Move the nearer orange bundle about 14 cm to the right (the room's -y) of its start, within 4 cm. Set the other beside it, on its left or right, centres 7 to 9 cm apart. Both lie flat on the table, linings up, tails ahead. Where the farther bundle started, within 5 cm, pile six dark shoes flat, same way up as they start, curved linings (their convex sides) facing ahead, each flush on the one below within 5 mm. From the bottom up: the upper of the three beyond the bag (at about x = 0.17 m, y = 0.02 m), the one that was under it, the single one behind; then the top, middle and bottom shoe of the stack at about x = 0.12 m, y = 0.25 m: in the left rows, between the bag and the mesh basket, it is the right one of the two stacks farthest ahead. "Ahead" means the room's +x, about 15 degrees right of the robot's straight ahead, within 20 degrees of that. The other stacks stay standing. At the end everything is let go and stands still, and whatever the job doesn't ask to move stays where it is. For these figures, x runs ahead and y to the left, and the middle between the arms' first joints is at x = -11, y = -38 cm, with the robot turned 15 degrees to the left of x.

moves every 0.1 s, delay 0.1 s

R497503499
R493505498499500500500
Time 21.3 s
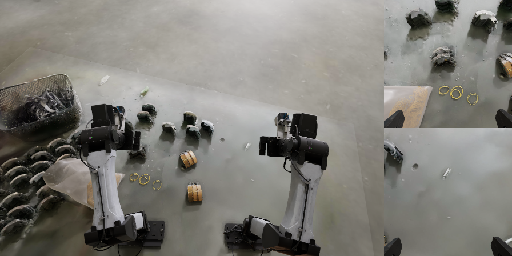C558 R578669337503587549600500494095 L438671343500589546600501499094

R483514494497499501500
R474521490496498501500
R470526487495499501500
R469526487495500501500
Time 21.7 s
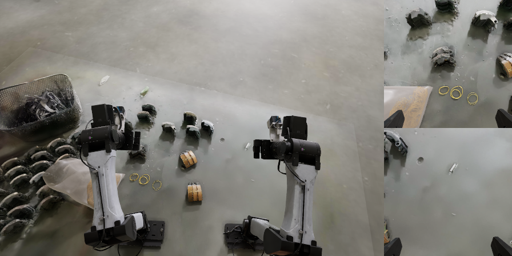C558 R571674335500589545600500499095 L438671343500589546600501499094

R471526489496502501500
R471527490496502501500
R472527490495503501500
R471526490496503501500
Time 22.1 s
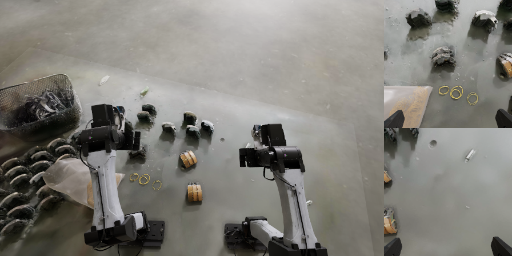C558 R560683331497592539600502504095 L438671343500589546600501499094

R471526490496503501500
R471527489496503501500
R472526490496504502500
R472527490496504502500
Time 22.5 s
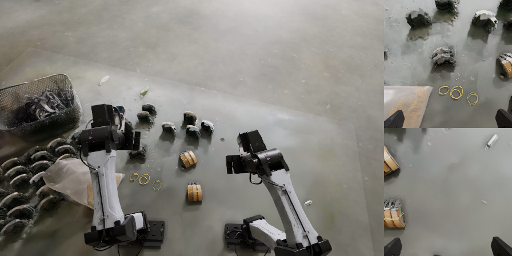C558 R549692327495594532600503507095 L438671343500589546600501499094

R471527490496504501500
R470527490495503501500
R470528490495503501500
R470530491494503501500
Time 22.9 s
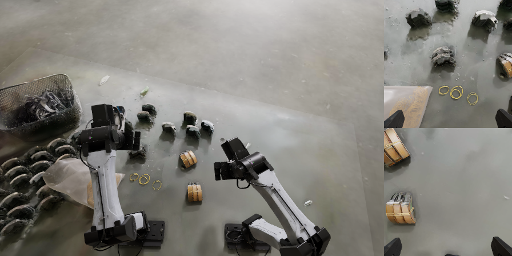C558 R538700323493596527599505509095 L438671343500589546600501499094

R470531490494503501500
R469531490494502501500
R468531490494502501500
R467530489494502501500
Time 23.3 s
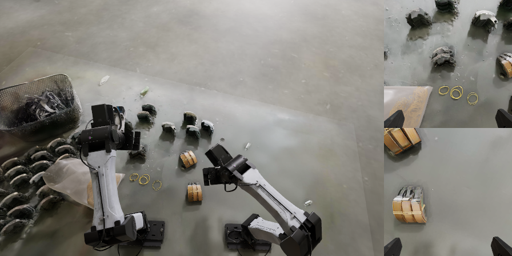C558 R528710319492598521599506510095 L438671343500589546600501499094

R467530488494502502500
R470528488494502502500
R478522491495502502500
R481518492495502501500
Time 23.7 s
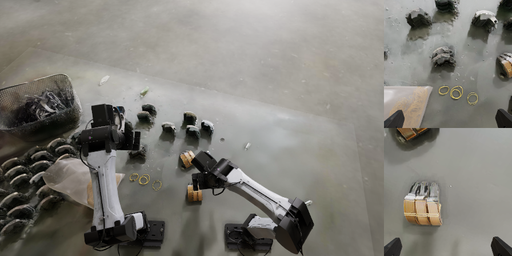C558 R517718316491598515599507512095 L438671343500589546600501499094

R484516492496502501500
R486516491496501500500
R489515492496501500500
R492513493496501499500
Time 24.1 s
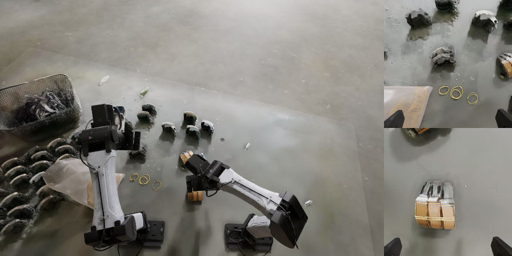C558 R512722315489598513599510511095 L438671343500589546600501499094

R495512493496501499500
R496511492496500499500
R496510492496500499500
R496511492496500498500
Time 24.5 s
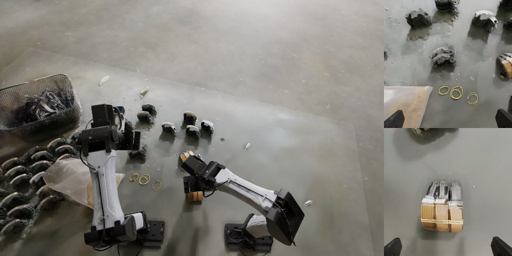C558 R509724315488599512599511511095 L438671343500589546600501499094

R497512492496500498500
R499509493497500498500
R501507494497501498500
R503506494497501498500
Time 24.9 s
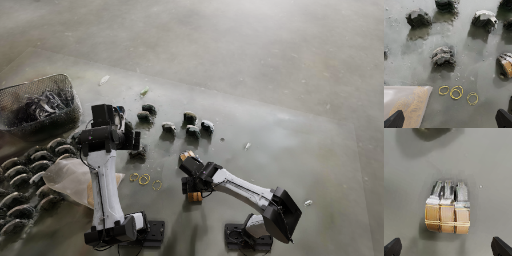C558 R507725314487599511599512512095 L438671343500589546600501499094

R503506494497501498500
R504506494497500497500
R504506494497500497500
R504506494497500497500
R504506494498500497500
R504506494498500497500
R504506494498500497500
R505506495498500497500
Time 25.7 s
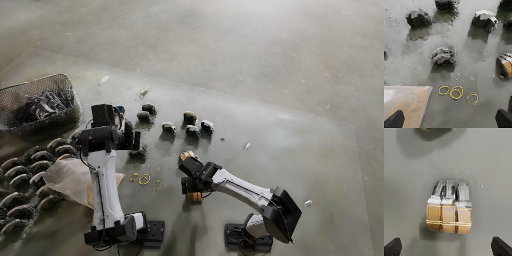C558 R507725314487599510599512511095 L438671343500589546600501499094

R505506495497501497500
R504505495498501497500
R504505496498501498500
R504504496
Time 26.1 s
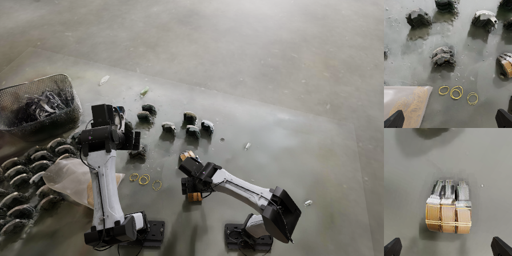C558 R507726313487599510599512511095 L438671343500589546600501499094

R504504496
R504503496
R504503497
R504503497
R504503497
R504503497
R504503497
R503503497
R503502497
R502502498
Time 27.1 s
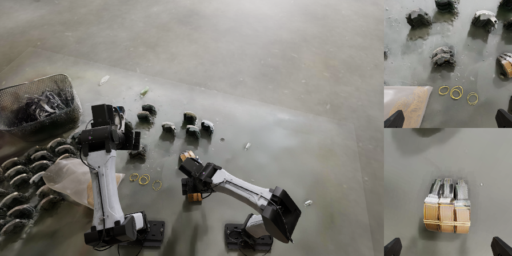C558 R507727313488599509599511511095 L438671343500589546600501499094

R502502498
R502501498
R501506498498500498500
R501510498497499497500
R499524498495499494500
R497534498494498492500
R496538498494498492500
R495536498495497493500
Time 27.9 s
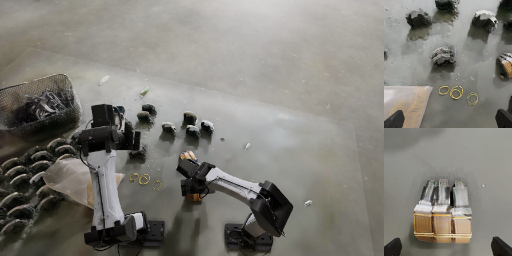C558 R507734312495600504599504510095 L438671343500589546600501499094

R495522500497498496500
R495511501
R496502501
R497499501
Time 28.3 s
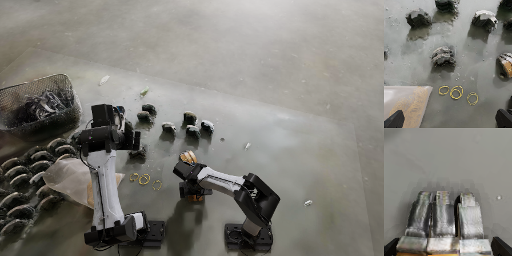C558 R507742312500600500599500511095 L438671343500589546600501499094

R497499500500498500460
R498499500500498500460
R498499500500498500460
R498499500500499500460
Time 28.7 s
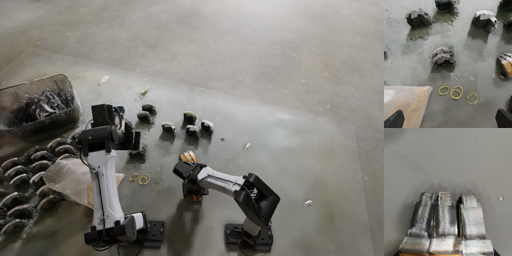C558 R506742312500600500599500511065 L438671343500589546600501499094

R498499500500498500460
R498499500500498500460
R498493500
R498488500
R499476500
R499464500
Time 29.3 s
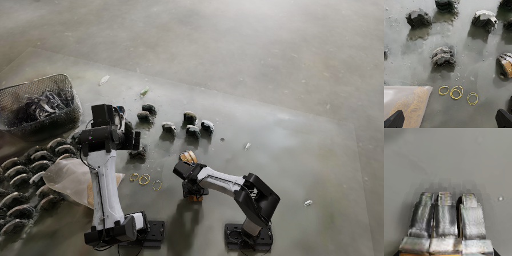C558 R506742312500600500599500511065 L438671343500589546600501499094

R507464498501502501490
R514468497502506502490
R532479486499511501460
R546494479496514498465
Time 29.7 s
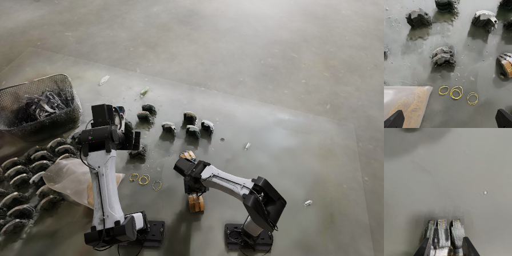C558 R507734314497600504600502509029 L438671343500589546600501499094

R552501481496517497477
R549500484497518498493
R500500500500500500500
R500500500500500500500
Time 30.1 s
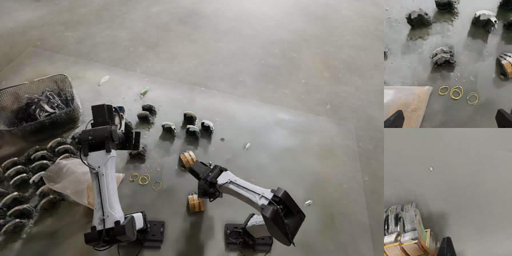C558 R522734308500600501600500493000 L438671343500589546600501499094

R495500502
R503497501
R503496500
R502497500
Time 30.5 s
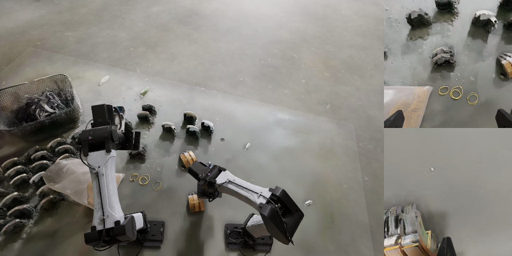C558 R520735308500600501600500494000 L438671343500589546600501499094

R502497500
R502497500
R502490500500500500540
R502482500500500500540
R499475498501498501540
R494470497502497502540
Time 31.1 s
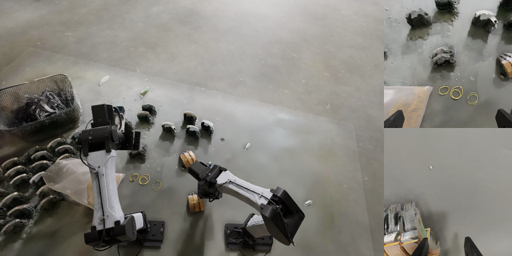C558 R521733308500600501600500494042 L438671343500589546600501499094

R485477489503492505540
R480486483503489505529
R480492482503488505513
R482495486503491505505
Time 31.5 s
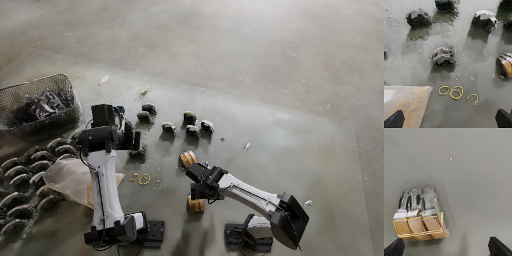C558 R516727305495600504600505503091 L438671343500589546600501499094

R484497490503493505500
R485498492503494505500
R486498493503495505500
R488498495503496505500
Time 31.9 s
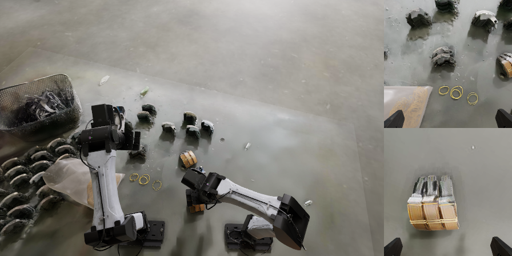C558 R512727301492600505599507512094 L438671343500589546600501499094

R489497495503497504500
R490497497502497504500
R490497497502497504500
R491497497502497504500
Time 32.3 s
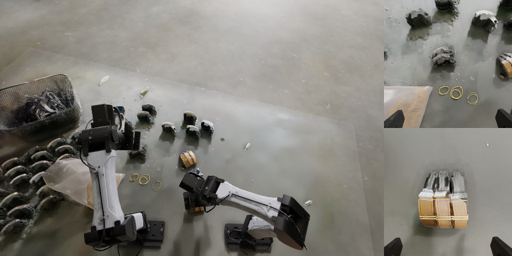C558 R509727299489599506598510516094 L438671343500589546600501499094

R493497497502498503500
R495497498502498502500
R496498500
R497498500
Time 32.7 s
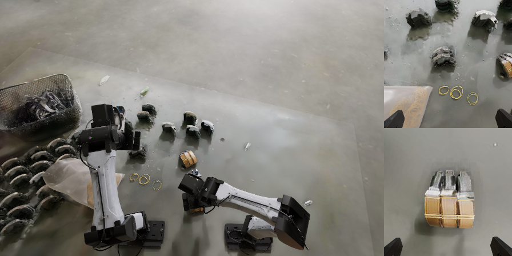C558 R508727299487599507598511518094 L438671343500589546600501499094

R497498501
R498498500
R498498500
R498498500
R498498501
R498498501
R498498501
R499498501
R499498501
R499498501
R499498501
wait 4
R500499501
R500499501
hold
hold
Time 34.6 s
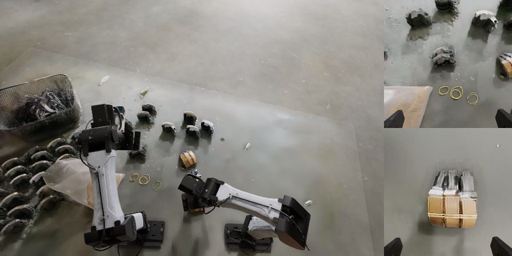C558 R507727298486599507597512519094 L438671343500589546600501499094

hold
R500504502499500499500
R500507502
R501521504497499494500
R502534506495498490500
R503541507494497487500
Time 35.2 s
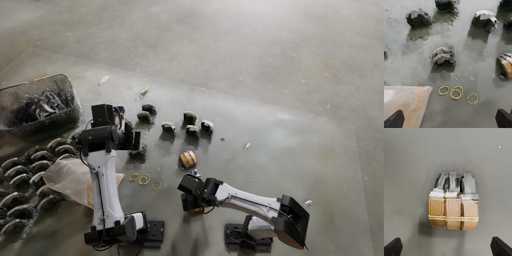C558 R507729299488599507598511519094 L438671343500589546600501499094

R504538507494496489500
R502523506497496494500
R501512504498497497500
R501506503499497499500
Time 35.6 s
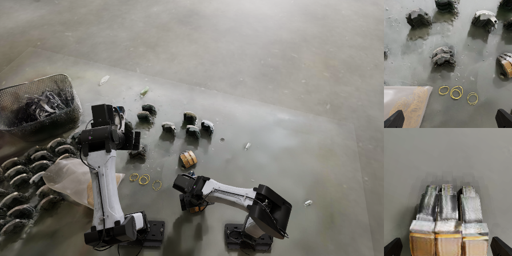C558 R507739301497600502598502520094 L438671343500589546600501499094

R503505502499498498500
R504505501498498498460
R504505501498499497460
R504505501498499497460
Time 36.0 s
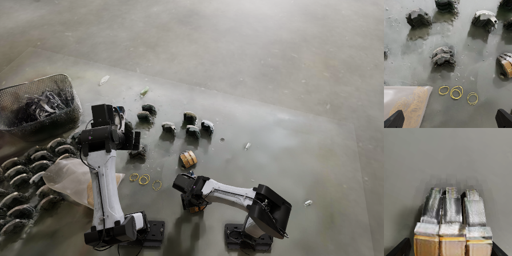C558 R507739301497600502598502521070 L438671343500589546600501499094

R503505500498499498460
R503505500498499498460
R503505500498499498460
R503499500498499498490
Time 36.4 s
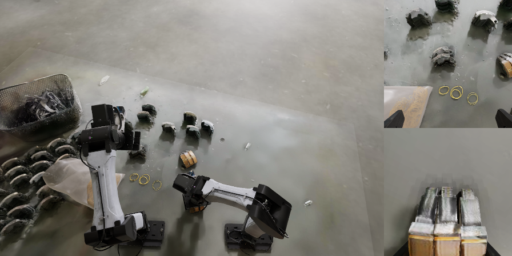C558 R507739301497600502598502521065 L438671343500589546600501499094

R503494500498499498490
R503482500
R503470500
R512470502498504499490
R518474504500509501490
R531482505500515502490
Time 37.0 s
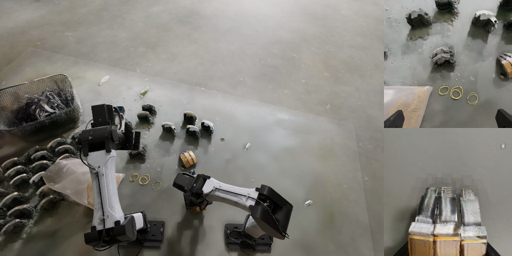C558 R509735301500600501598500520065 L438671343500589546600501499094

R541489503499519501490
R549495500498522499490
R548496500498523499490
R545496501499522500490
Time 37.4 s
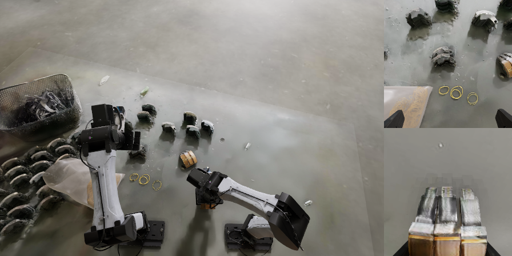C558 R522733302499600502600501500065 L438671343500589546600501499094

R541496502499521501490
R529496501499515501490
R523498500499512500490
R519500500499510501490
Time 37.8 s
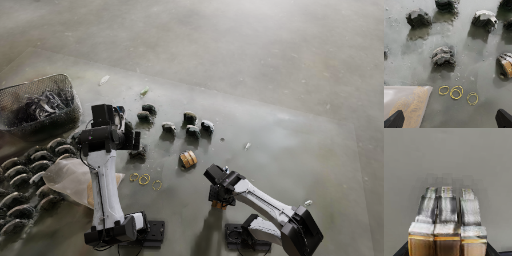C558 R535733303500600502598501479065 L438671343500589546600501499094

R514499500499508501490
R508503501499505501490
R501505501
R499508501
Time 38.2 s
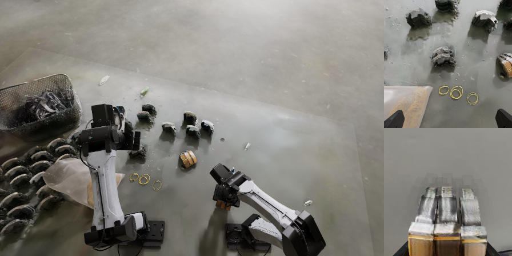C558 R539735303500600501596500471065 L438671343500589546600501499094

R498507502
R497506503
R496506504
R496507504
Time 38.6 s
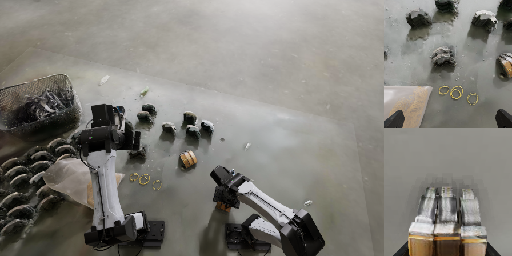C558 R540738302501600501596500471065 L438671343500589546600501499094

R497507503
R498507502
R498507501
R498506502
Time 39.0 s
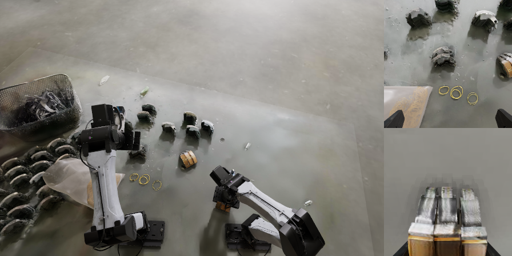C558 R540739302500600501596500471065 L438671343500589546600501499094

R498506502
R498506502
R498506502
R498506502
R498506502
R498506502
R498506502
R498506502500500501518
R498506502500500501518
R498506502500500501517
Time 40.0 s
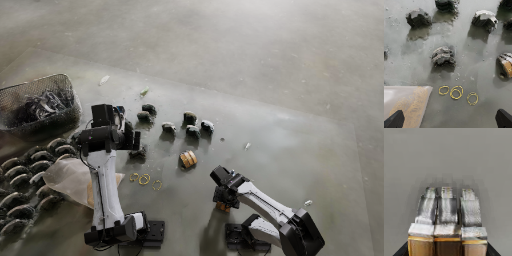C558 R539739303500600502596501471073 L438671343500589546600501499094

R499503501
R501503499
R502503497
R502502497
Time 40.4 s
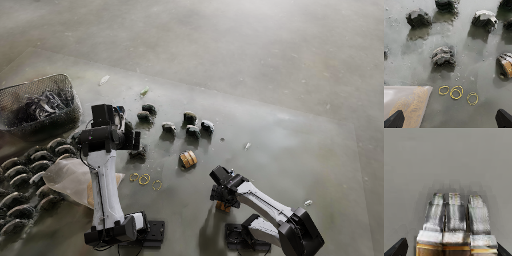C558 R538740304498600503596503471082 L438671343500589546600501499094

R502498497
R502493497
R502479497
R502465497
R499460500499499500500
R500466499498498499500
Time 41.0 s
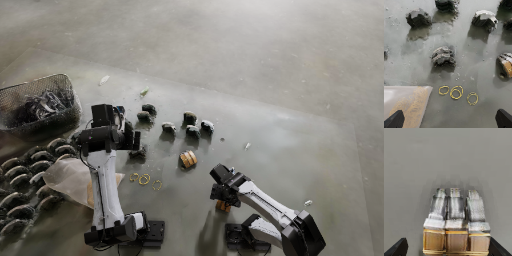C558 R538734305498600504596503471082 L438671343500589546600501499094

R495480506498494498500
R489489514498490498500
R482495524500485498507
R476496531503482499507
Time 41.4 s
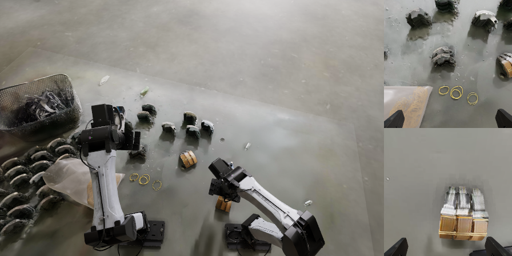C558 R535728308498600504597503474084 L438671343500589546600501499094

R472495537506481500506
R470494540507480501500
R469495542507480501500
R469495541507479501500
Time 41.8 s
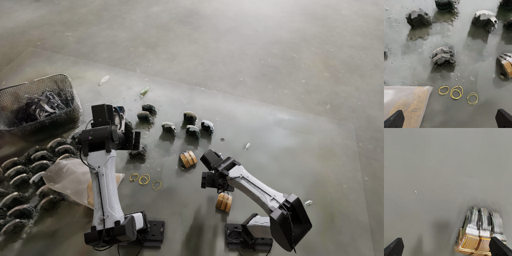C558 R528728318498600507599503490091 L438671343500589546600501499094

R469496541507479501500
R469496540507479501500
R469496540507479501500
R469496540507479501500
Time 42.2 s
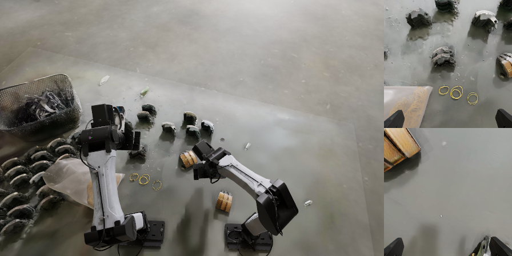C558 R519727330496599512600504508091 L438671343500589546600501499094

R469496540507479501500
R470497539507480501500
R478498528505484500500
R481498525505486500500
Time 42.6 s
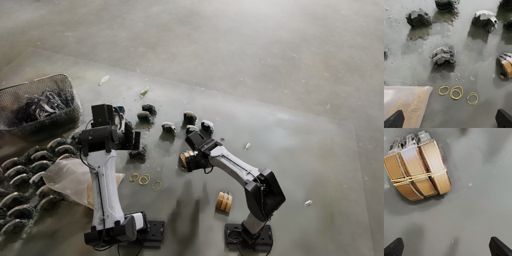C558 R511727342492598517597504525091 L438671343500589546600501499094

R483498522504487500500
R482498523504488500500
R483499521503489501500
R488500515502492500500
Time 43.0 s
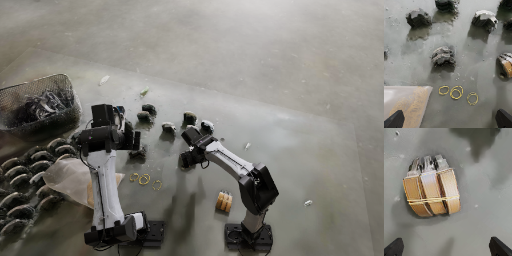C558 R506726348490598520594502535091 L438671343500589546600501499094

R490500512502493500500
R491499511502493501500
R490499512502493501500
R490500513502494501500
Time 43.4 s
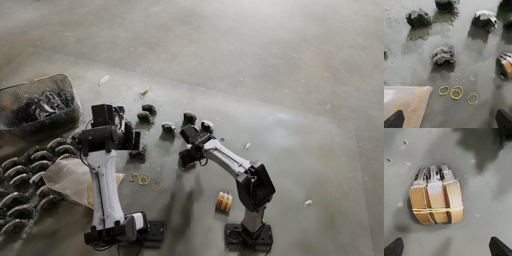C558 R504726351489597521592502540091 L438671343500589546600501499094

R489500513501494501500
R490500513501494501500
R492500510501495501500
R494501507500496501500
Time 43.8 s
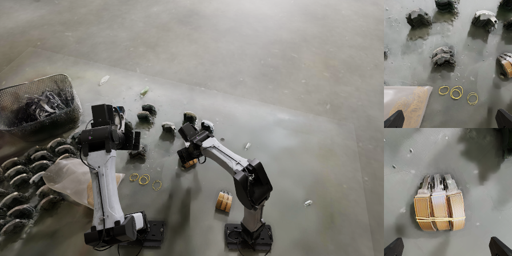C558 R502726353488597522590501544091 L438671343500589546600501499094

R495501505
R495501505
R495501505
R496501504
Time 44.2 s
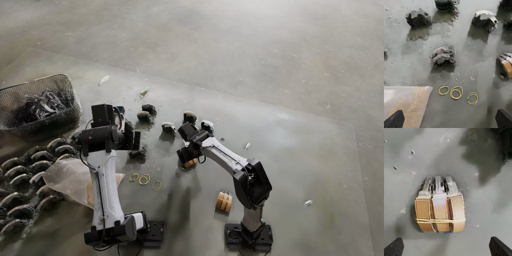C558 R502726354488597522589501545091 L438671343500589546600501499094

R496501504
R496501504
R496501504
R496501504
R496501504
R496501503
R496501503
R496500503
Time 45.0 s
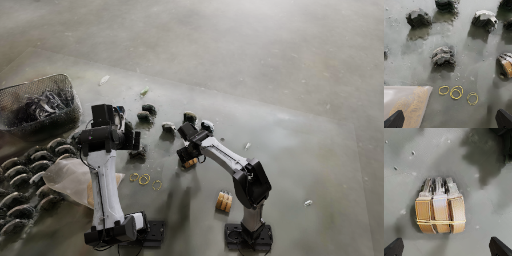C558 R502726354488597522589500546091 L438671343500589546600501499094

R497501502
R498500501
R498500501
R498500501
R498500501
R498500501
R498500501
hold
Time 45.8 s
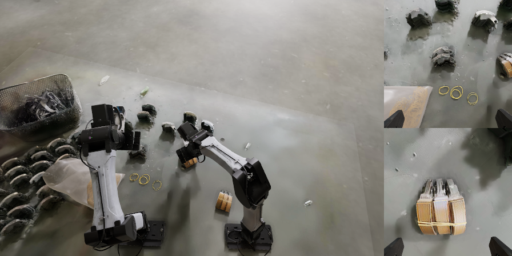C558 R501726354488597522589501546091 L438671343500589546600501499094

hold
hold
hold
hold
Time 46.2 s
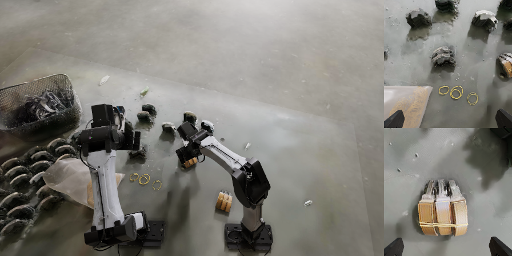C558 R501726355487597522588501547091 L438671343500589546600501499094

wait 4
R500504500
R499508500499499499500
R497522501498498498500
R496534502496496497500
R495537503496496497500
R495535502496495497500
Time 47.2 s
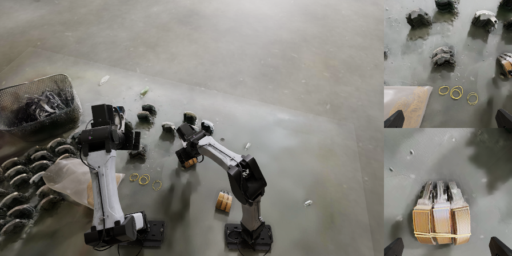C558 R500733355489598518588501548091 L438671343500589546600501499094

R496521502499497498500
R496509502
R497501502
R498499501
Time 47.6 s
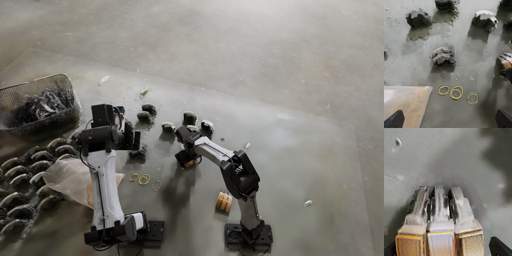C558 R500740355491599515586500551091 L438671343500589546600501499094

R498499500501499501460
R499499499500499500460
R499499499501499500460
R500499500501499500460
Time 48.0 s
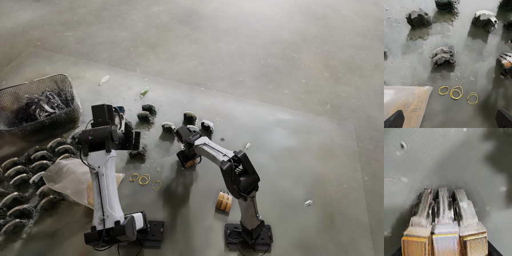C558 R499740356490598515586501551068 L438671343500589546600501499094

R500499499501499500460
R500499499501499500460
R500494499
R500488499
R500476499
R501464498
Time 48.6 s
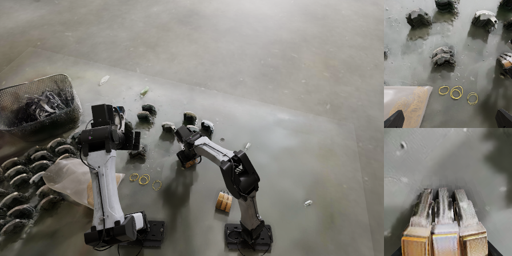C558 R499740355490599514586501551068 L438671343500589546600501499094

R504464491501505500490 L500503501499502501493
R505467486504510502490 L499506502499503501493
R511472475505516503490 L497518507497510503489
R517472466506521503490 L496530512494517505492
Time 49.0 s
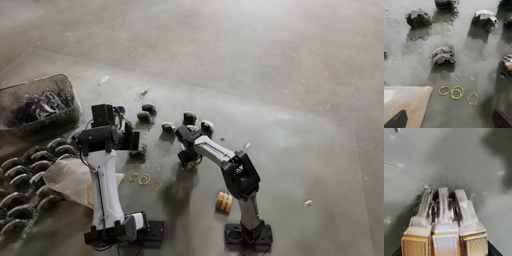C558 R502739351494599510588500548068 L438672343500589545600502497086

R516472464508524503490 L495538516493522506488
R513474467509526504490 L495541519493525507492
R513477470510528505490 L495541520494527507488
R514480471510528504490 L495539520495528507492
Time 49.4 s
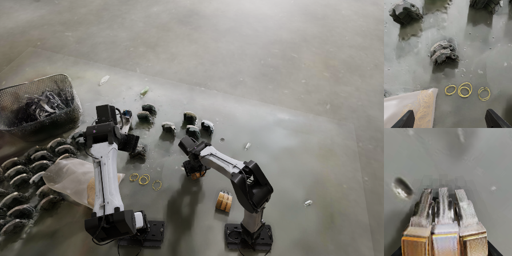C558 R509737337499600509595499530068 L437684347502593536597506478071

R516482470509529504490 L494539521495528507488
R516483470509529503490 L494540520495528507491
R518484469509529503490 L494541519495529507494
R519486468509529502490 L494542518494529508500
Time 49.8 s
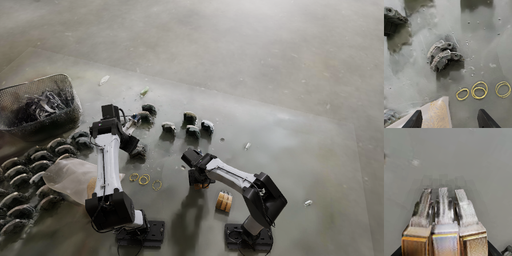C558 R514736324501599511600498506068 L435696352504596528588510453057

R521488468508529502490 L493542518494528508500
R521489469507528501490 L493542517493528508500
R517494479507523501490 L493542516493528508500
R514498489507517500490 L493539514493526508500
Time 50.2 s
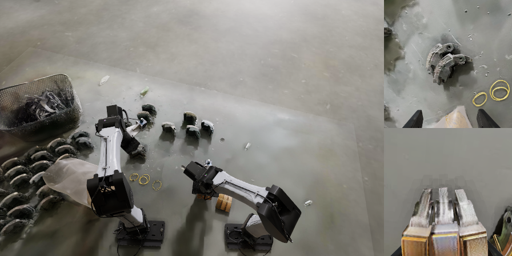C558 R518735313502599513599500483068 L433709358504598520572511431056

R510500497507512500490 L495531509494521507500
R506501503507508500490 L497526507495518506500
R503501505507505501490 L498522505495516505500
R501502507508503501490 L499522503495514504500
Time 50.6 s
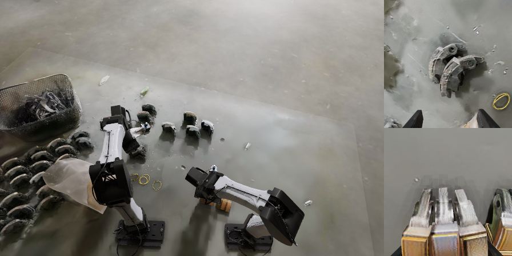C558 R521737309505599511596498473068 L431718362501599515556512418056

R501502507507502501490 L500521502494512503500
R502502507507502500490 L500517501495510503500
R502501506506502499490 L501514499495509502500
R503501505506502499490 L500513499496508502500
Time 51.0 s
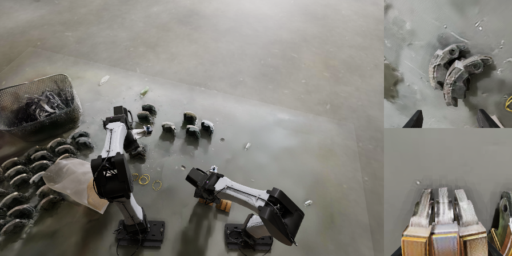C558 R521739309504599513596500472068 L430723364499599512547511413056

R503501505506502499490 L501513499496507501500
R503502505506501499490 L501514500495507501500
R503502505506501499490 L501513499495506501500
R503502505505501499490 L502510498496505501500
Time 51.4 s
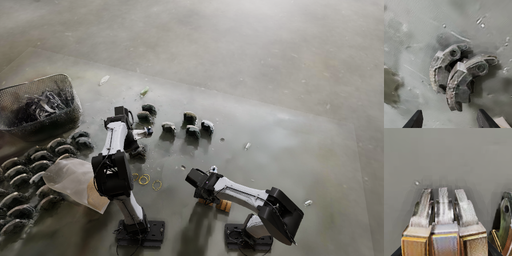C558 R521740309504599513596500472068 L430726365498599511542511410056

R503502505505501499490 L502505498497504501500
R503502505505502499490 L502503498497503500500
R503502505505502499490 L502504496497502500500
R503502505505502499490 L502503497497502500500
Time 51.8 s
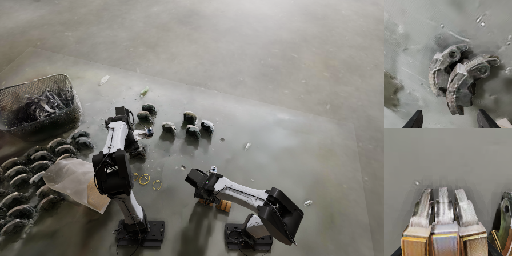C558 R521740309504599513596500472068 L430727366498599510540511409056

R503502505505501499490 L502503497497501500500
R503502505505501499490 L502504496497501500500
R503501505505501499490 L502504497497501500500
R503501505504501499490 L503503497497501500500
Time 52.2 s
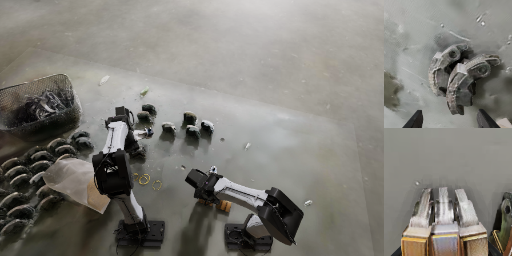C558 R521740309504599514596500472068 L430727366497599510540511409056

R504501505504501499490 L503504496497501499500
R504500505504501499490 L503504496497501499500
R503500504504501499490 L502503496497501499500
R503500504504501499490 L503503496497501499500
R503500504504501499490 L503504496497501499500
R504500505504501499490 L503504496497501499500
R504500505504501499490 L503503496497501499500
R504500505504501499490 L503504496497501499500
R503500504504501499490 L503504496497501499500
R503500504504501499490 L503504496497501499500
R503500504504501499490 L503504496497501499500
R504500505504501499490 L503504496497501499500
R504500505504501499490 L502503497497501499500
R504500504504501499490 L502503498
R503500504504501499490 L502501498
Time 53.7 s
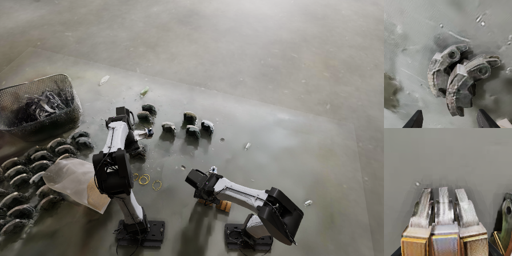C558 R521740309504599514596500472068 L430728366497600510539510409056

R503500504504501499490 L502499498
R504500504504501499490 L502499498
R504500505504501499490 L501499498
R504500505504501499514 L500500496498501500500
R504500504504501499507 L499502494497502499500
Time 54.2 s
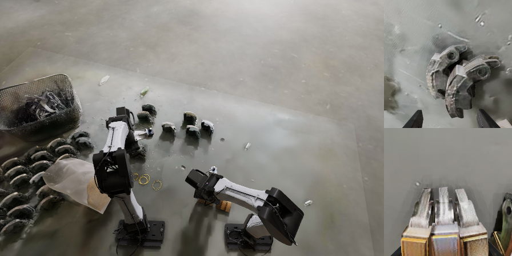C558 R521740309504599514596500472068 L430728365497600509539509408056

R503496504504501499506 L498506491495502499500
R504491501 L496510490493502499500
R505477499 L498518491492501498500
R504463498 L498522492491501498500
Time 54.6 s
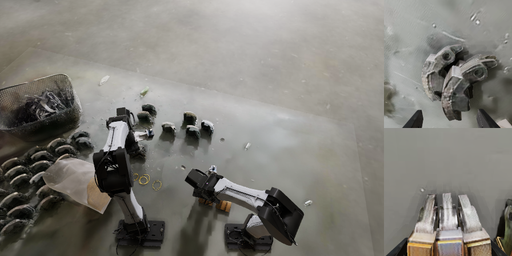C558 R520740311504598518596502472075 L430730364498600506537506407056

R505459498 L498518494493500498500
R506463497 L497513495495500499500
R519475496498501498505 L497505497
R533484493496501496505 L497501498
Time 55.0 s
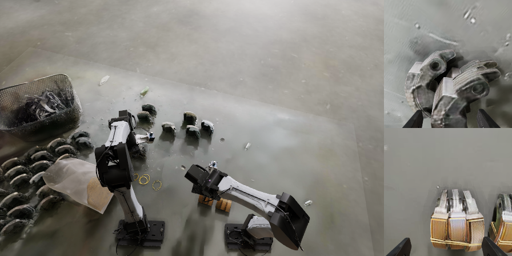C558 R518729313500598521596506472076 L430736363499600499536499407056

R544485494496500496507 L497500498
R549486494495498496505 L497500498
R552488491494496496507 L497500498
R551490489493495496505 L497500498
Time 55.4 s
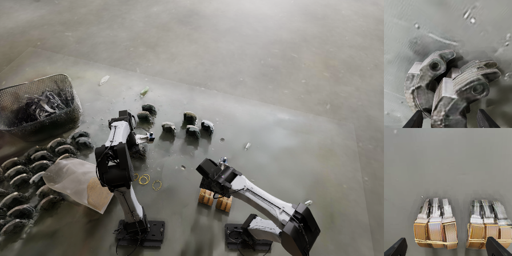C558 R530723316502597523594506467085 L430736363499600499536499407056

R549491488492494497507 L497500498
R545491487492493498500 L497500498
R531496486492493498500 L497500498
R525496485492492499500 L498500499
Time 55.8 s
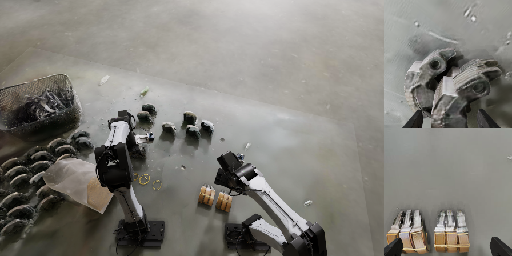C558 R545719317504598521593504464092 L430736363500600499536499407056

R520496486493492500500
R521495489494494501500
R517494490496494501500
R509495490496494501500
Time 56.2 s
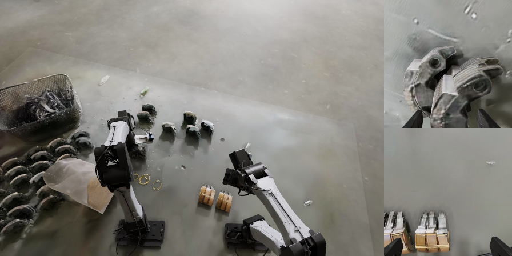C558 R553718316506598518594501466092 L429736363500600498536498407056

R506494491496494502500
R505494492497495502500
R506493494497496502500
R505493494498496502500
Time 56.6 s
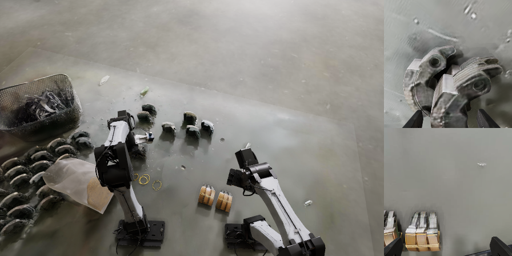C558 R557718316506598516595500468092 L429736363500600498536498407056

R505493494498497503500
R505493494498497503500
R502493494498497503500
R499494494499497503500
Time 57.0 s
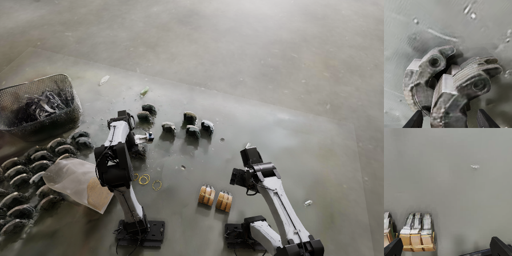C558 R560717316506599516595499468092 L429736363500600498536498407056

R497495493499497503500
R496496493499498503500
R496496493498498502500
R496496493498498502500
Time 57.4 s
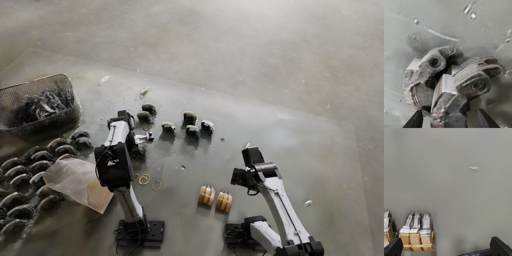C558 R560716316506599516595500469092 L429736363500600498536498407056

R496496493498498502500
R497496494498499502500
R497496494498499502500
R497496494498499502500
R497497494498499502500
R497497494498499502500
R497497495499499502500
R497497495
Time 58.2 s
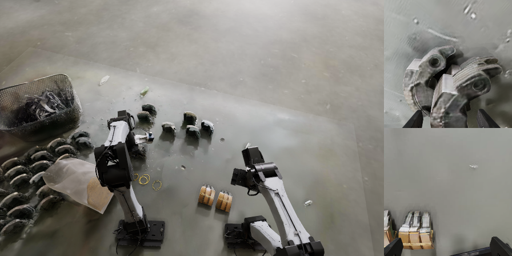C558 R560716316506599515595499469092 L429736363500600498536498407056

R497497496
R497497496
R497497496
R497497496
R497497496
R498498496
R498498498
hold
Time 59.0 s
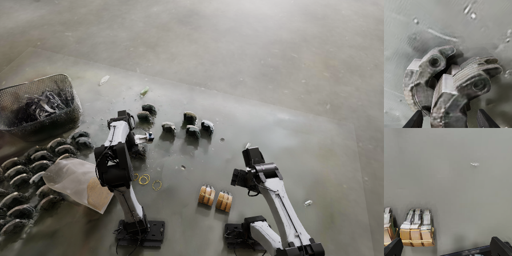C558 R560715315504599515595501470092 L429736363500600498536498407056

hold
hold
hold
L500500500500500500460
L500500500500500500460
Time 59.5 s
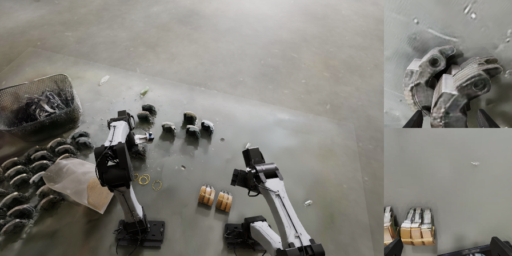C558 R560715314504599515595501470092 L429736363500600498536498407047

L500500500500500500463
L501500499500500500468
L501500499500500500468
L501500499500500500468
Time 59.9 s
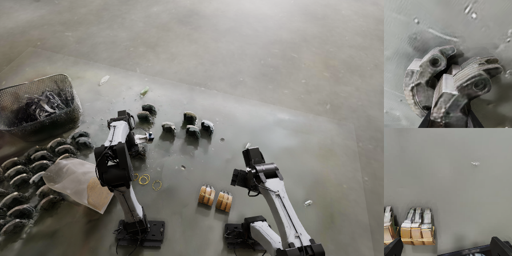C558 R560715314504599515595501470092 L429736363500600498536498407034

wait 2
L501495499
L501491499
L500477499
L501464499
L507464502
L514471500502502500490
L527482496502504499490
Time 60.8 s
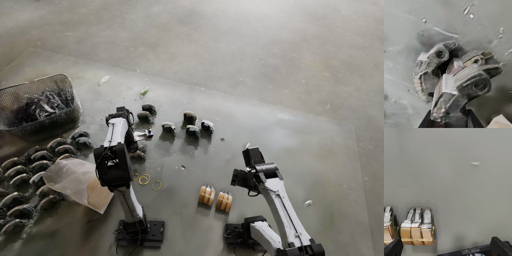C558 R560715314504599515595501470092 L429730364500600497536497407034

L539486496503506499490
L547489497505507499490
L548492498506506499490
L547493500507505498490
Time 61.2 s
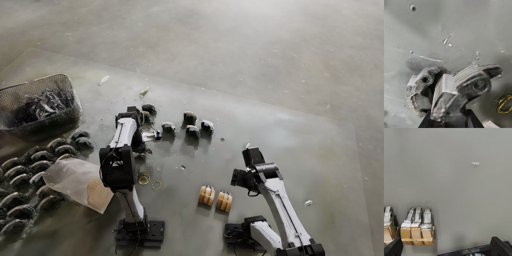C558 R560715314504599515595501470092 L441729362499600496528496404034

L546493503507505498490
L547493504507505498490
L548493504508505497490
L548494503507504497490
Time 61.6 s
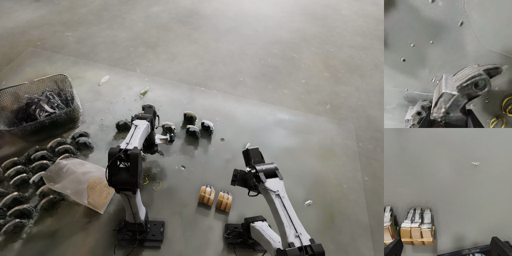C558 R560715314504599515595501470092 L455731361499600498519498402034

L547494502507504496490
L547493503507504496490
L548494503507505496490
L549495503506505496490
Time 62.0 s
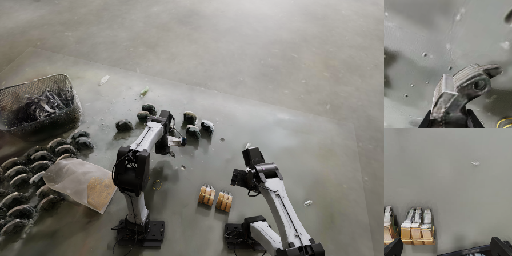C558 R560715314504599515595501470092 L470731361499600501511501401034

L547496504506505496490
L534497506505502496490
L530498508505501496490
L528499508504501497490
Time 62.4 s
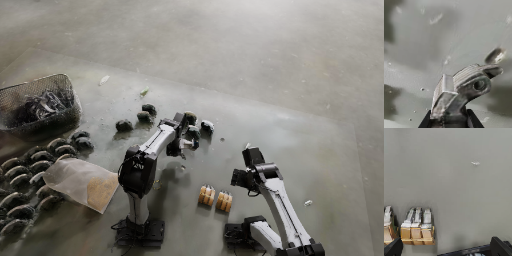C558 R560715314504599515595501470092 L482732359500600504504504400034

L528498508504501497490
L528497508504502497490
L520496507504501497490
L514498507503500497490
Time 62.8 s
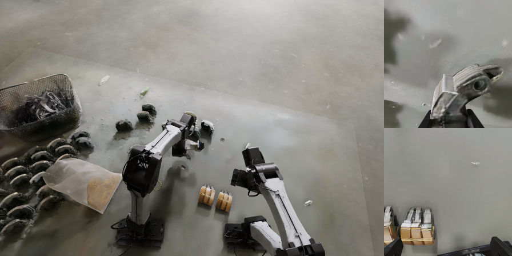C558 R560715314504599515595501470092 L489733360501600504501504400034

L511501507502500498490
L512503506
L513504506501500498490
L513502505
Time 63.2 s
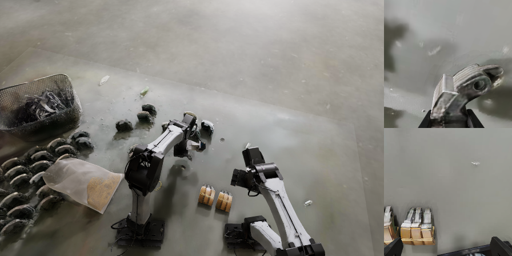C558 R560715314504599515595501470092 L490735360500600503500503400034

L512500506502500498490
L510499506502500498490
L509499506
L507498506502500498490
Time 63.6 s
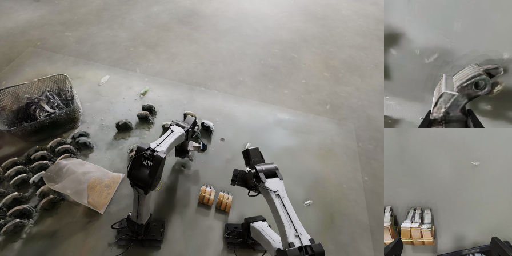C558 R560715314504599515595501470092 L491736359500600502500502400034

L507497506502499498490
L507496506503500498490
L507496506503500498490
L507496506503500498490
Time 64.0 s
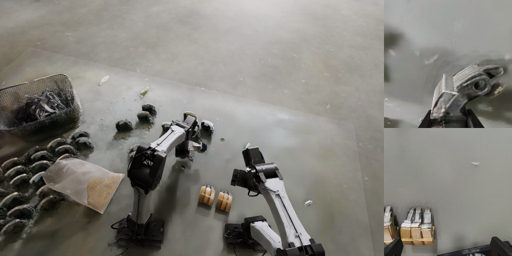C558 R560715314504599515595501470092 L492737359500600502500502400034

L507495506503500498490
L507495506503500498490
L507495506503500498490
L507496505503500498490
L507495506503500498490
L506496505503499498490
L505496505502499498490
L505496505
L505496504
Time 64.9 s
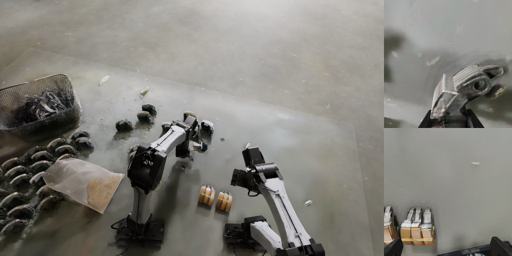C558 R560715314504599515595501470092 L492737360500600503500503400034

L505497504
L504497503
L504497503
L504497503
L504497503
L504497503
L504498503
L503498502
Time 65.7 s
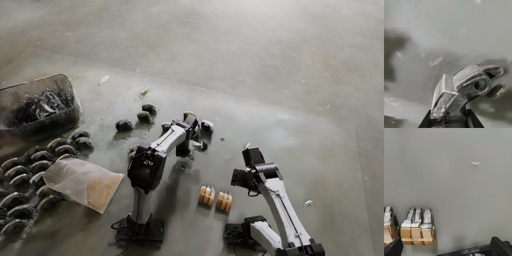C558 R560715314504599515595501470092 L493736360501600503500503400034

L503499501
L503499500
L503499500
L501502499500500500490
L499504497499500501490
L499504498
L499506497498500501490
L498509496497500501490
L498509496497500501490
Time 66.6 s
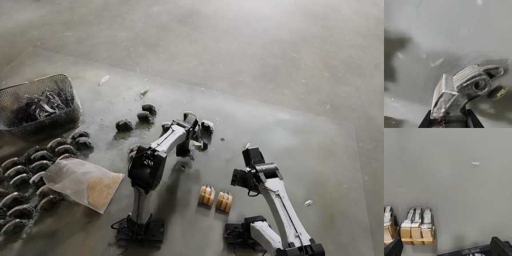C558 R560715314504599515595501470092 L493737361500600503501503400034

L498510496497500502490
L498510495497500502490
L498509496497500501490
L498509495497500502490
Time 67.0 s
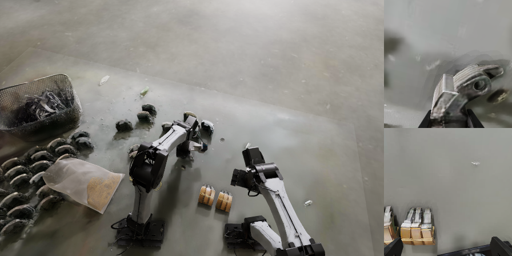C558 R560715314504599515595501470092 L492739360499600501501501400034

L498510495497500502490
L498510495497500502490
L498510495497500502490
L498510495497500502490
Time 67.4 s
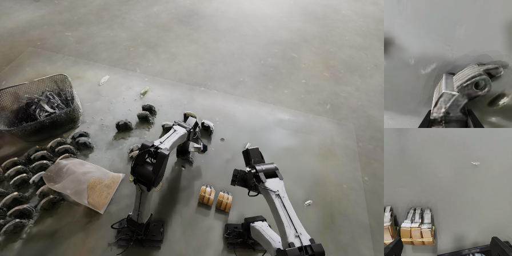C558 R560715314504599515595501470092 L492741359498600499501499400034

L498509495497500502490
L497511495497501502490
L497513494496500502490
L497514494495500502490
L500500500500500500490
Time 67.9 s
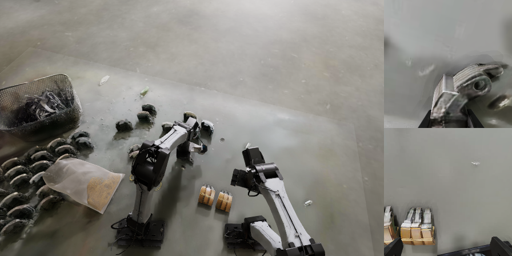C558 R560715314504599515595501470092 L492742359498600498501498400034

hold
hold
hold
L500501500500500500527
L500501500500500500527
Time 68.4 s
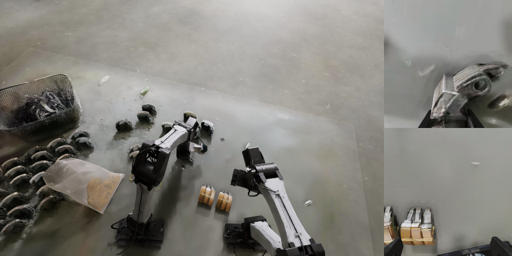C558 R560715314504599515595501470092 L492742359497600497501497400035

L500501500500500500524
hold
L499501498
L499501498
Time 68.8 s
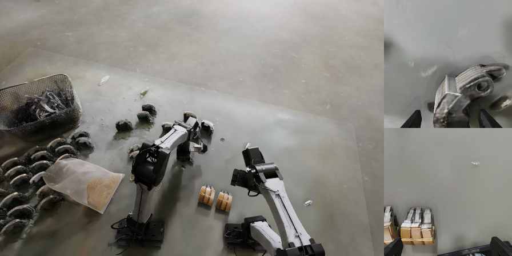C558 R560715314504599515595501470092 L492742360498600498501498400059

L499496498
L499492498
L499478498
L499466498
L495465498
L490469495
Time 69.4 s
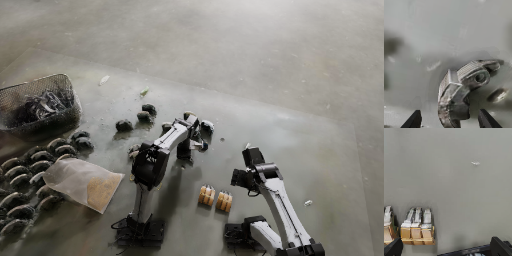C558 R560715314504599515595501470092 L493738361498600498501498400059

L475479494500500500494
L464487495501501500494
L452493497501501500493
L449497498502502500500
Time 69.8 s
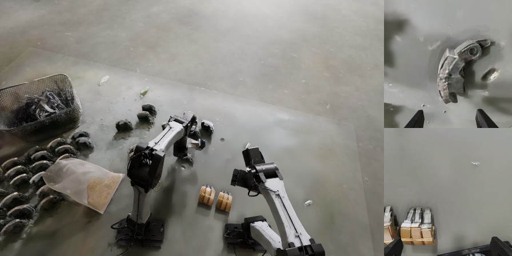C558 R560715314504599515595501470092 L487732360498600498503498400053

L452498501503504500494
L454498501504505500500
L454498503505506500495
L453498502505505500500
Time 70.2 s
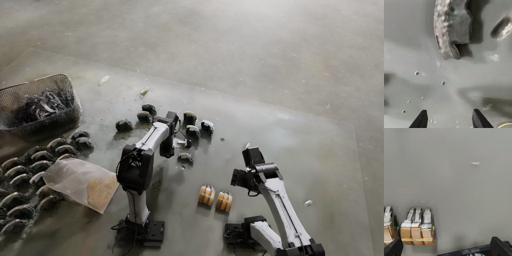C558 R560715314504599515595501470092 L471733360498600498504498400046

L452499502505505501500
L453499502504506501500
L454499501504506501500
L458499501504506501500
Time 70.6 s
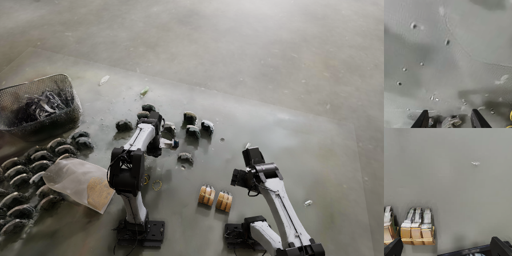C558 R560715314504599515595501470092 L457734361499600501503501400044

L467498499503505501500
L474497499503505501500
L478497499503505501500
L479498497502504501500
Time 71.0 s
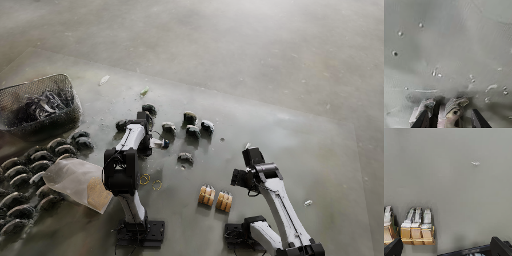C558 R560715314504599515595501470092 L446735362499600503502503400044

L481497497502504500500
L484497497502503500500
L488497496501503500500
L489497496
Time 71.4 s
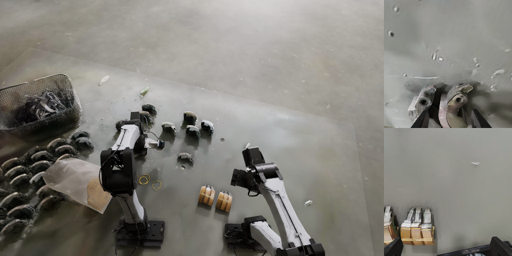C558 R560715314504599515595501470092 L441735362498600505500505400044

L490498496
L489498496
L490498497
L493498497
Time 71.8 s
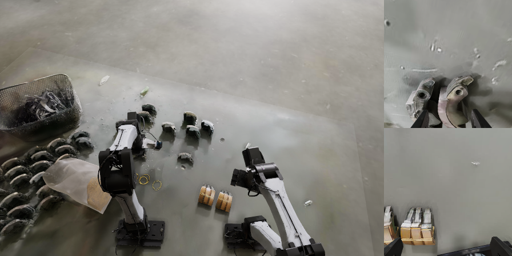C558 R560715314504599515595501470092 L438735362498600505500505400044

L496498497
L498498498
L498498498
L498498498
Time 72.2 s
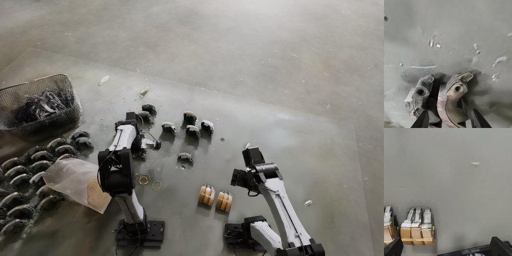C558 R560715314504599515595501470092 L437735362498600505499505400044

L498498498
L498498497
L498498498
L499498498
L500498498
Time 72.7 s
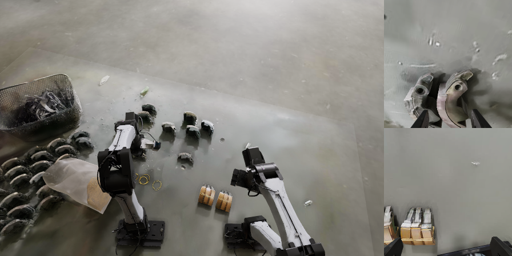C558 R560715314504599515595501470092 L437735362498600505498505400044

L500498498
L500498498
L500498498
L500498498
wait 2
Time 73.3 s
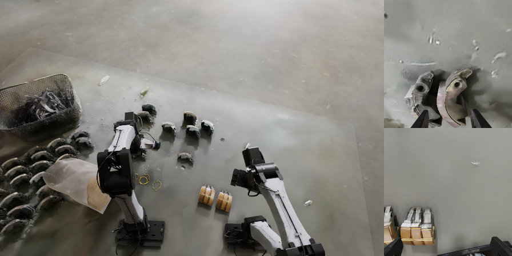C558 R560715314504599515595501470092 L436734362498600506498506400044

L501501498
L501501498
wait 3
L500502499
L499503499
L498507499498500500500
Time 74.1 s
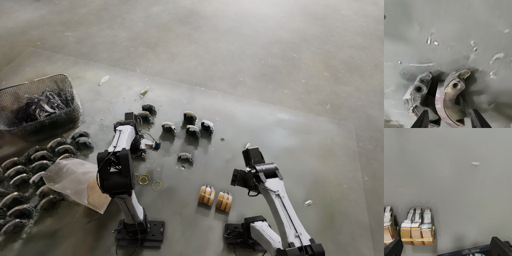C558 R560715314504599515595501470092 L437734361499600505498505400044

L497510500
L497513501497500500500
L498516501496501499500
L499518500495501499500
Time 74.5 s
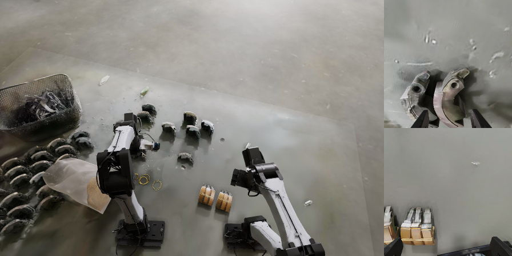C558 R560715314504599515595501470092 L436735361499600505498505400044

L500520501495500499500
L500518502496500500500
L500517502497500500500
L500516502497500500500
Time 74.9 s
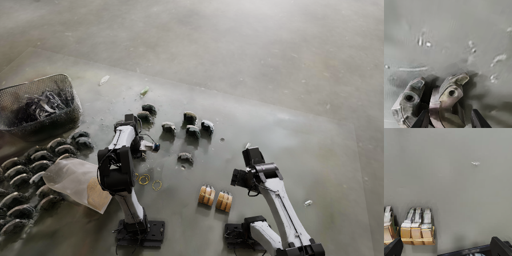C558 R560715314504599515595501470092 L436738361499600502498502400044

L500514501497500500500
L500513500496500500500
L500512499496500500500
L500511499497500500500
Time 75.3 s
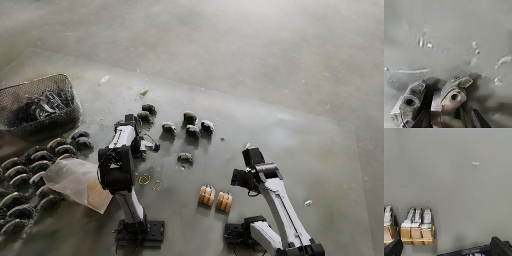C558 R560715314504599515595501470092 L436739361499600502498502400044

L500510500
L500510500
L500510500
L500510499497500500500
L500510499497500500500
L500510499497500500500
L500510499497500500500
L500510499497500500500
L500508499
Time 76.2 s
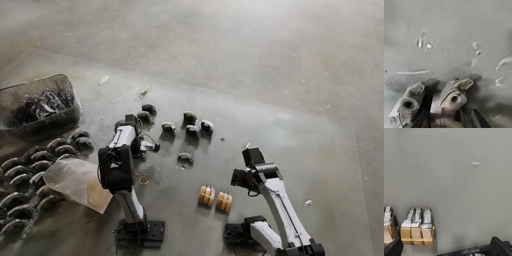C558 R560715314504599515595501470092 L436740361499600501498501400044

L500505500
hold
hold
hold
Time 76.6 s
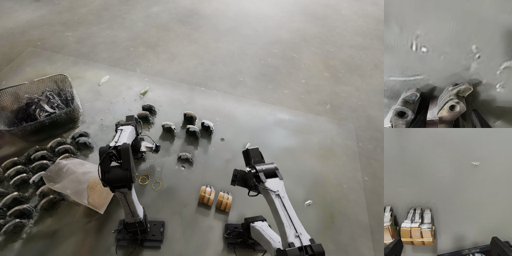C558 R560715314504599515595501470092 L436742361500600499498499400044

L500500501500500500460
L500500501500500500460
L500500500499500500469
L500500500499500500469
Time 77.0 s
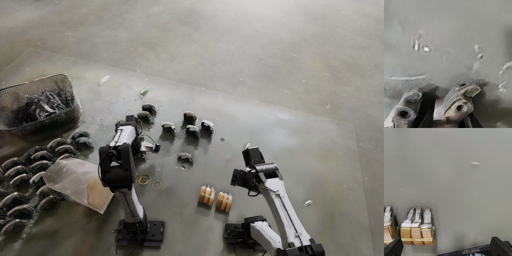C558 R560715314504599515595501470092 L436742361500600500498500400032

L500500500499500500469
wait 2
L500495500
L500490500
L500477500
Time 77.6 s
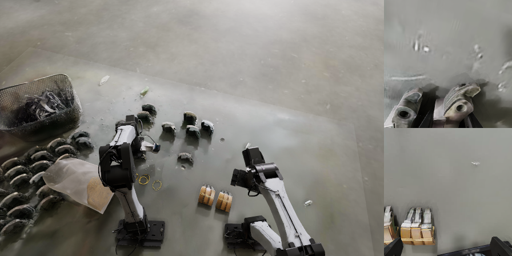C558 R560715314504599515595501470092 L436742361500600499498499400032

L500464500
L508464501502501500490
L515469499503502500490
L529475496503504500490
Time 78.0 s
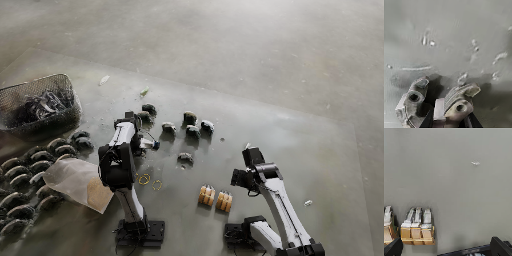C558 R560715314504599515595501470092 L436737362500600497498497400032

L540477498504506500490
L547478499506506499490
L547480498506505499490
L545481497506504498490
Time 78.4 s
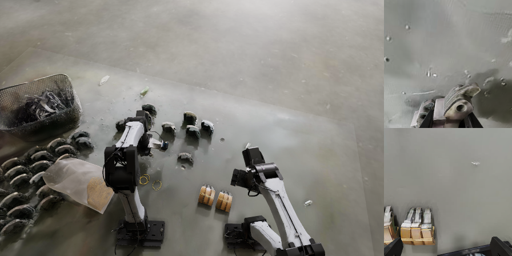C558 R560715314504599515595501470092 L448734361500600498489498401032

L545482498506503498490
L546483498506503498490
L546483499506503498490
L546481501507504498490
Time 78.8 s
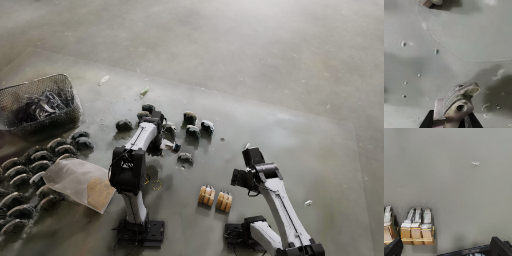C558 R560715314504599515595501470092 L463733360500600499481499402032

L546480503508503497490
L547479505508503497490
L547479506508503497490
L547481506507503497490
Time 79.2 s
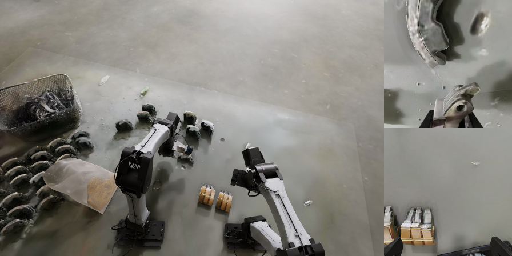C558 R560715314504599515595501470092 L477731359501600502474502404032

L542485505506503497490
L531490503504502498490
L525493502503501498490
L522493503503500499490
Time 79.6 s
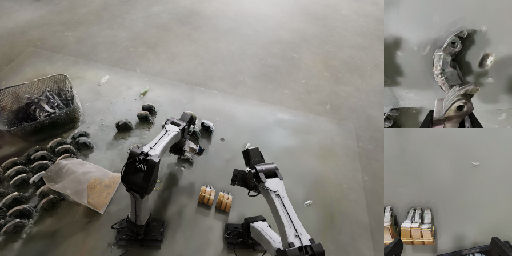C558 R560715314504599515595501470092 L490729360503600506468506405032

L522493504503501499490
L520493503503501499490
L516493503503500499490
L511495503
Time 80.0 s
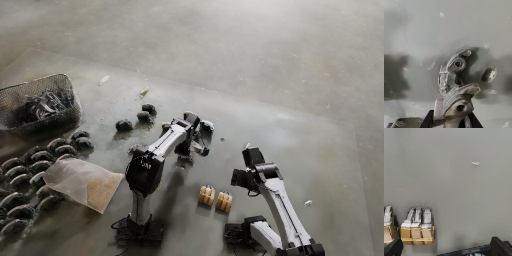C558 R560715314504599515595501470092 L496730359503600505466506406032

L508497503502499500490
L507499504501499500490
L507500504
L506497504
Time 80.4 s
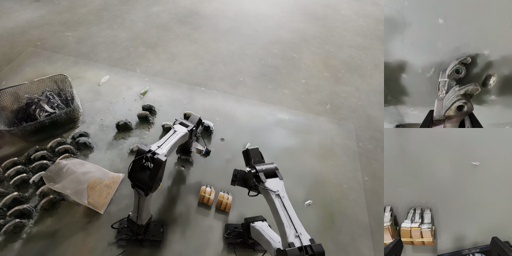C558 R560715314504599515595501470092 L497731359502600503466504406032

L506494503
L506493504503500499490
L505493504503500499490
L505493504503500499490
L505492504503500499490
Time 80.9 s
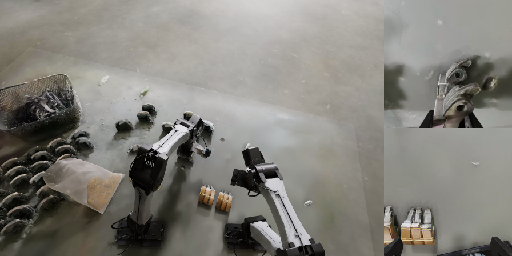C558 R560715314504599515595501470092 L497733359502600502466503406032

L505492504503500499490
L505492504503500499490
L505492503503500499490
L505492503503500499490
L504492503503500499490
L503493503
L503493503
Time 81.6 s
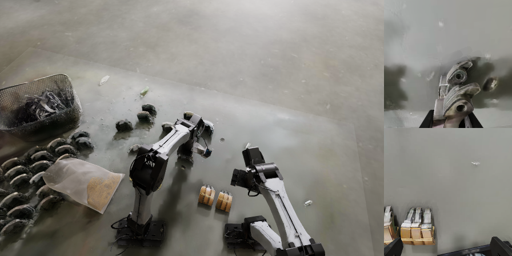C558 R560715314504599515595501470092 L498732359502600503465503406032

L503493503
L503493503
L503493503
L502493503
L502493504
L501494503
L501494503
L500495502
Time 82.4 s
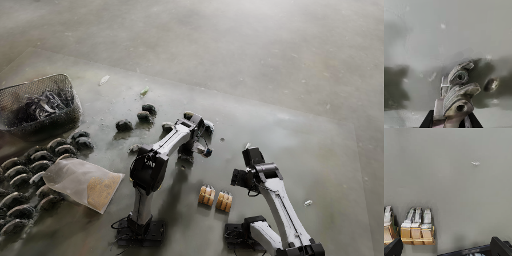C558 R560715314504599515595501470092 L498732359502600503465504406032

L500495502
L500495502
L500495502
L500495502
L500495502
L500495502
L500495502
L501499500501499500490
L502504498500498500490
L502505498
L501507497498498501490
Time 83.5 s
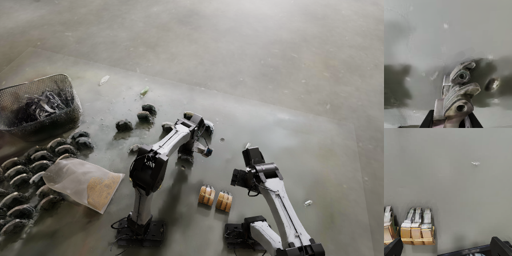C558 R560715314504599515595501470092 L499731360502600505466505406032

L499510496497499501490
L498512496496499502490
L497515495495500502490
L497517495495500503490
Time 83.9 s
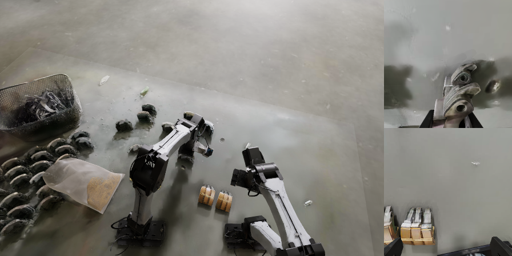C558 R560715314504599515595501470092 L499731360502600505467505406032

L497519495494500503490
L497521494494500503490
L497521494494500503490
L497519495494500503490
L497518495495500503490
L497518495495500503490
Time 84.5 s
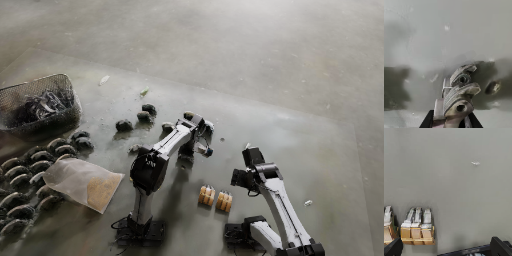C558 R560715314504599515595501470092 L499732359502600504467504406032

L497517495495500503490
L497517495495500503490
L497517495495500503490
L497517495495500503490
L497517495495500503490
L498514496496500502490
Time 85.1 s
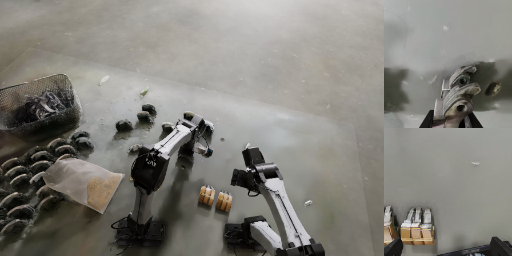C558 R560715314504599515595501470092 L499734359501600503467503405032

L498508496
L499502497
L499501498
L499501498
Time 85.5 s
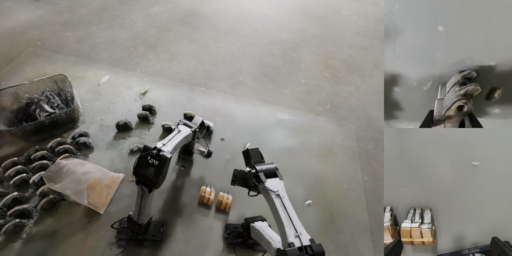C558 R560715314504599515595501470092 L499736359500600500467500405032

L499501498
L499501498
L499501498
L499501498
L499501498
L499501498
L499501498
L499501498
L499501498
L499501498
L499501498
L499501498
L499501498
L499501498
L499501498499500500529
L499501498499500500529
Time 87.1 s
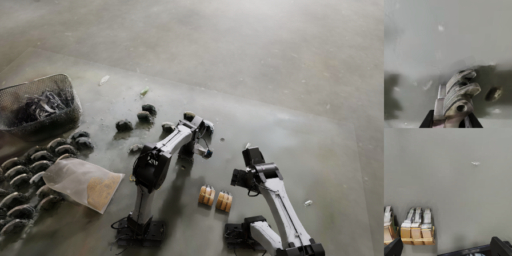C558 R560715314504599515595501470092 L499737359500600501467501405033

L500501498499500500525
L502497502
L502496503
L502496503
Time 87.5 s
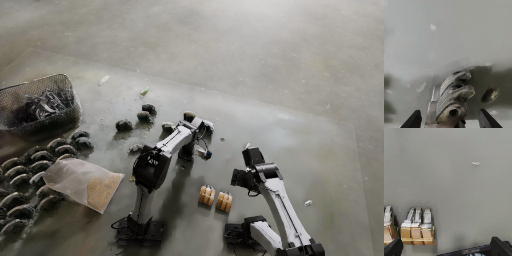C558 R560715314504599515595501470092 L498738357499600499467499405060

L502492503
L502488503
L502474503
L503460505
L501458507502499498500
L496463506503498498500
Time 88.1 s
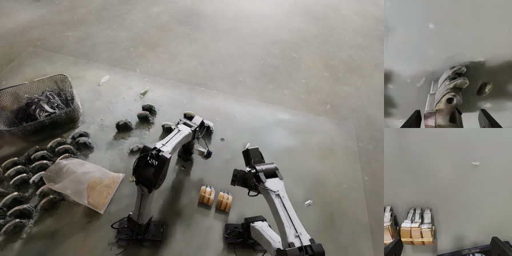C558 R560715314504599515595501470092 L498733357498600498468497405060

L481475504502494499500
L468482507502489499500
L458487511503485499500
L454491511503484499500
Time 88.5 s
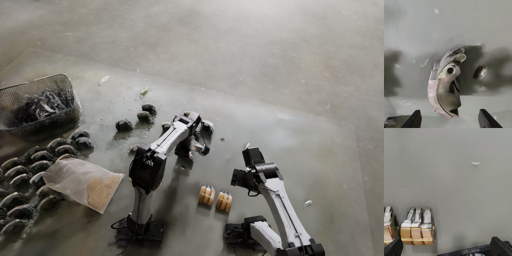C558 R560715314504599515595501470092 L492728358498600498473498404060

L457492512504485499500
L459493514505485498500
L459492515506485498500
L458492516507485499500
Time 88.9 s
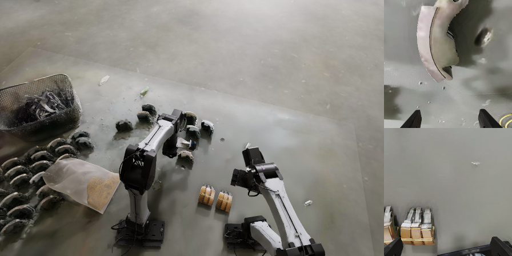C558 R560715314504599515595501470092 L477729360498600496490496401060

L458492516507485499500
L458492517507485499500
L457492517507485499500
L456493517506485500500
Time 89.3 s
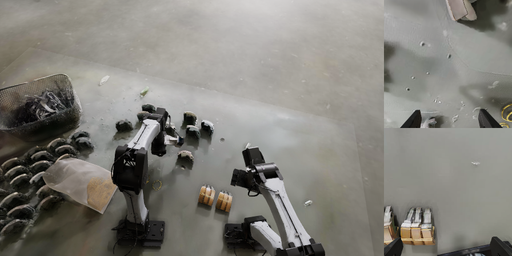C558 R560715314504599515595501470092 L462730362499600498506498400060

L457493516506485500500
L457493516506485500500
L457497516506485500500
L459501517506486500500
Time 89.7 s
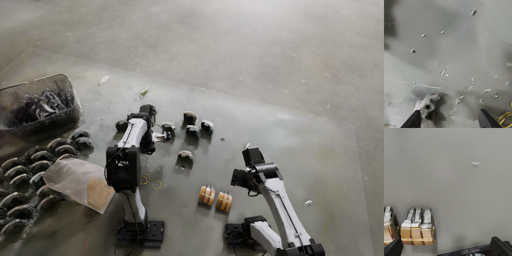C558 R560715314504599515595501470092 L448730364499600500523500403060

L471502516505490500500
L476505515504492500500
L480508514503493500500
L479508514503493500500
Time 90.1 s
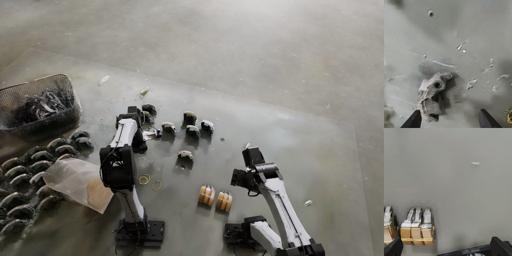C558 R560715314504599515595501470092 L439731366499600502533502406060

L480506514503493500500
L484504513503494501500
L487502513504495501500
L487500514504495501500
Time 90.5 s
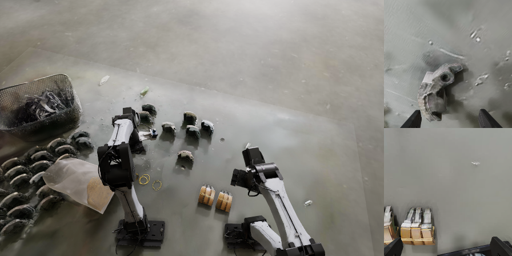C558 R560715314504599515595501470092 L434734367499600502538502408060

L486500513503495501500
L485500512503495500500
L485500513503495500500
L488498513503496501500
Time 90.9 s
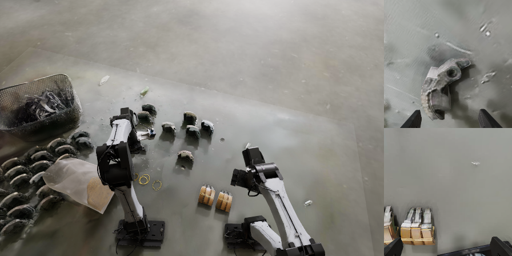C558 R560715314504599515595501470092 L431735367499600502542502409060

L492497513504497501500
L494497513504498501500
L495497512503499501500
L495497511503499501500
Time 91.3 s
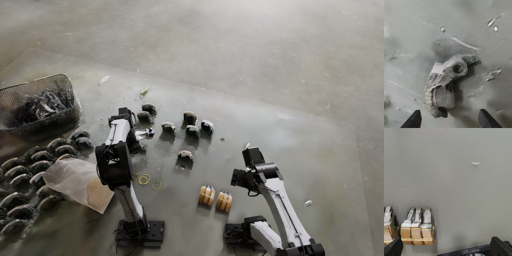C558 R560715314504599515595501470092 L430735367499600503543503410060

L495497511503499501500
L495497511503499501500
L495497511503499501500
L495497511503499501500
L495497509
L496499506
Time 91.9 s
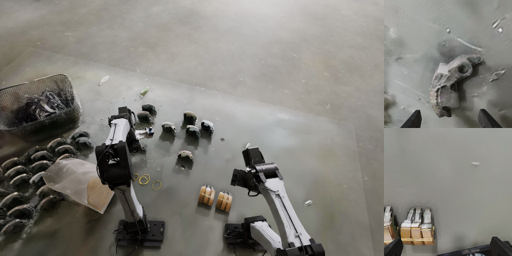C558 R560715314504599515595501470092 L429734369499600504543504410060

L497500503
L498500502
L498500501
L498500501
L498500501
L498500501
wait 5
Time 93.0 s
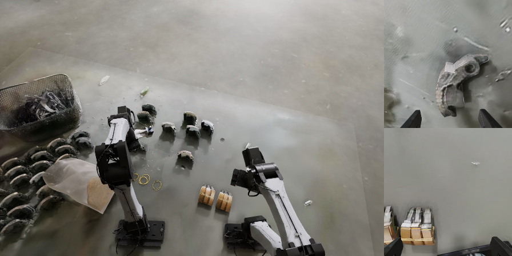C558 R560715314504599515595501470092 L428734370498600505544505410060

hold
L500501500
L500504500499499499500
L500509500
L499513499498499499500
L500513499497500499500
L501512498
L501511498
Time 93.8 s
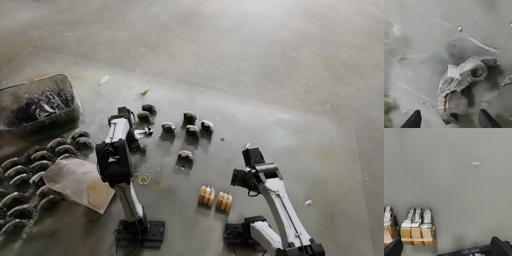C558 R560715314504599515595501470092 L428738370499600503545504411060

L501509499499500499500
L500510498498499499500
L501510497
L501509496
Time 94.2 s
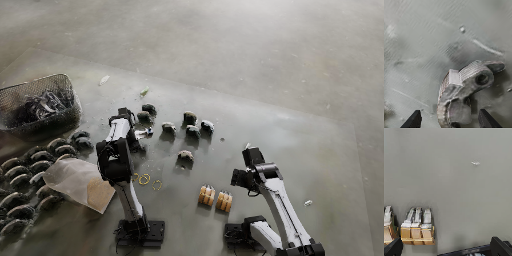C558 R560715314504599515595501470092 L428740371499600502545502411060

L501505497
L502503497
L502502497
L502503496
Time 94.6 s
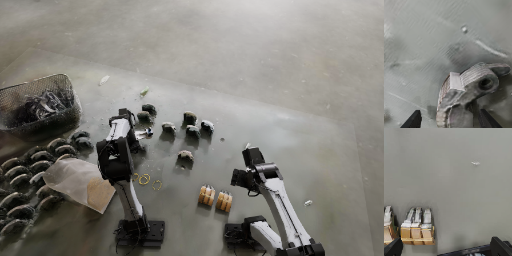C558 R560715314504599515595501470092 L427741371499600502546502411060

L502503496
L502503496
L502502496
L502502496
L502503496
L502503496
L502503496
L502502496
L502503496
L502503496
L502502496
L502502496
L502503496
L502502496
L502502496
L502502496
L502503496
L502503496
L502502496
L502502496
L502502496
L502502496
L502502496499500499460
L502502496499501499460
L502502497499500499460
L501502498499501500468
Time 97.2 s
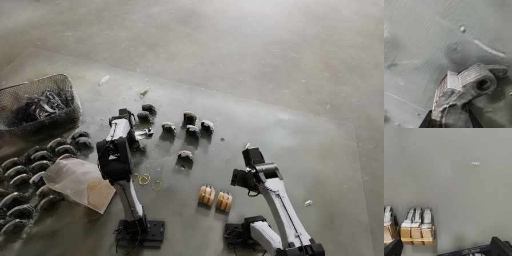C558 R560715314504599515595501470092 L427742371499600501546501411033

L502502498499501500468
L501502498499501500468
L501502498
L501502498
L501497498
L501493498
L501479498
L501466498
L506463499501502500490
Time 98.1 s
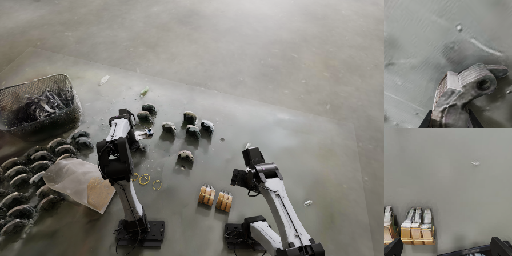C558 R560715314504599515595501470092 L428741370499600499546500411033

L511464500503503500490
L525469497503505500490
L536469496505508500490
L547469497507510500490
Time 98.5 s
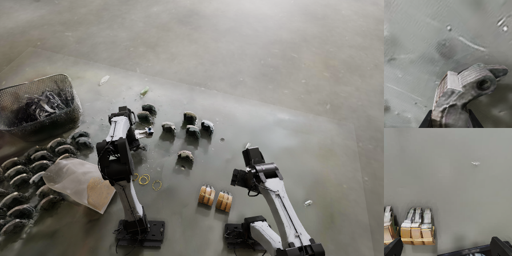C558 R560715314504599515595501470092 L430736369500600497544498410033

L550472495507510499490
L547474496507509499490
L546476496507508499490
L546476496507508498490
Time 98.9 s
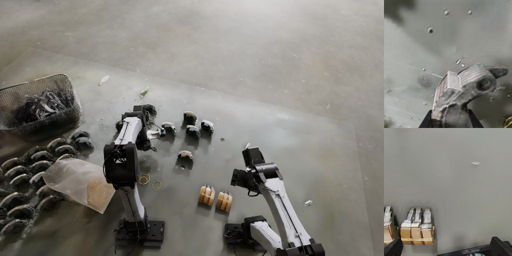C558 R560715314504599515595501470092 L445732367499600500533500406033

L547476497508508498490
L548476497508508498490
L548476497508508497490
L548476497508508497490
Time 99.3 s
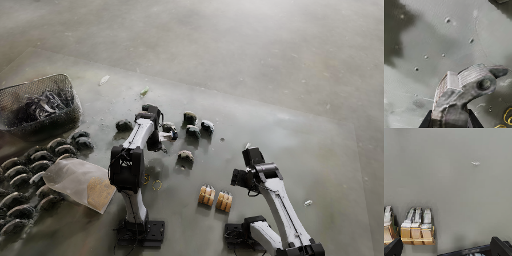C558 R560715314504599515595501470092 L460729365500600502523502403033

L547476497508508497490
L547476496508508497490
L547475497509507497490
L534475500508505497490
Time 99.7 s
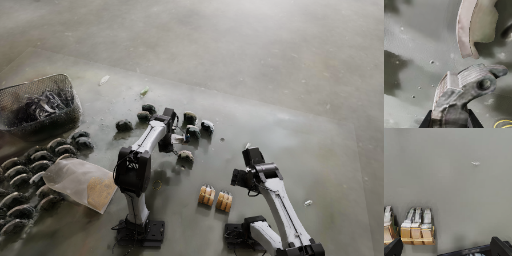C558 R560715314504599515595501470092 L474728362500600504513503401033

L529474503509504496490
L526473505509503496490
L527473505509503496490
L526473505509504497490
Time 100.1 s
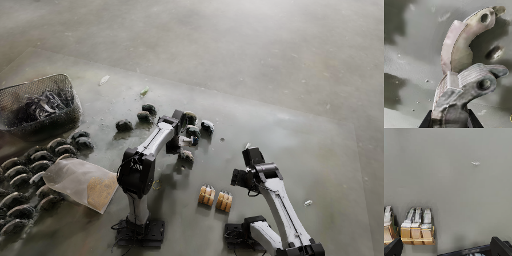C558 R560715314504599515595501470092 L482727360501600505508505400033

L523478504507504497490
L517482504506503498490
L514486504504502498490
L514488504504502499490
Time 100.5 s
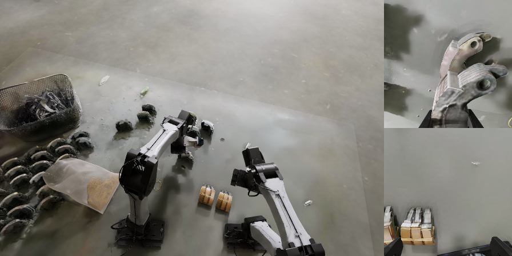C558 R560715314504599515595501470092 L488725360502600507504507400033

L514490504503502499490
L512492504503501499490
L509495504
L507496504502501500490
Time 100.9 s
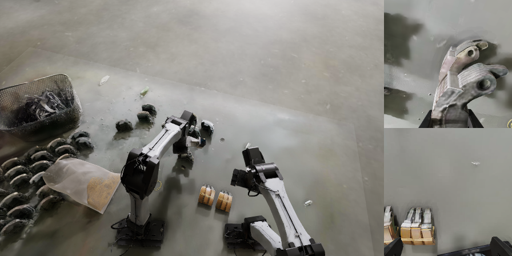C558 R560715314504599515595501470092 L490725360502600507503507400033

L506495505
L507494505
L507491505503501499490
L507489505504501498490
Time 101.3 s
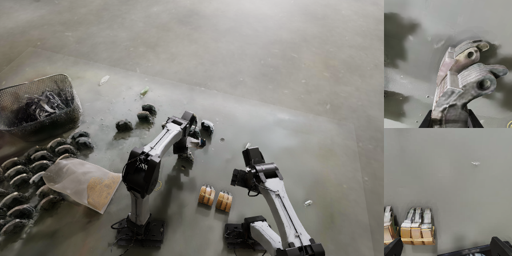C558 R560715314504599515595501470092 L490727360501600505503505400033

L507489505504501498490
L507489505504501498490
L507489505504501498490
L507489505504501498490
L507489505504501498490
L506490504504501498490
L504491504503501499490
L502493502
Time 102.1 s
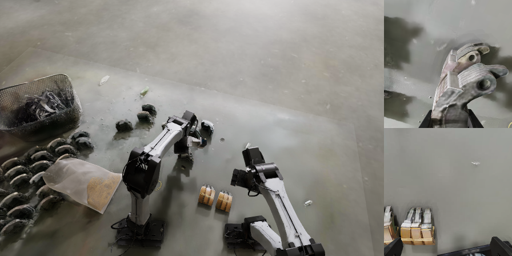C558 R560715314504599515595501470092 L491726360502600506502506400033

L502493502
L501494501
L501495501
L500495501
L500495501
L500495501
L500495501
L500495501
L500495501
L500495501
L500495501
L501495501
L501495501
L500495501
L500496500
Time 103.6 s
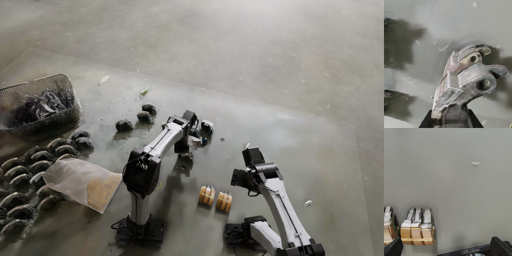C558 R560715314504599515595501470092 L492725361502600507502507400033

L500497500
L500497500
L500501498500496500490
L501505496499492501490
L501505496499493501490
L500507496498495501490
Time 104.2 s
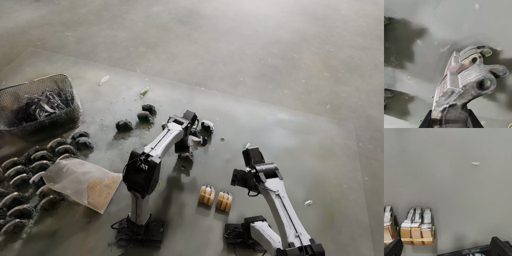C558 R560715314504599515595501470092 L492725361502600508505508400033

L499509497497497501490
L497511497497498502490
L497514497496499502490
L497517496495499503490
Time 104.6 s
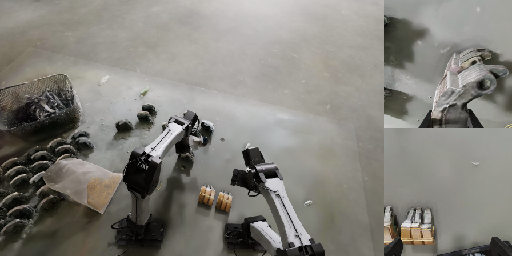C558 R560715314504599515595501470092 L492725361502600508508508401033

L497518496495499503490
L497520496494499503490
L497517496495500502490
L498515496496500502490
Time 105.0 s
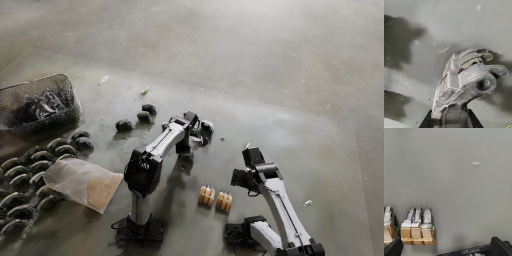C558 R560715314504599515595501470092 L492727360501600506508506401033

L498512496496500502490
L498512496496500502490
L498512496496500502490
L498512496496500502490
L498512496496500502490
L498510497497500501490
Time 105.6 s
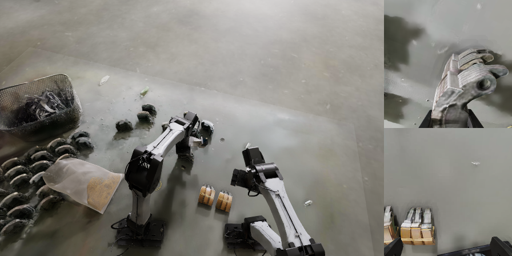C558 R560715314504599515595501470092 L492728360500600505508505400033

L498506497
L498503498
L498502498
L498502498
L498502498
L498502498
L498502498
L499502498
L499502498
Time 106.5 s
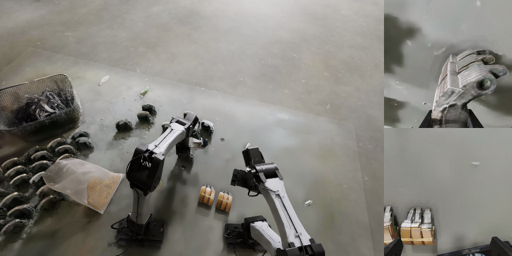C558 R560715314504599515595501470092 L492730360499600503508503400033

hold
hold
hold
hold
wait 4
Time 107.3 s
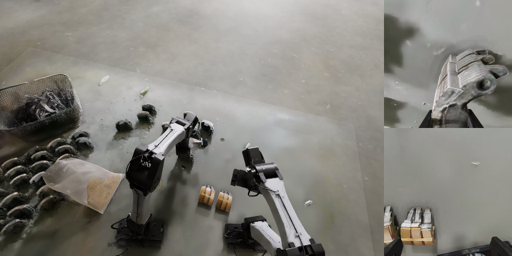C558 R560715314504599515595501470092 L492730360499600503508503400033

hold
L500501499499500501528
L500501499499500501528
L500501499499500501525
hold
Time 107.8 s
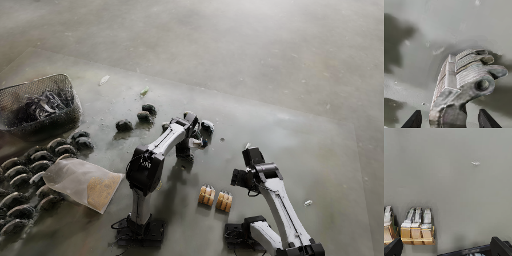C558 R560715314504599515595501470092 L492730359499600503508503400059

hold
hold
hold
L500495501
L500491502
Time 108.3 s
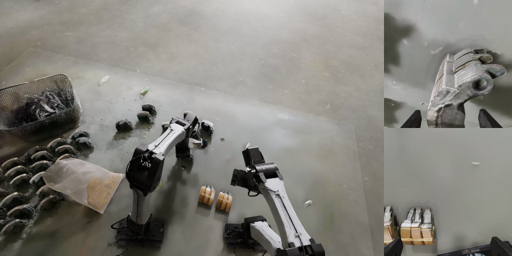C558 R560715314504599515595501470092 L491731359499600502508502400060

L501476503
L501465503
L497465503
L491472500
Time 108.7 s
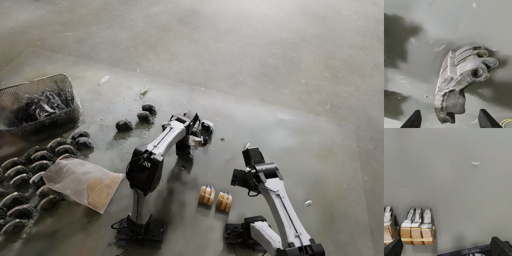C558 R560715314504599515595501470092 L492724360499600503508503400060

L476484498500499501500
L464489501501499502500
L454491505503499502496
L451490505504500502500
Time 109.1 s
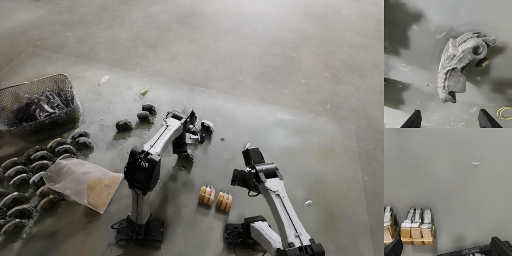C558 R560715314504599515595501470092 L486722360497600500510500401059

L453490506505501502500
L455491508505502502500
L455492509506502502500
L454492509506502502500
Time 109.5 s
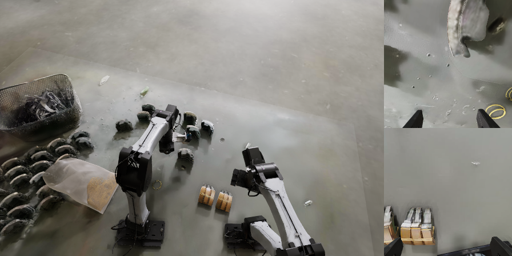C558 R560715314504599515595501470092 L471722361495600500513500401056

L453492508506502502500
L453491510506502502500
L454492509506502503500
L454492509506503503500
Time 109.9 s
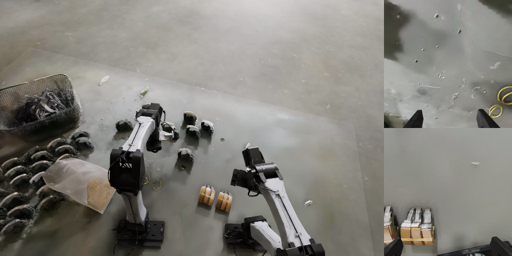C558 R560715314504599515595501470092 L456722363494600501515501401056

L454493508505503503500
L453493508505503503500
L453493508505502504500
L454494509505502504500
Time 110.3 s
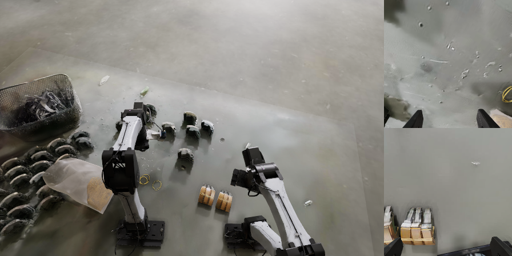C558 R560715314504599515595501470092 L441723365492600502516503401056

L454494511505502504500
L453495513505502504500
L452497514504502504500
L451499512503502504500
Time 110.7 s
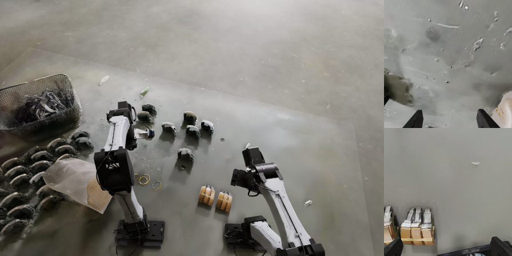C558 R560715314504599515595501470092 L427722366490599504517506402056

L451499512503502504500
L451498511503502504500
L452497511503502505500
L452497511503502505500
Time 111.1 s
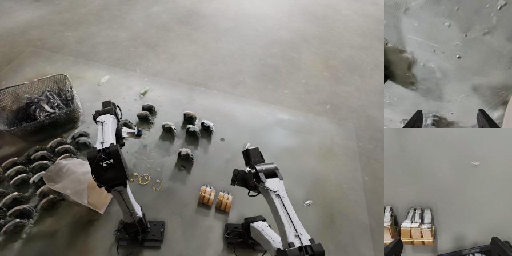C558 R560715314504599515595501470092 L412723369488599505518507402056

L451498510503502505500
L451498510503502504500
L450499509503502504500
L451498509502502504500
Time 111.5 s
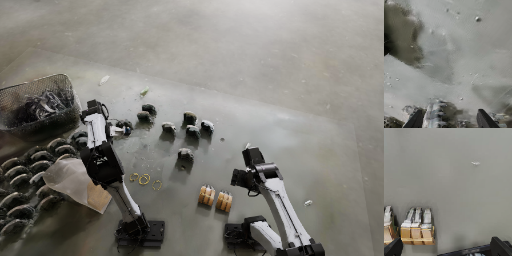C558 R560715314504599515595501470092 L397723371485599507519510402056

L452499508502501504500
L452499507501501504500
L454500504501501504500
L458499503500501503500
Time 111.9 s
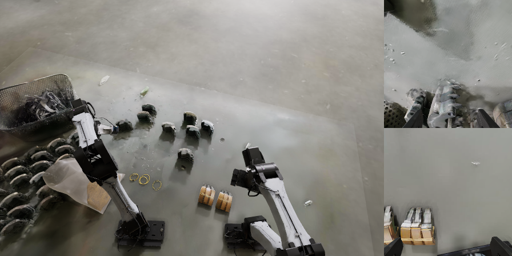C558 R560715314504599515595501470092 L382724375482598509519513403056

L468499501
L473499501
L478500500499501502500
L480500499
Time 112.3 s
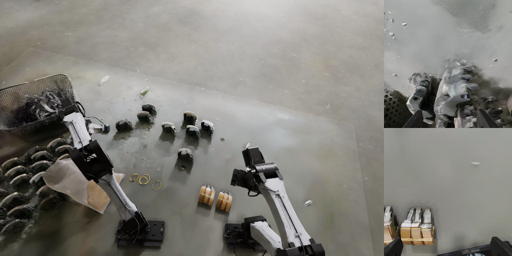C558 R560715314504599515595501470092 L371724376480597510519514403056

L482500498
L484500498
L486500498
L487500498
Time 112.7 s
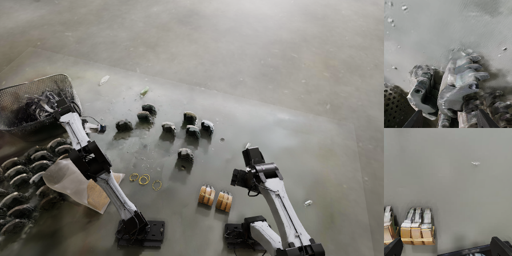C558 R560715314504599515595501470092 L367724377479597510519514403056

L487500499
L487500499500500501500
L489501497
L492501496
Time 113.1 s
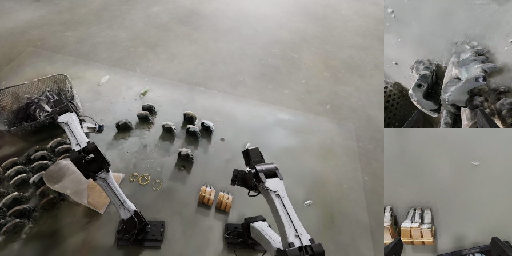C558 R560715314504599515595501470092 L364724377479597510518514403056

L494500498
L495499499
L495499499
L495500499
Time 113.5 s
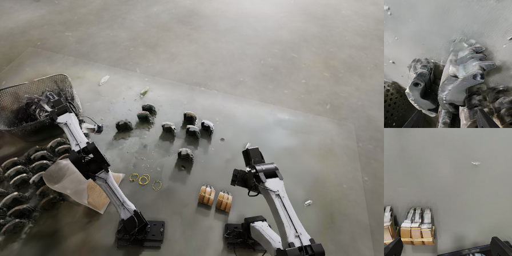C558 R560715314504599515595501470092 L363724377479597510518514403056

L495500499
L495500499
L495500499
L495500499
L495500499
L495500499
L495500499
L495500499
L495500499
L495500499
L495500499
L495500499
L495500499
L495500500
L496500500
L498500500
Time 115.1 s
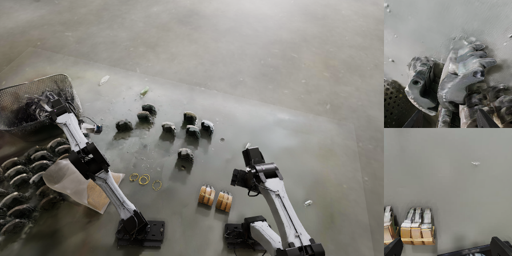C558 R560715314504599515595501470092 L362724376479597510518514403056

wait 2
L499501499
L498503497499499500500
L497507496
L497511494497499499500
L498515495497499498500
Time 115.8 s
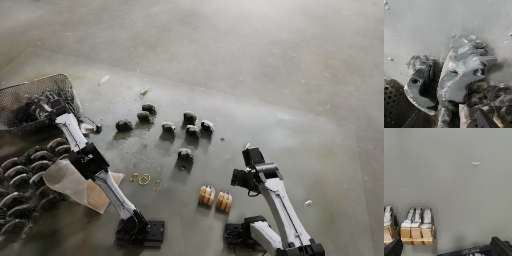C558 R560715314504599515595501470092 L362725376479597509519514403056

L499515497497500498500
L499514499497500498500
L499512500
L499509500
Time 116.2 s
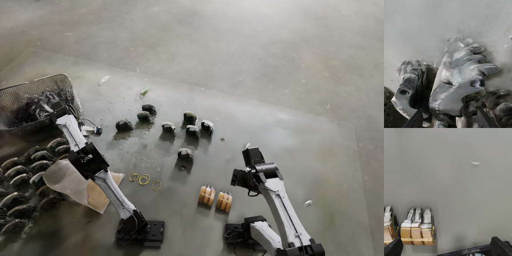C558 R560715314504599515595501470092 L361729375481598507519511402056

L500507499
L500508499498500499500
L500504499
hold
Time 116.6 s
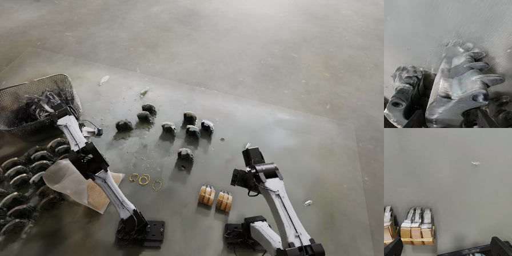C558 R560715314504599515595501470092 L361732375481598506519509402056

L501501498
L501500498
hold
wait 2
L500500499500500500460
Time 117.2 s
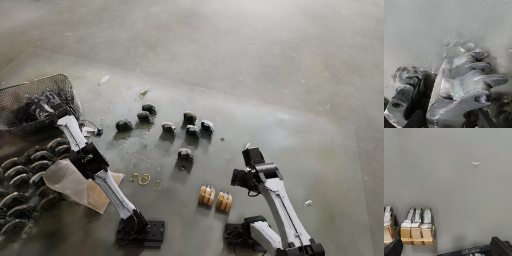C558 R560715314504599515595501470093 L361732375482598505519509402056

L500500499500500500460
L501500498500500500463
L501500498499500500465
L501501498499500500465
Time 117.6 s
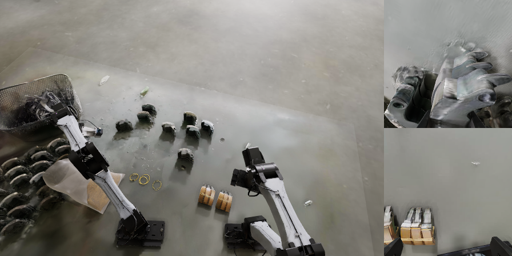C558 R560715314504599515595501470093 L361732376482598506519509402036

L501500498499500500465
L501500498
hold
L501495498501500500490
L501491498
L501478499504500501490
L501464499507500502490
L508462498505500501490
L515460497503500501490
L529462498502501501490
L540464499501502501490
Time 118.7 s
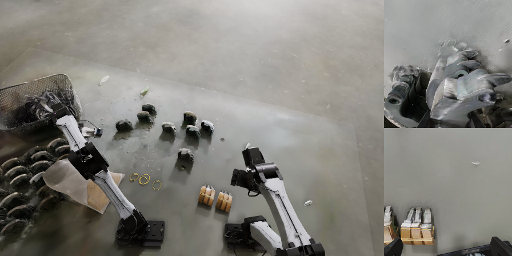C558 R560715314504599515595501470093 L363730373483599504520507402036

L548466500503502502490
L549467506506502504490
L546470506508500505490
L541471506510499505490
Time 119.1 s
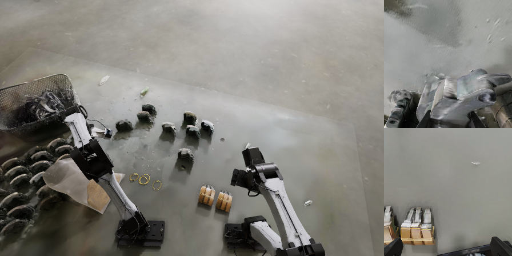C558 R560715314504599515595501470093 L378728370487599499516501401036

L539473507511499505490
L540475506510499504490
L542475506510499504490
L543476506510499504490
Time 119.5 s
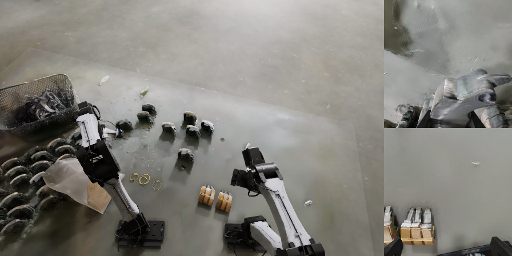C558 R560715314504599515595501470093 L392725369487599502514503401036

L544477505509499503490
L544477504509499503490
L543478503509498503490
L544479501509498503490
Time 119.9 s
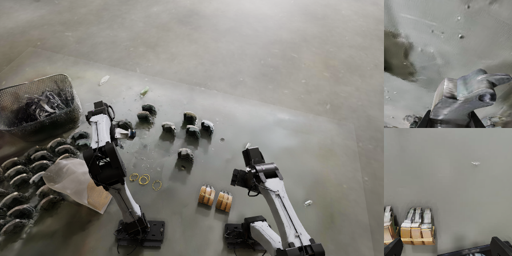C558 R560715314504599515595501470093 L407724368486599504511505401036

L544479501509498502490
L544480502509498502490
L544481501509498502490
L544482500508498501490
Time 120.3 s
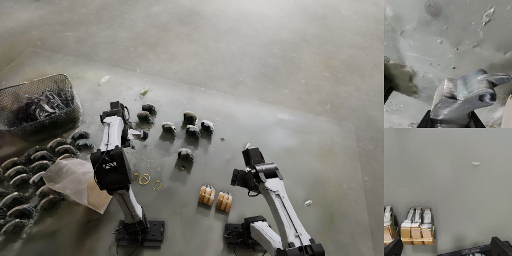C558 R560715314504599515595501470093 L422722367486599506509507401036

L544482500508498501490
L544482500508497501490
L544483498508497501490
L545483497508497500490
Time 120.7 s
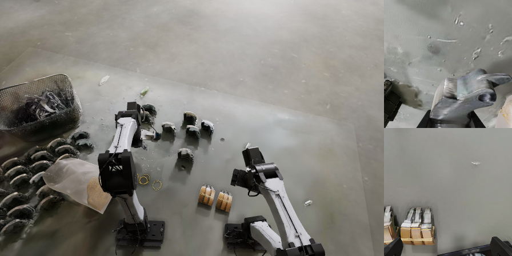C558 R560715314504599515595501470093 L437721367486599508506509401036

L544483496508497500490
L544483496507497500490
L544483495507497499490
L544484495507497499490
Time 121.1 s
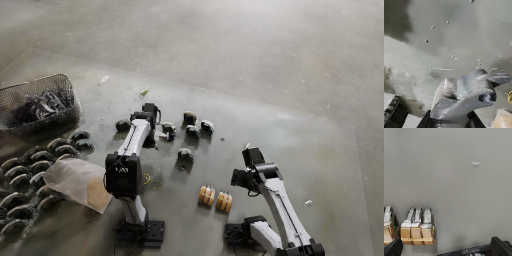C558 R560715314504599515595501470093 L452720365486598511504511401036

L544483495507497499490
L544482496507497499490
L545482497507497499490
L545481499508497498490
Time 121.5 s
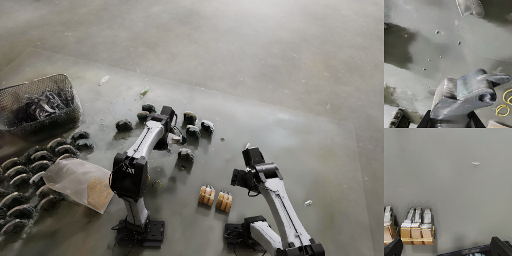C558 R560715314504599515595501470093 L466720363486598511502512401036

L545483500508497498490
L541487500506497499490
L530490501505496499490
L525493502504496499490
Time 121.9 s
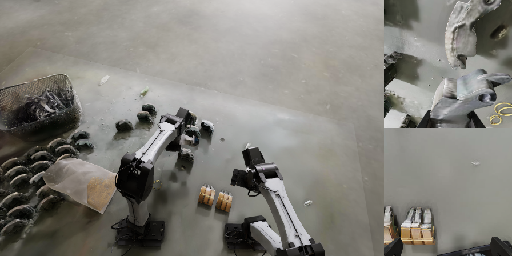C558 R560715314504599515595501470093 L481717361487598515500515401036

L521493502504497499490
L521492503504497500490
L520492503504498499490
L517492502504498499490
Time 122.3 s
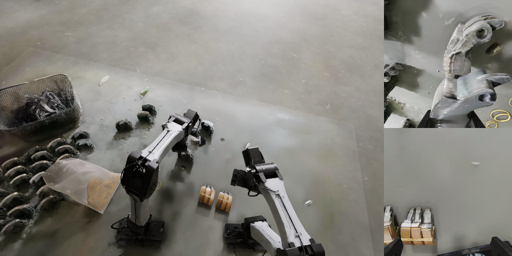C558 R560715314504599515595501470093 L487718361487598515501515401036

L511494502503498499490
L509497503503498500490
L508499504502498500490
L509500503
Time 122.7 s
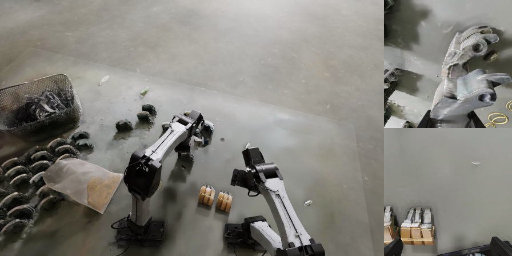C558 R560715314504599515595501470093 L489719360486598514502514401036

L509498503502499500490
L508495503503499499490
L507494504503499499490
L505493504504499499490
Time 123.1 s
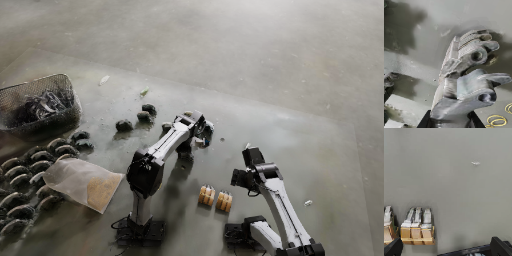C558 R560715314504599515595501470093 L490721360485598512502512401036

L505492504504499499490
L505492504504499499490
L505492504504499499490
L505492504504499499490
L505492504504499499490
L505492504504499499490
L505493503503499499490
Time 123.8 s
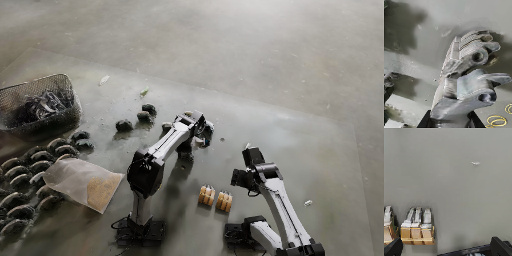C558 R560715314504599515595501470093 L490721360485598512502513401036

L503494502
L501496501
L500497501
L500498500
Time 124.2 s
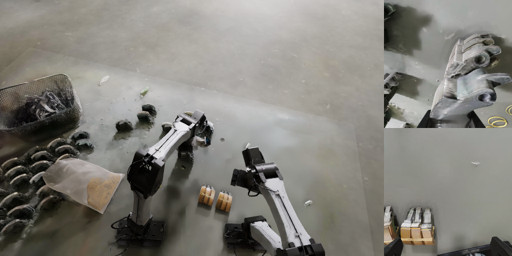C558 R560715314504599515595501470093 L492720361485598514503514401036

L500498500
L500498500
L500498500
L500498500
L500498500
L500498500
L500498500
L500498500
hold
L500498500
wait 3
L501501499500503500490
L503505498498505501490
L502507498498505501490
L501509498497504501490
L500512499496503502490
L500515498496502502490
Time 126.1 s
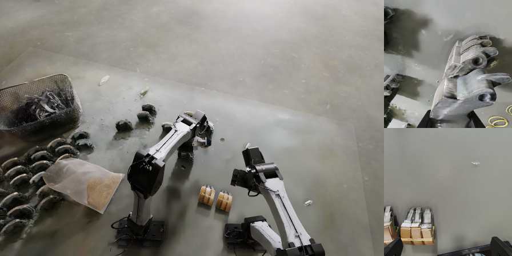C558 R560715314504599515595501470093 L492720361485598514501514401036

L499517498495502502490
L499518498495502502490
L499518498495502502490
L499516498495502502490
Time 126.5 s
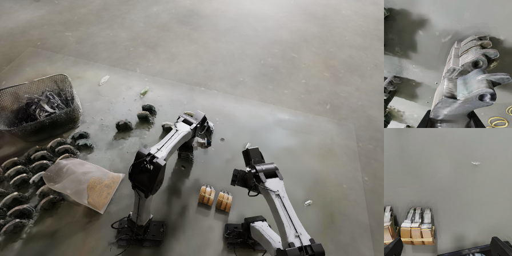C558 R560715314504599515595501470093 L492721360484598512500513401036

L499514498496502502490
L500512498496502501490
L500511499497502501490
L500510499497502501490
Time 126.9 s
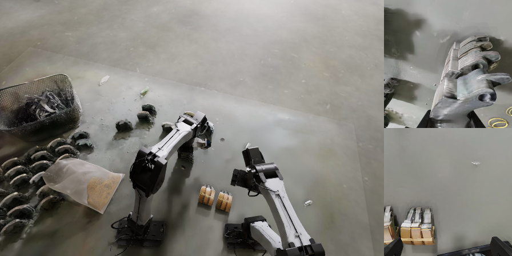C558 R560715314504599515595501470093 L492723360483598511500511401036

L500510499497502501490
L500510499497502501490
L500510499497502501490
L500510499497502501490
L500509499497501501490
L500506499
L500502499
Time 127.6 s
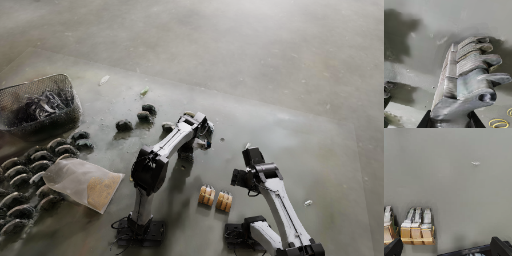C558 R560715314504599515595501470093 L492725360482598509499509400036

hold
hold
L500502499
hold
hold
L500502499
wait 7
L499501500500500500525
L500501499500500500525
L500501499500500500523
hold
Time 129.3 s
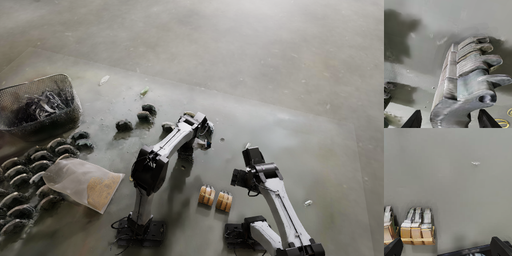C558 R560715314504599515595501470093 L492725360482598509499509400059

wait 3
L499497499
L499492499
L499478499
L499465499
L496464500
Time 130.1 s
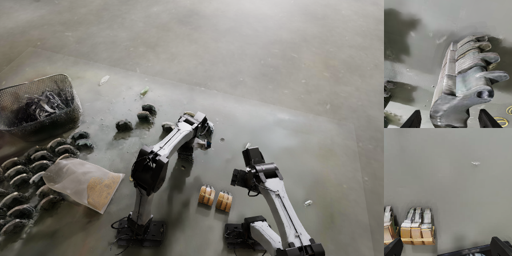C558 R560715314504599515595501470093 L492723360482598509499509400060

L491471498
L476484496498499501500
L463488498
L454490502500497500496
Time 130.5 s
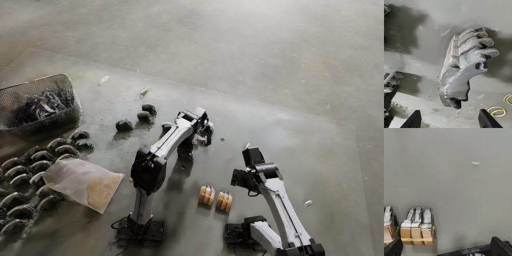C558 R560715314504599515595501470093 L490717361482598508499508400060

L452489502
L456488505504499499495
L457490505505500499500
L457491506505500499500
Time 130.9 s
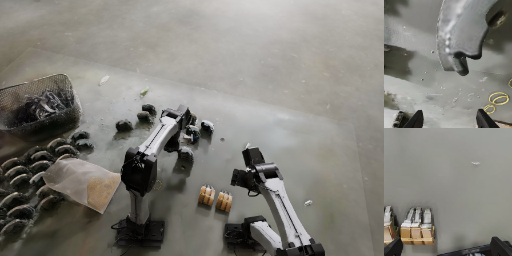C558 R560715314504599515595501470093 L474718362480598505503506400055

L456491507505500499500
L456491508505500499500
L456491508505500500500
L456491507505501500500
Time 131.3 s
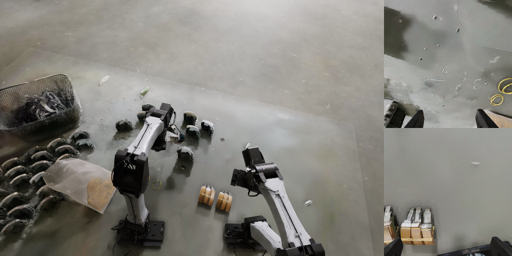C558 R560715314504599515595501470093 L459719363481598505507506400054

L456491507505501500500
L456491506504501500500
L456491507504501501500
L456491506504501501500
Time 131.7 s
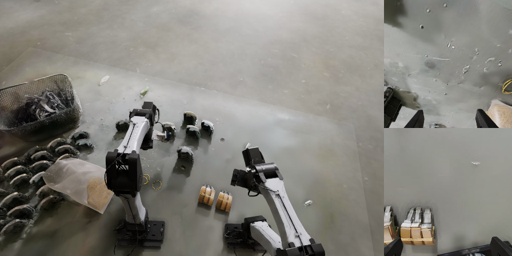C558 R560715314504599515595501470093 L444719365480598505509507401054

L457492506504500500500
L456493507504500500500
L456494508504500500500
L457495510504501500500
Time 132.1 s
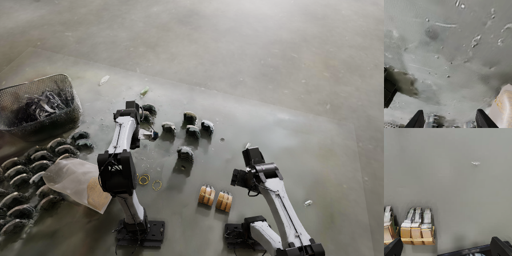C558 R560715314504599515595501470093 L429719366479598506512508401054

L458496512503501500500
L457498512503501500500
L457498511503501500500
L457498510503500500500
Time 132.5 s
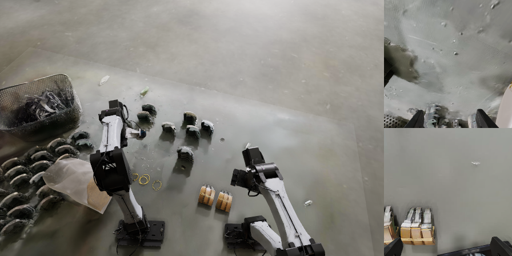C558 R560715314504599515595501470093 L415719367478597506514509401054

L457497511503500500500
L456497511503500500500
L456497510503500500500
L456497509
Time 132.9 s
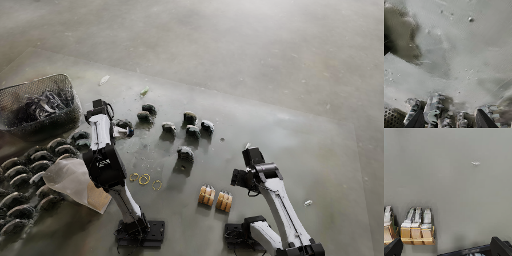C558 R560715314504599515595501470093 L400720369478597506517510402054

L457498509502500499500
L457498508502500499500
L458499505
L459502503501500499500
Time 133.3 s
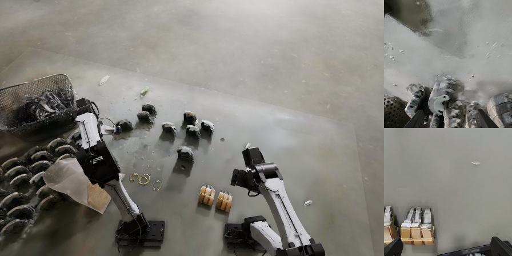C558 R560715314504599515595501470093 L384721372476597508519513403054

L461504503501500499500
L475504502
L480506502500500498500
L483506502
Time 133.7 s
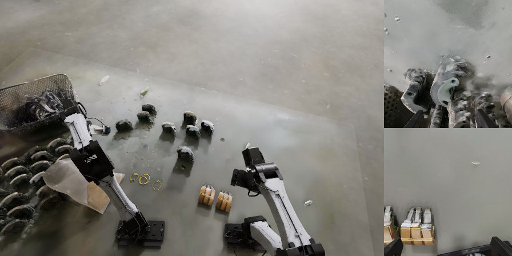C558 R560715314504599515595501470093 L372723373476597508521513403054

L481506504
L482506501
L485504499501499498500
L489501500
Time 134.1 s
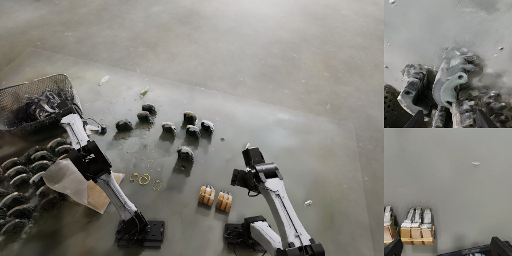C558 R560715314504599515595501470093 L366726374476597508521513403054

L491499501
L491499502
L491500501
L491501500
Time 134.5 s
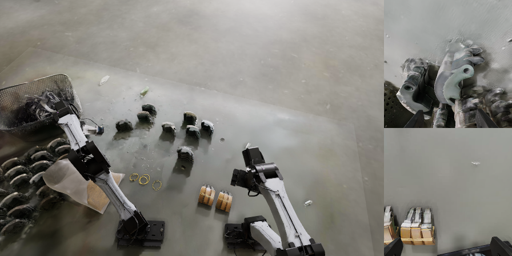C558 R560715314504599515595501470093 L363726375476597508521514403054

L494501498
L496500498
L498499498
L498498500
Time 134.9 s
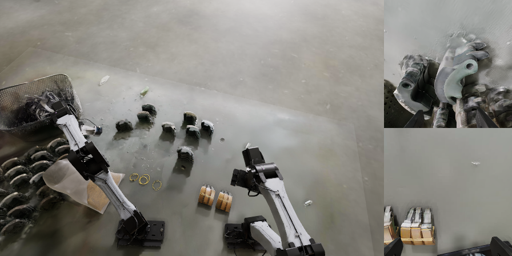C558 R560715314504599515595501470093 L361727375476597508521513403054

L499499500
hold
hold
hold
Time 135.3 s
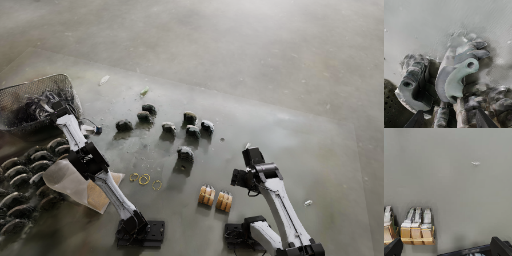C558 R560715314504599515595501470093 L361727375477597508521513403054

L499502499
L499505499500499499500
L499512499498500499500
L500517499498500498500
L500520499497500498500
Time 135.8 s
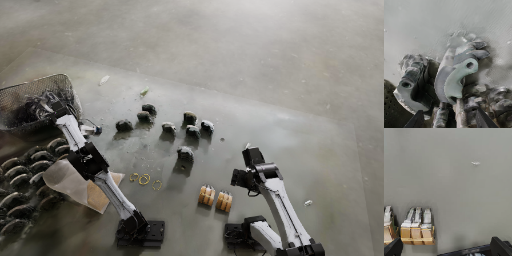C558 R560715314504599515595501470093 L361728375477597508522513403054

L500519499497500498500
L499516499
L499513500498501499500
L499511500
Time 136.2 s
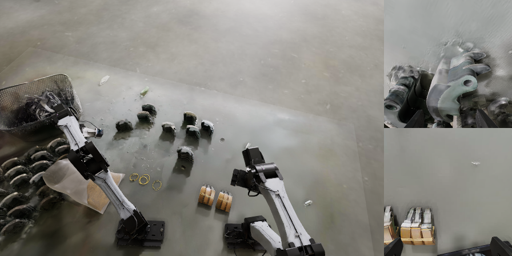C558 R560715314504599515595501470093 L361733374480598505522509403054

L499512500
L499510500
L499508499499500500500
L499505500
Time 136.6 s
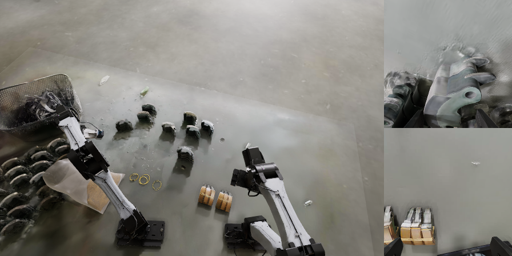C558 R560715314504599515595501470093 L361736375480598504521509403054

L498503500
L498503500
L498502500
L498501500
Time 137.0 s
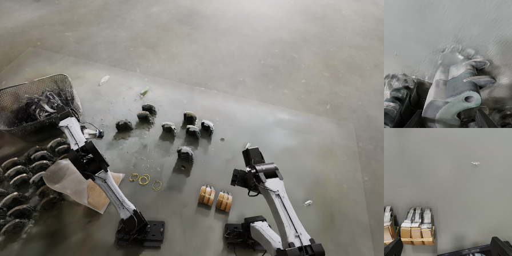C558 R560715314504599515595501470093 L361737374481598504521508403054

hold
hold
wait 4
L498499501
hold
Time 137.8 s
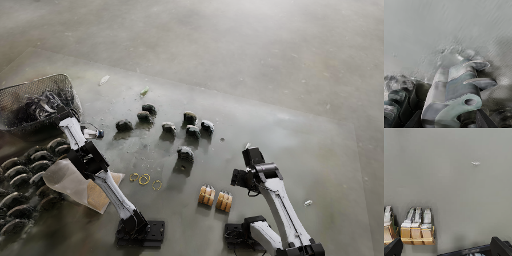C558 R560715314504599515595501470093 L361737374481598504521508403054

hold
hold
hold
L500500500500500500460
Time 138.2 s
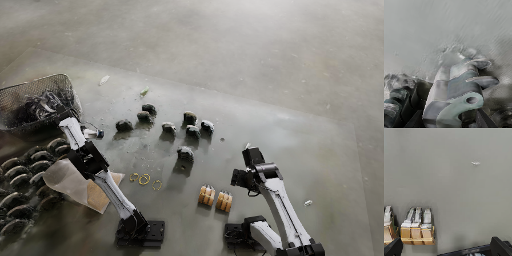C558 R560715314504599515595501470093 L361737375480598504521508403054

L500500500500500500460
L502501498499500499465
L501501498499500499465
L501500498499500499465
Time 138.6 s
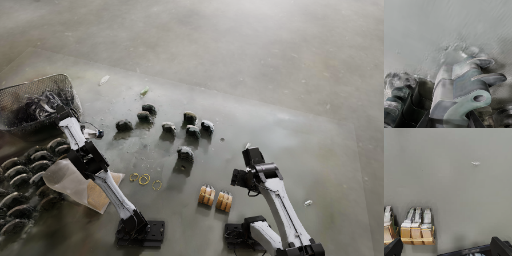C558 R560715314504599515595501470093 L360737375480598505521509403036

L501501498
L501500498
L501496498
L501492498
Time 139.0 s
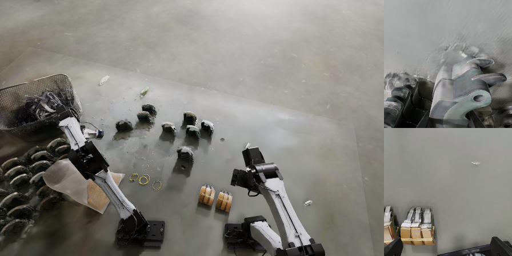C558 R560715314504599515595501470093 L360737375480598504521509403036

L501478498502500500490
L501464498505500501490
L504457499506500501490
L506451500507501502490
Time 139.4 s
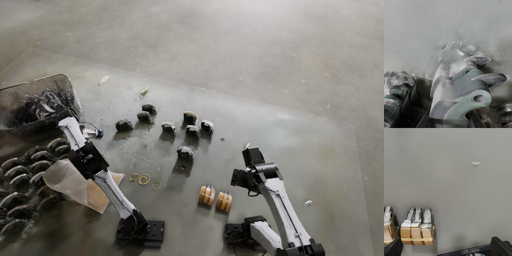C558 R560715314504599515595501470093 L360736374481598503521507403036

L518452501504502502490
L531455500501502501490
L542459498501503501490
L552466497502503500490
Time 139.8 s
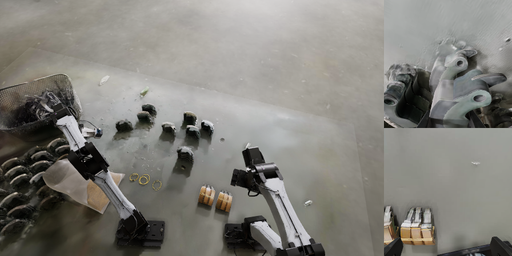C558 R560715314504599515595501470093 L363731373482598503521507402036

L554469498504503501490
L548468502507501503490
L543468504509500504490
L543470504509500504490
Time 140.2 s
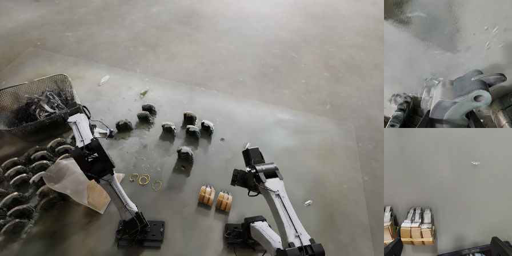C558 R560715314504599515595501470093 L380728370485599500516502401036

L545472503508500504490
L546473502508500503490
L546474501508500503490
L546475499508500503490
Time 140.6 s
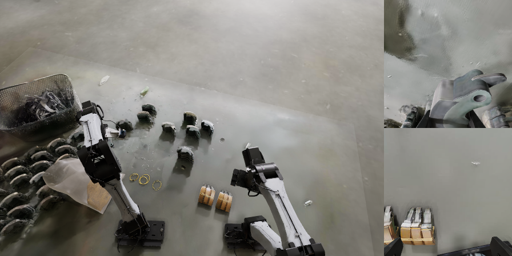C558 R560715314504599515595501470093 L395725370485599503513505401036

L545476498508500502490
L546476498507500502490
L546477498507500502490
L546478497507500502490
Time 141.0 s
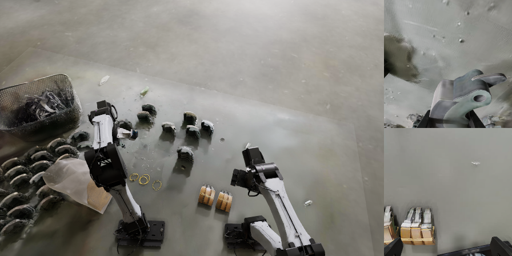C558 R560715314504599515595501470093 L409723369485599506509507401036

L546479495507499501490
L545479495507499501490
L545479495507499501490
L546480494506499501490
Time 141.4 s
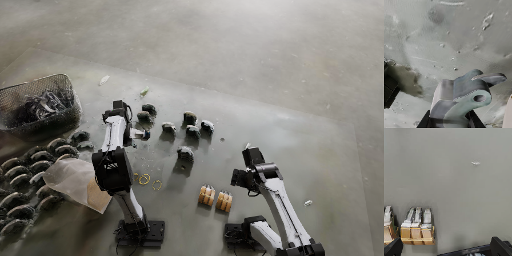C558 R560715314504599515595501470093 L424720368485599508506509401036

L546481493506499501490
L545481492506499501490
L545482490505498500490
L544482490505498500490
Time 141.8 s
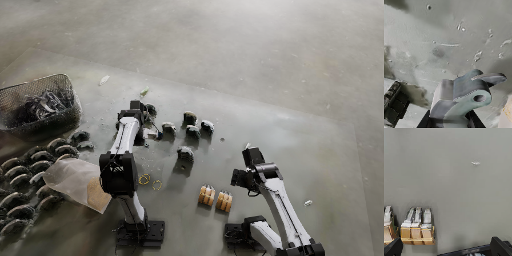C558 R560715314504599515595501470093 L440718368485598511502511401036

L544482489505498500490
L544482488505498500490
L543482488505498500490
L543482488505498500490
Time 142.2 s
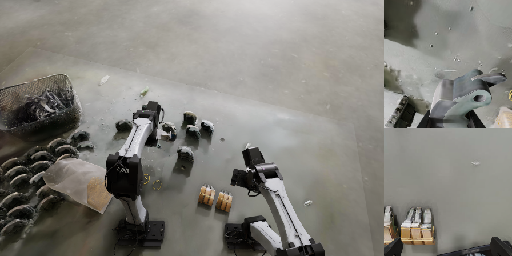C558 R560715314504599515595501470093 L455717366486598513499513401036

L542481490505498500490
L543479491506498499490
L543478494506498499490
L543481495506498499490
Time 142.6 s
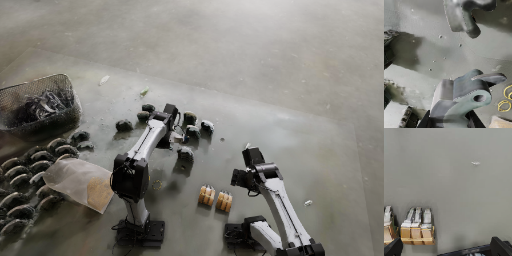C558 R560715314504599515595501470093 L469715363486598514496514401036

L541484495504498500490
L536489494503498500490
L528491494502497500490
L521493495502497500490
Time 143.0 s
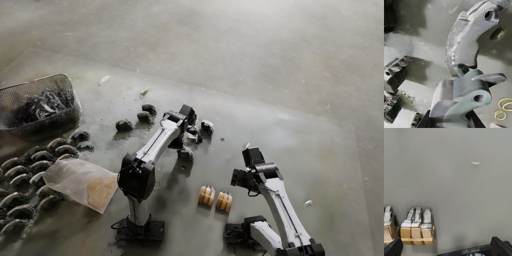C558 R560715314504599515595501470093 L483713362487598517494516402036

L517493497502497501490
L515494498502498501490
L514495497
L511494497
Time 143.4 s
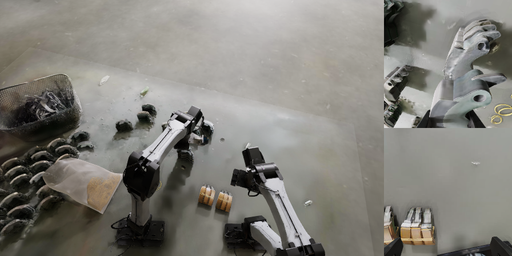C558 R560715314504599515595501470093 L489713362487598516495515401036

L508493498
L505494499502499501490
L504497499
L503500499500499501490
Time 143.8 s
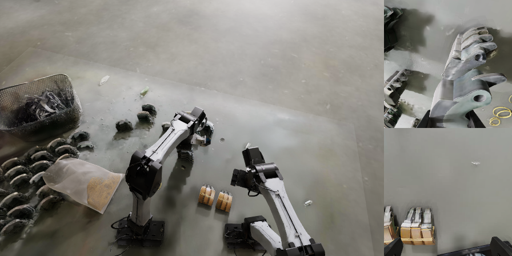C558 R560715314504599515595501470093 L491714361486598515495515401036

L504499499
L503497499
L503494499
L503491498
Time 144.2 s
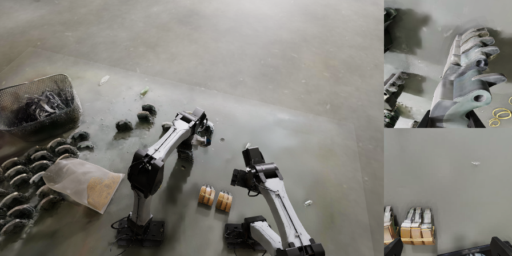C558 R560715314504599515595501470093 L491716361485598513495513401036

L503491498
L503491498
L503491498
L503491498
L503491498
L502491499
L501492500
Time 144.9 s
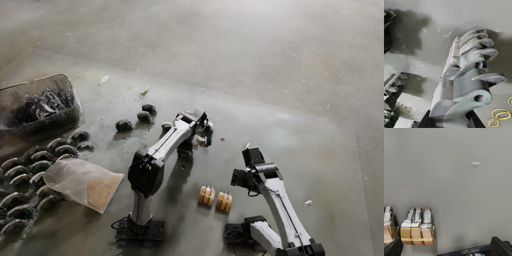C558 R560715314504599515595501470093 L492716361485598513495513401036

L500492500
L499493500
L499493500
L499493500
L499493500
L499493500
L499493500
L500493500
L500494500
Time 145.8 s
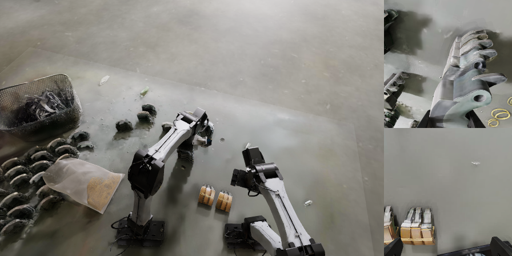C558 R560715314504599515595501470093 L492716361485598514496514401036

L500496500
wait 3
L501502499499502501490
L502505498498505501490
L502508498497505501490
L501510498497504501490
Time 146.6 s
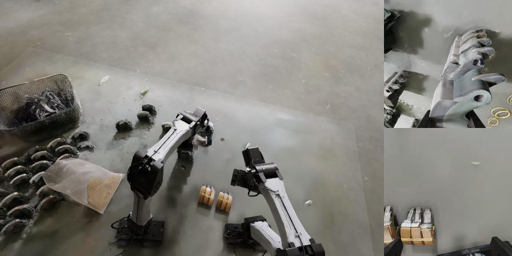C558 R560715314504599515595501470093 L492715361485598515495514401036

L500513498496503502490
L500516498495502502490
L500518498495502502490
L500520498494502503490
L500522498493502503490
L500522498493502503490
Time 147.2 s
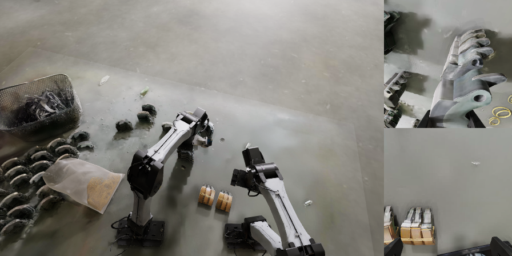C558 R560715314504599515595501470093 L492715361485598515494514401036

L500521498494502503490
L500518498495502502490
L500517498495502502490
L500517498495502502490
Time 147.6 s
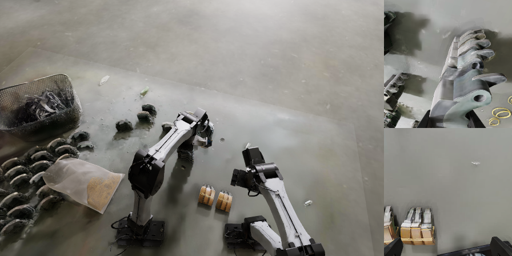C558 R560715314504599515595501470093 L492716361484598514493513401036

L500517498495502502490
L500517498495502502490
L500517498495502502490
L500515498495502502490
L500511498497501501490
L500506498
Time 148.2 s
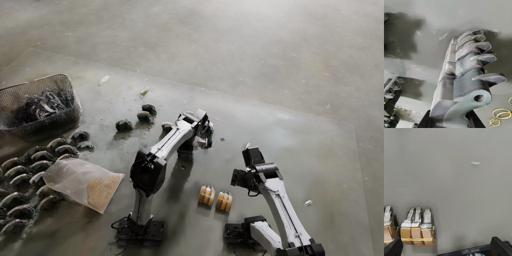C558 R560715314504599515595501470093 L492719361482598511492510401036

L500503499
L500503498
L500503498
L500503498
L500503497
L500503497
L500503497
L500503497
L500503497
L500502498
L500502498
L499502498
L499502498
L499502498
L499502498
L499502498
L499502498499500500525
L499502498499500500525
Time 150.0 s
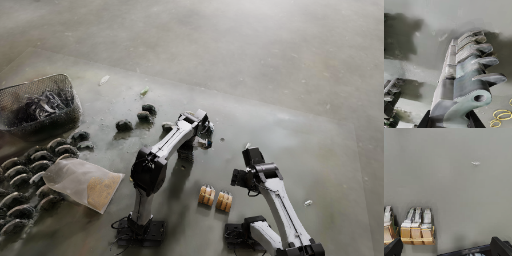C558 R560715314504599515595501470093 L492720361482598511491510401036

L499501499499500500523
hold
L501498501
L501498501
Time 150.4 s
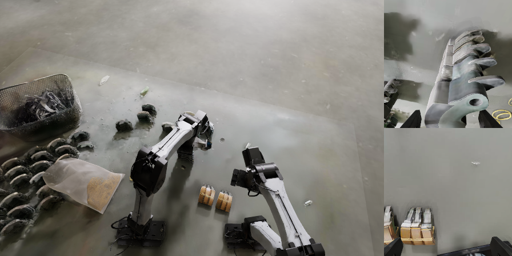C558 R560715314504599515595501470093 L492721360482598510491508401060

L501498501
L501493501
L501489501
L501475501
L501463501
L497464501
L490474498
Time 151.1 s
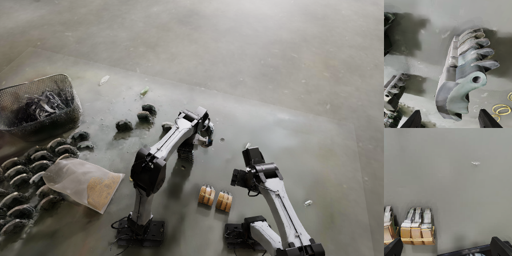C558 R560715314504599515595501470093 L493714361483598512491511401060

L475489496497499502500
L464495498498498502500
L454497502500496501495
L451495505502496500495
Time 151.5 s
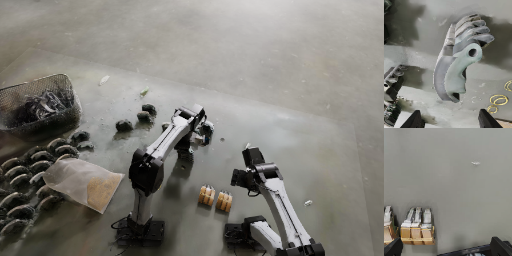C558 R560715314504599515595501470093 L487712360481598508492507401059

L454493508504498500500
L456493509505499500500
L456495509505499500500
L455496509505499500500
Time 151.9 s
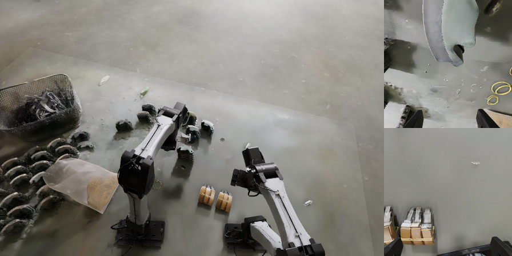C558 R560715314504599515595501470093 L472713361480598507497507400056

L454495510505499501500
L454495510505499501500
L454495510505499501500
L453496509505499501500
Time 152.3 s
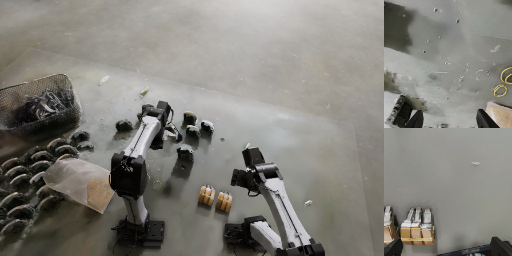C558 R560715314504599515595501470093 L457714363480598508501508400056

L453496509505499502500
L453496508505499502500
L454496508504499502500
L453495508504499502500
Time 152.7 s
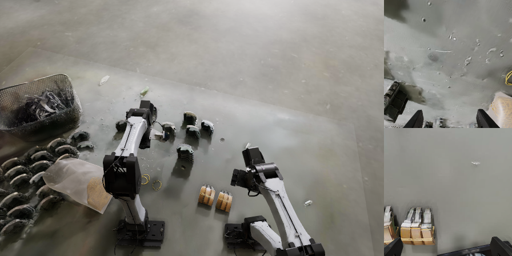C558 R560715314504599515595501470093 L442716365479597508505509401056

L453495509504499502500
L453497509504499502500
L453499510504499502500
L453500511503499502500
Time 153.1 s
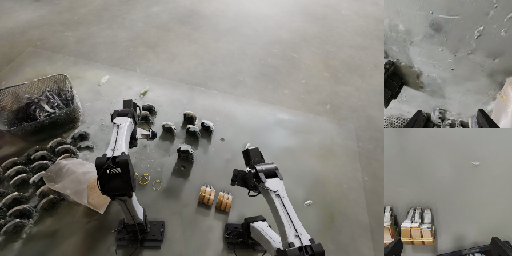C558 R560715314504599515595501470093 L427716366478597510508512401056

L453502512503499502500
L453502513503499502500
L453501513503499501500
L452500513503499501500
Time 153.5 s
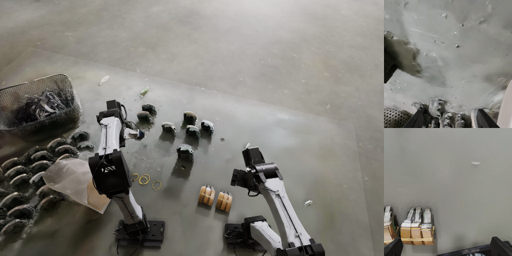C558 R560715314504599515595501470093 L413717367476597509511512401056

L453501513503499501500
L453502512503499501500
L454502511503499500500
L453502511503499500500
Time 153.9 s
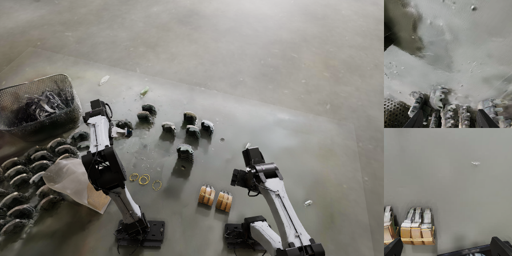C558 R560715314504599515595501470093 L398718369474596510514514402056

L453502511503499500500
L453503510503499500500
L454506510503499500500
L456508508502498500500
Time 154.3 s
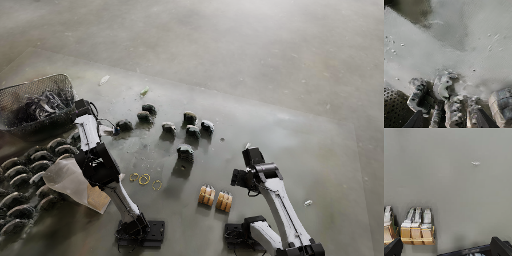C558 R560715314504599515595501470093 L383720372473596511517516403056

L470507506
L475509505
L478510505501500499500
L476510506
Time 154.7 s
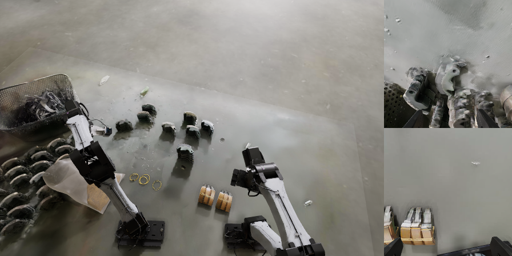C558 R560715314504599515595501470093 L373722373472595511518517403056

L478510503502499500500
L480508502
L483504504
L483504505502499500500
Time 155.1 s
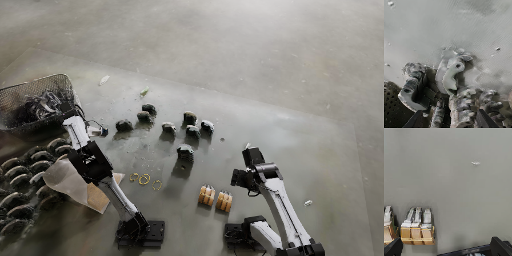C558 R560715314504599515595501470093 L368725373472595511519517403056

L484504505
L485504504
L486504502
L488504501501499499500
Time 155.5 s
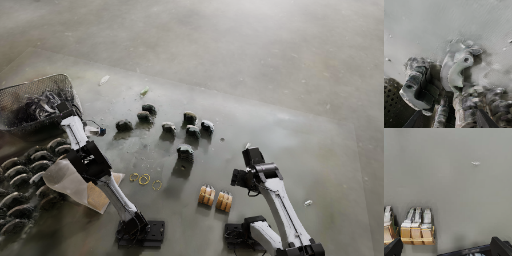C558 R560715314504599515595501470093 L364726375471595512519518404056

L490504500
L492504500
L494503501
L495503500
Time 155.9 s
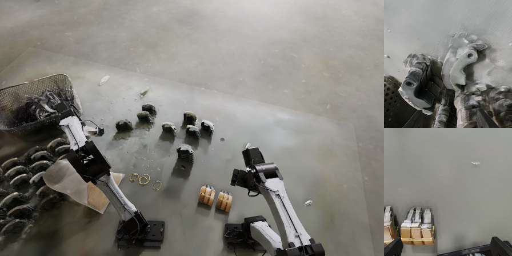C558 R560715314504599515595501470093 L362726375471595512520518404056

L495502500
L495502500
L495502500
L495503500
L495503500
L496503499
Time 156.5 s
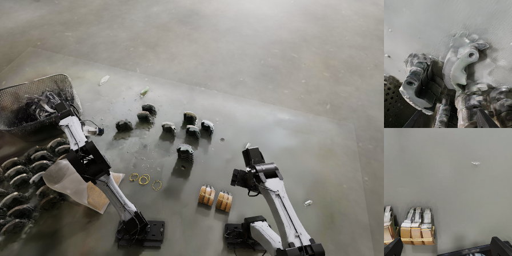C558 R560715314504599515595501470093 L362726375471595512520518404056

L497502499
L497501500
L497501500
L497501500
L497501500
L497501500
L498501500
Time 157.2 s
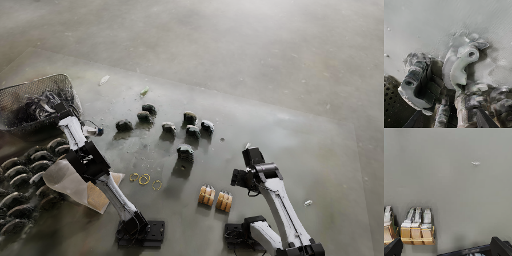C558 R560715314504599515595501470093 L361727375471595512520518404056

L498501500
L499501500
L499501500
L499502500
L499502500
L499502500
L498502500
L499502500
L498501500
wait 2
L498506499500499499500
L498511499499499498500
L498520498498499498500
L498525498497499497500
L499520499
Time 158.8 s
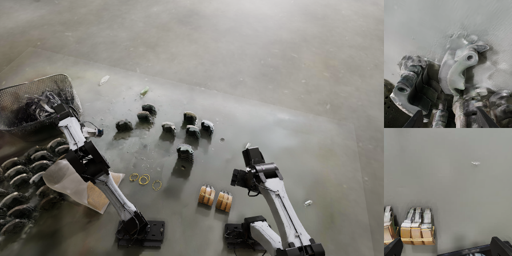C558 R560715314504599515595501470093 L361730375473596511521517404056

L499520499
L499517500499499499500
L499517500499499498500
L500518499
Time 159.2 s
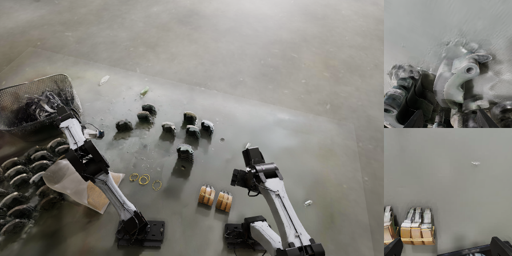C558 R560715314504599515595501470093 L361735375474596509521515403056

L500517499498500498500
L500512499
L500511499
L500512500499500499500
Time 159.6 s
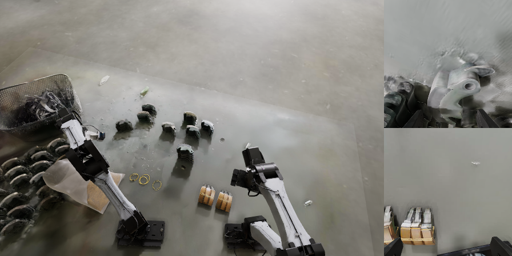C558 R560715314504599515595501470093 L361739374476597507521513403056

L501514499
L501512498
L500508499
L500505499
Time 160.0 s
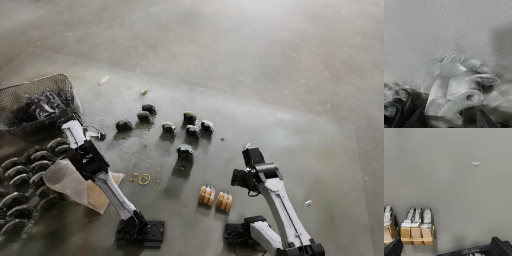C558 R560715314504599515595501470093 L361741374476597507521512403056

L501504499
L500504499
L501504499
L501504499
L501504499
L501504499
L501504499
L501504499
L501504499
L501504498
L501504498
L501504498
L500502499
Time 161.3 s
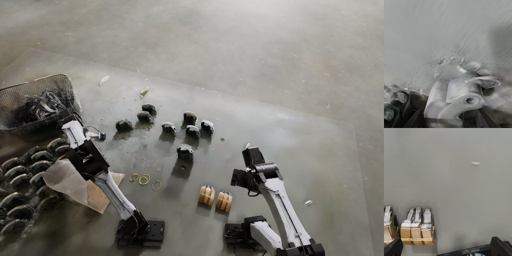C558 R560715314504599515595501470093 L361742374477597507521512403056

L500502499
L501502499
L500502499
L500502499
L500502499
L500502499
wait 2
L500501499500500499460
L500501499500500499460
L500501498499499499464
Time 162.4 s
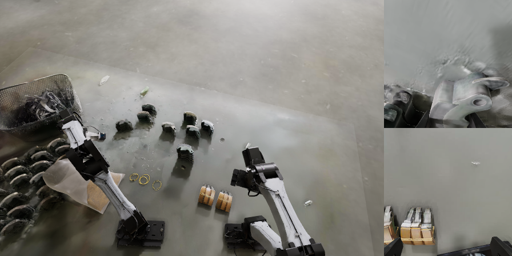C558 R560715314504599515595501470093 L360742375476597508521513403037

L501501498499499499465
L501501498499499499465
L501501498499499499465
L501501497
L501501497
L501496498
L501492498
L501478497
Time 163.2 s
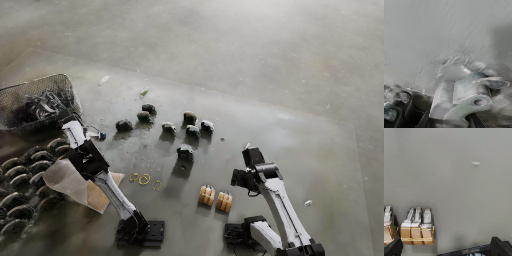C558 R560715314504599515595501470093 L360742375476597507521513403036

L501464497
L500451498
L499444499
L506454497
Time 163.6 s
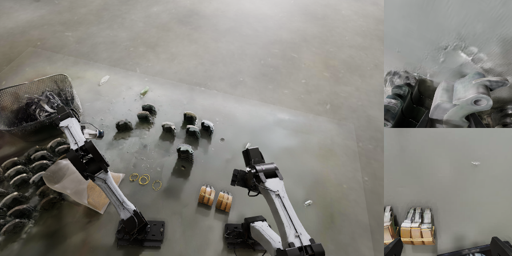C558 R560715314504599515595501470093 L360734375477597507521512403036

L514469493499500499490
L530483489497501498490
L540480492500502499490
L545467497504502503490
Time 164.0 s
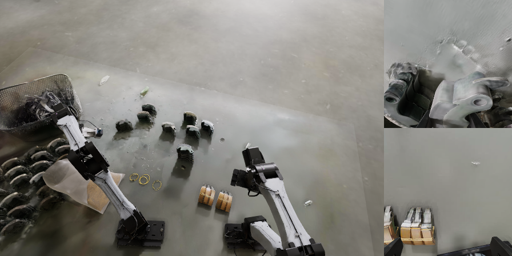C558 R560715314504599515595501470093 L364732372482598501522505403036

L543453508510503507490
L541451512513502508490
L539457510512501507490
L539465506510501505490
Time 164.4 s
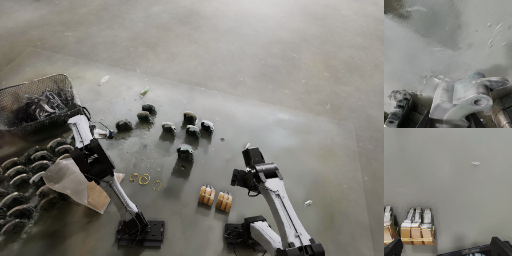C558 R560715314504599515595501470093 L379728370482598502517505402036

L541470505509501505490
L542470504508501504490
L543468504509500504490
L542467503509500504490
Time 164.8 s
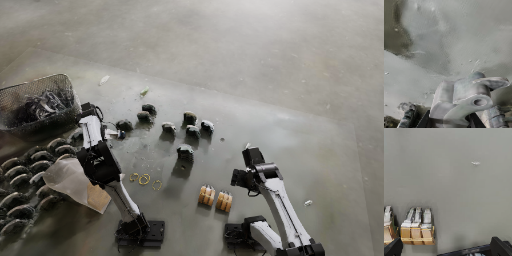C558 R560715314504599515595501470093 L394726369483598504513507401036

L543468501509500504490
L543469500508500504490
L543471500508500504490
L542472499508499504490
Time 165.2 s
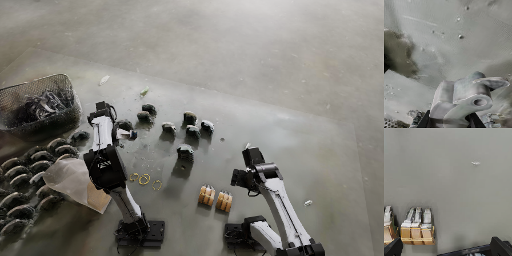C558 R560715314504599515595501470093 L409722368483598508509509401036

L542473498507499504490
L541472498508499504490
L541473497507499503490
L541474496507499503490
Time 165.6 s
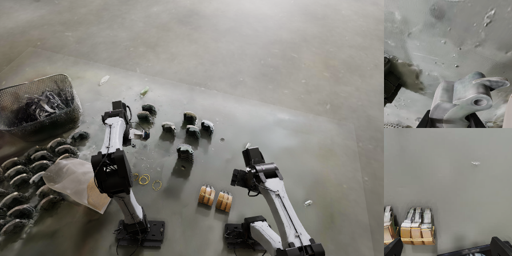C558 R560715314504599515595501470093 L424719368483598511505512401036

L541474495507499503490
L541475494507499503490
L541475493506498503490
L540475493507498503490
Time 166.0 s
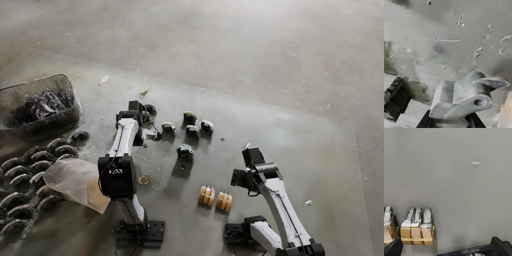C558 R560715314504599515595501470093 L438717367484598513501514401036

L540475493507498503490
L540475493507498502490
L539475493507498502490
L539474494507498502490
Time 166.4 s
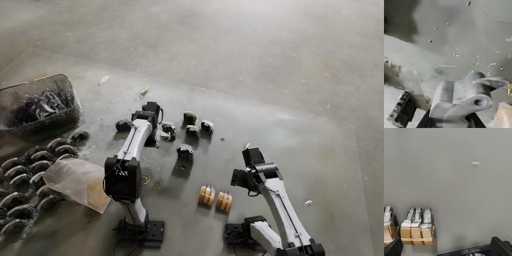C558 R560715314504599515595501470093 L453715365484598514498514401036

L539472496508498502490
L540470498509498501490
L540472499509498501490
L540475498508498501490
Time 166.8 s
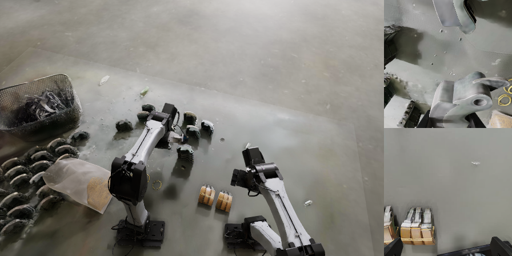C558 R560715314504599515595501470093 L468712363485597516495516401036

L539478498507498501490
L525483500505497501490
L522484500505497502490
L520484500505497502490
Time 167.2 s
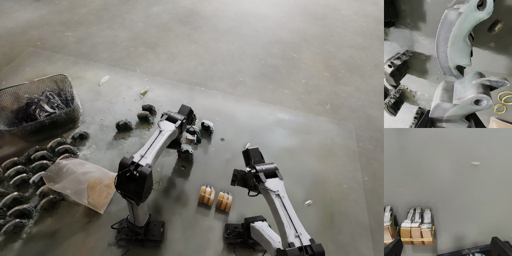C558 R560715314504599515595501470093 L481709361486597519493518402036

L521483501506498502490
L518484501506499501490
L513487501505498501490
L509490502504498502490
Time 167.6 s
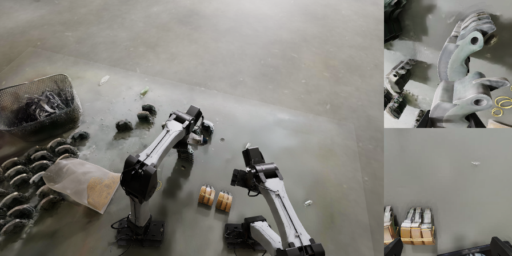C558 R560715314504599515595501470093 L488709360485597519492518402036

L509491503504498502490
L510491503504499502490
L509490503504499502490
L506488503505498501490
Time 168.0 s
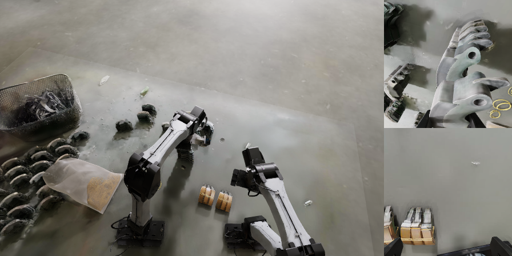C558 R560715314504599515595501470093 L490710360484597517492516402036

L504490504504498502490
L502493503504499502490
L501493504504499502490
L501491503504499502490
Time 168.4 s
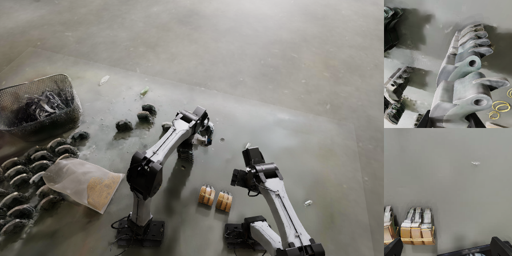C558 R560715314504599515595501470093 L492711360484597516493515401036

L501490503505499501490
L501489503505499501490
L501488503505499501490
L501488503505499501490
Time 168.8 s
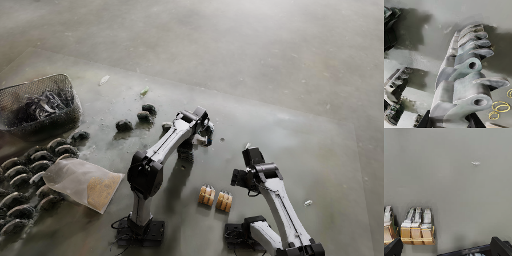C558 R560715314504599515595501470093 L492712360483597515493514401036

L501488503505499501490
L501488503505499501490
L501488503505499501490
L500489503505499501490
L500491502504500501490
L498493501
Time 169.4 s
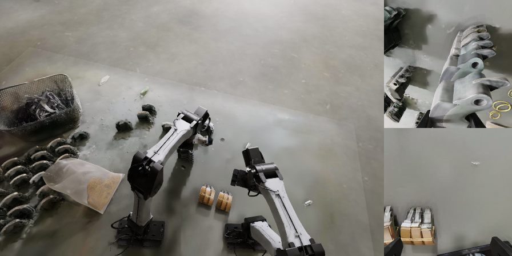C558 R560715314504599515595501470093 L492711361482597518493517402036

L499493501
L499493501
L499493501
L499494501
L499494500
L499494500
L499494500
L499494500
L499494500
L499494500
L500495500
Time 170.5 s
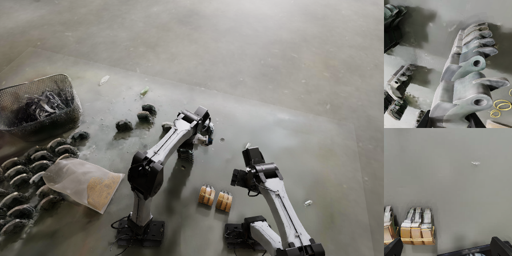C558 R560715314504599515595501470093 L492710361481597518493517402036

L500495500
L500495500
L500495500
L500495500
L500495500
L501499499500500500490
L502504498499500501490
L502505498
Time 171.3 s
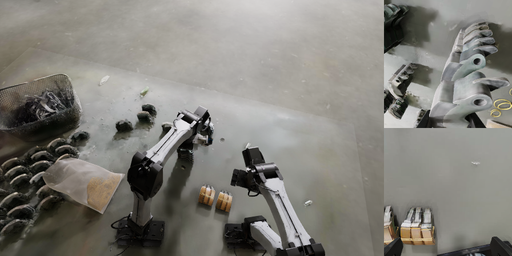C558 R560715314504599515595501470093 L492710361481596519493518402036

L501508499
L500510499497499501490
L499513500496499502490
L499515500496499502490
L499517500495499502490
L499519500495499503490
L499521500494499503490
L500521500494499503490
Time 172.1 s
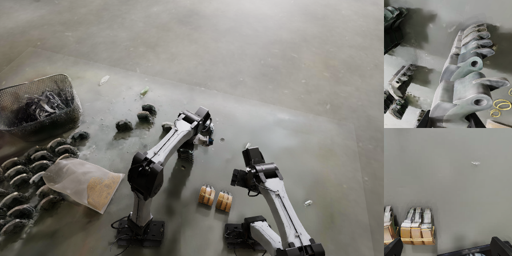C558 R560715314504599515595501470093 L493710361481596519492518402036

L500519500495499502490
L499517500495499502490
L499515500496499502490
L499515500496499502490
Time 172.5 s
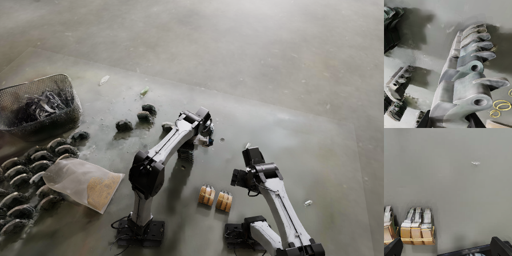C558 R560715314504599515595501470093 L493711361480596518492516402036

L499515500496499502490
L499515500496499502490
L499515500496499502490
L499514500496500501490
L499509500
L500504499
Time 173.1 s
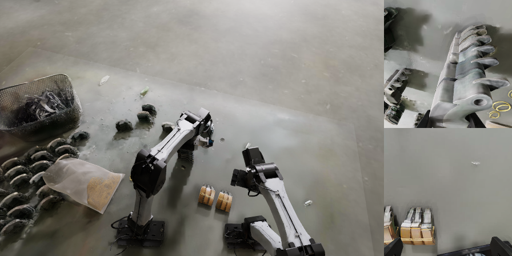C558 R560715314504599515595501470093 L493714361479597515492514401036

L501503499
L501503498
L501503498
L501503499
L500503499
L500503499
L501503498
L501503498
L501503498
L500503499
L500503499
L500503498
L501503498
L501503498
L500503498
L500503498
L500503498499500500525
L500503498499500500525
L500503498499500500522
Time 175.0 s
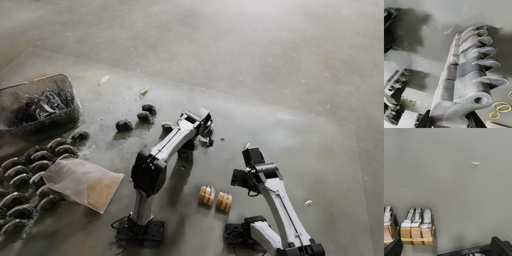C558 R560715314504599515595501470093 L493714361479596515492514401048

L500503498
L500503498
L499503498
L499498498
L499494498
L501479498498500500506
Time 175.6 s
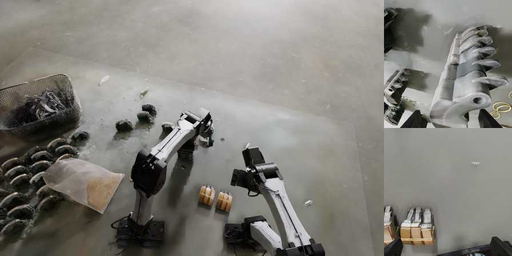C558 R560715314504599515595501470093 L493714361479596515492514401060

L502465499499500500506
L506463499499500500511
L506471495496500502508
L503488491494500503506
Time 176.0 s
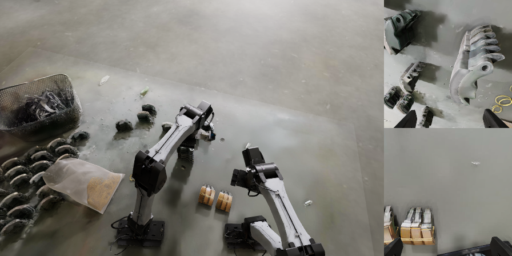C558 R560715314504599515595501470093 L495703364482596520493519402071

L500500489493500504500
L497505488494500504500
L498504492496500502500
L500504495497500501500
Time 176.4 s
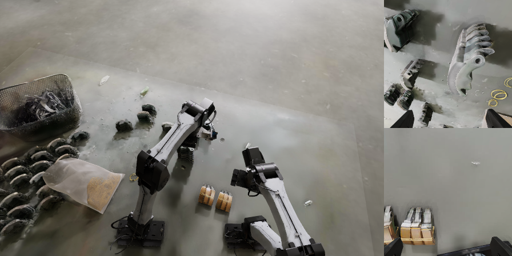C558 R560715314504599515595501470093 L495700362480596517493516402074

L500504496
L500504496
L500504496
L500504496497500501500
L500504496
L501504497
L501504497
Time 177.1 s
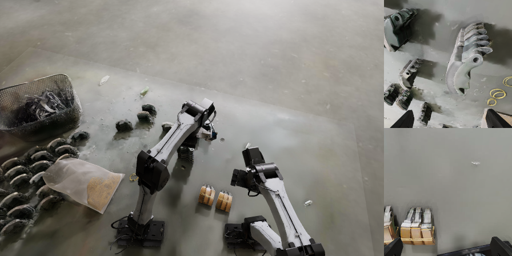C558 R560715314504599515595501470093 L495700362479596516493515401074

L501504498
L501503498
L502503498
L502503498
L501503498
L501503498
L502503498
L502503498
L502503498
L502503498
L502503498
L501502498
hold
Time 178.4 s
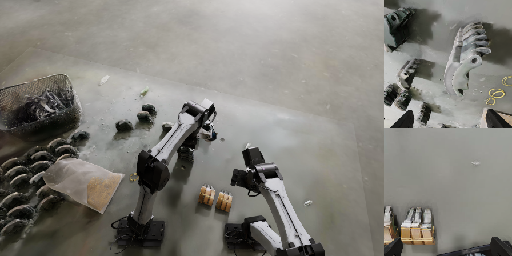C558 R560715314504599515595501470093 L495701362478597515493514401075

hold
hold
hold
hold
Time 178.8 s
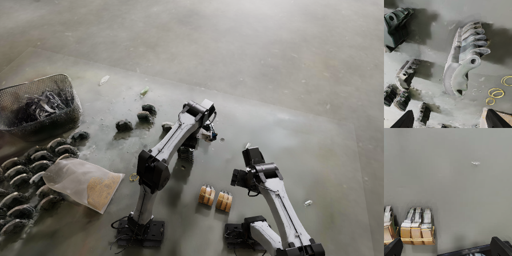C558 R560715314504599515595501470093 L495701361478597514493513401075

hold
hold
hold
hold
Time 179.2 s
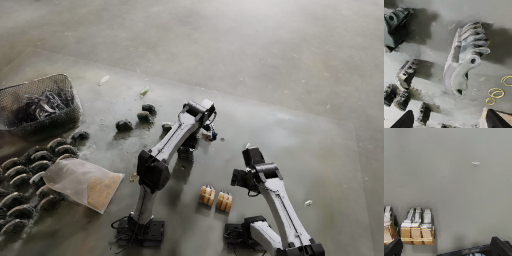C558 R560715314504599515595501470093 L495701361478597514493513401075

hold
hold
hold
hold
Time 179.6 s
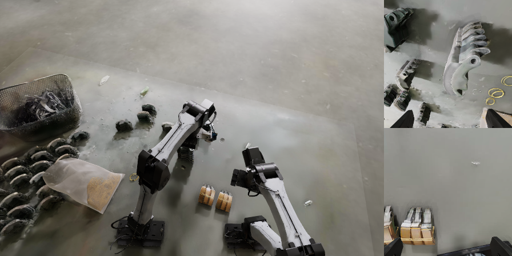C558 R560715314504599515595501470093 L495701361478597514493513401075

done
